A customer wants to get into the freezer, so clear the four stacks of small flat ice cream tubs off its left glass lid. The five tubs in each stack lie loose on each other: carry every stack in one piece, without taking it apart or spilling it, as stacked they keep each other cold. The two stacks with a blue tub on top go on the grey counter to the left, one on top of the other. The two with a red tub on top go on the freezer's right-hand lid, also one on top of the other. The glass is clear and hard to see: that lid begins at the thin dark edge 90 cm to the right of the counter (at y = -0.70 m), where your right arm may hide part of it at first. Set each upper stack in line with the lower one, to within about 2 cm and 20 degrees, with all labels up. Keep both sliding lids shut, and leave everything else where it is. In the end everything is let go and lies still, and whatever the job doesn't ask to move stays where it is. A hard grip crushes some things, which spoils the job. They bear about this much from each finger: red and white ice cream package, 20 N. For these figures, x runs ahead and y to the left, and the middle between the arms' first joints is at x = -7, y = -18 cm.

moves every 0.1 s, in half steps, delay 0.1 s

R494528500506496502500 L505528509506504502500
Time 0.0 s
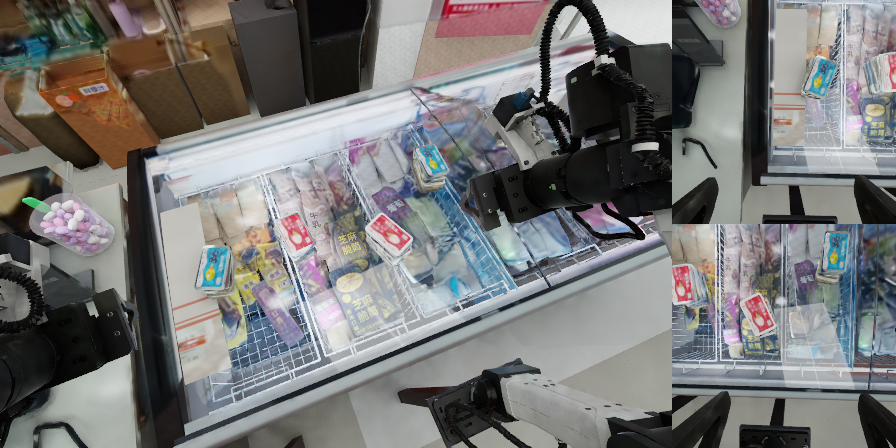C562 R556599316483589543593500536094 L426598268483588544593499538094

R487556499510492506500 L508556516512506503500
R483566499516490509500 L513570521517508505500
R476554510528486511500 L514558529528512510500
R470546520537484515500 L513546542540514514500
R469542522537482515500 L511540546542516513500
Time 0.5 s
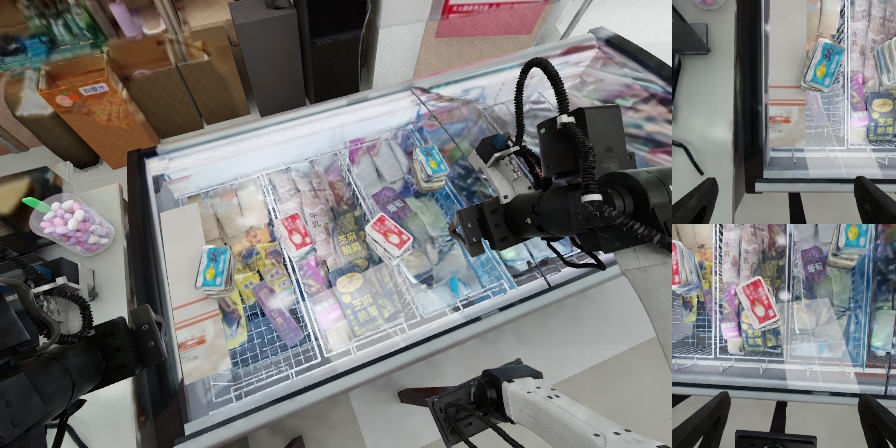C562 R555615312480589541592502538094 L428614267485588544593498536094

R468542526540480519500 L513540553544518514500
R466540529544478520500 L511540557546520515500
R469540528542480519500 L512538555546522515500
R471538529544480518500 L513538553546522515500
R470536531546478519500 L513534557550524516500
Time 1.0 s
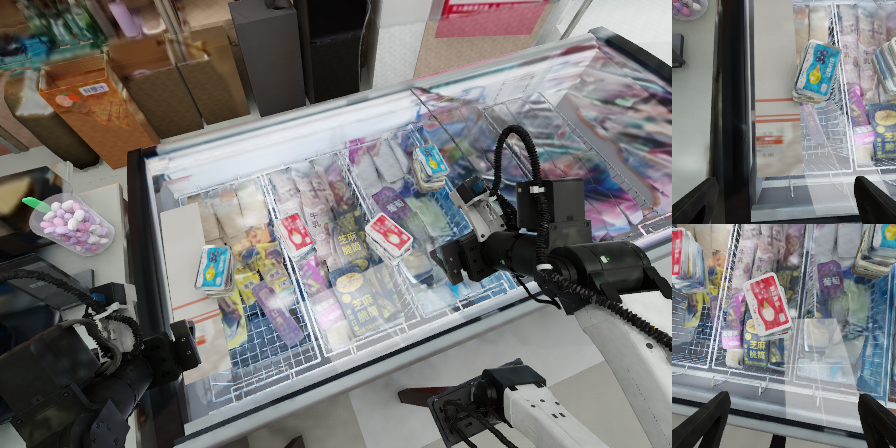C562 R551632310469581549588505547094 L430632271485580558595496530094

R471532529544478518500 L512530555547524517500
R471530529544478518500 L514528555549524518500
R470526531544478518500 L513522557549524518500
R471524529543480516500 L514518555547522517500
R477500529538484513500 L509494551541520517500
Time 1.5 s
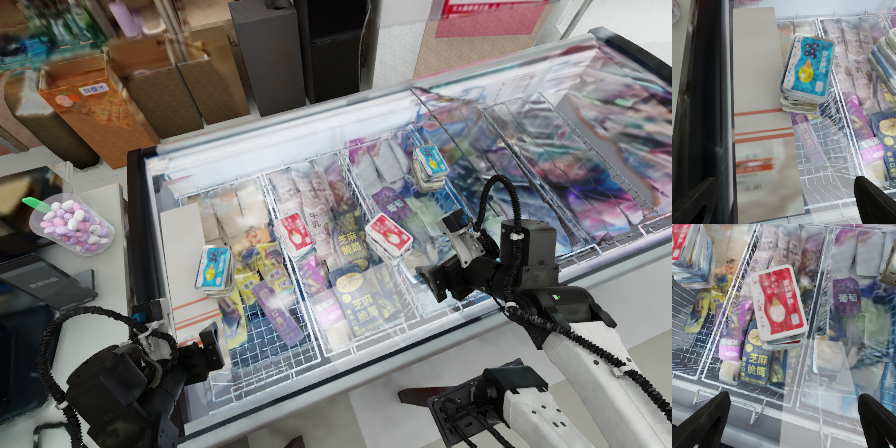C562 R547649310457571556582506556094 L433649275487568572597495522094

R479490530537486511500 L506488548537518515500
R481488529535488510500 L506488544533516516500
R483502521527490509500 L512498535528514511500
R486502518523492507500 L512500529522514509500
R488494519523492507500 L510492528522512509500
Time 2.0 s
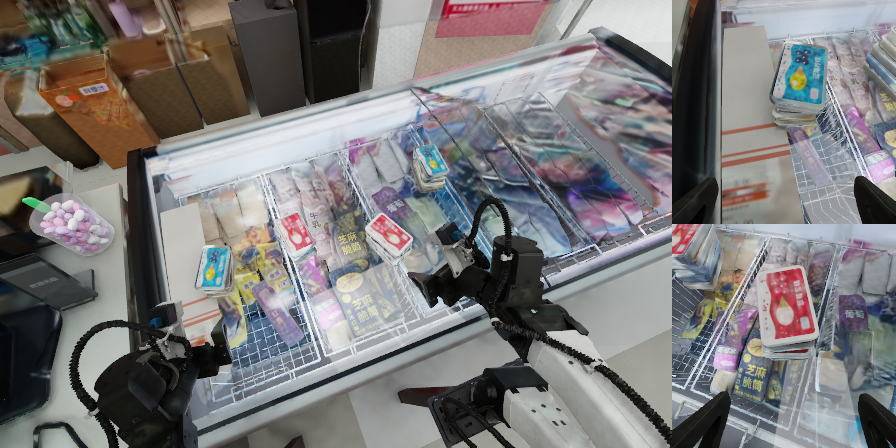C562 R545655311451562560579503561094 L434655279488559580598497517094

R488490519521492507500 L508488527520512508500
R488490514519492506500 L512490524518512508500
R489492515517494505500 L512492522517512507500
R489494511517494505500 L514496519517512507500
R489494511515494506500 L513494516515510506500
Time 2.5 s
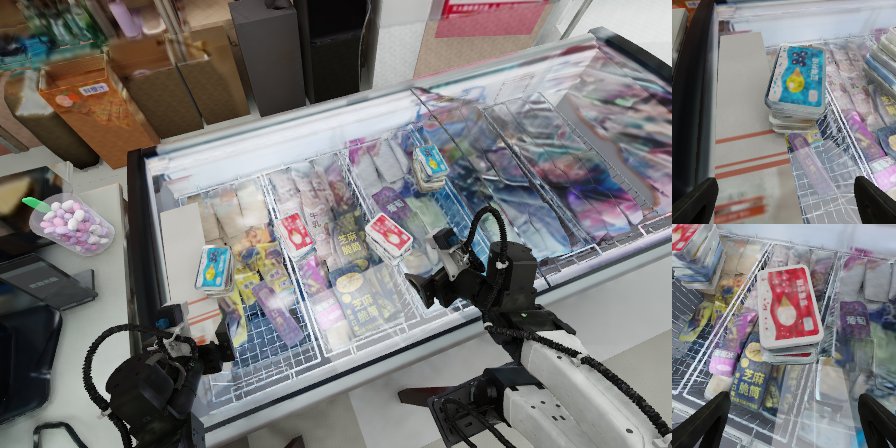C562 R544658312448559562578502563094 L434657281489554583599498515094

R489486511515494506500 L513488516513510505500
R491480511513494505500 L511480515513510505500
R491478511513494505500 L510480513511508505500
R492482508511494505500 L511484511509508504500
R494484508509496504500 L511488509507508503500
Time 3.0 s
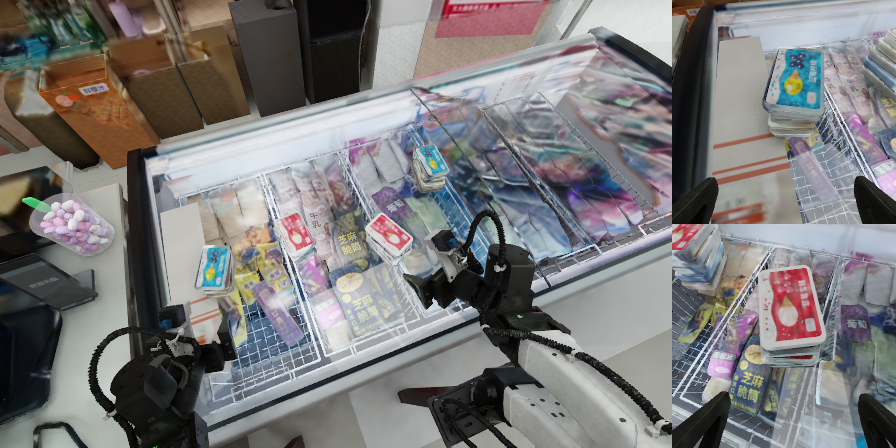C562 R543659312447556563577501564094 L434658282489552585599499514094

R498488506508496501500 L510490506506508502500
R498492504 L507494505504506502500
L506498502
hold
hold
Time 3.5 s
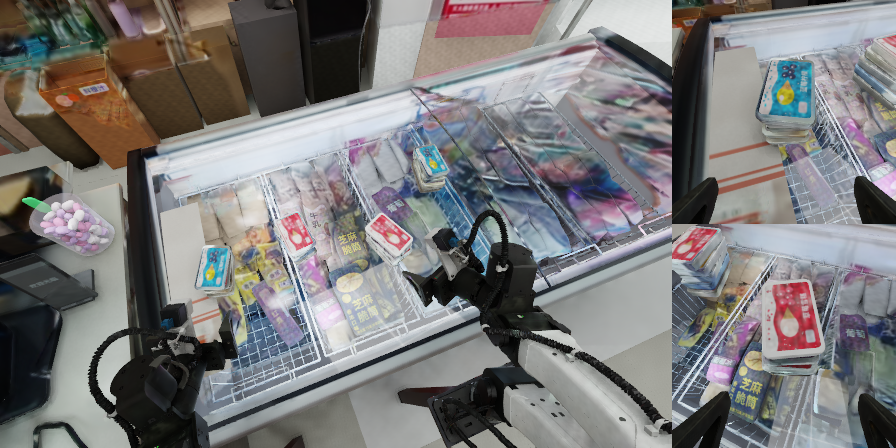C562 R542657313445553564576499565094 L435656283491549587599500511094

hold
hold
R488520514503502503500 L497520523
R477538529507502505500 L494538547502498501500
R478532528507502505500 L492530544
R477524540515504506500 L478514558510492506500
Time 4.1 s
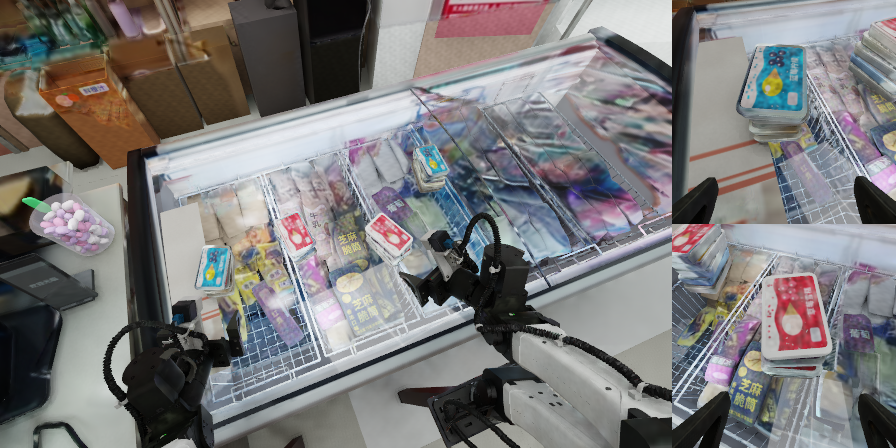C562 R541663314444555562575502567094 L438664285496554584600497506094

R473502560531506509500 L463488580523488512500
R478498554525506508500 L462488571518488509500
R478500549523508507500 L462492571518486509500
R478478558531510509500 L460482570520486508500
R475496555523508507500 L465496570517486507500
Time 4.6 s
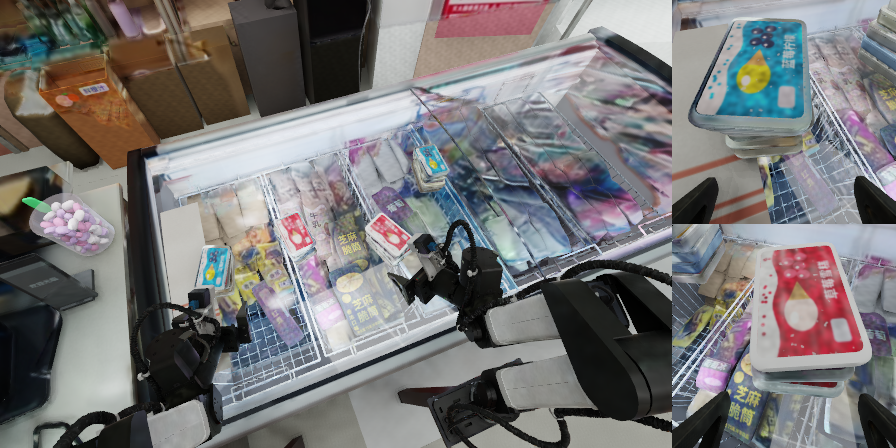C562 R536671318442551563574501567094 L438671293497552585600500504094

R485492546519508506500 L468494552511486505500
R487478553521508507500 L469488548511486505500
R486480549517508505500 L469488543512486503500
R486494540511508505500 L470496542508486501500
R487500531507506503500 L472500536506488500500
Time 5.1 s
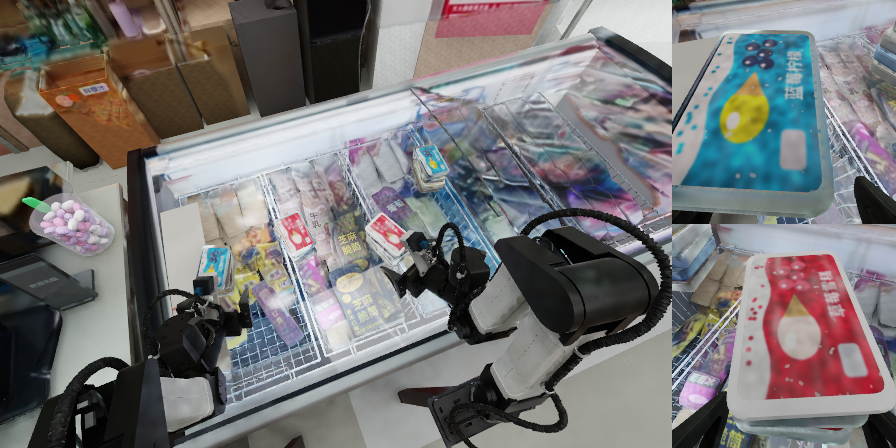C562 R533674323441546567574498567094 L437673301496549587600501504094

R490502528506508502500 L475498535506488500500
R490500528506506502500 L475496533506488500500
R489502528504506502500 L476498531504488500500
R489504526501506503500 L474498531504488502500
R491504522501506503500 L473496528504486502500
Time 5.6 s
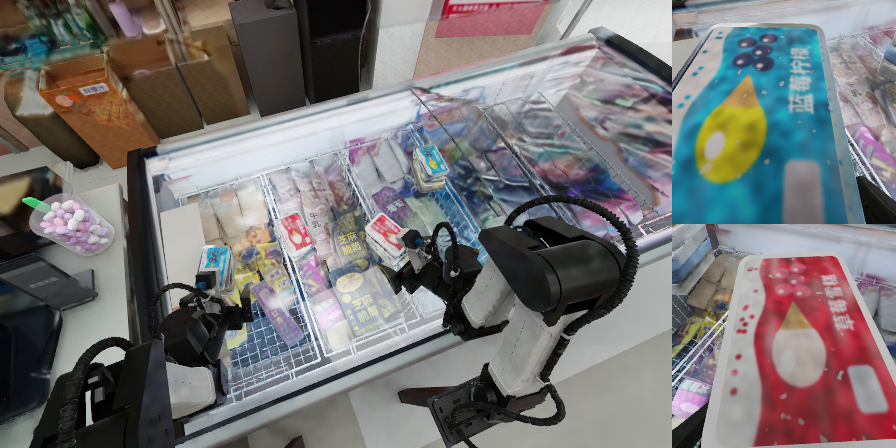C562 R531675326441544568574497567094 L437675304496548588600501504094

R495502517501508503500 L476496522504488502500
R498500514501508503500 L479496515504488500500
R498498514502506501500 L477496514503488499500
R498498514502506501500 L478496512503488499500
R499500513500506500500 L478496512503488499500
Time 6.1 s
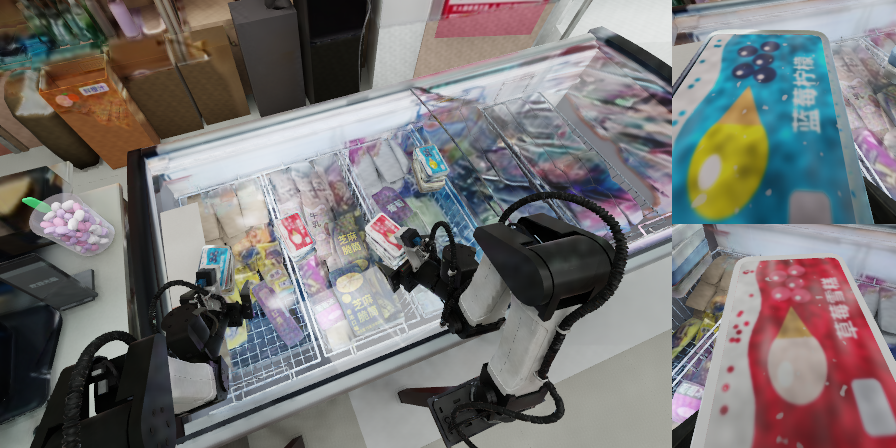C562 R531675327441544568575496566094 L436675306495547588600502505094

R498500510 L481498509500490500500
R500500506 L487498505500492500500
L492498503
hold
hold
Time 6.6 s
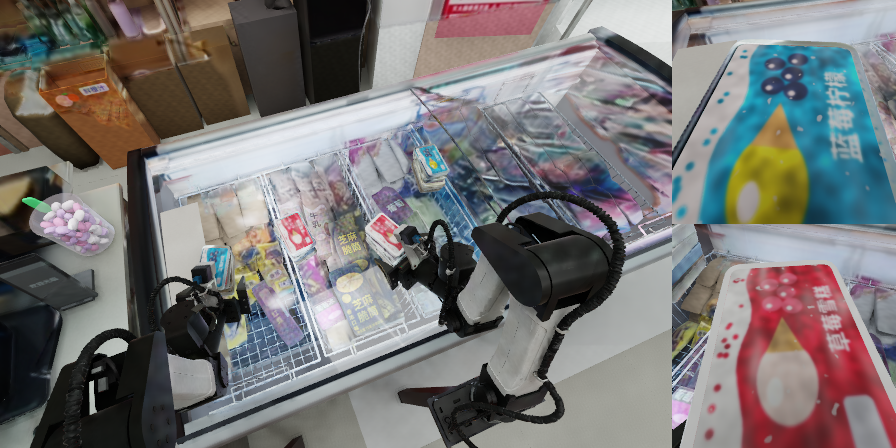C562 R531675328443543570576497565094 L433675307490546588599502510094

hold
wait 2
R499502497500500500495 L503502499500502500495
R498502499500500500495 L503502499500502500495
R500502500500500500493 L503502499500502500493
R500500500500500500493 L503502499500500500493
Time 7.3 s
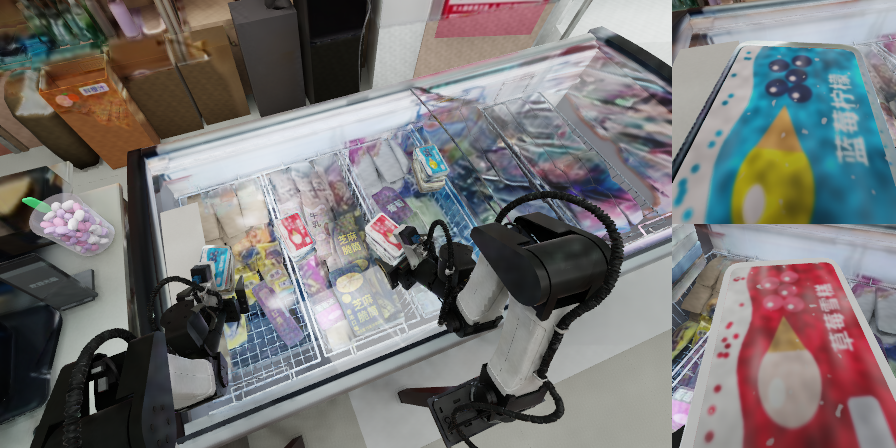C562 R530676328443544569576497565088 L433675307490546588599502511089

R502498501500500500493 L501502498500500500493
R502498501500500500493 L501502498500500500493
R502498501500500500493 L501502498500500500493
R502498501500500500493 L501502498500500500493
R502500501500500500493 L501502498500500500493
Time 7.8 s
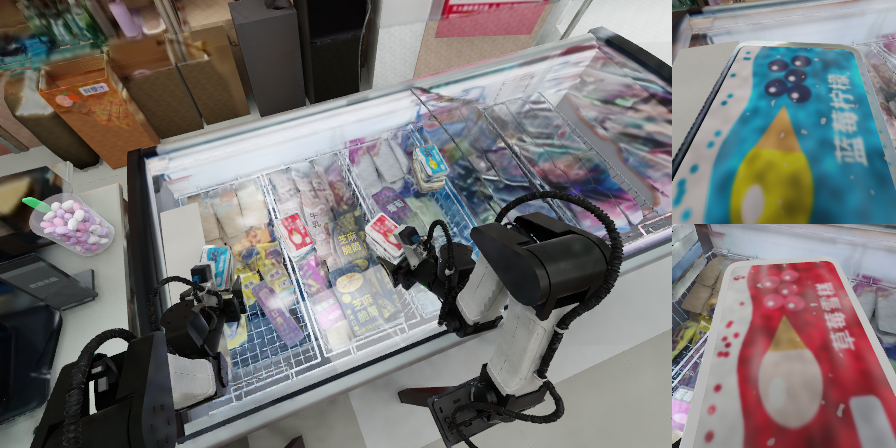C562 R530676328443544569576497565075 L433675307490546588599502510076

R500500500500500500493 L501500498500500500493
R500500500500500500493 L500500500500500500493
R500500500500500500493 L500500500500500500493
R500500500500500500493 L500500500500500500493
R500500500500500500493 L500500500500500500493
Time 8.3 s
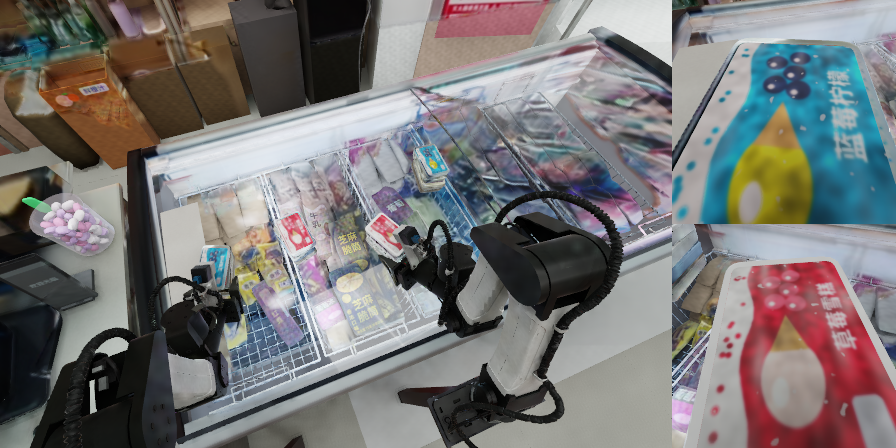C562 R530676328443544569576497565063 L433675307490546588599502511063

R500500500500500500494 L500500500500500500494
R500500500500500500495
R500500500500500500495
R500500500500500500495
R500500500500500500507 L500500500500500500507
hold
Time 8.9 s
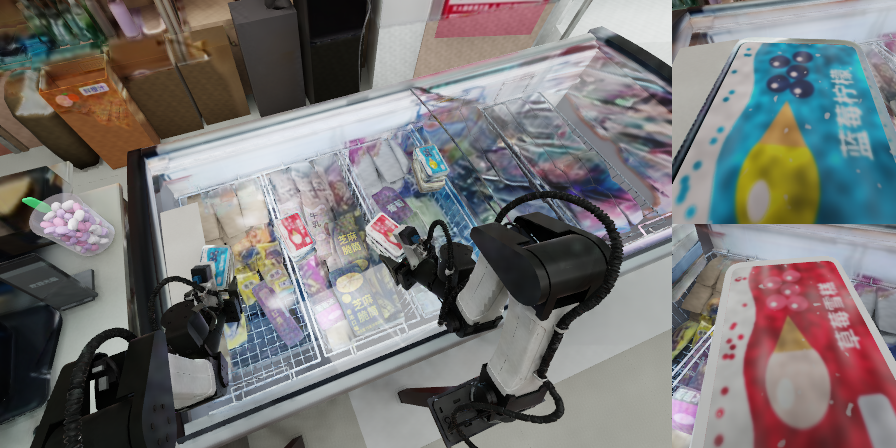C562 R530676328443544569576497565060 L433675307490546588599502511060

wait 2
R500494500 L500494500
R500488500 L500488500
R500464500 L500464500
R500440500 L500440500
R499444502 L500442500
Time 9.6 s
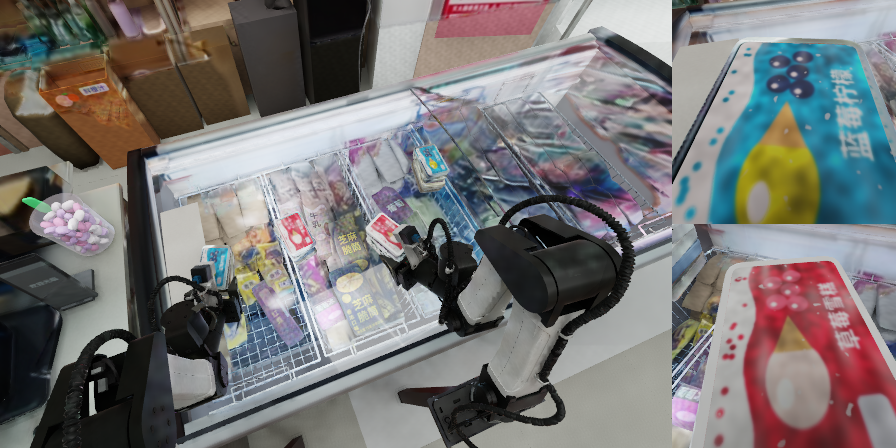C562 R531674328443546569576498565060 L433675307490548587599501511060

R497460501506498502500 L498446506506500502500
R499490497 L496456509509500504500
R499496497 L495460511511500505500
R497486503506498502500 L494452515515500506500
R496480505509498504500 L493448517517500507500
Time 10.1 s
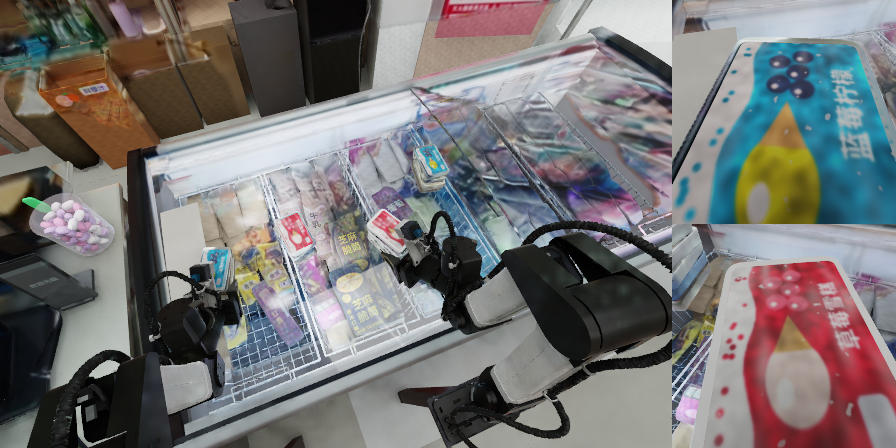C562 R531671327444547568576498565060 L434674305491553584599500511060

R495480507509498504500 L493450517515500506500
R495480507509498504500 L495460513513500505500
R496480505509498504500 L496476509509500504500
R496480505509498504500 L498490506
R496482505507498503500 L498492506
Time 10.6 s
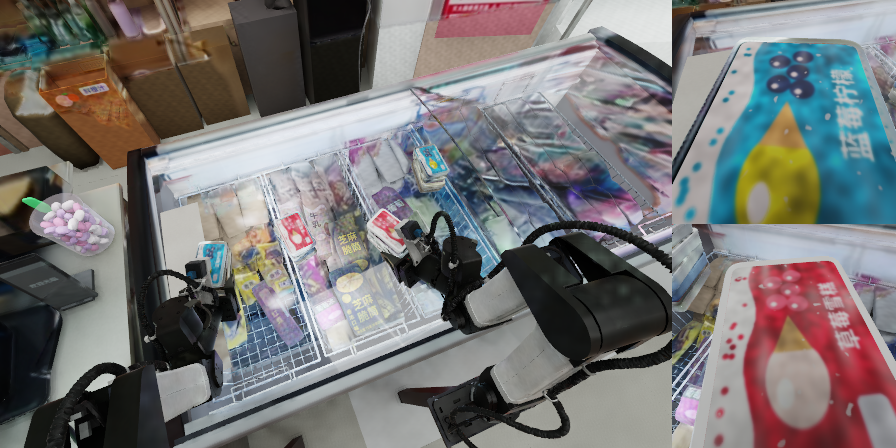C562 R531670327443546568576498565060 L433669306490549587599501511060

R497488503 L498492506
R497492501 L498494506
R499494502 L498496504
R500496500
hold
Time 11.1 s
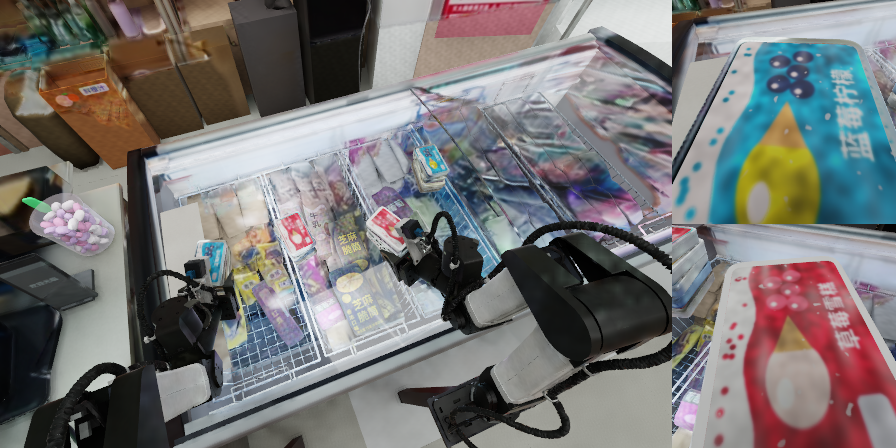C562 R530669328442544569576497565060 L433668307490547588599502511060

hold
L500504500
L500504500
L500504500
L500504500
L500504500
L500504500
L500504500
L500504500
R510500502 L495504496
R518500503500504500500 L492504494
R544498508500508500500 L479502487498498499500
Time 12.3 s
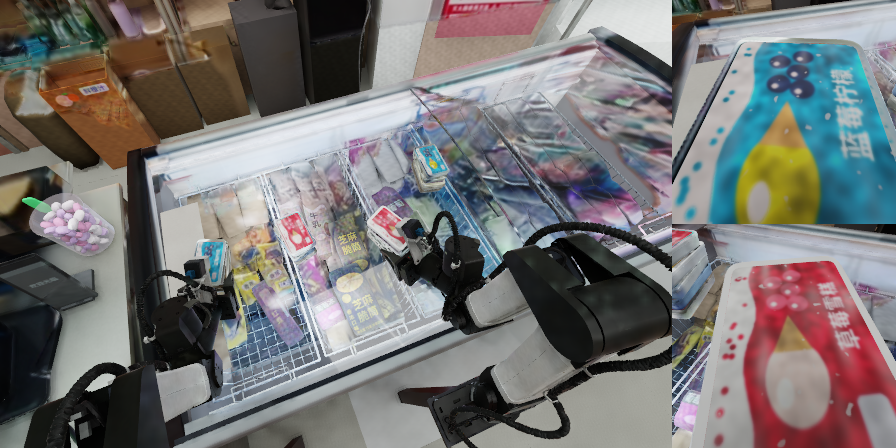C562 R531668328443543570576497565060 L433667307490546588599502511060

R565498510498510499500 L473500482498496499500
R575496512498510499500 L466500477
R576500510496510498500 L460498471498494499500
R572510504492508499500 L458496465498496499500
R569516500490506498500 L461494464499496497500
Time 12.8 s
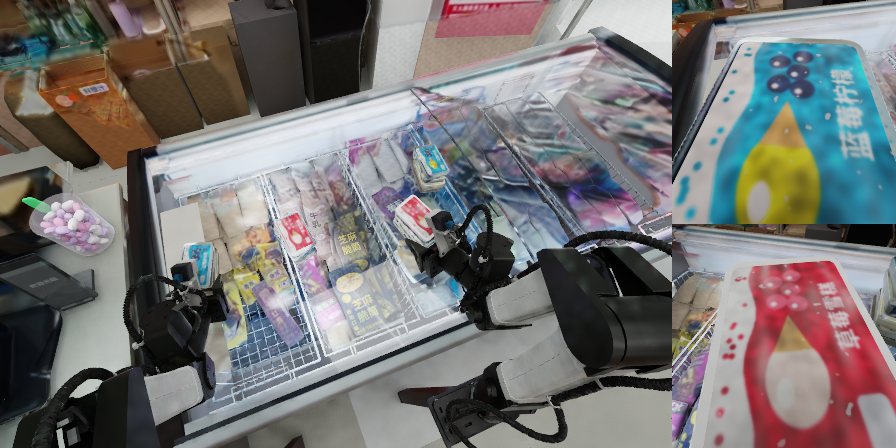C562 R547664333451540578584496555060 L426667305484546587598502517060

R570514503489508500500 L460494460499496497500
R569510507489508500500 L463492459499496497500
R568506513491508501500 L466494458497496497500
R570502518493510501500 L464494455497494497500
R572504519493512501500 L463496452495494496500
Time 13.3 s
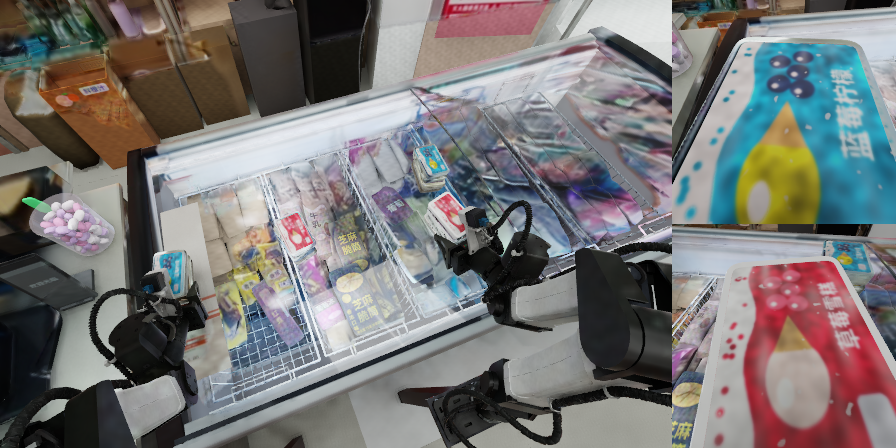C562 R564664335462541583590496544060 L414666300475545586596502527060

R559506515492510503500 L470498457495494496500
R557508524492510503500 L466498456496494494500
R561510531490512504500 L463498454496492494500
R549514529490510504500 L469498459498494495500
R549522538487512505500 L464494461499494497500
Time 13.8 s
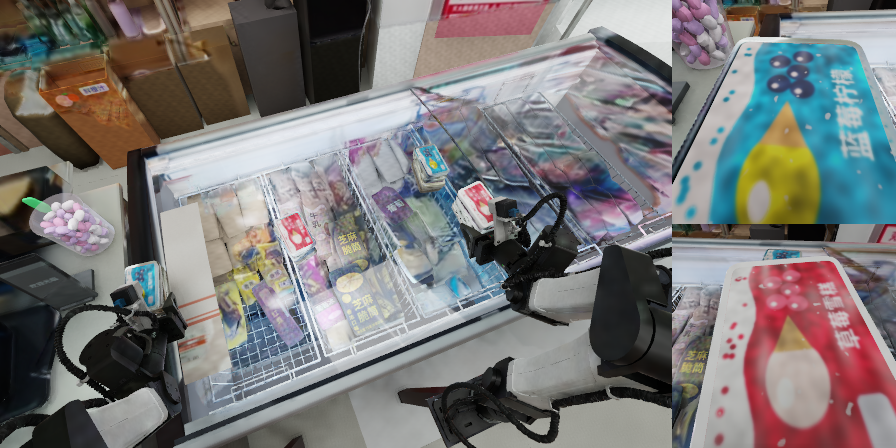C562 R579661340472539588595495532060 L404665292466546582593502537060

R548532541484514507500 L462492465499494497500
R544536540484514508500 L469492470499496497500
R551532549484520507500 L465490470499496497500
R555532555484522508500 L461486475501496498500
R558534563485524509500 L458482476502496501500
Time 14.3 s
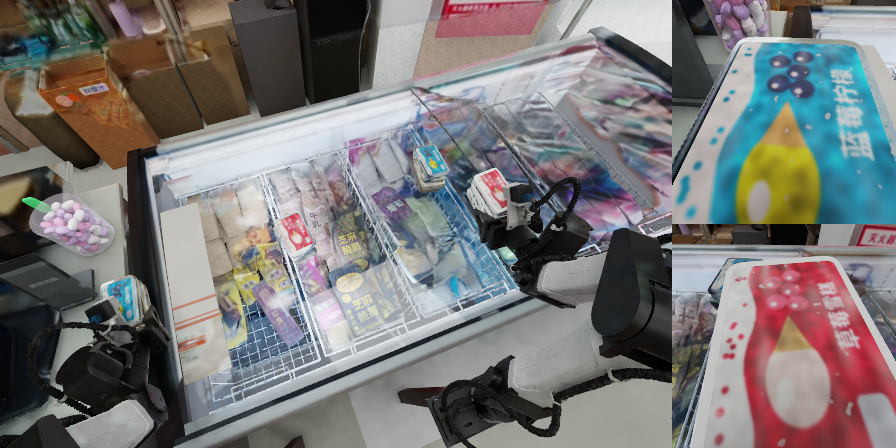C562 R588660348479539590597494525060 L395666285459548578589501546060

R561534566485526509500 L453482476502494501500
R564536565485528509500 L455486477503496499500
R564536565484528508500 L456490475501498498500
R567534569485528509500 L458496476501498498500
R567536569485526509500 L464506477500500496500
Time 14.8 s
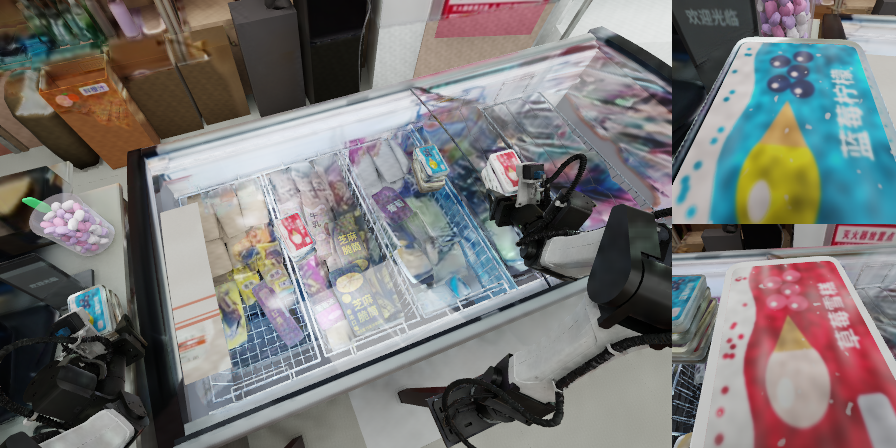C562 R599660362490539592599495513060 L384663280451546574584502554060

R566538566485526509500 L472514480498502495500
R567544564484524508500 L475524481497504492500
R564546561484522508500 L478528485497504492500
R557546551484520508500 L483526489497506492500
R547554539486518507500 L489528491499508493500
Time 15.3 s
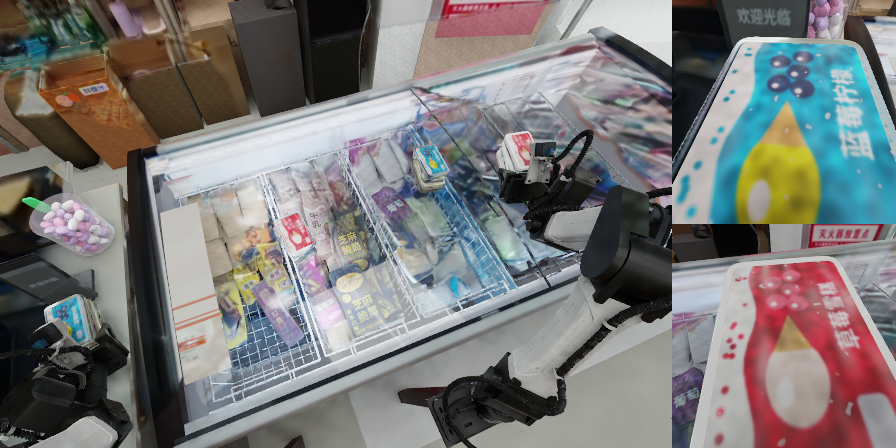C562 R610660376499539592600496502060 L377664275447545572581502558060

R538558529486514507500 L492526492500510494500
R533562525486510507500 L495526496500510496500
R525552517487510505500 L498516499501510498500
R521548513490508504500 L498510504502510501500
R515546511490508504500 L498506506504508502500
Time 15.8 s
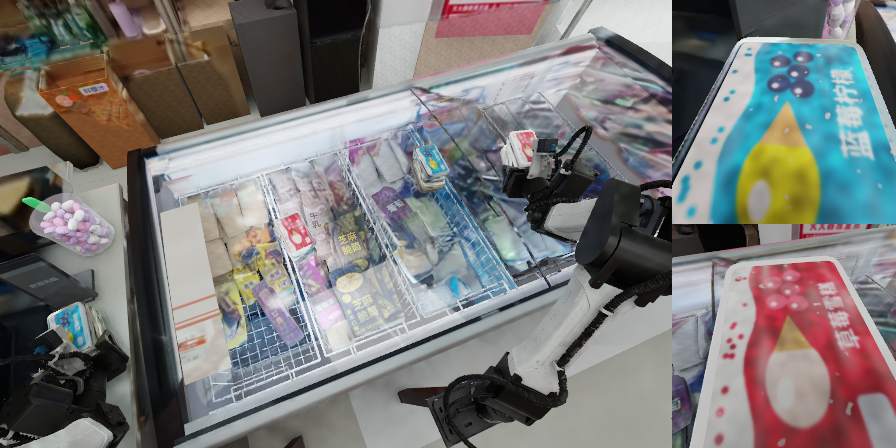C562 R615665380503541591600498498060 L375670273449549571581501558060

R514548512491506505500 L496508505504508502500
R513548510492506503500 L497510503504508502500
R513546510492506503500 L497508503504508502500
R515542511495506502500 L497508503504508502500
R514534512497506501500 L496504505504508502500
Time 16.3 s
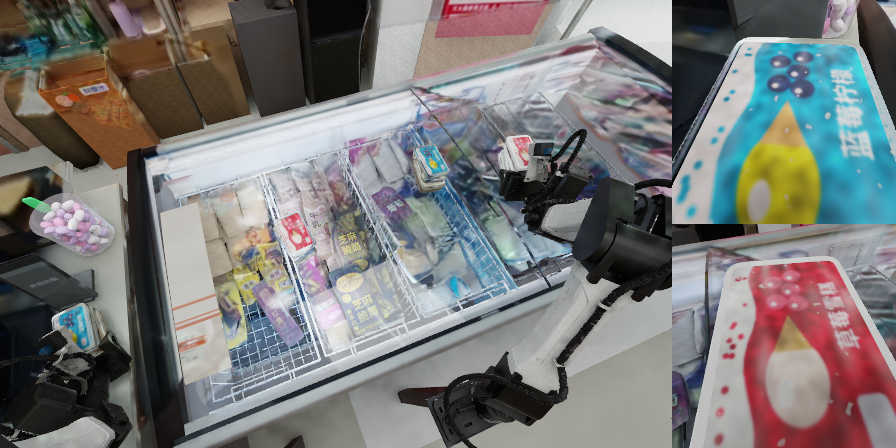C562 R615670381502544590600499498060 L375672273449549571582501558060

R514526512497506501500 L498502506504508502500
R514518512 L499502502504508502500
R516512513 L502502501503508499500
R516512513 L502502501503508499500
R516512513 L502504501503508499500
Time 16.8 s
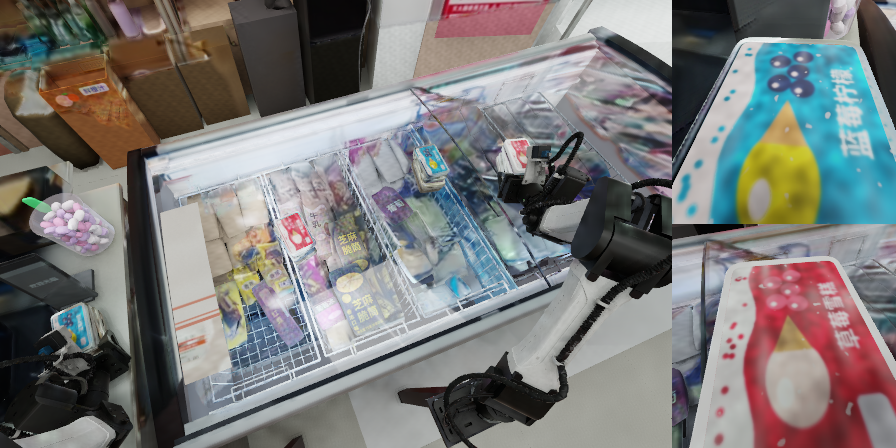C562 R616672381502545589600500498060 L374672273449548572582501557060

R513512510 L501504503503506499500
R507510503 L503502503
R504506502 L504502502
L503502499
L503504499
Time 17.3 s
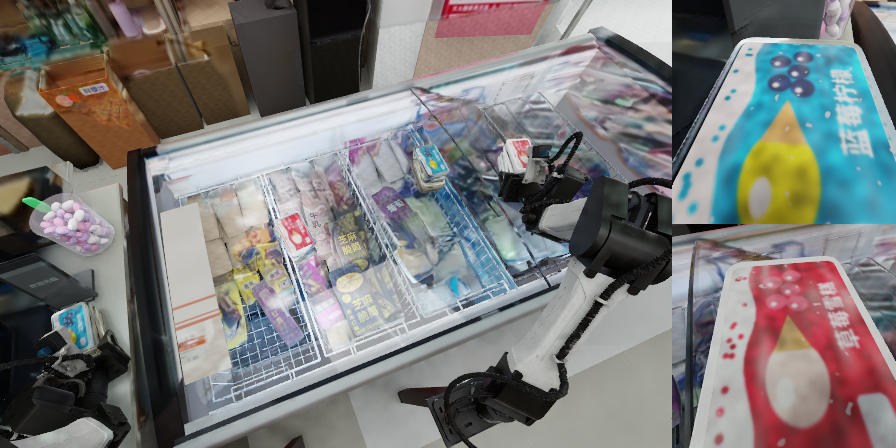C562 R617674382504545589600500495060 L374672274451546574584500555060

L501504498
hold
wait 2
R499500502500500500534 L501502498498500499535
R497500501500500500534 L501502498498500499535
R495508496497500501519 L503508497497498497520
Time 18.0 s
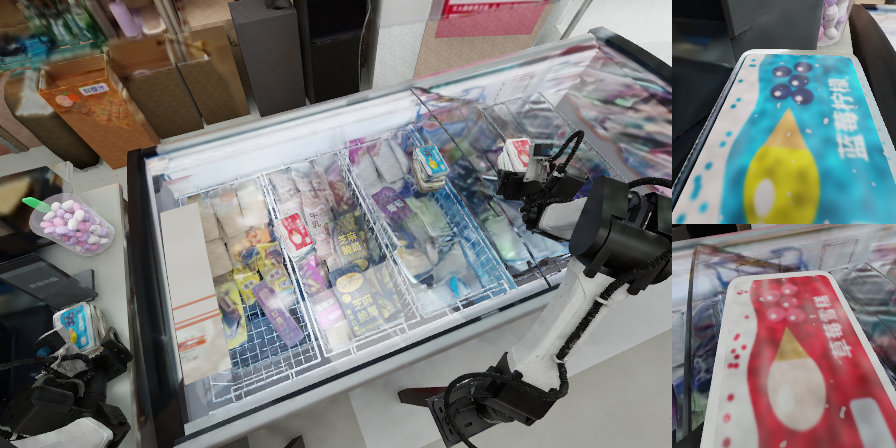C562 R618671383505542591600498495084 L374671274451545575584501554084

R491528485490500504500 L509516493496498494500
R490532483489500506500 L509518493494498493500
R490532483489500506500 L509518493495498491500
R489522454489500506500 L519510480494498493500
R489508428489500506500 L527504466496498494500
R492486421492500503500 L533496457496498494500
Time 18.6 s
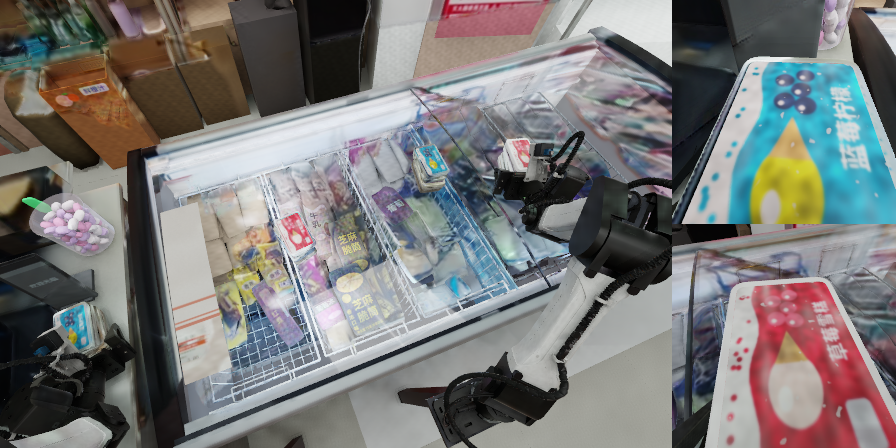C562 R617673381505543590600499495093 L374671274451545575584501555094

R493452428499496497500 L538480451
R485442436502492496500 L541468452
R465442444503488497500 L544470456
R453448452502486496500 L546476463500504496500
R432456465500484496500 L546482473498506495500
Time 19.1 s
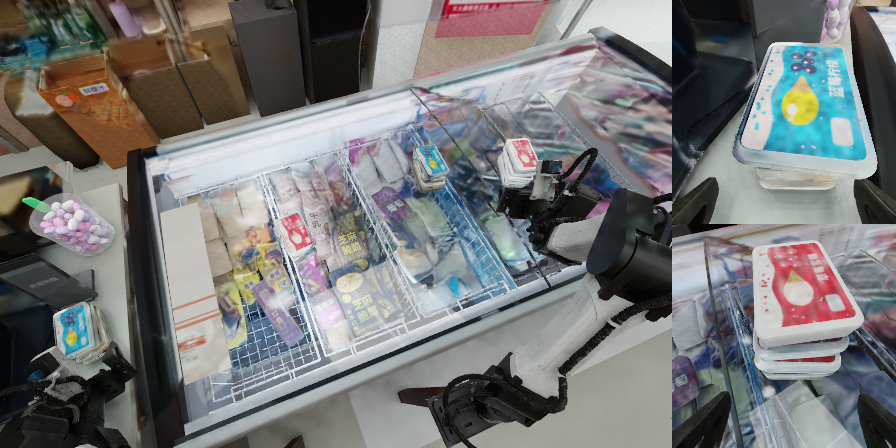C562 R615669366505546588600502493093 L378667264448545573582502557094

R417462475499484497500 L547484480498506495500
R401466483497482497500 L545486486499506493500
R395470487494482498500 L542488492499504493500
R410474487494486498500 L539492494497504492500
R417478485494490498500 L539492499496504490500
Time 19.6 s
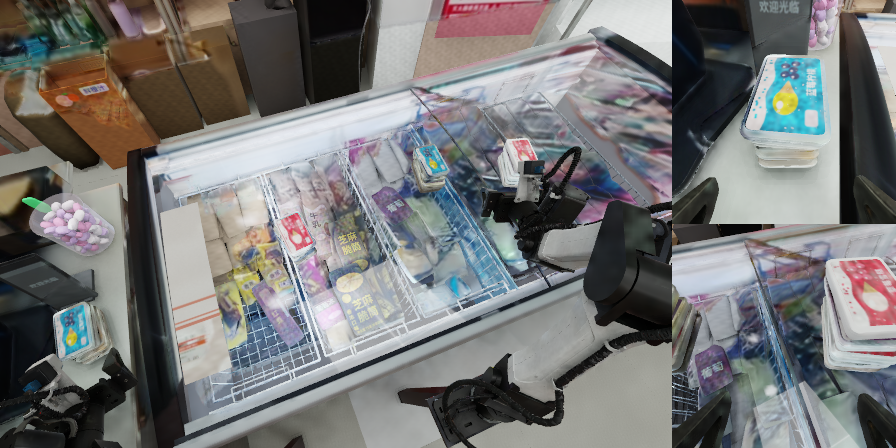C562 R599663362496547588600501504093 L383661261449545573583503556094

R419482482492492499500 L540492502494504489500
R421484482492492499500 L540494503494504489500
R418480484494492500500 L542490509491506485500
R421480482494494500500 L544490514489506485500
R426484480491496501500 L540486514486504486500
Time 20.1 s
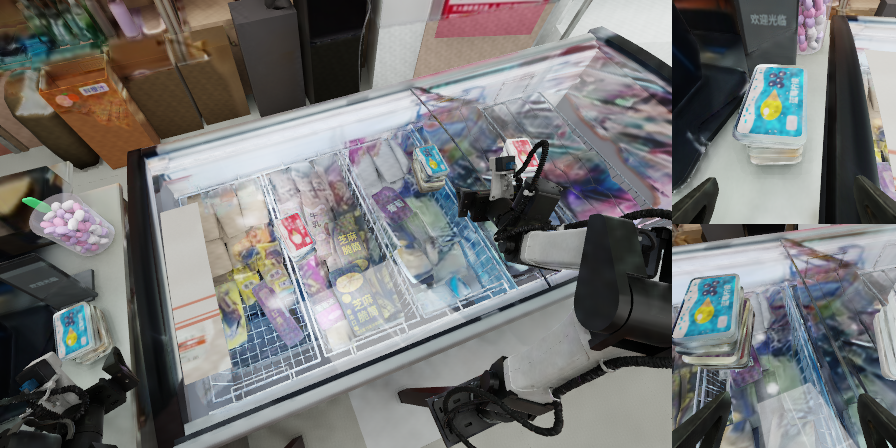C562 R582660361489548587599500512093 L387657262452547574584501554094

R450488484494498500500 L524488510489502491500
R461490484494500500500 L516488509489500491500
R466494484494502500500 L513490505490498492500
R466492484494502500500 L514484508492498494500
R465490486 L512480507493498497500
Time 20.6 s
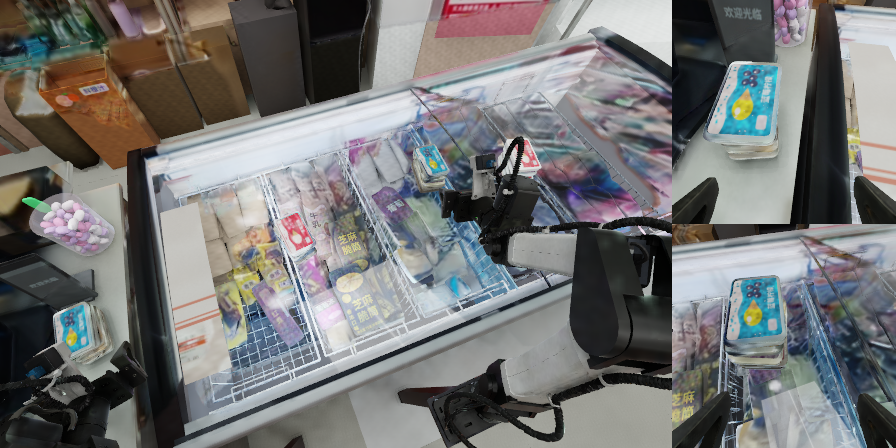C562 R571658359486550585599500516093 L392655264457553573586498551094

R475490487496500498500 L508482506493498497500
R479492487 L507484505494498498500
R481492488 L505484504494496498500
R479490487 L507484505
R479490487 L504480506
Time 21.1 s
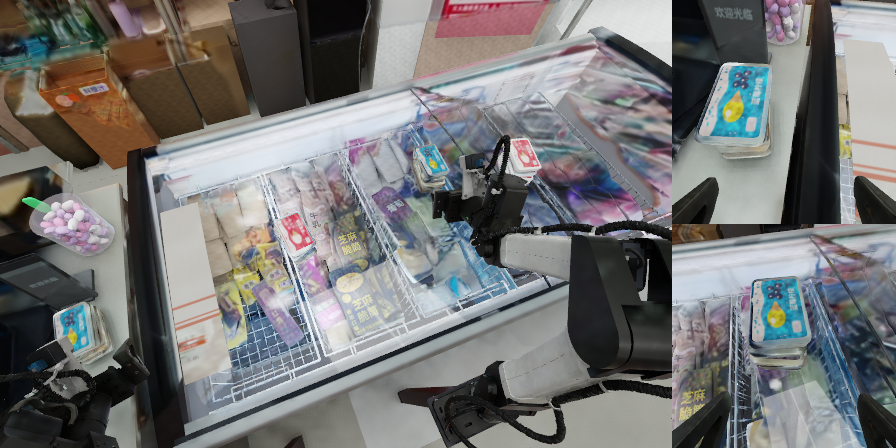C562 R566657359486551585599500516093 L394654265459556572586498550094

R483490489498500499500 L502480505498498499500
R489490489 L498482504
R495492491 L498482504
R497492492 L499484502
R495492491 L499484502
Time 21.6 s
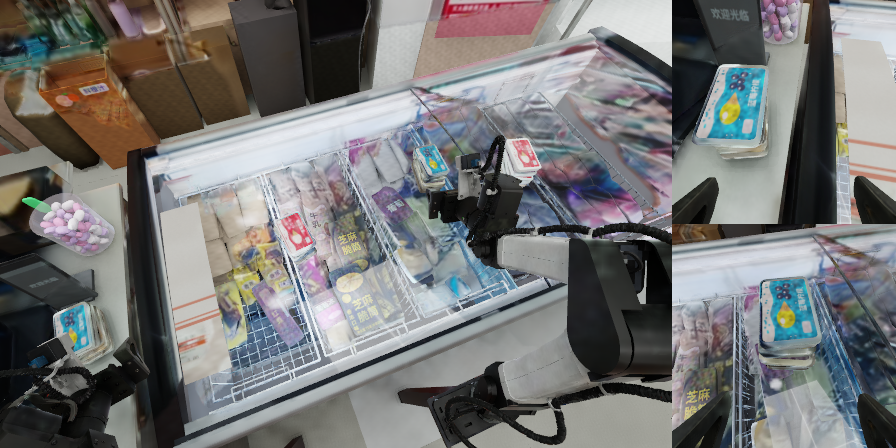C562 R564657358485552584599501517093 L395653266460557572587498550094

R497492492 L498484504
R495492491 L498486504
R497492492 L499492502
R498498495
hold
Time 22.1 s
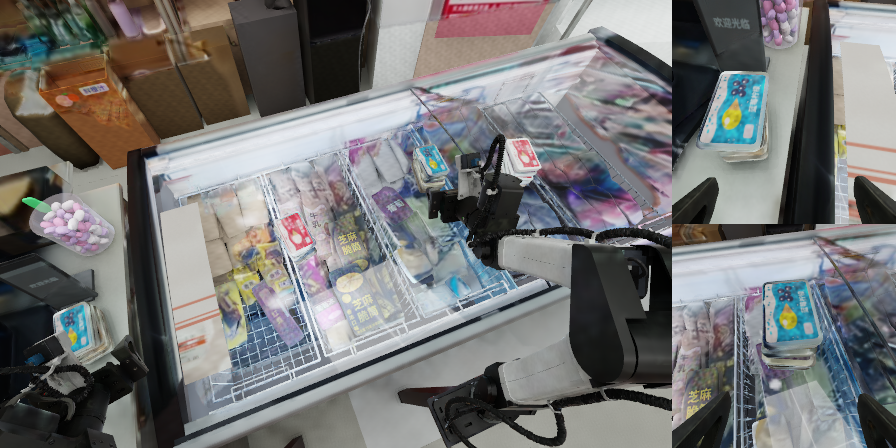C562 R564655358486551585599500517093 L395651266459557572586499550094

R501504498
hold
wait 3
R495520522
R490538546504498502500
R490546556
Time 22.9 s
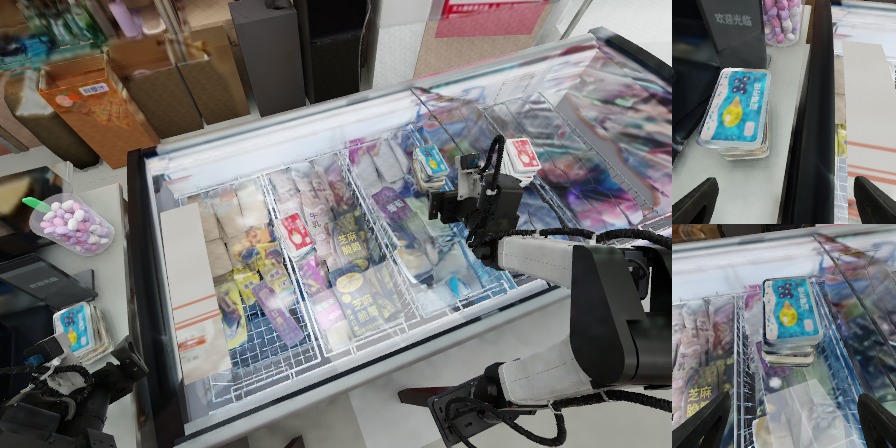C562 R563658357486553583599500517093 L395651266459557571586498551094

R489542573513500501500
R490522582519500501500
R490512587523500501500
R493500569522500500500
R495498559519500501500
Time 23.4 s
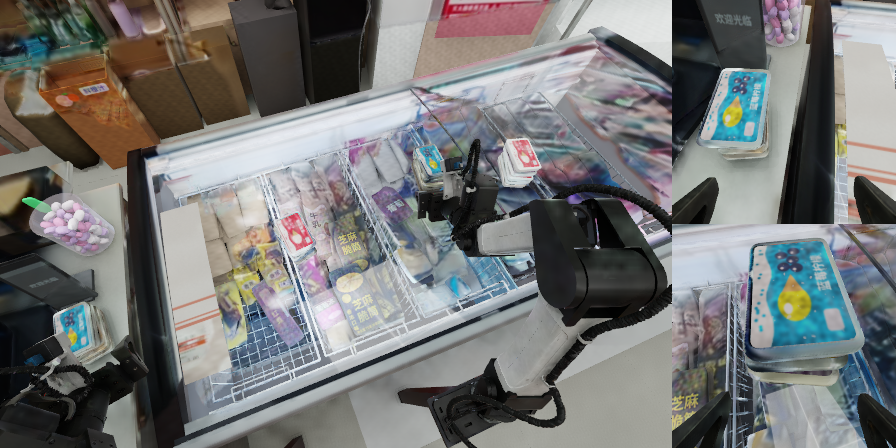C562 R561670366485555582598501518093 L394651266459557571586498551094

R495498554517500501500
R495504554515500500500
R496508546511502500500
R497506540511502500500
R497502538511502500500
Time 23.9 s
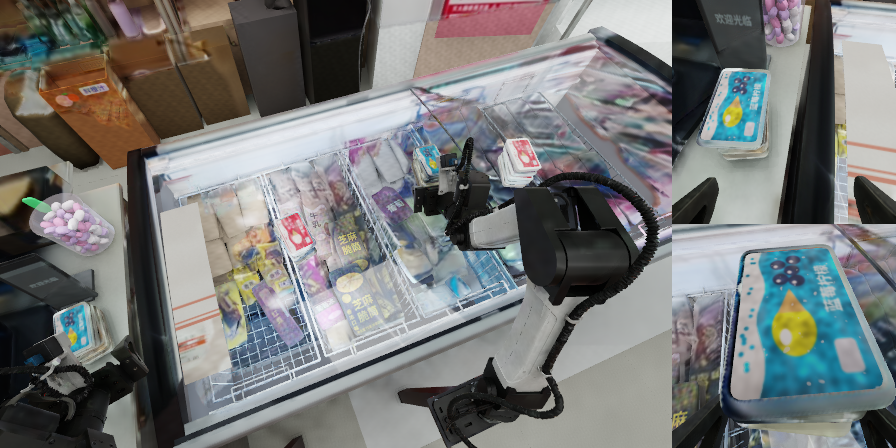C562 R560673372485553584598501518093 L394651266459557571586498551094

R497504538511500500500
R498506536511500500500
R498506536508500501500
R498504532508500501500
R497498527508500501500
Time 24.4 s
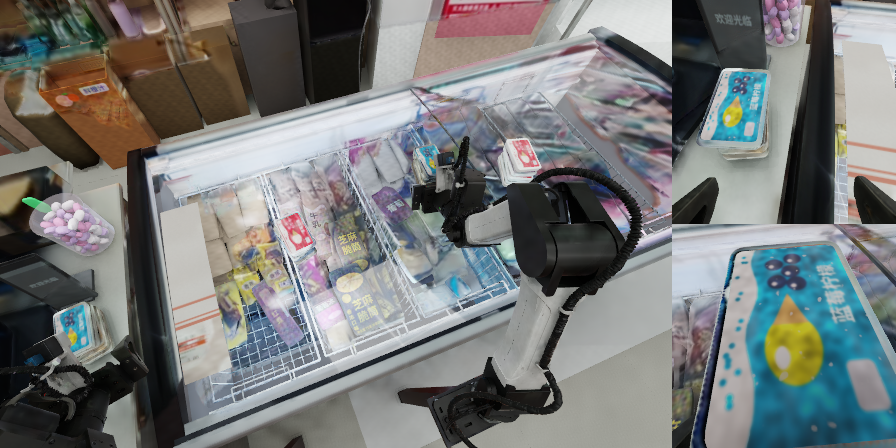C562 R560675375485552584599500517093 L394651266459557571586498551094

R498500521508500501500
R499500519508500501500
R499502519506500500500
R499500519506500500500
R499500517506500500500
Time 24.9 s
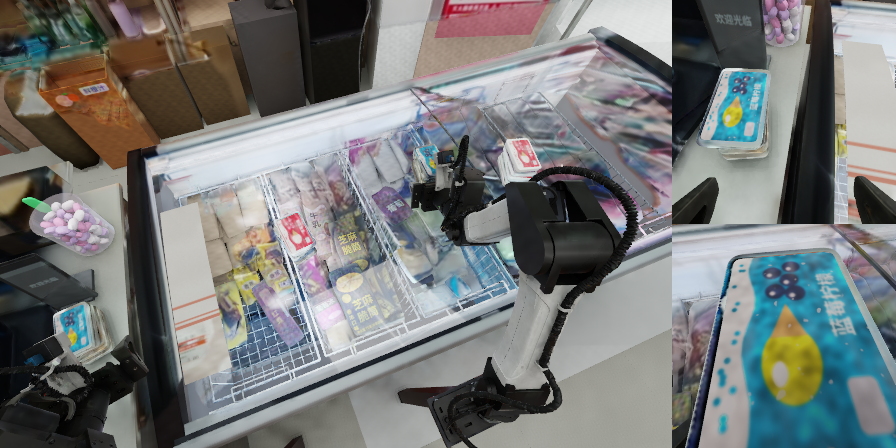C562 R560675376485551585599501517093 L394651266459557571586498551094

R500494511506500500500
R500494506
R500496504
hold
hold
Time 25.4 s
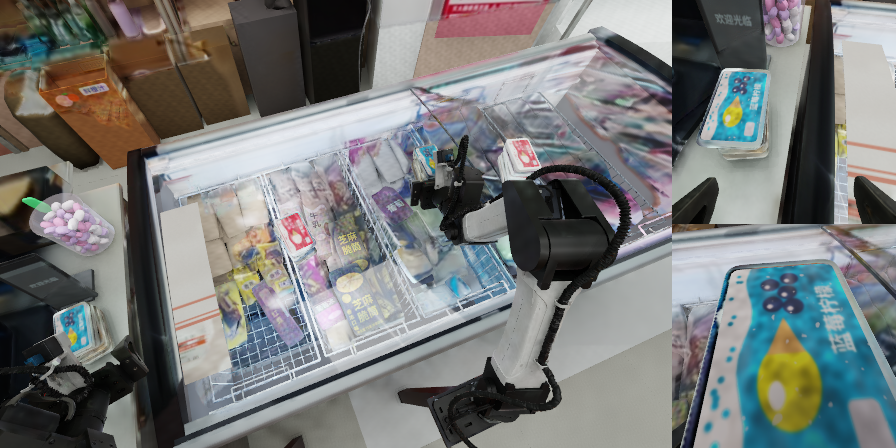C562 R560675378485548586599500517093 L394651266459557571586498551094

hold
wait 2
R501502498498500499495
R501502498498500499495
R501502498498500499493
R501502498498500499493
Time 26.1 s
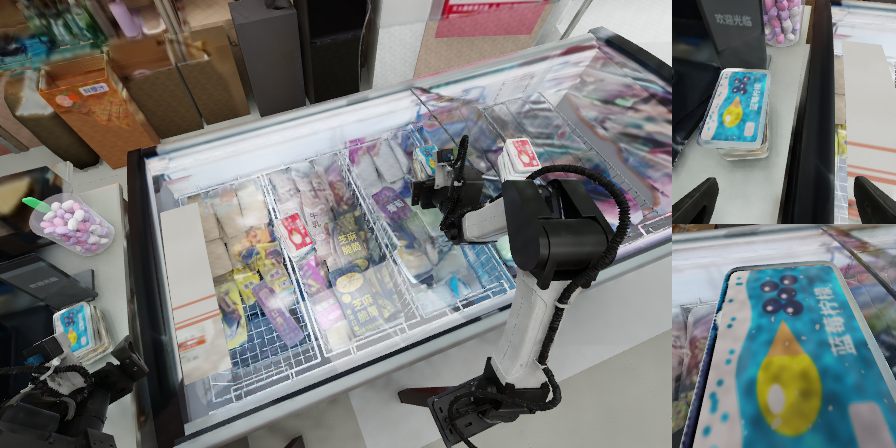C562 R560675378485548586599500517088 L394651266459557571586498551094

R501502498498500499493
R501502498498500499493
R501502498498500499493
R501502498498500499493
R501502498498500499493
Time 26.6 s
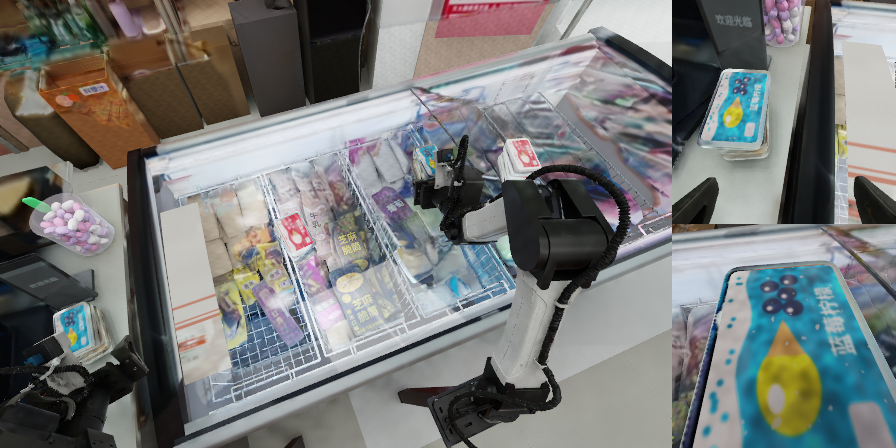C562 R560675378485548586599500517075 L394651266459557571586498551094

R501502498500500500493
R501502498498500499493
R501502498500500500493
R501502498498500499493
R501502498500500500493
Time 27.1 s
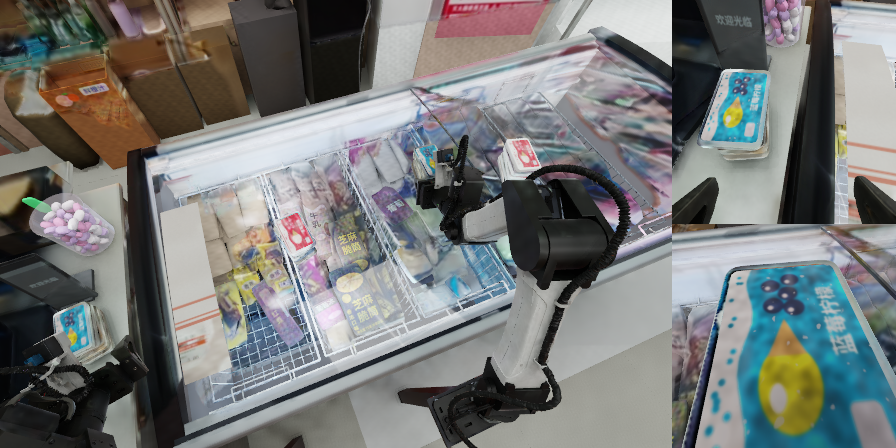C562 R560675378485548586599500517062 L394651266459557571586498551094

R499502497500500500494
R499502497500500500495
R501502498500500500495
R501502498500500500507
hold
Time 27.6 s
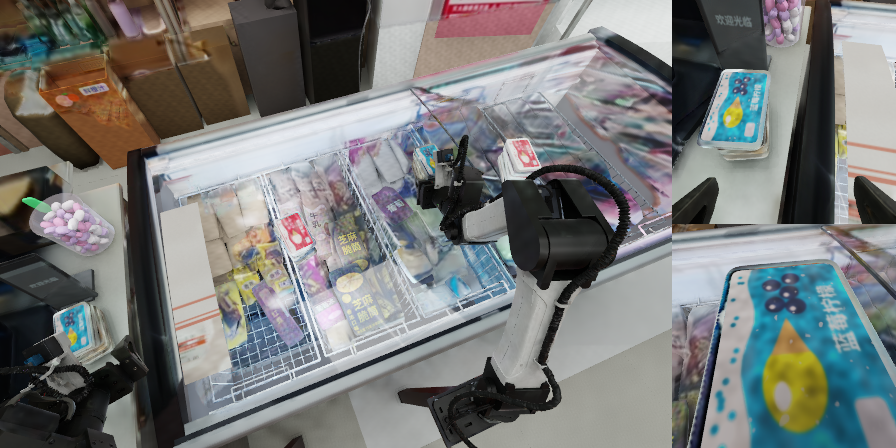C562 R560675378485548586599500517060 L394651266459557571586498551094

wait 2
R498494499
R498488499
R501466498
R499442497
R501442498
R499446502
R499448508509500499500
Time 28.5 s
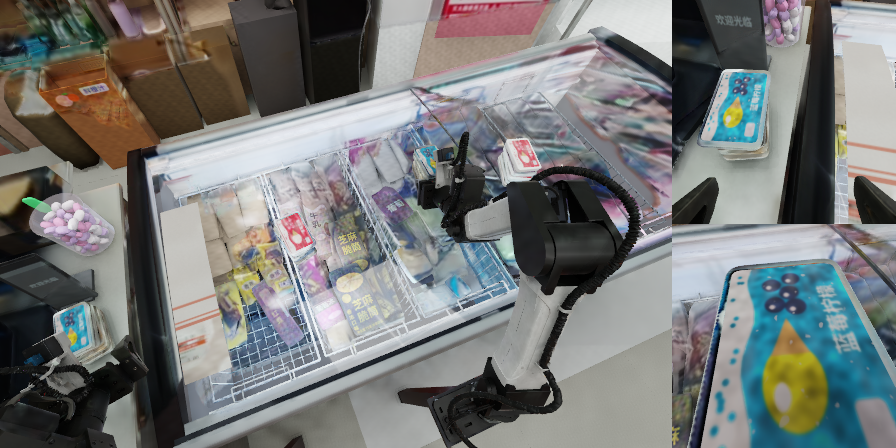C562 R560674377485552584599501517060 L394651266459557571586498551094

R500450511511500500500
R499448513511500500500
R499448513511500500500
R499450513513500501500
R498454514513500499500
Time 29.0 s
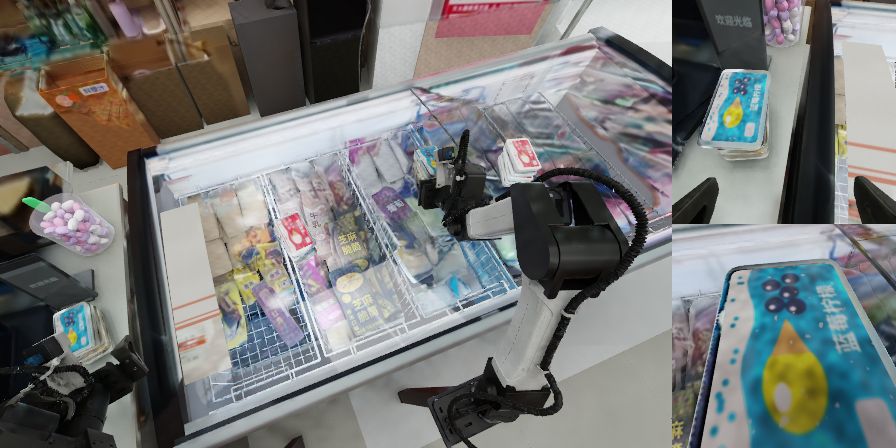C562 R560673376485554583599501517060 L394651266459557571586498551094

R498462514513500501500
R499474513511500500500
R498484510508498501500
R498486510506498500500
R498486510508498501500
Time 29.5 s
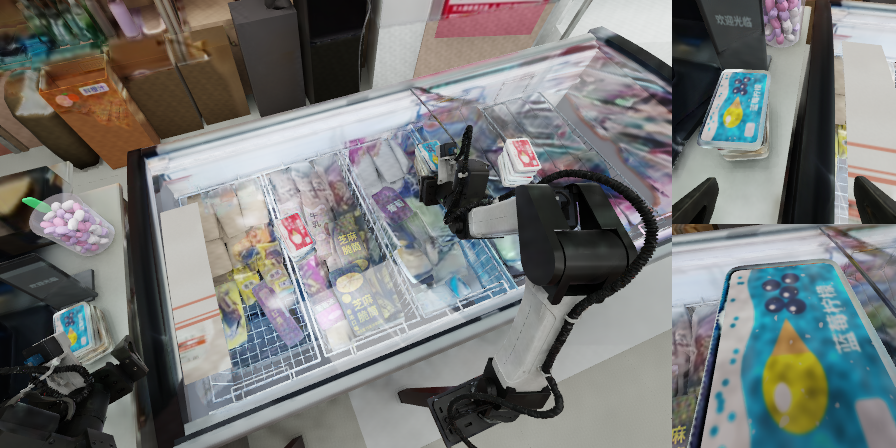C562 R560670377485552584599500517060 L394651266459557571586498551094

R498488510506500500500
R499488508506500500500
R500492506
R498496504
hold
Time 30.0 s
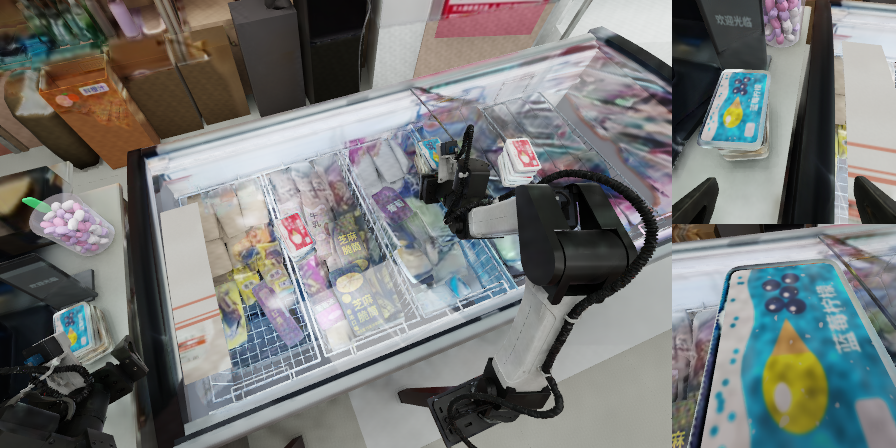C562 R560668378485549586599500517060 L394651266459557571586498551094

hold
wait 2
R493498497
R487496495
R464484483
R445472471500498500500
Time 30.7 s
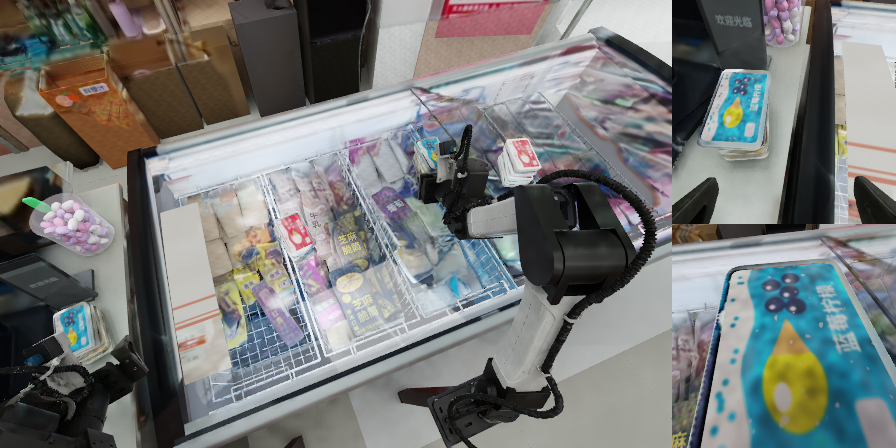C562 R558668378485549586598500518060 L394651266459557571586498551094

R438466461
R438472451497500503500
R444486447491502501500
R454500444487504501500
R453504442485504500500
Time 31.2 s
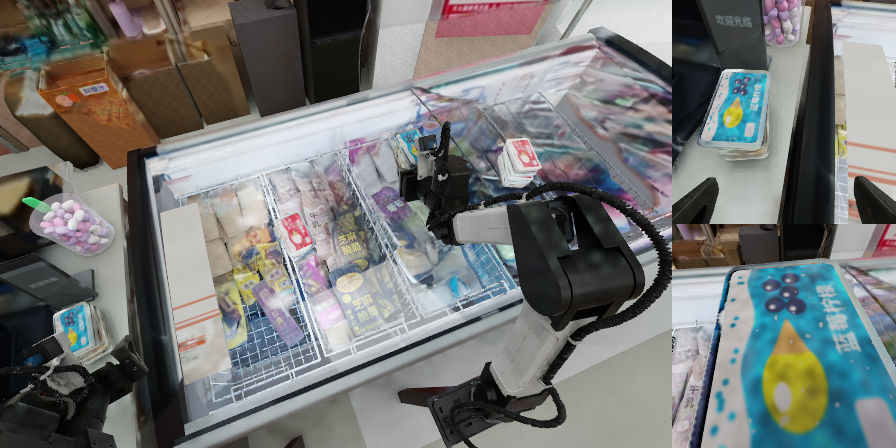C562 R543656374479543588597499523060 L394651266459557571586498551094

R452504439483504499500
R455506442484506498500
R455508442484504498500
R455510440484506498500
R466518445483506495500
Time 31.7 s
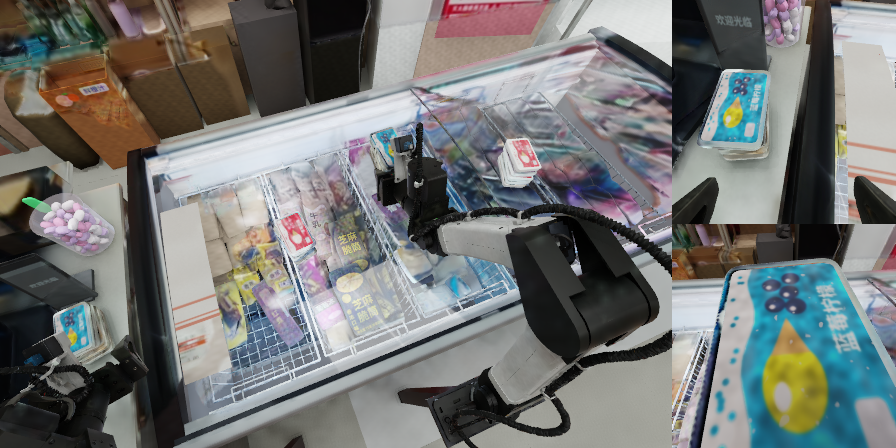C562 R527648366475541588596500527060 L394651266459557571586498551094

R465522444483506495500
R462526445483506493500
R470528451483508493500
R464528451485506494500
R462524452487506495500
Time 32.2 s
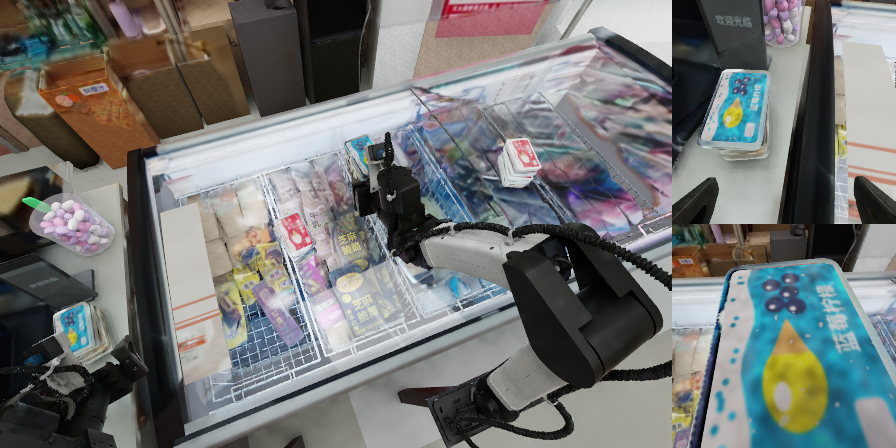C562 R514646358472543586595500531060 L394651266459557571586498551094

R467520458489508495500
R461518458492506494500
R458514461493506495500
R456512465493508495500
R448512463493506495500
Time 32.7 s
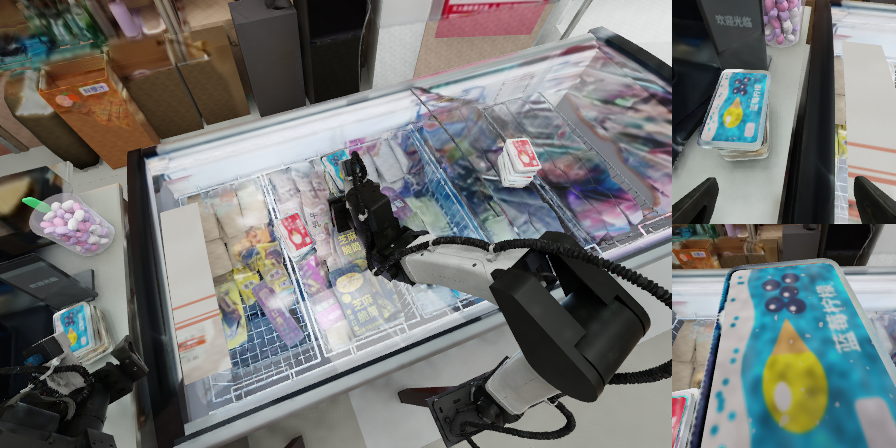C562 R501647349469544584594500535060 L394651266459557571586498551094

R447520465493508495500
R454532466490508492500
R454544466489508489500
R454556464488508487500
R458558465487508484500
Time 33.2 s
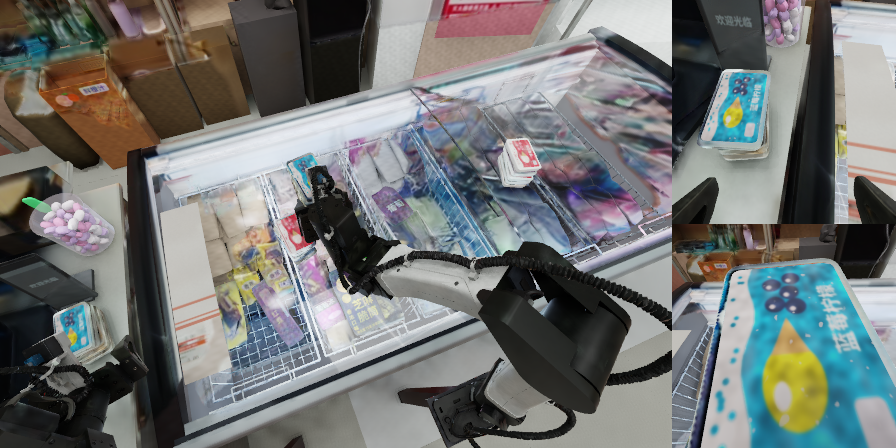C562 R485641342463539584592503539060 L394651266459557571586498551094

R454558464487506484500
R452552465490508483500
R455552468492508484500
R455554466492508484500
R455558466491508481500
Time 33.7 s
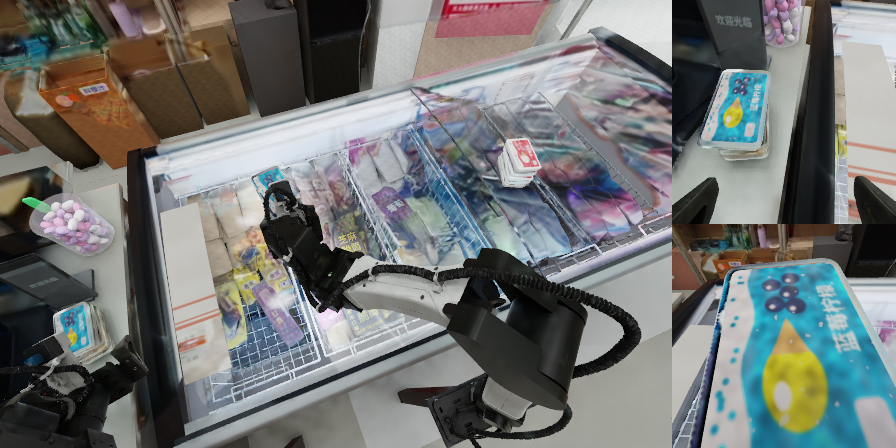C562 R468641333459539582590504543060 L394651266459557571586498551094

R461558469491508481500
R457560467492508482500
R458564465493508480500
R469564474493510480500
R468574474494508478500
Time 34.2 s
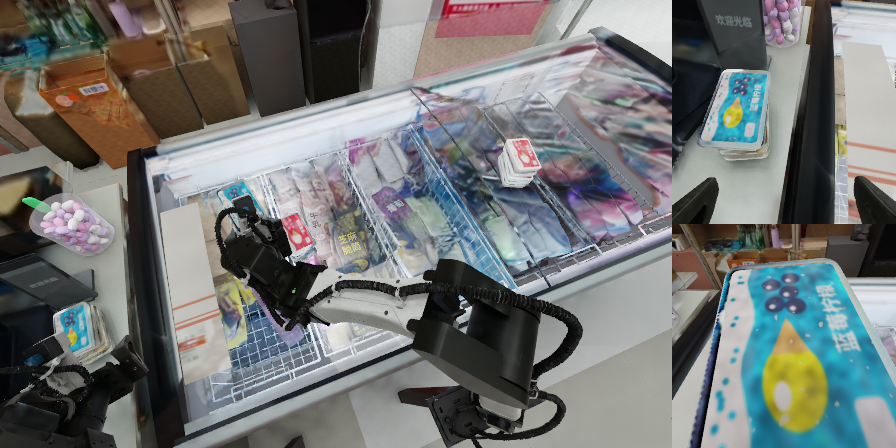C562 R453641325456539581589506546060 L394651266459557571586498551094

R468580474494510478500
R479578483494510478500
R479590478494508478500
R477596477495508476500
R485590485496510479500
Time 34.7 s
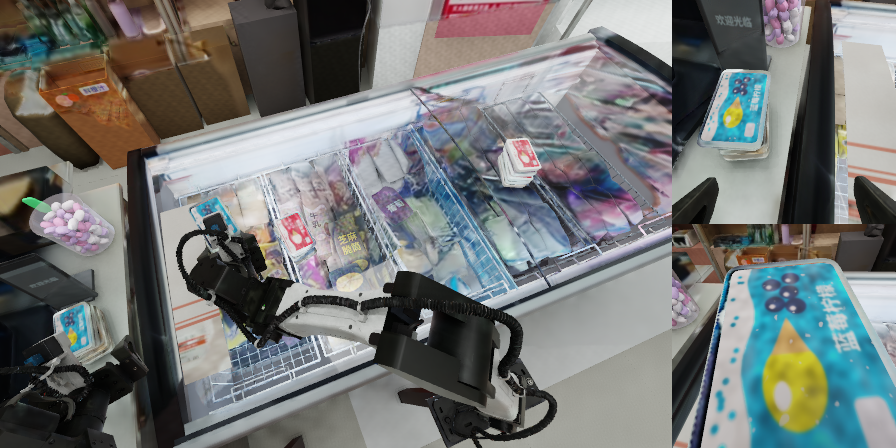C562 R441646319454539580588506548060 L394651266459557571586498551094

R482600480497508477500
R483608478497508477500
R485602485498510480500
R490608487498510480500
R499604491498510478500
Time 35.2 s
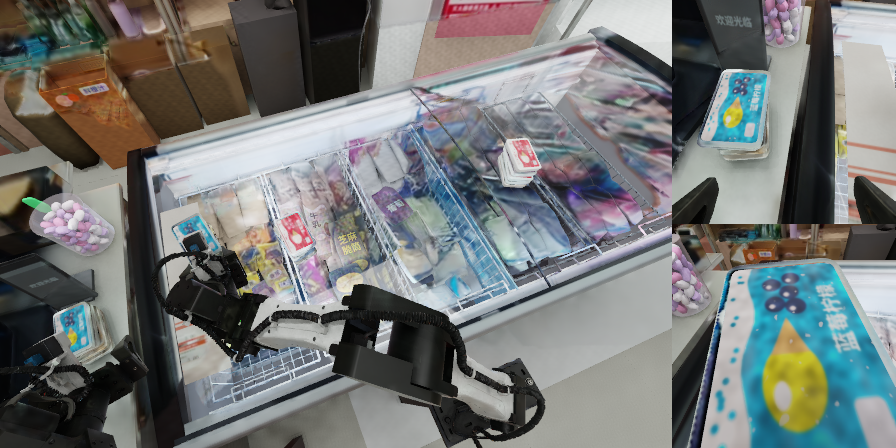C562 R431655314452540578587506550060 L394651266459557571586498551094

R504598495499512480500
R511586500499512480500
R518580503499512482500
R522576505501512483500
R526576506501512483500
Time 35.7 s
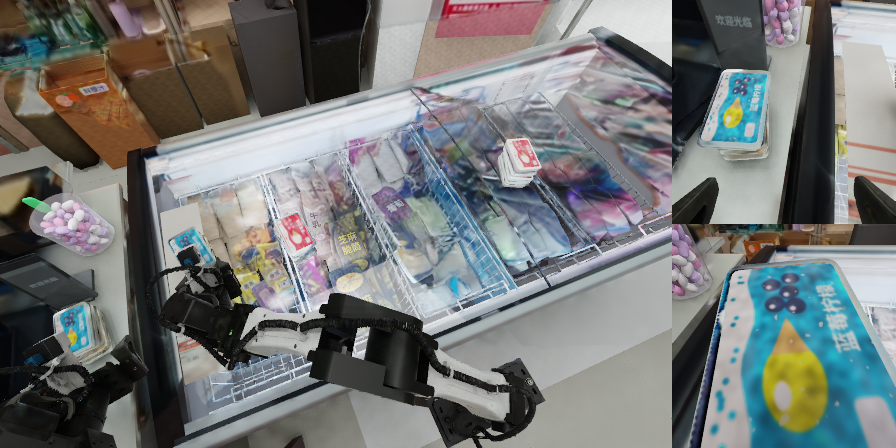C562 R427663311453542578586504550060 L394651266459557571586498551094

R526576506501512483500
R524572505500510485500
R521568507501510487500
R519564506501510487500
R519560506503510488500
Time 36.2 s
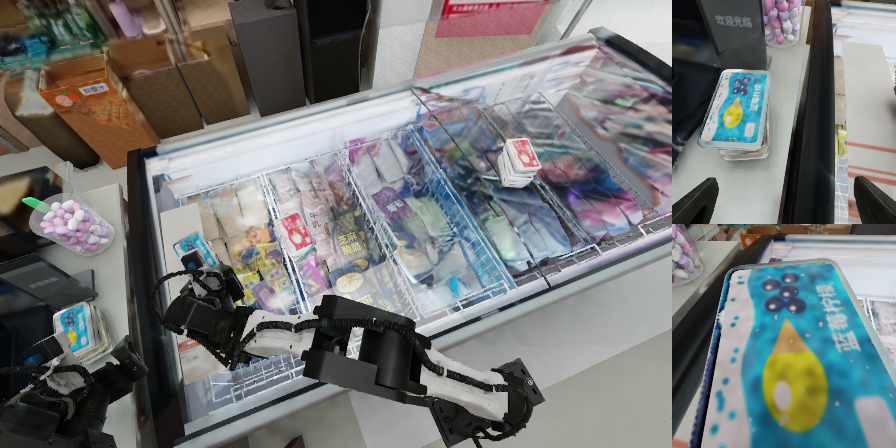C562 R427668311454543578587503550060 L394651266459557571586498551094

R521556507501510487500
R522552505501510487500
R523548507501510487500
R523548507501510487500
R526550506501510487500
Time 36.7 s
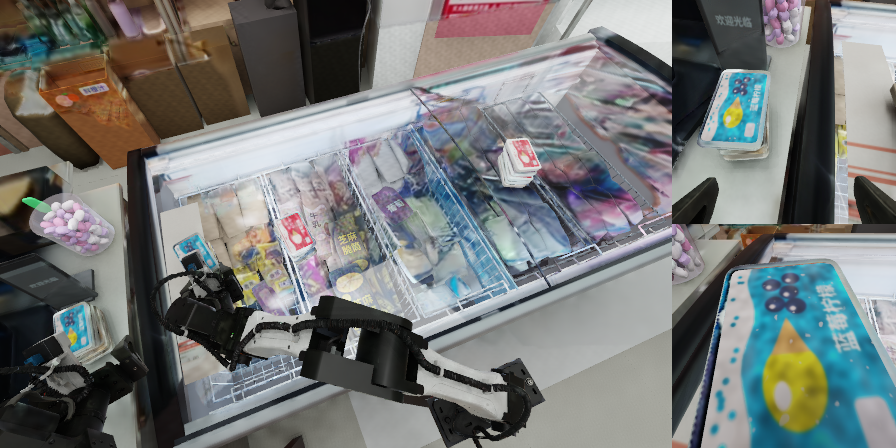C562 R426669311454543578587503550060 L394651266459557571586498551094

R524546505501510487500
R520534504500506489500
R513518501500504494500
R509506499
R507508499
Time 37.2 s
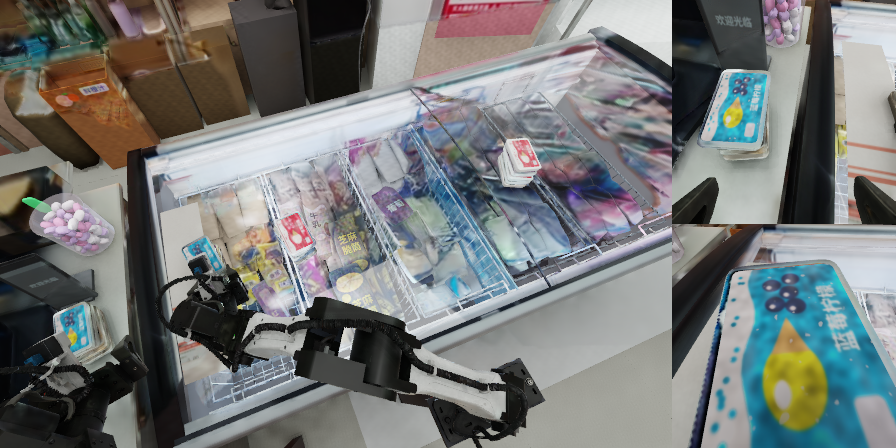C562 R429674312459543580589500546060 L394651266459557571586498551094

R505508498
R505508498
R503506497
R505506498
R503508497
R503508497
R503506497
R503506499
R503506499
R503506499
R503506499
R503506499
R503506499
R503506499
R503506499
R503506499500500496534
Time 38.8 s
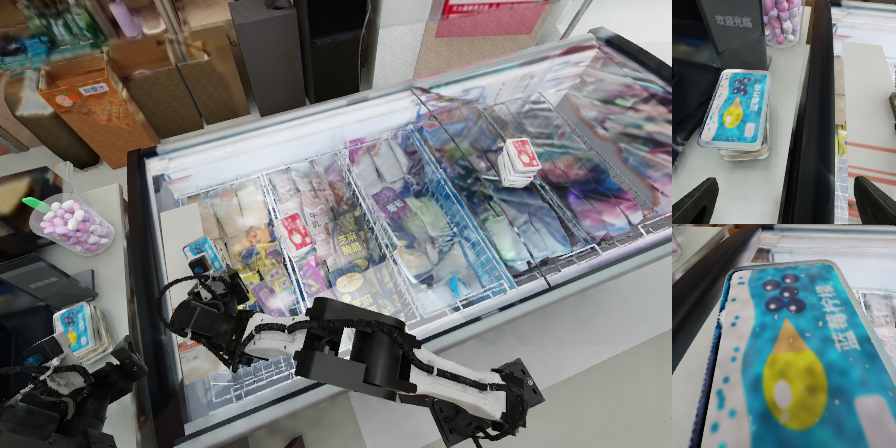C562 R429674312459543580589499545060 L394651266459557571586498551094

R503506499500500496534
R501502498499500497519
hold
hold
hold
R509482478
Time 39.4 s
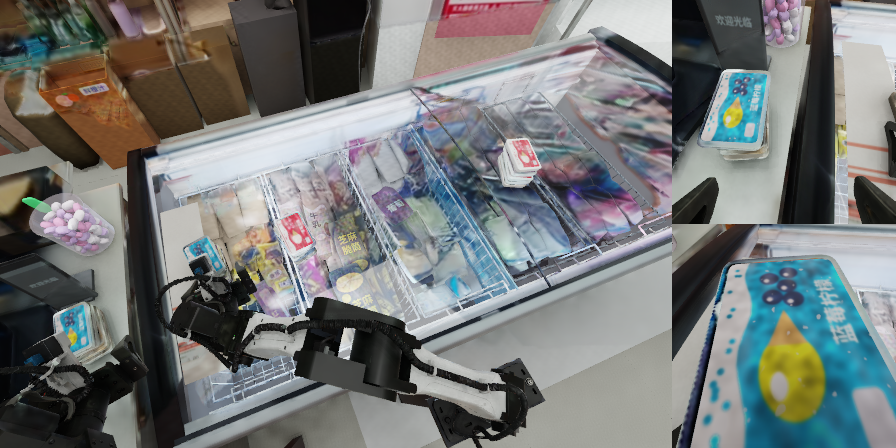C562 R430675312460544580589498545093 L394651266459557571586498551094

R520464456
R529452441
R541436437
R549424444501502507500
R540434471501504509500
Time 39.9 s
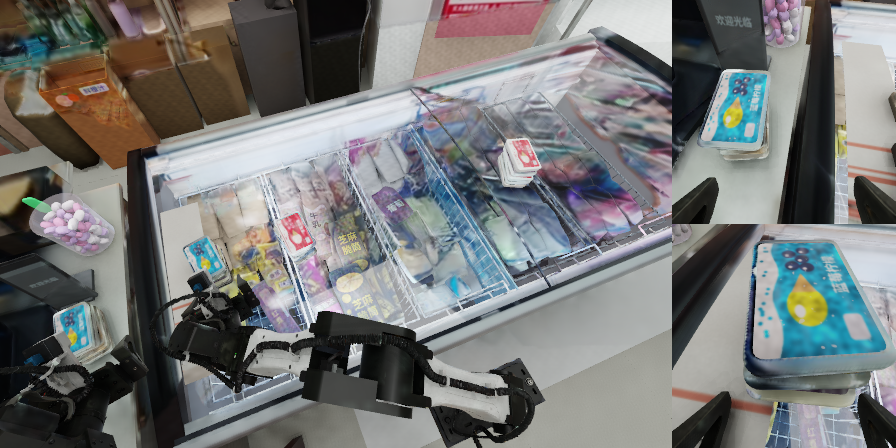C562 R434672302460546579588495548093 L394651266459557571586498551094

R551440480501506509500
R564448481501504509500
R560462486500504506500
R555454486501502509500 L526502515
R554452490499500513500 L552506530
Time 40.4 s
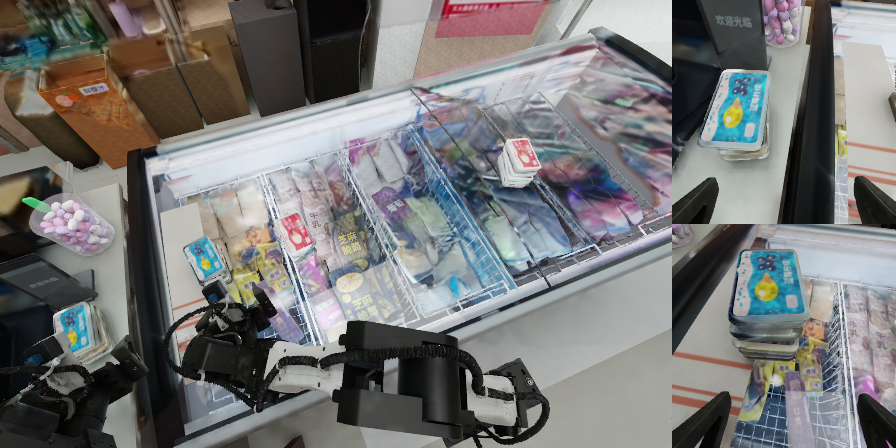C562 R444666296461547579588493548093 L395651266459557571586498551094

R564456492500500511500 L564508533501500503500
R561452499498498514500 L565518525500492500500
R554452505499496517500 L557522519500488500500
R551458508498496516500 L551520519501486503500
R553464518498492516500 L549516518503484503500
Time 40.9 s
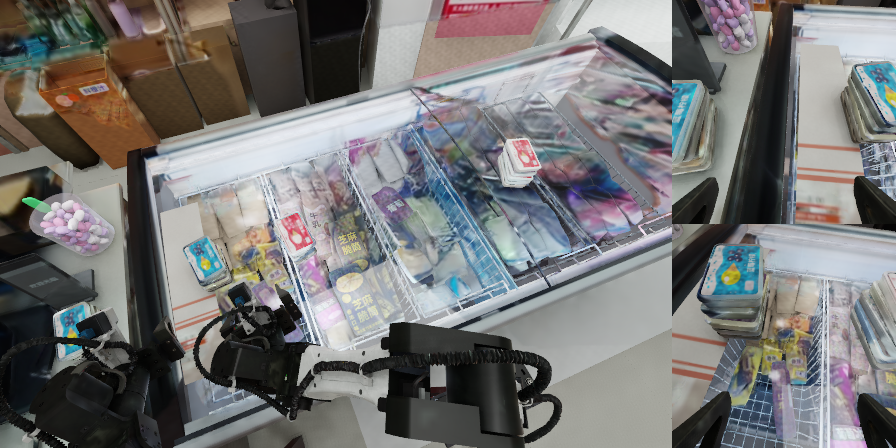C562 R458662294461548578587492548093 L411651276466555576591498542094

R559468531497492514500 L548514520503482503500
R562472539497492514500 L542510519505482504500
R560468538497490514500 L540510519505482504500
R557468534498488514500 L536510517504480506500
R556470532499486513500 L534512516504480506500
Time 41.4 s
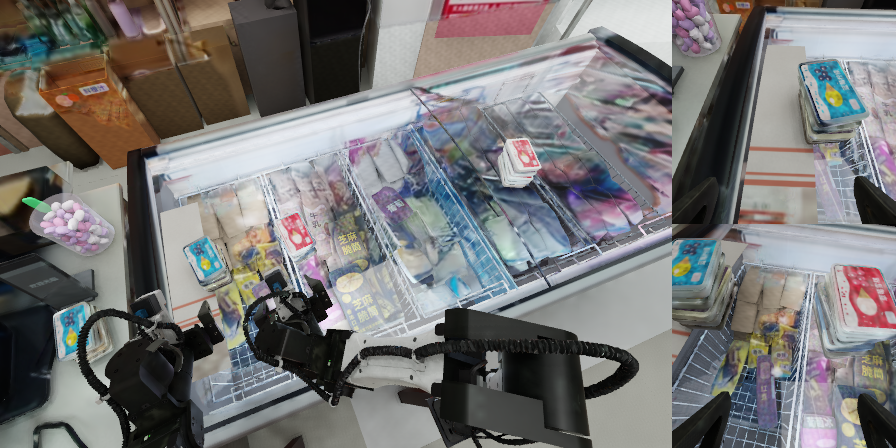C562 R473661299460551576587493550093 L427652284469553579592498538094

R534472523501488513500 L515516506502480505500
R525472519501488513500 L504522500499478502500
R520474515500488515500 L502522496497478501500
R525474517501490513500 L509520499498482504500
R521472517501492513500 L503518499498482504500
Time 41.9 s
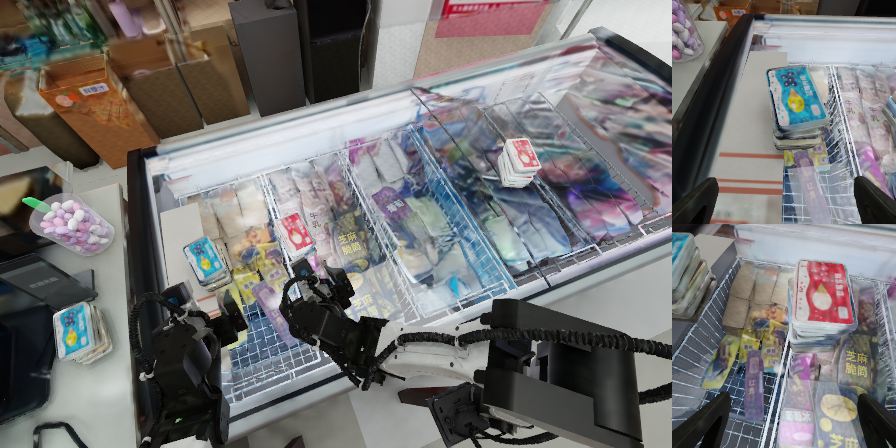C562 R483660303458553574585494552093 L436652289468550580592498538094

R513472512503492514500 L495516496498482504500
R509474510503492514500 L492514494498482504500
R511478509503492514500 L491512496498484504500
R511476511503494514500 L493512497498486504500
R509474510503494514500 L494512500498486504500
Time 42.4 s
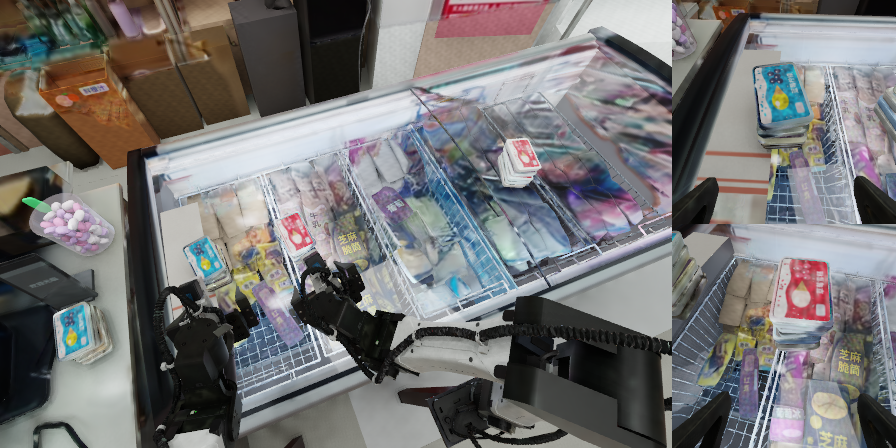C562 R488660305457553573584495554093 L440654291467550580592498539094

R507472509503494514500 L494510500498486504500
R501474507503494514500 L488508497500486504500
R500476506504494512500 L482504497500484504500
R496478505504494512500 L478502495500484504500
R496478505504494512500 L480504496498486504500
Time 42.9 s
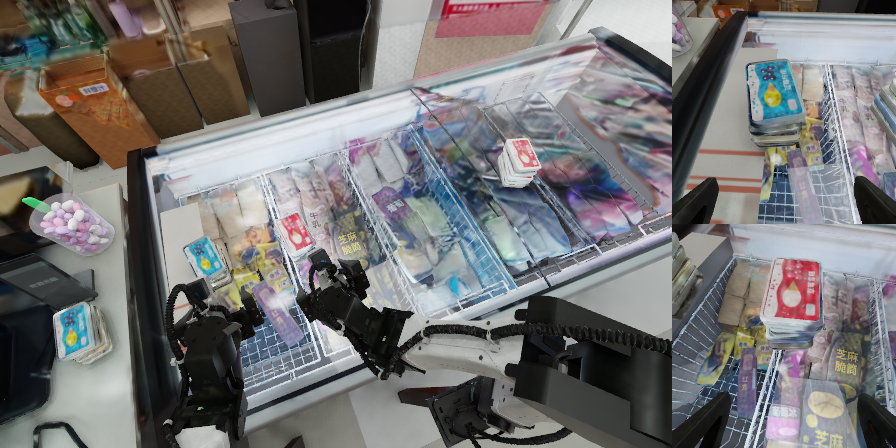C562 R490659306456553572584495554093 L441654291466550580592498540094

R497478503504496512500 L480504496498488504500
R497476503504496512500 L480504496498488504500
R494478504504498512500 L482502497501488503500
R492482503504498510500 L487498499501492503500
R495490502502498505500 L492496499
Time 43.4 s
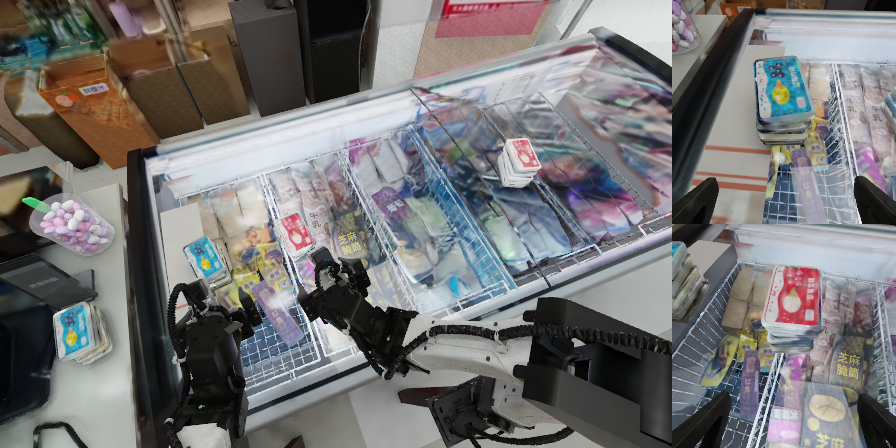C562 R490657307453551572583498555093 L440655291463551578590500543094

L496498500
hold
hold
hold
hold
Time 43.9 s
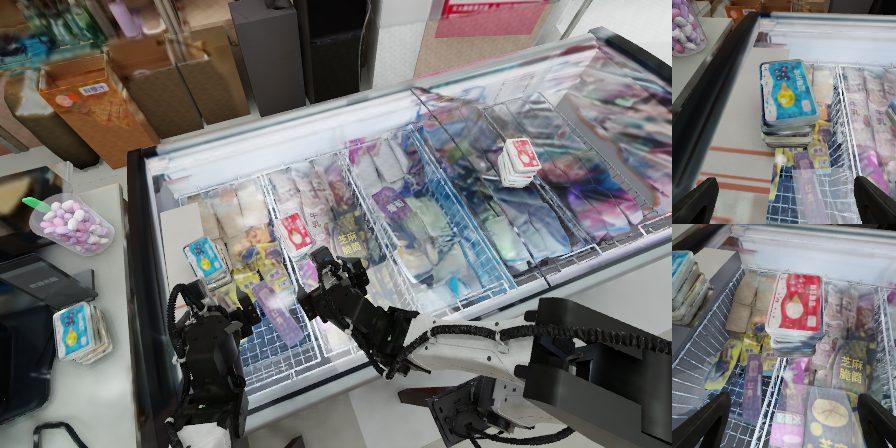C562 R489657307452550572583499556093 L439655291461550578589500545094

hold
R487518521501500503500 L492518520502500501500
R474534541 L483538541
R473536539 L486532540
R462540545503496503500 L480522548510502502500
R446528551507494509500 L479510563517504505500
R450520547506496511500 L484510554516506504500
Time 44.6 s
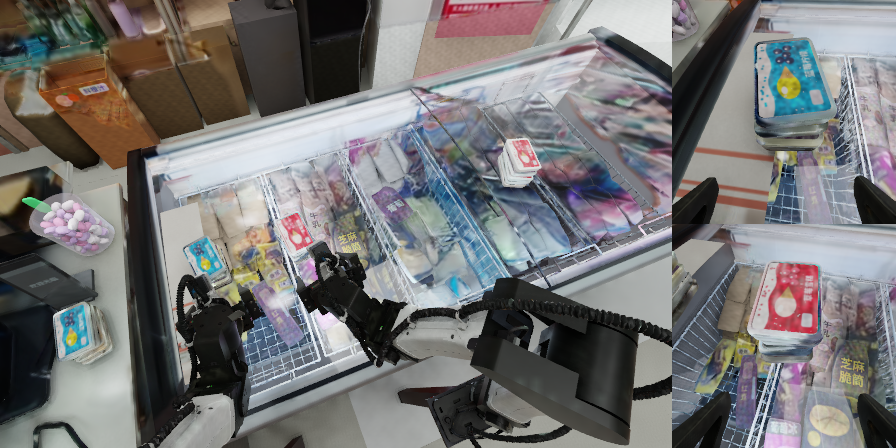C562 R488663313453550572583498555093 L436664296459552575588501547094

R453524546505496509500 L486514550511506505500
R455520540505494509500 L488506549513508505500
R454526544506496507500 L487512553511508505500
R468524530503496503500 L493512534507508503500
R473522523 L496510526506510502500
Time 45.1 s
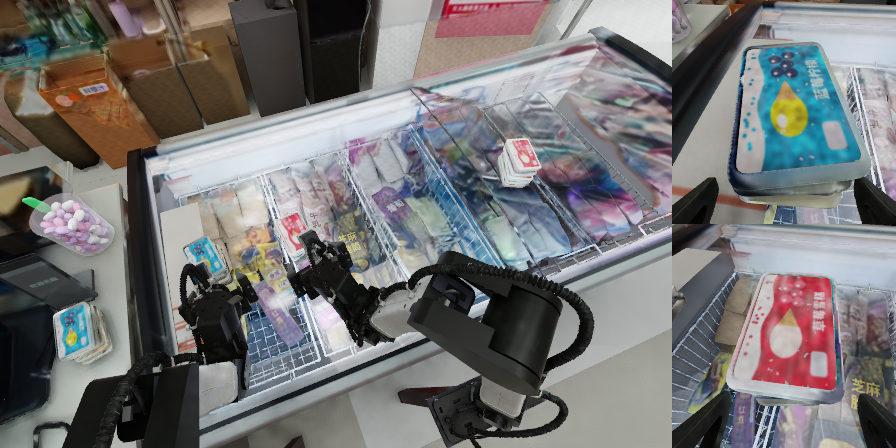C562 R481668321450547573583500556093 L432670305457548577587500549094

R473520523 L497508527504510502500
R472524525 L497512527501510503500
R478528521 L500514522499508502500
R481526516 L500516515497508501500
R481524516 L498516514497508501500
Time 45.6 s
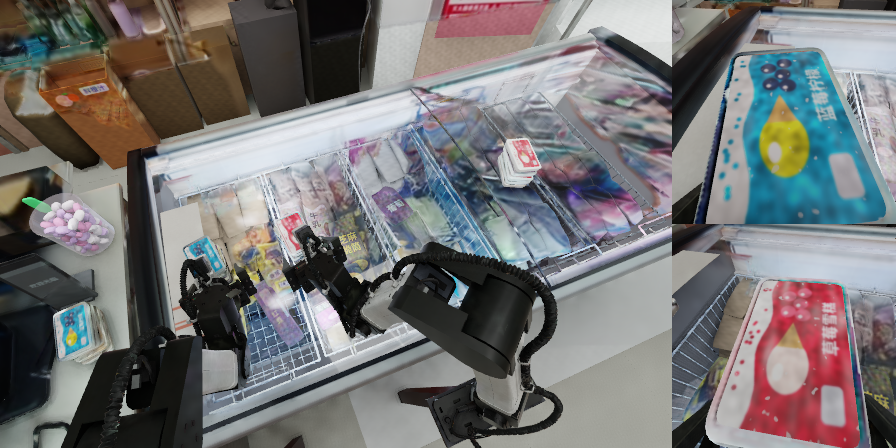C562 R478670325449546573582500557093 L430672309457545578588500548094

R481524516 L498516514497508501500
R482526517 L499518513497508501500
R486526514 L502516510497510501500
R488522508 L504512506497510501500
R491520505 L505508504497508501500
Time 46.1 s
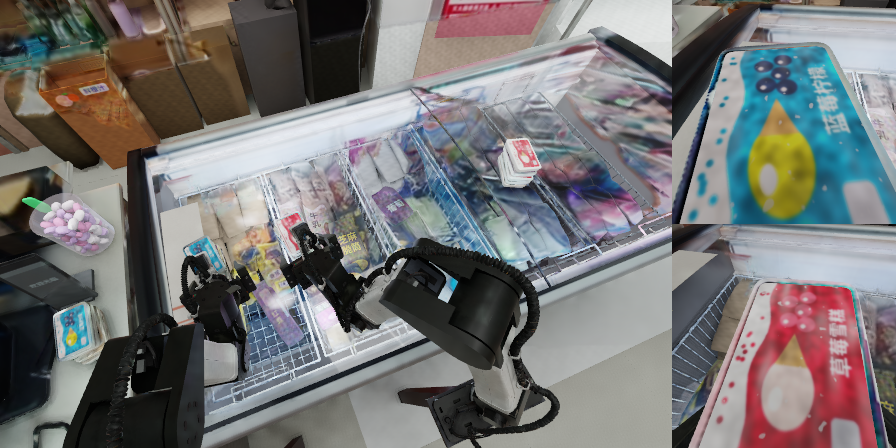C562 R476672327449545573582501557093 L429674311457545578588500548094

R491518505 L505506504497508501500
R491518505 L506506502497508501500
R491518505 L504508500497508501500
R495516502 L504506500
R497510501 L503504499
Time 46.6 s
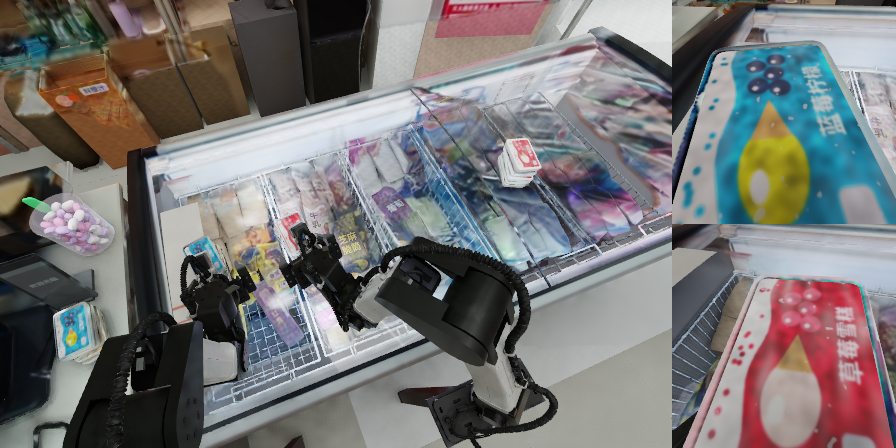C562 R476674328449546573582500557093 L430674312459545579589500546094

L503502499
hold
hold
hold
hold
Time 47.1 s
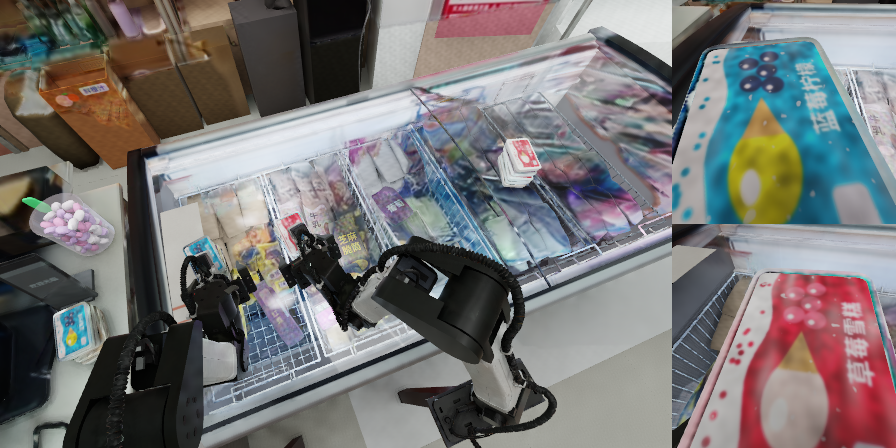C562 R475674328449546573582501558093 L430674312460546580590501544094

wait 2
R500500500500500500495 L499502497498498499495
R500500500500500500495 L499502497498498499495
R500500500500500500493 L499502497498498499493
R500500500500500500493 L499502497498498499493
R500500500500500500493 L499502497498498499493
R500500500500500500493 L501502498499500497493
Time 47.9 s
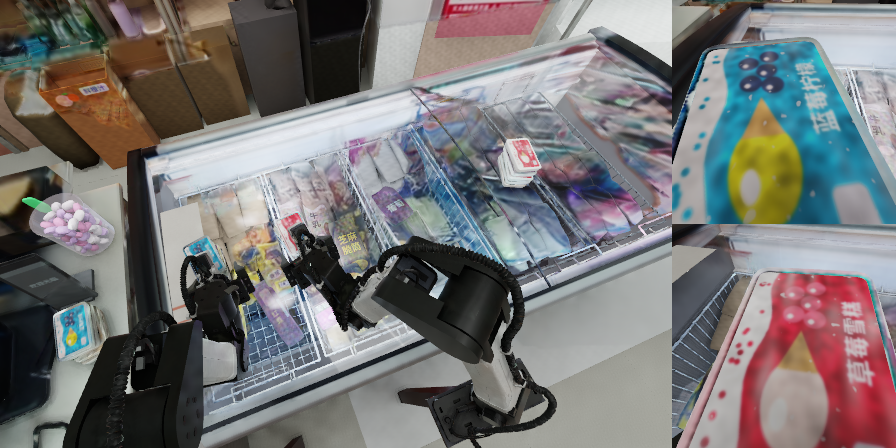C562 R475674328449546573582501558082 L430674312460546580590501544083

R500500500500500500493 L501502498499500497493
R500500500500500500493 L501502498498500499493
R500500500500500500493 L501502498498500499493
R500500500500500500493 L501500498500500500493
R500500500500500500493 L501500498500500500493
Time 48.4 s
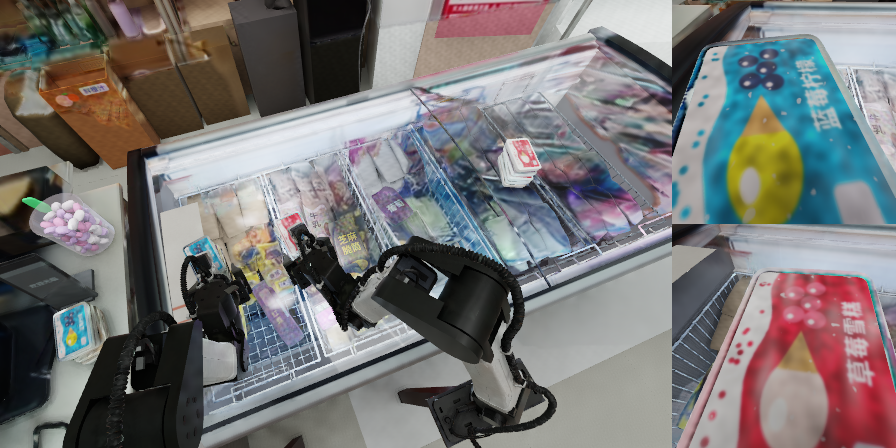C562 R475674328449546573582501557069 L430675312460546579590501544070

R500500500500500500493 L500498500500500500493
R499500497500500500493 L500498500500500500493
R499500497500500500493 L500498500500500500493
R499500497500500500494 L502498501501500498494
R499500497500500500495 L502498501
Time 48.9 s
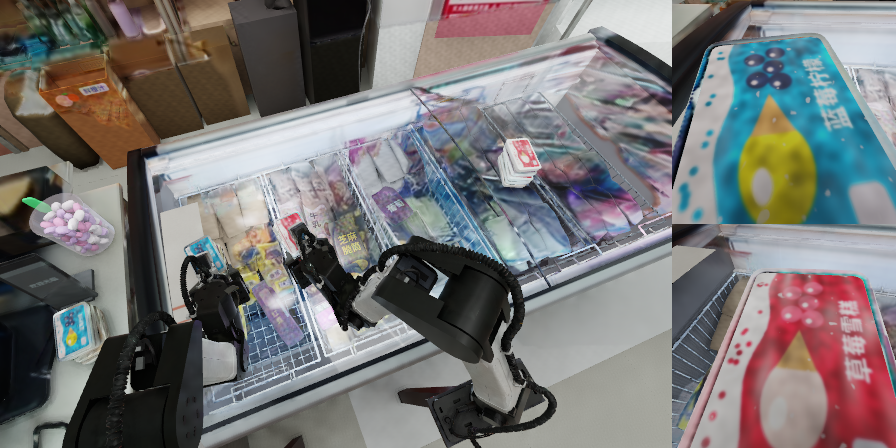C562 R475674328449546573582501558060 L430675312460546579590501545060

R499500497500500500495
R499500497500500500507
L500498500500500500507
hold
hold
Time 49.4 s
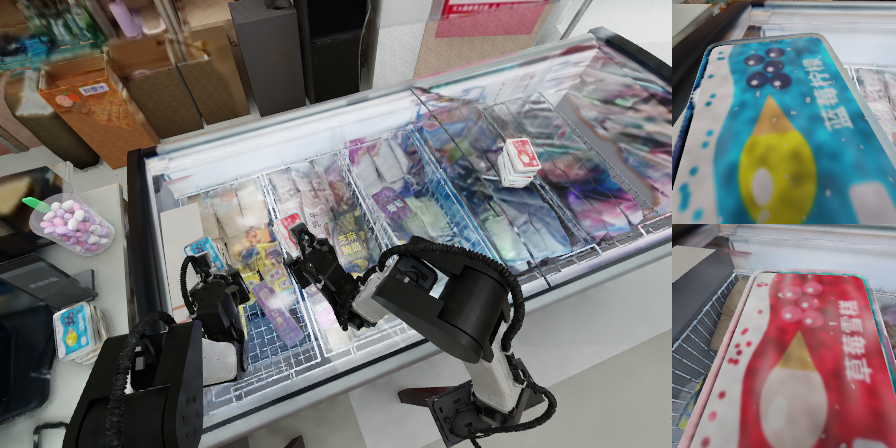C562 R475674328449546573582501558060 L430675312460546579590501545060

hold
R502494501 L501492498
R502488501 L500486500
R502466501 L500464500
R502442501 L499440502
R500442500 L500442504
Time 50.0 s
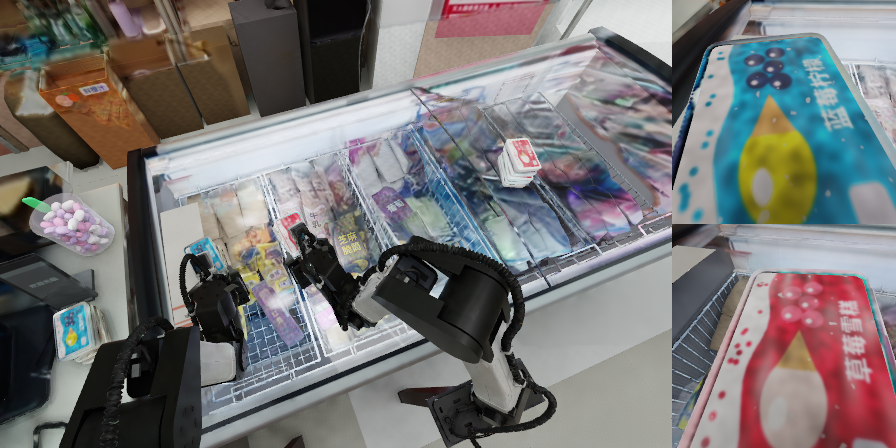C562 R476674328449546572582500558060 L430674311461550577589502545060

R499446502 L498448510512500503500
R494448504504500506500 L498462514514500503500
R491448505505500509500 L498468514514500503500
R491448505505500509500 L497464518516500504500
R491448507507500509500 L496460520518500503500
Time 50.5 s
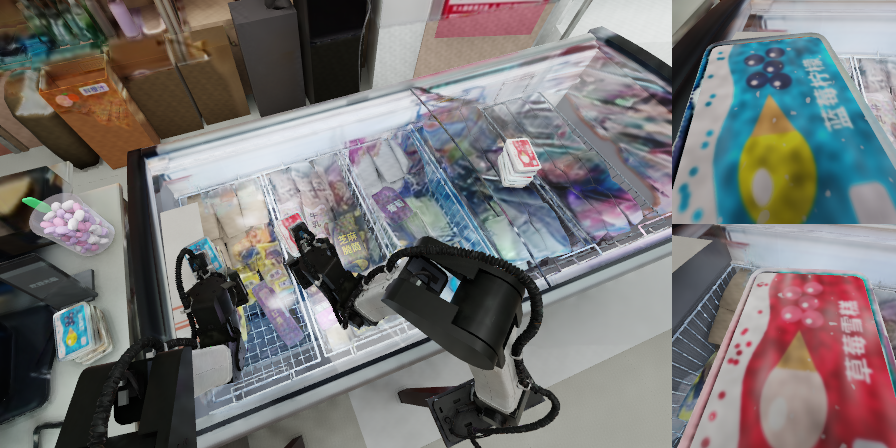C562 R477673327451550571582499558060 L430672309461553575589502545060

R491450507506500511500 L496460520518500503500
R489458506506500511500 L498460521518500503500
R491472505505500509500 L499462519517500505500
R494486504 L497464518516500504500
R497494503 L495474513512500503500
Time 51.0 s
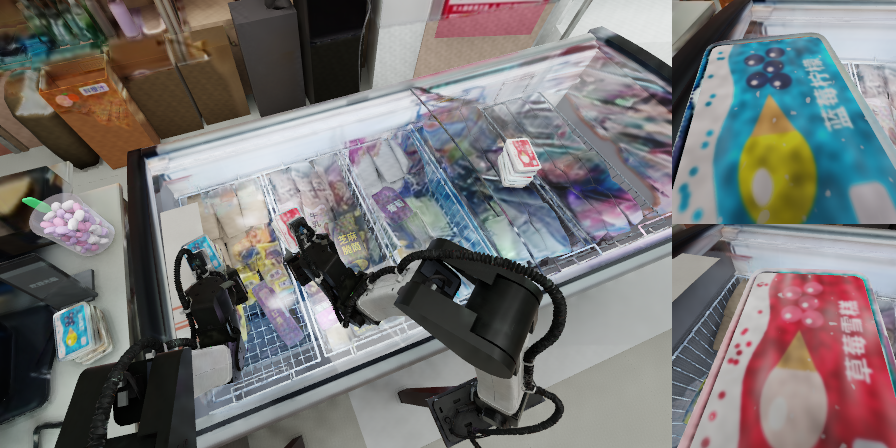C562 R476668328449547572582500558060 L430670310461550577589501545060

R495494502 L495484507506500502500
R495494502 L498494504
R495494502
R497494503
R497494503
R497496503
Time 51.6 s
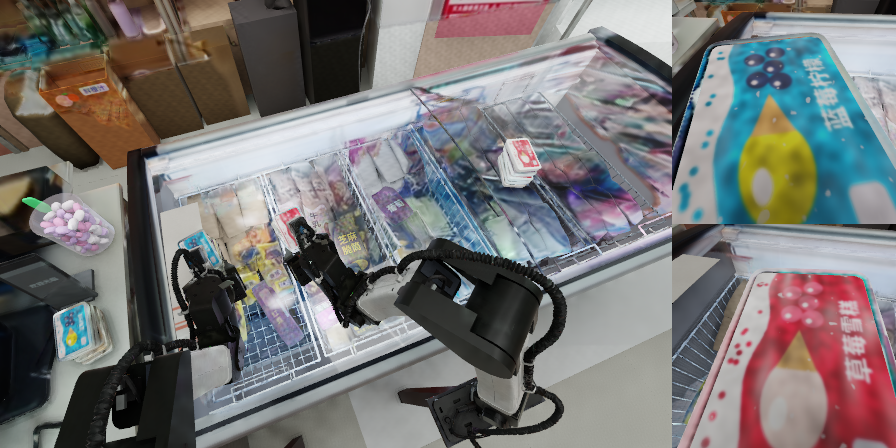C562 R476668328449547572582500558060 L430667312460546579589500545060

R497498501
hold
hold
hold
R500504500
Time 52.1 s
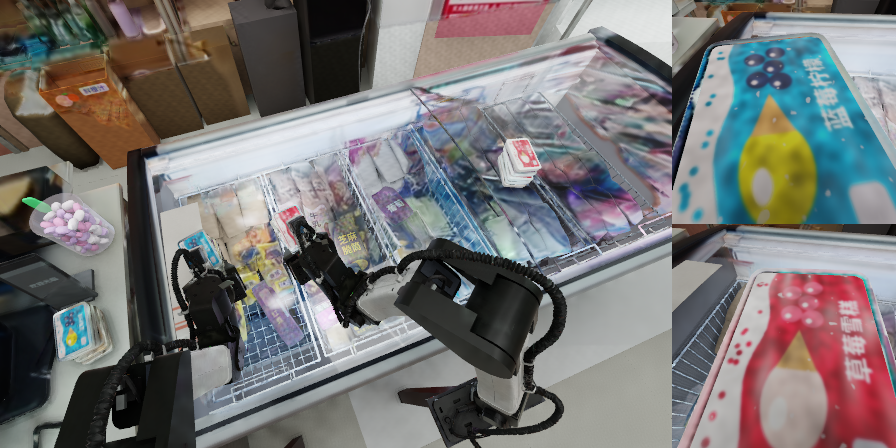C562 R476667328448546573582501558060 L430667312460546579589500545060

hold
R500504500
hold
R507502503 L496498498
R516500504 L495496496
R541494515499504497500 L490494494
R569486526501508498500 L485492489
R589482530501510498500 L482496486
R595474533501508498500 L475494477
R590470528502506501500 L471494471
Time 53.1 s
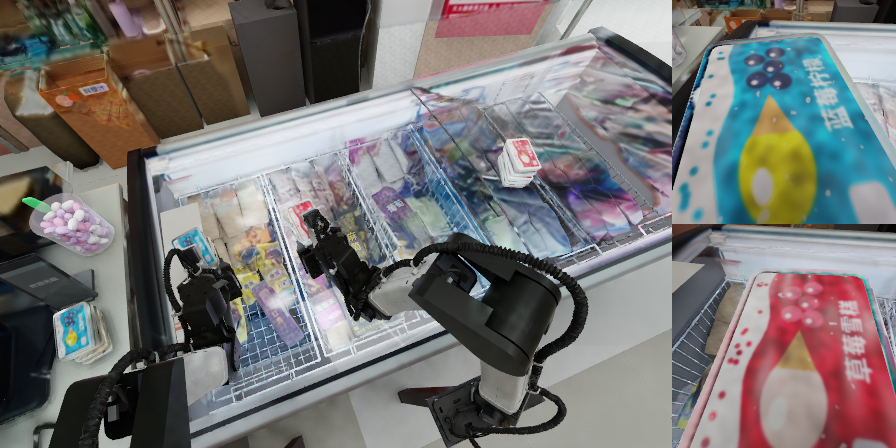C562 R484666332452547574584501554060 L428664311459544580589500545060

R583472524502504501500 L467494465
R585478520501504498500 L469496459493502497500
R585482520501504498500 L473504456491504496500
R583484519499504497500 L478510454489504495500
R584484517499504497500 L477512456488506497500
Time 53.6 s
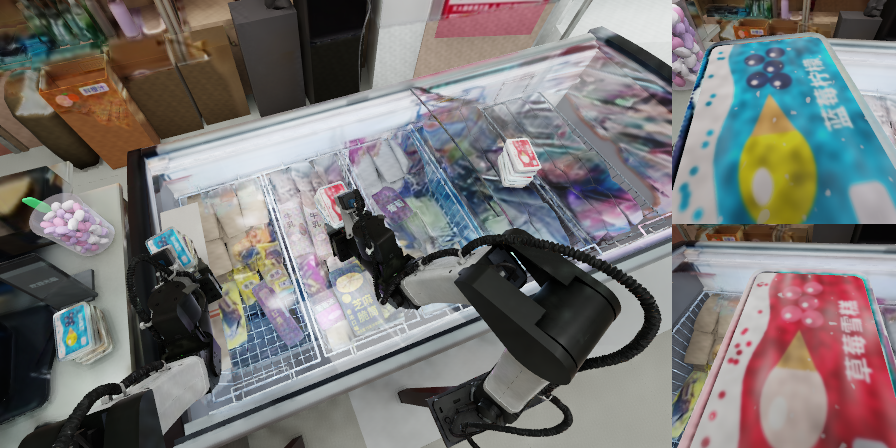C562 R501660340456544578588502548060 L419657308457541580588499547060

R585486515498504495500 L479512457488506497500
R584494511496502494500 L481512457489506495500
R584500511494502493500 L481510457489506495500
R586506507490504492500 L481510457490506494500
R583510504488504493500 L482510460490506494500
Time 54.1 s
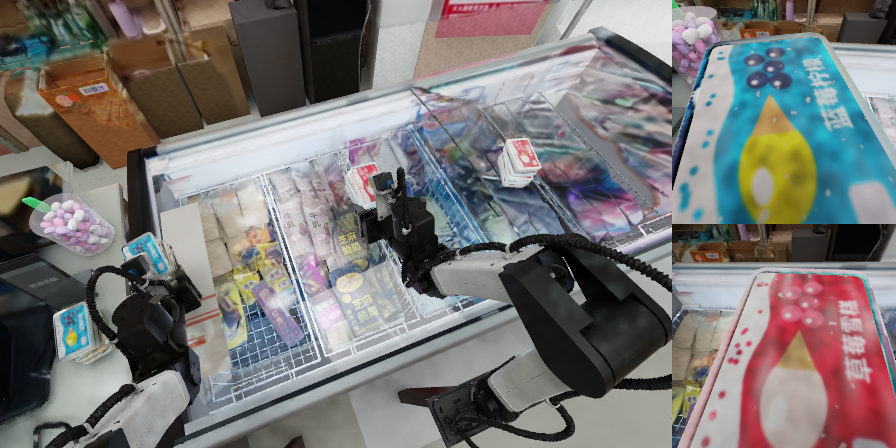C562 R517653348461540583591502541060 L411653303457541580588500547060

R583508504488504493500 L482510460490506494500
R583508504490502494500 L483510463490508494500
R580510505489502495500 L483506467490508494500
R578508506489502495500 L483502469492508494500
R575504507489502495500 L482498475493508495500
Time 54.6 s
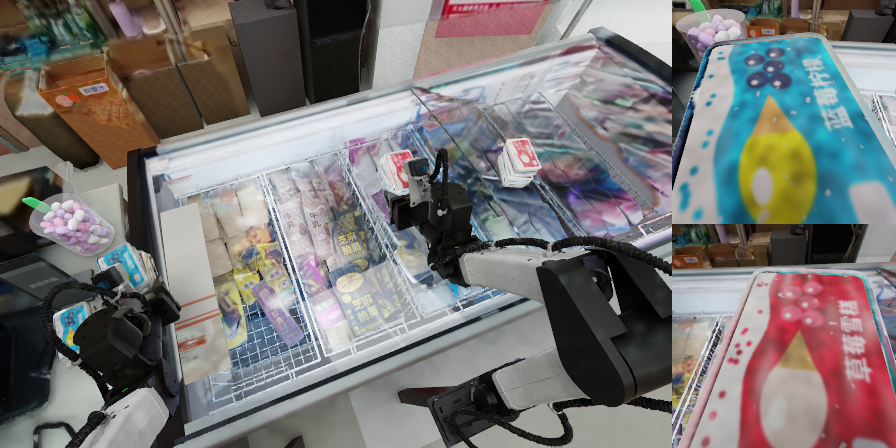C562 R535650354468541585594502534060 L405650296457544579588501548060

R572496510491502496500 L481492479495508496500
R570486518494502498500 L477488482497508497500
R571478523496502498500 L475484483499508497500
R567478521496502500500 L474484485501508498500
R568482519496502500500 L474486485501508498500
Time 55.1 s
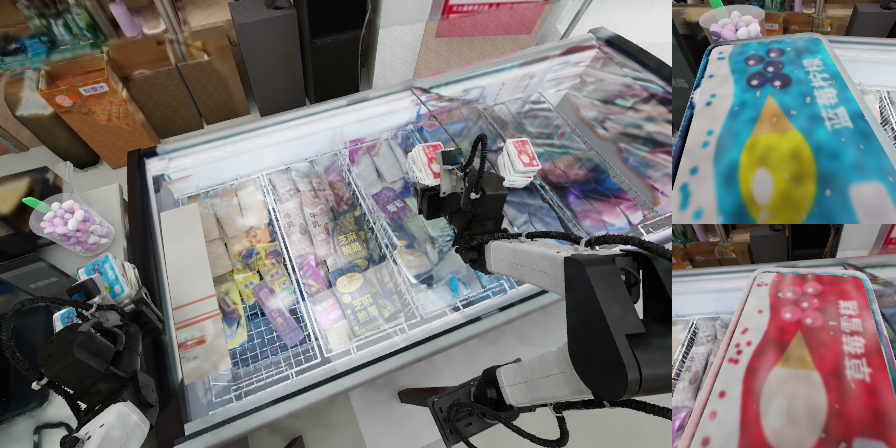C562 R552648359475543587596502527060 L398648290457546578588501548060

R569488517494502500500 L474486485499510497500
R562494517494500500500 L477486486499510497500
R566500519493502501500 L476486486501510498500
R567510521491502501500 L476490484502510496500
R561522519488500502500 L476492484502510496500
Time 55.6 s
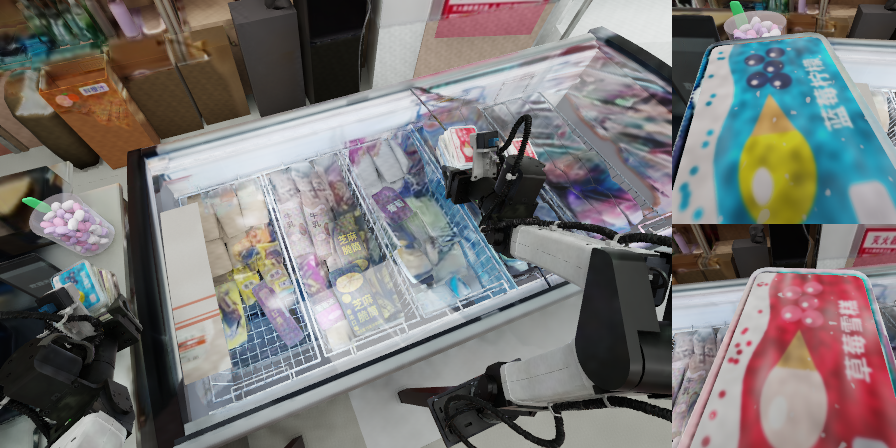C562 R568642365481540590598501520060 L391646285457546578588501548060

R566534519486500503500 L476496484500508496500
R566536519486500503500 L476500486500510496500
R568536519486500503500 L477506486500510496500
R569532522488502504500 L476512486499510493500
R569530522488500504500 L476520486497510492500
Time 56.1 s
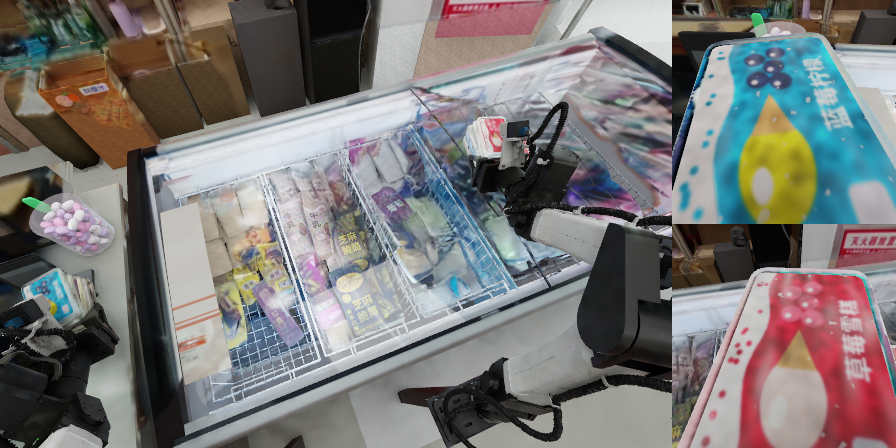C562 R584642371487540591599501513060 L384642280455544578587502548060

R569532522488500504500 L477528486498510490500
R570532520487500505500 L482536486496510488500
R571534521487500505500 L486538488496510488500
R568536519487500505500 L486536492498510488500
R570540520487498505500 L486538492498510488500
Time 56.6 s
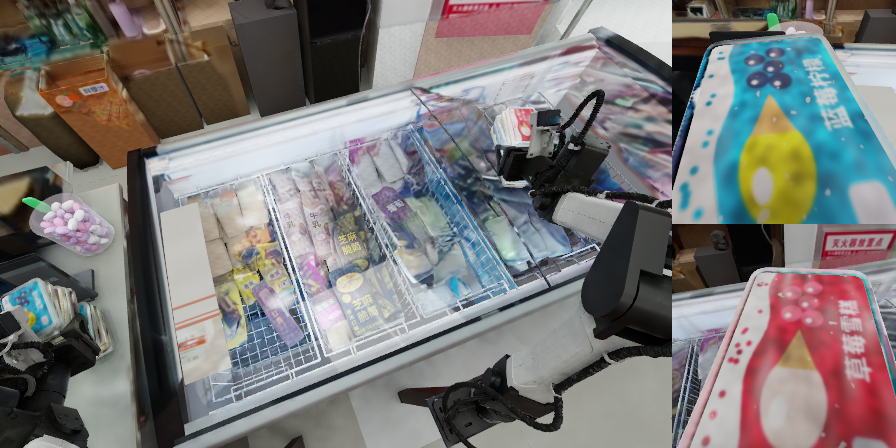C562 R601641378493539592600500507060 L378643276455544578587503548060

R564544518486498507500 L489540495498510488500
R551544512486496507500 L493538497500510489500
R536552506486496507500 L496538500499508491500
R524556504486494507500 L497536501501508492500
R518558503488492508500 L497534503501508492500
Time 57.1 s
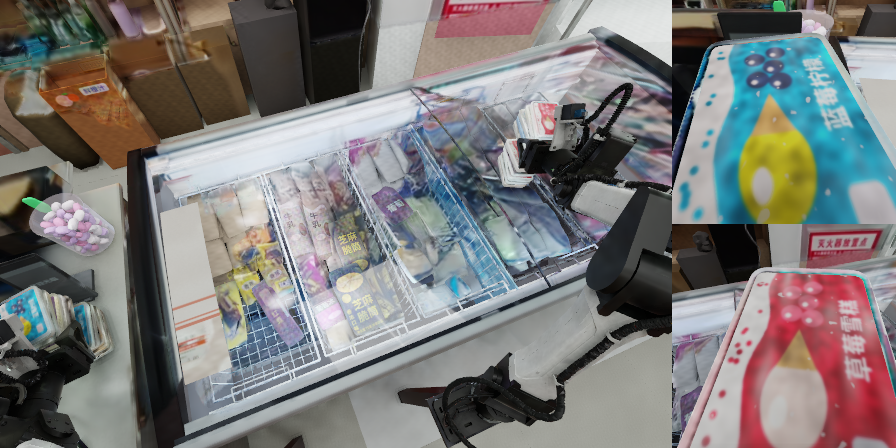C562 R614642383497539592600500504060 L375646274456545578588502548060

R512552498488492508500 L498528504502508494500
R504550495488494508500 L500528506502508494500
R499546493489494506500 L500528506504508495500
R495548496491492507500 L501530507504508495500
R497550497491492507500 L502534505502508494500
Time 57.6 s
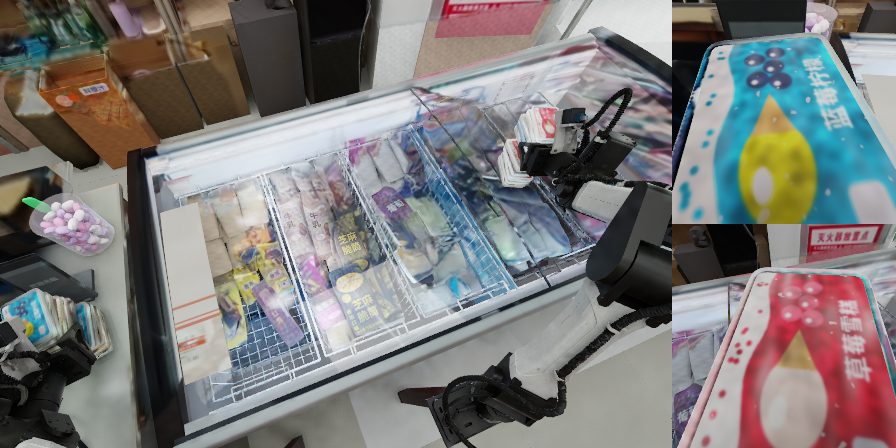C562 R617647383496541591600500504060 L374648274457546578588502548060

R499550497491494507500 L505534504502508494500
R502544496493494506500 L507536503501508492500
R502534496496494505500 L507536503501508492500
R501526498497494503500 L508534501501506492500
R501522498498494504500 L510532502501506492500
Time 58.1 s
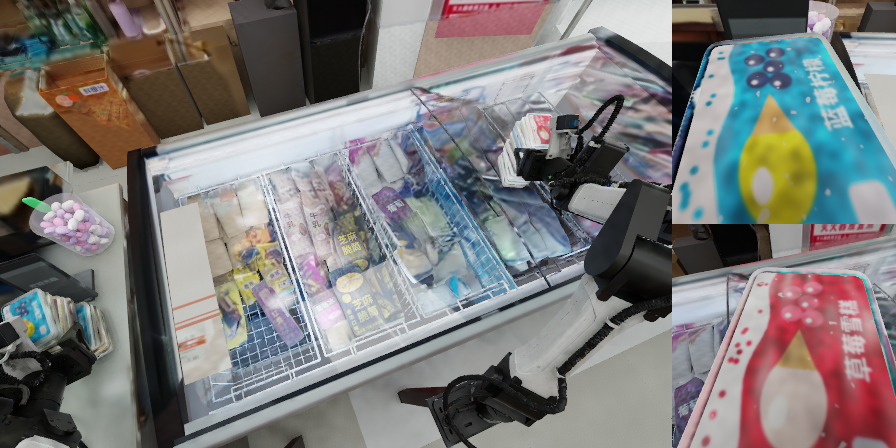C562 R617652383495544590600502504060 L374649274457545578588503547060

R498518499498494504500 L510532502501506492500
R498518499498494504500 L510532502501506492500
R499520497498494504500 L511534500502506490500
R499518497 L511532500500506489500
R501510498 L511522500500504494500
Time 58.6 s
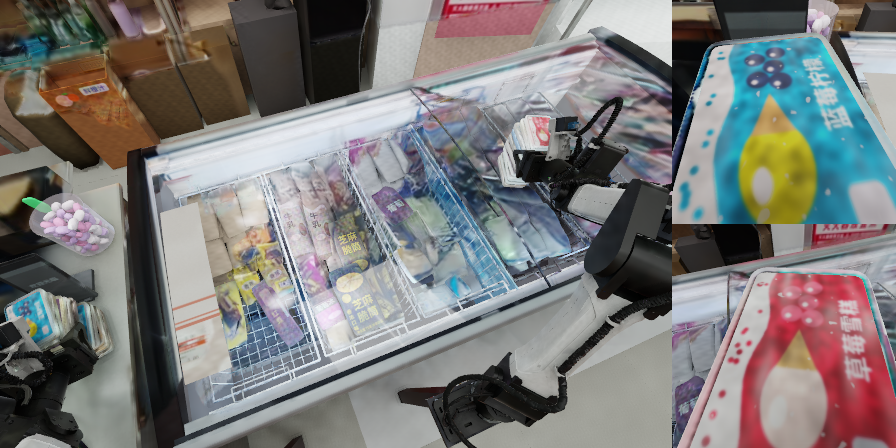C562 R617654383493544590600503506060 L374651274458545579589502546060

L511510500
L508506501
L506506500
L504504500
L503504499
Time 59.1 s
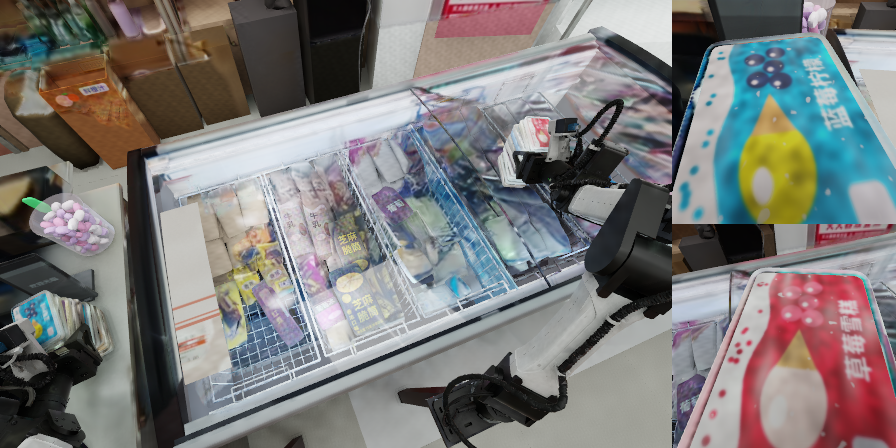C562 R617654383492544590600504507060 L375653274460545580589500545060

L503504499
L503504499
hold
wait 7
R498502499498500499534 L502502501499500497535
R500502500498500499534 L502502501499500497535
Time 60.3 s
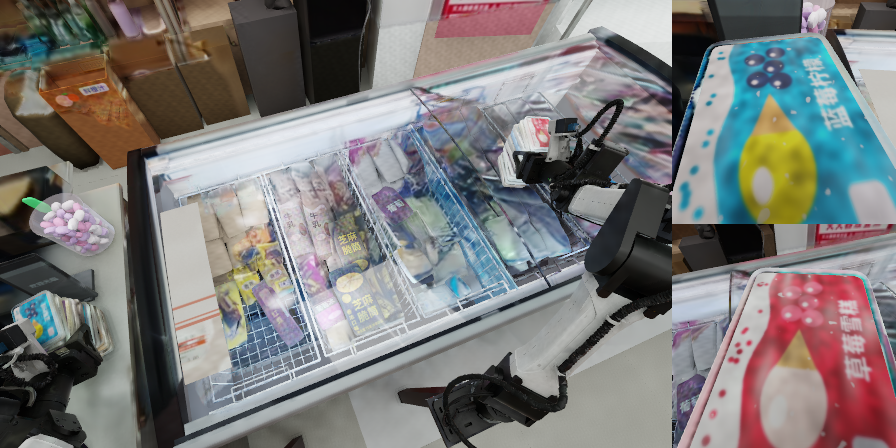C562 R617654383492543590600503507067 L375653274460545580589500545067

R497510497497502501519 L501504498499500497520
R494524489492502503500 L501506498
R493526486491502505500 L501506498
R493526486491502505500 L501506498
R495500465491502505500 L512480477
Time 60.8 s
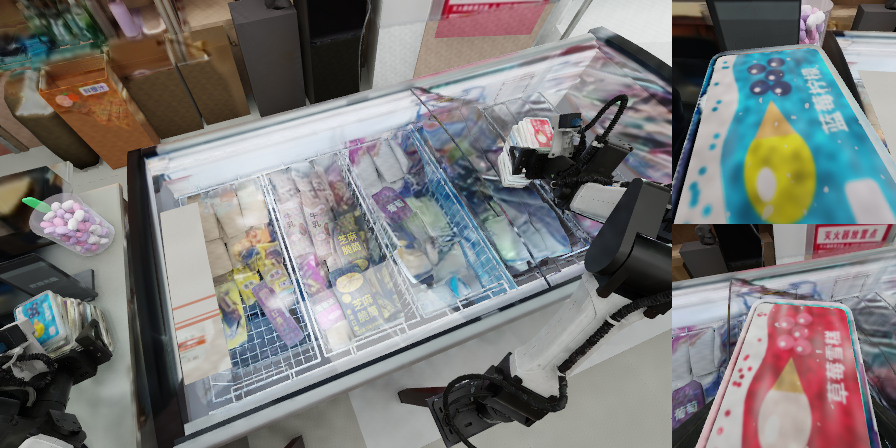C562 R618651385493541591600501507093 L375653274460544580590500544094

R497470445492502503500 L522454457
R503434430 L531428439
R509396426 L537416431
R507386425 L545430432497502492500
R498406421 L551446434495504487500
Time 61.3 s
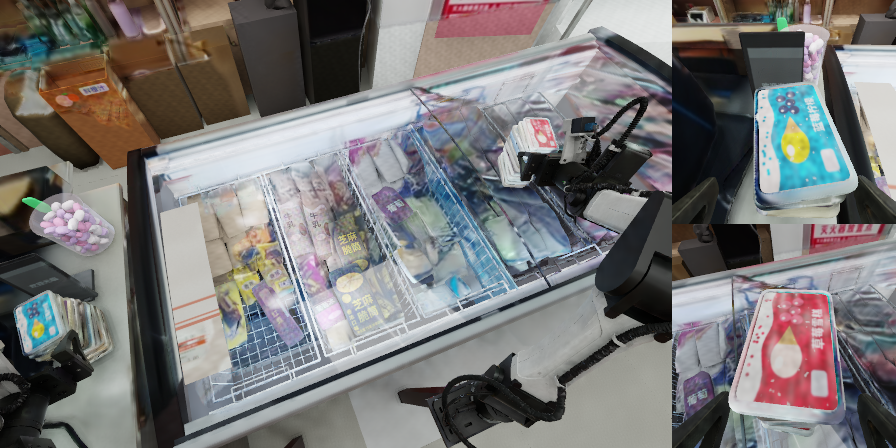C562 R619643375495542591600502505093 L376639266457541580589503546094

R489454442493494506500 L542472457495504485500
R486490462491494507500 L528486479496504490500
R483514478488494508500 L515494495497504492500
R485516483489496506500 L508494497498502495500
R488510487491498505500 L503488499
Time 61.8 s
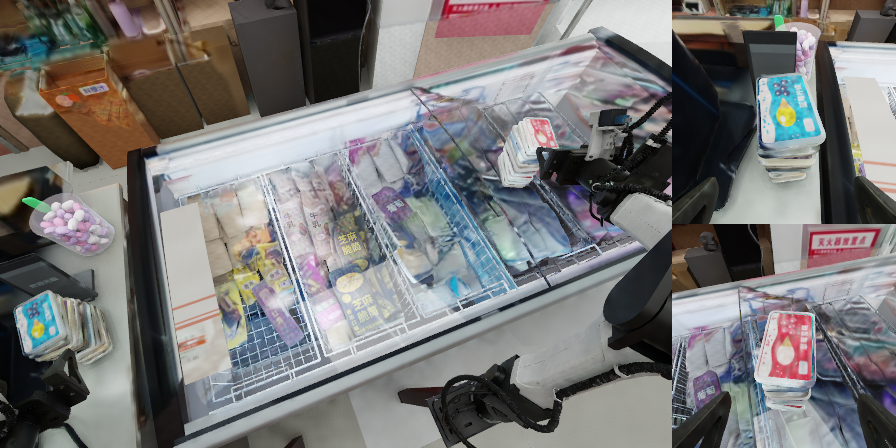C562 R620633368494541591600501506093 L382635259460545580589500546094

R490506487494498504500 L501484498
R491502490 L498484499
R492498492 L498486499
R495492496 L499492497
R498490499 L499496497
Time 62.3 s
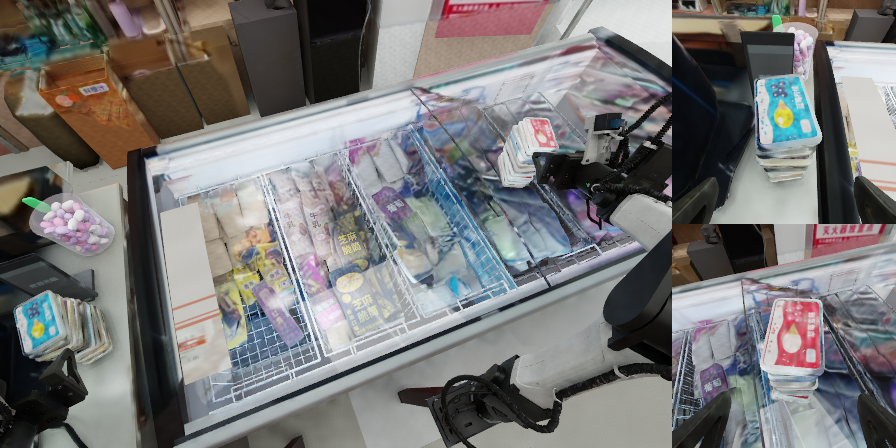C562 R618636366492545589600504507093 L382634259461546580589499545094

R500492500
hold
hold
hold
hold
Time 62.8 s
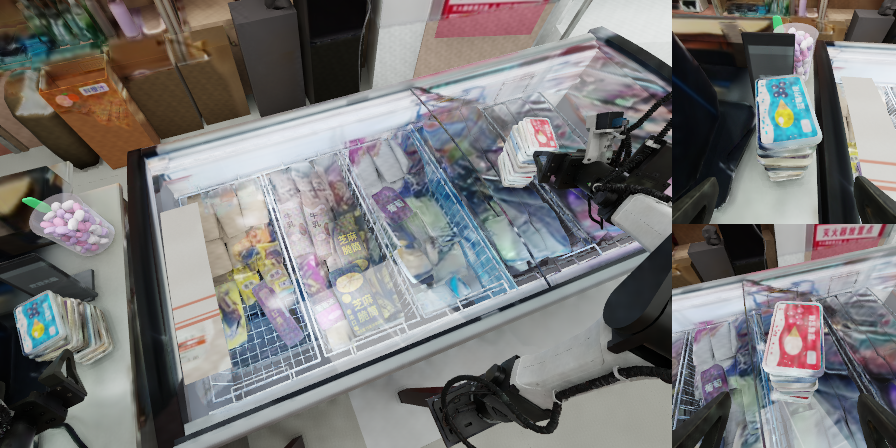C562 R618634366492544589600504507093 L382634259460546580589499545094

hold
hold
hold
hold
hold
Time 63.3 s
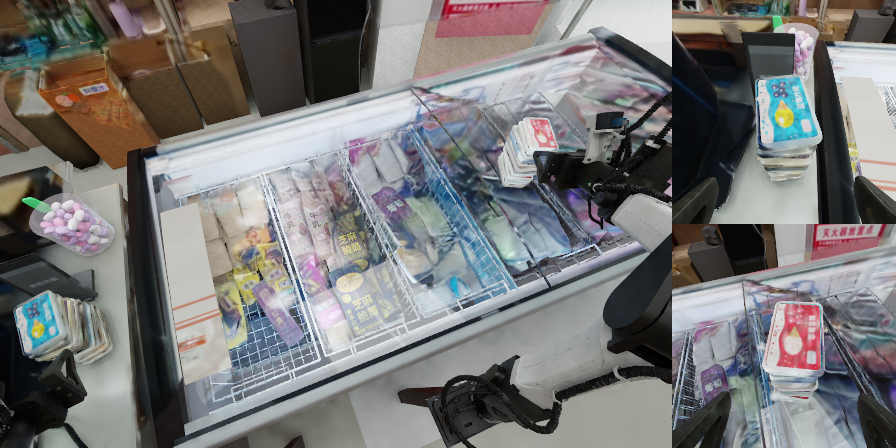C562 R618634366492544589600504507093 L382634259460546580589499545094

hold
hold
hold
hold
hold
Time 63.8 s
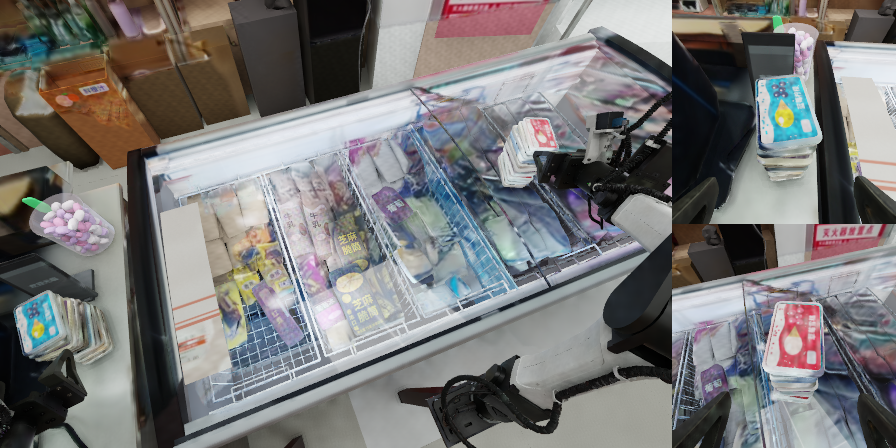C562 R618634366492544589600504507093 L382634259460546580589499545094

done
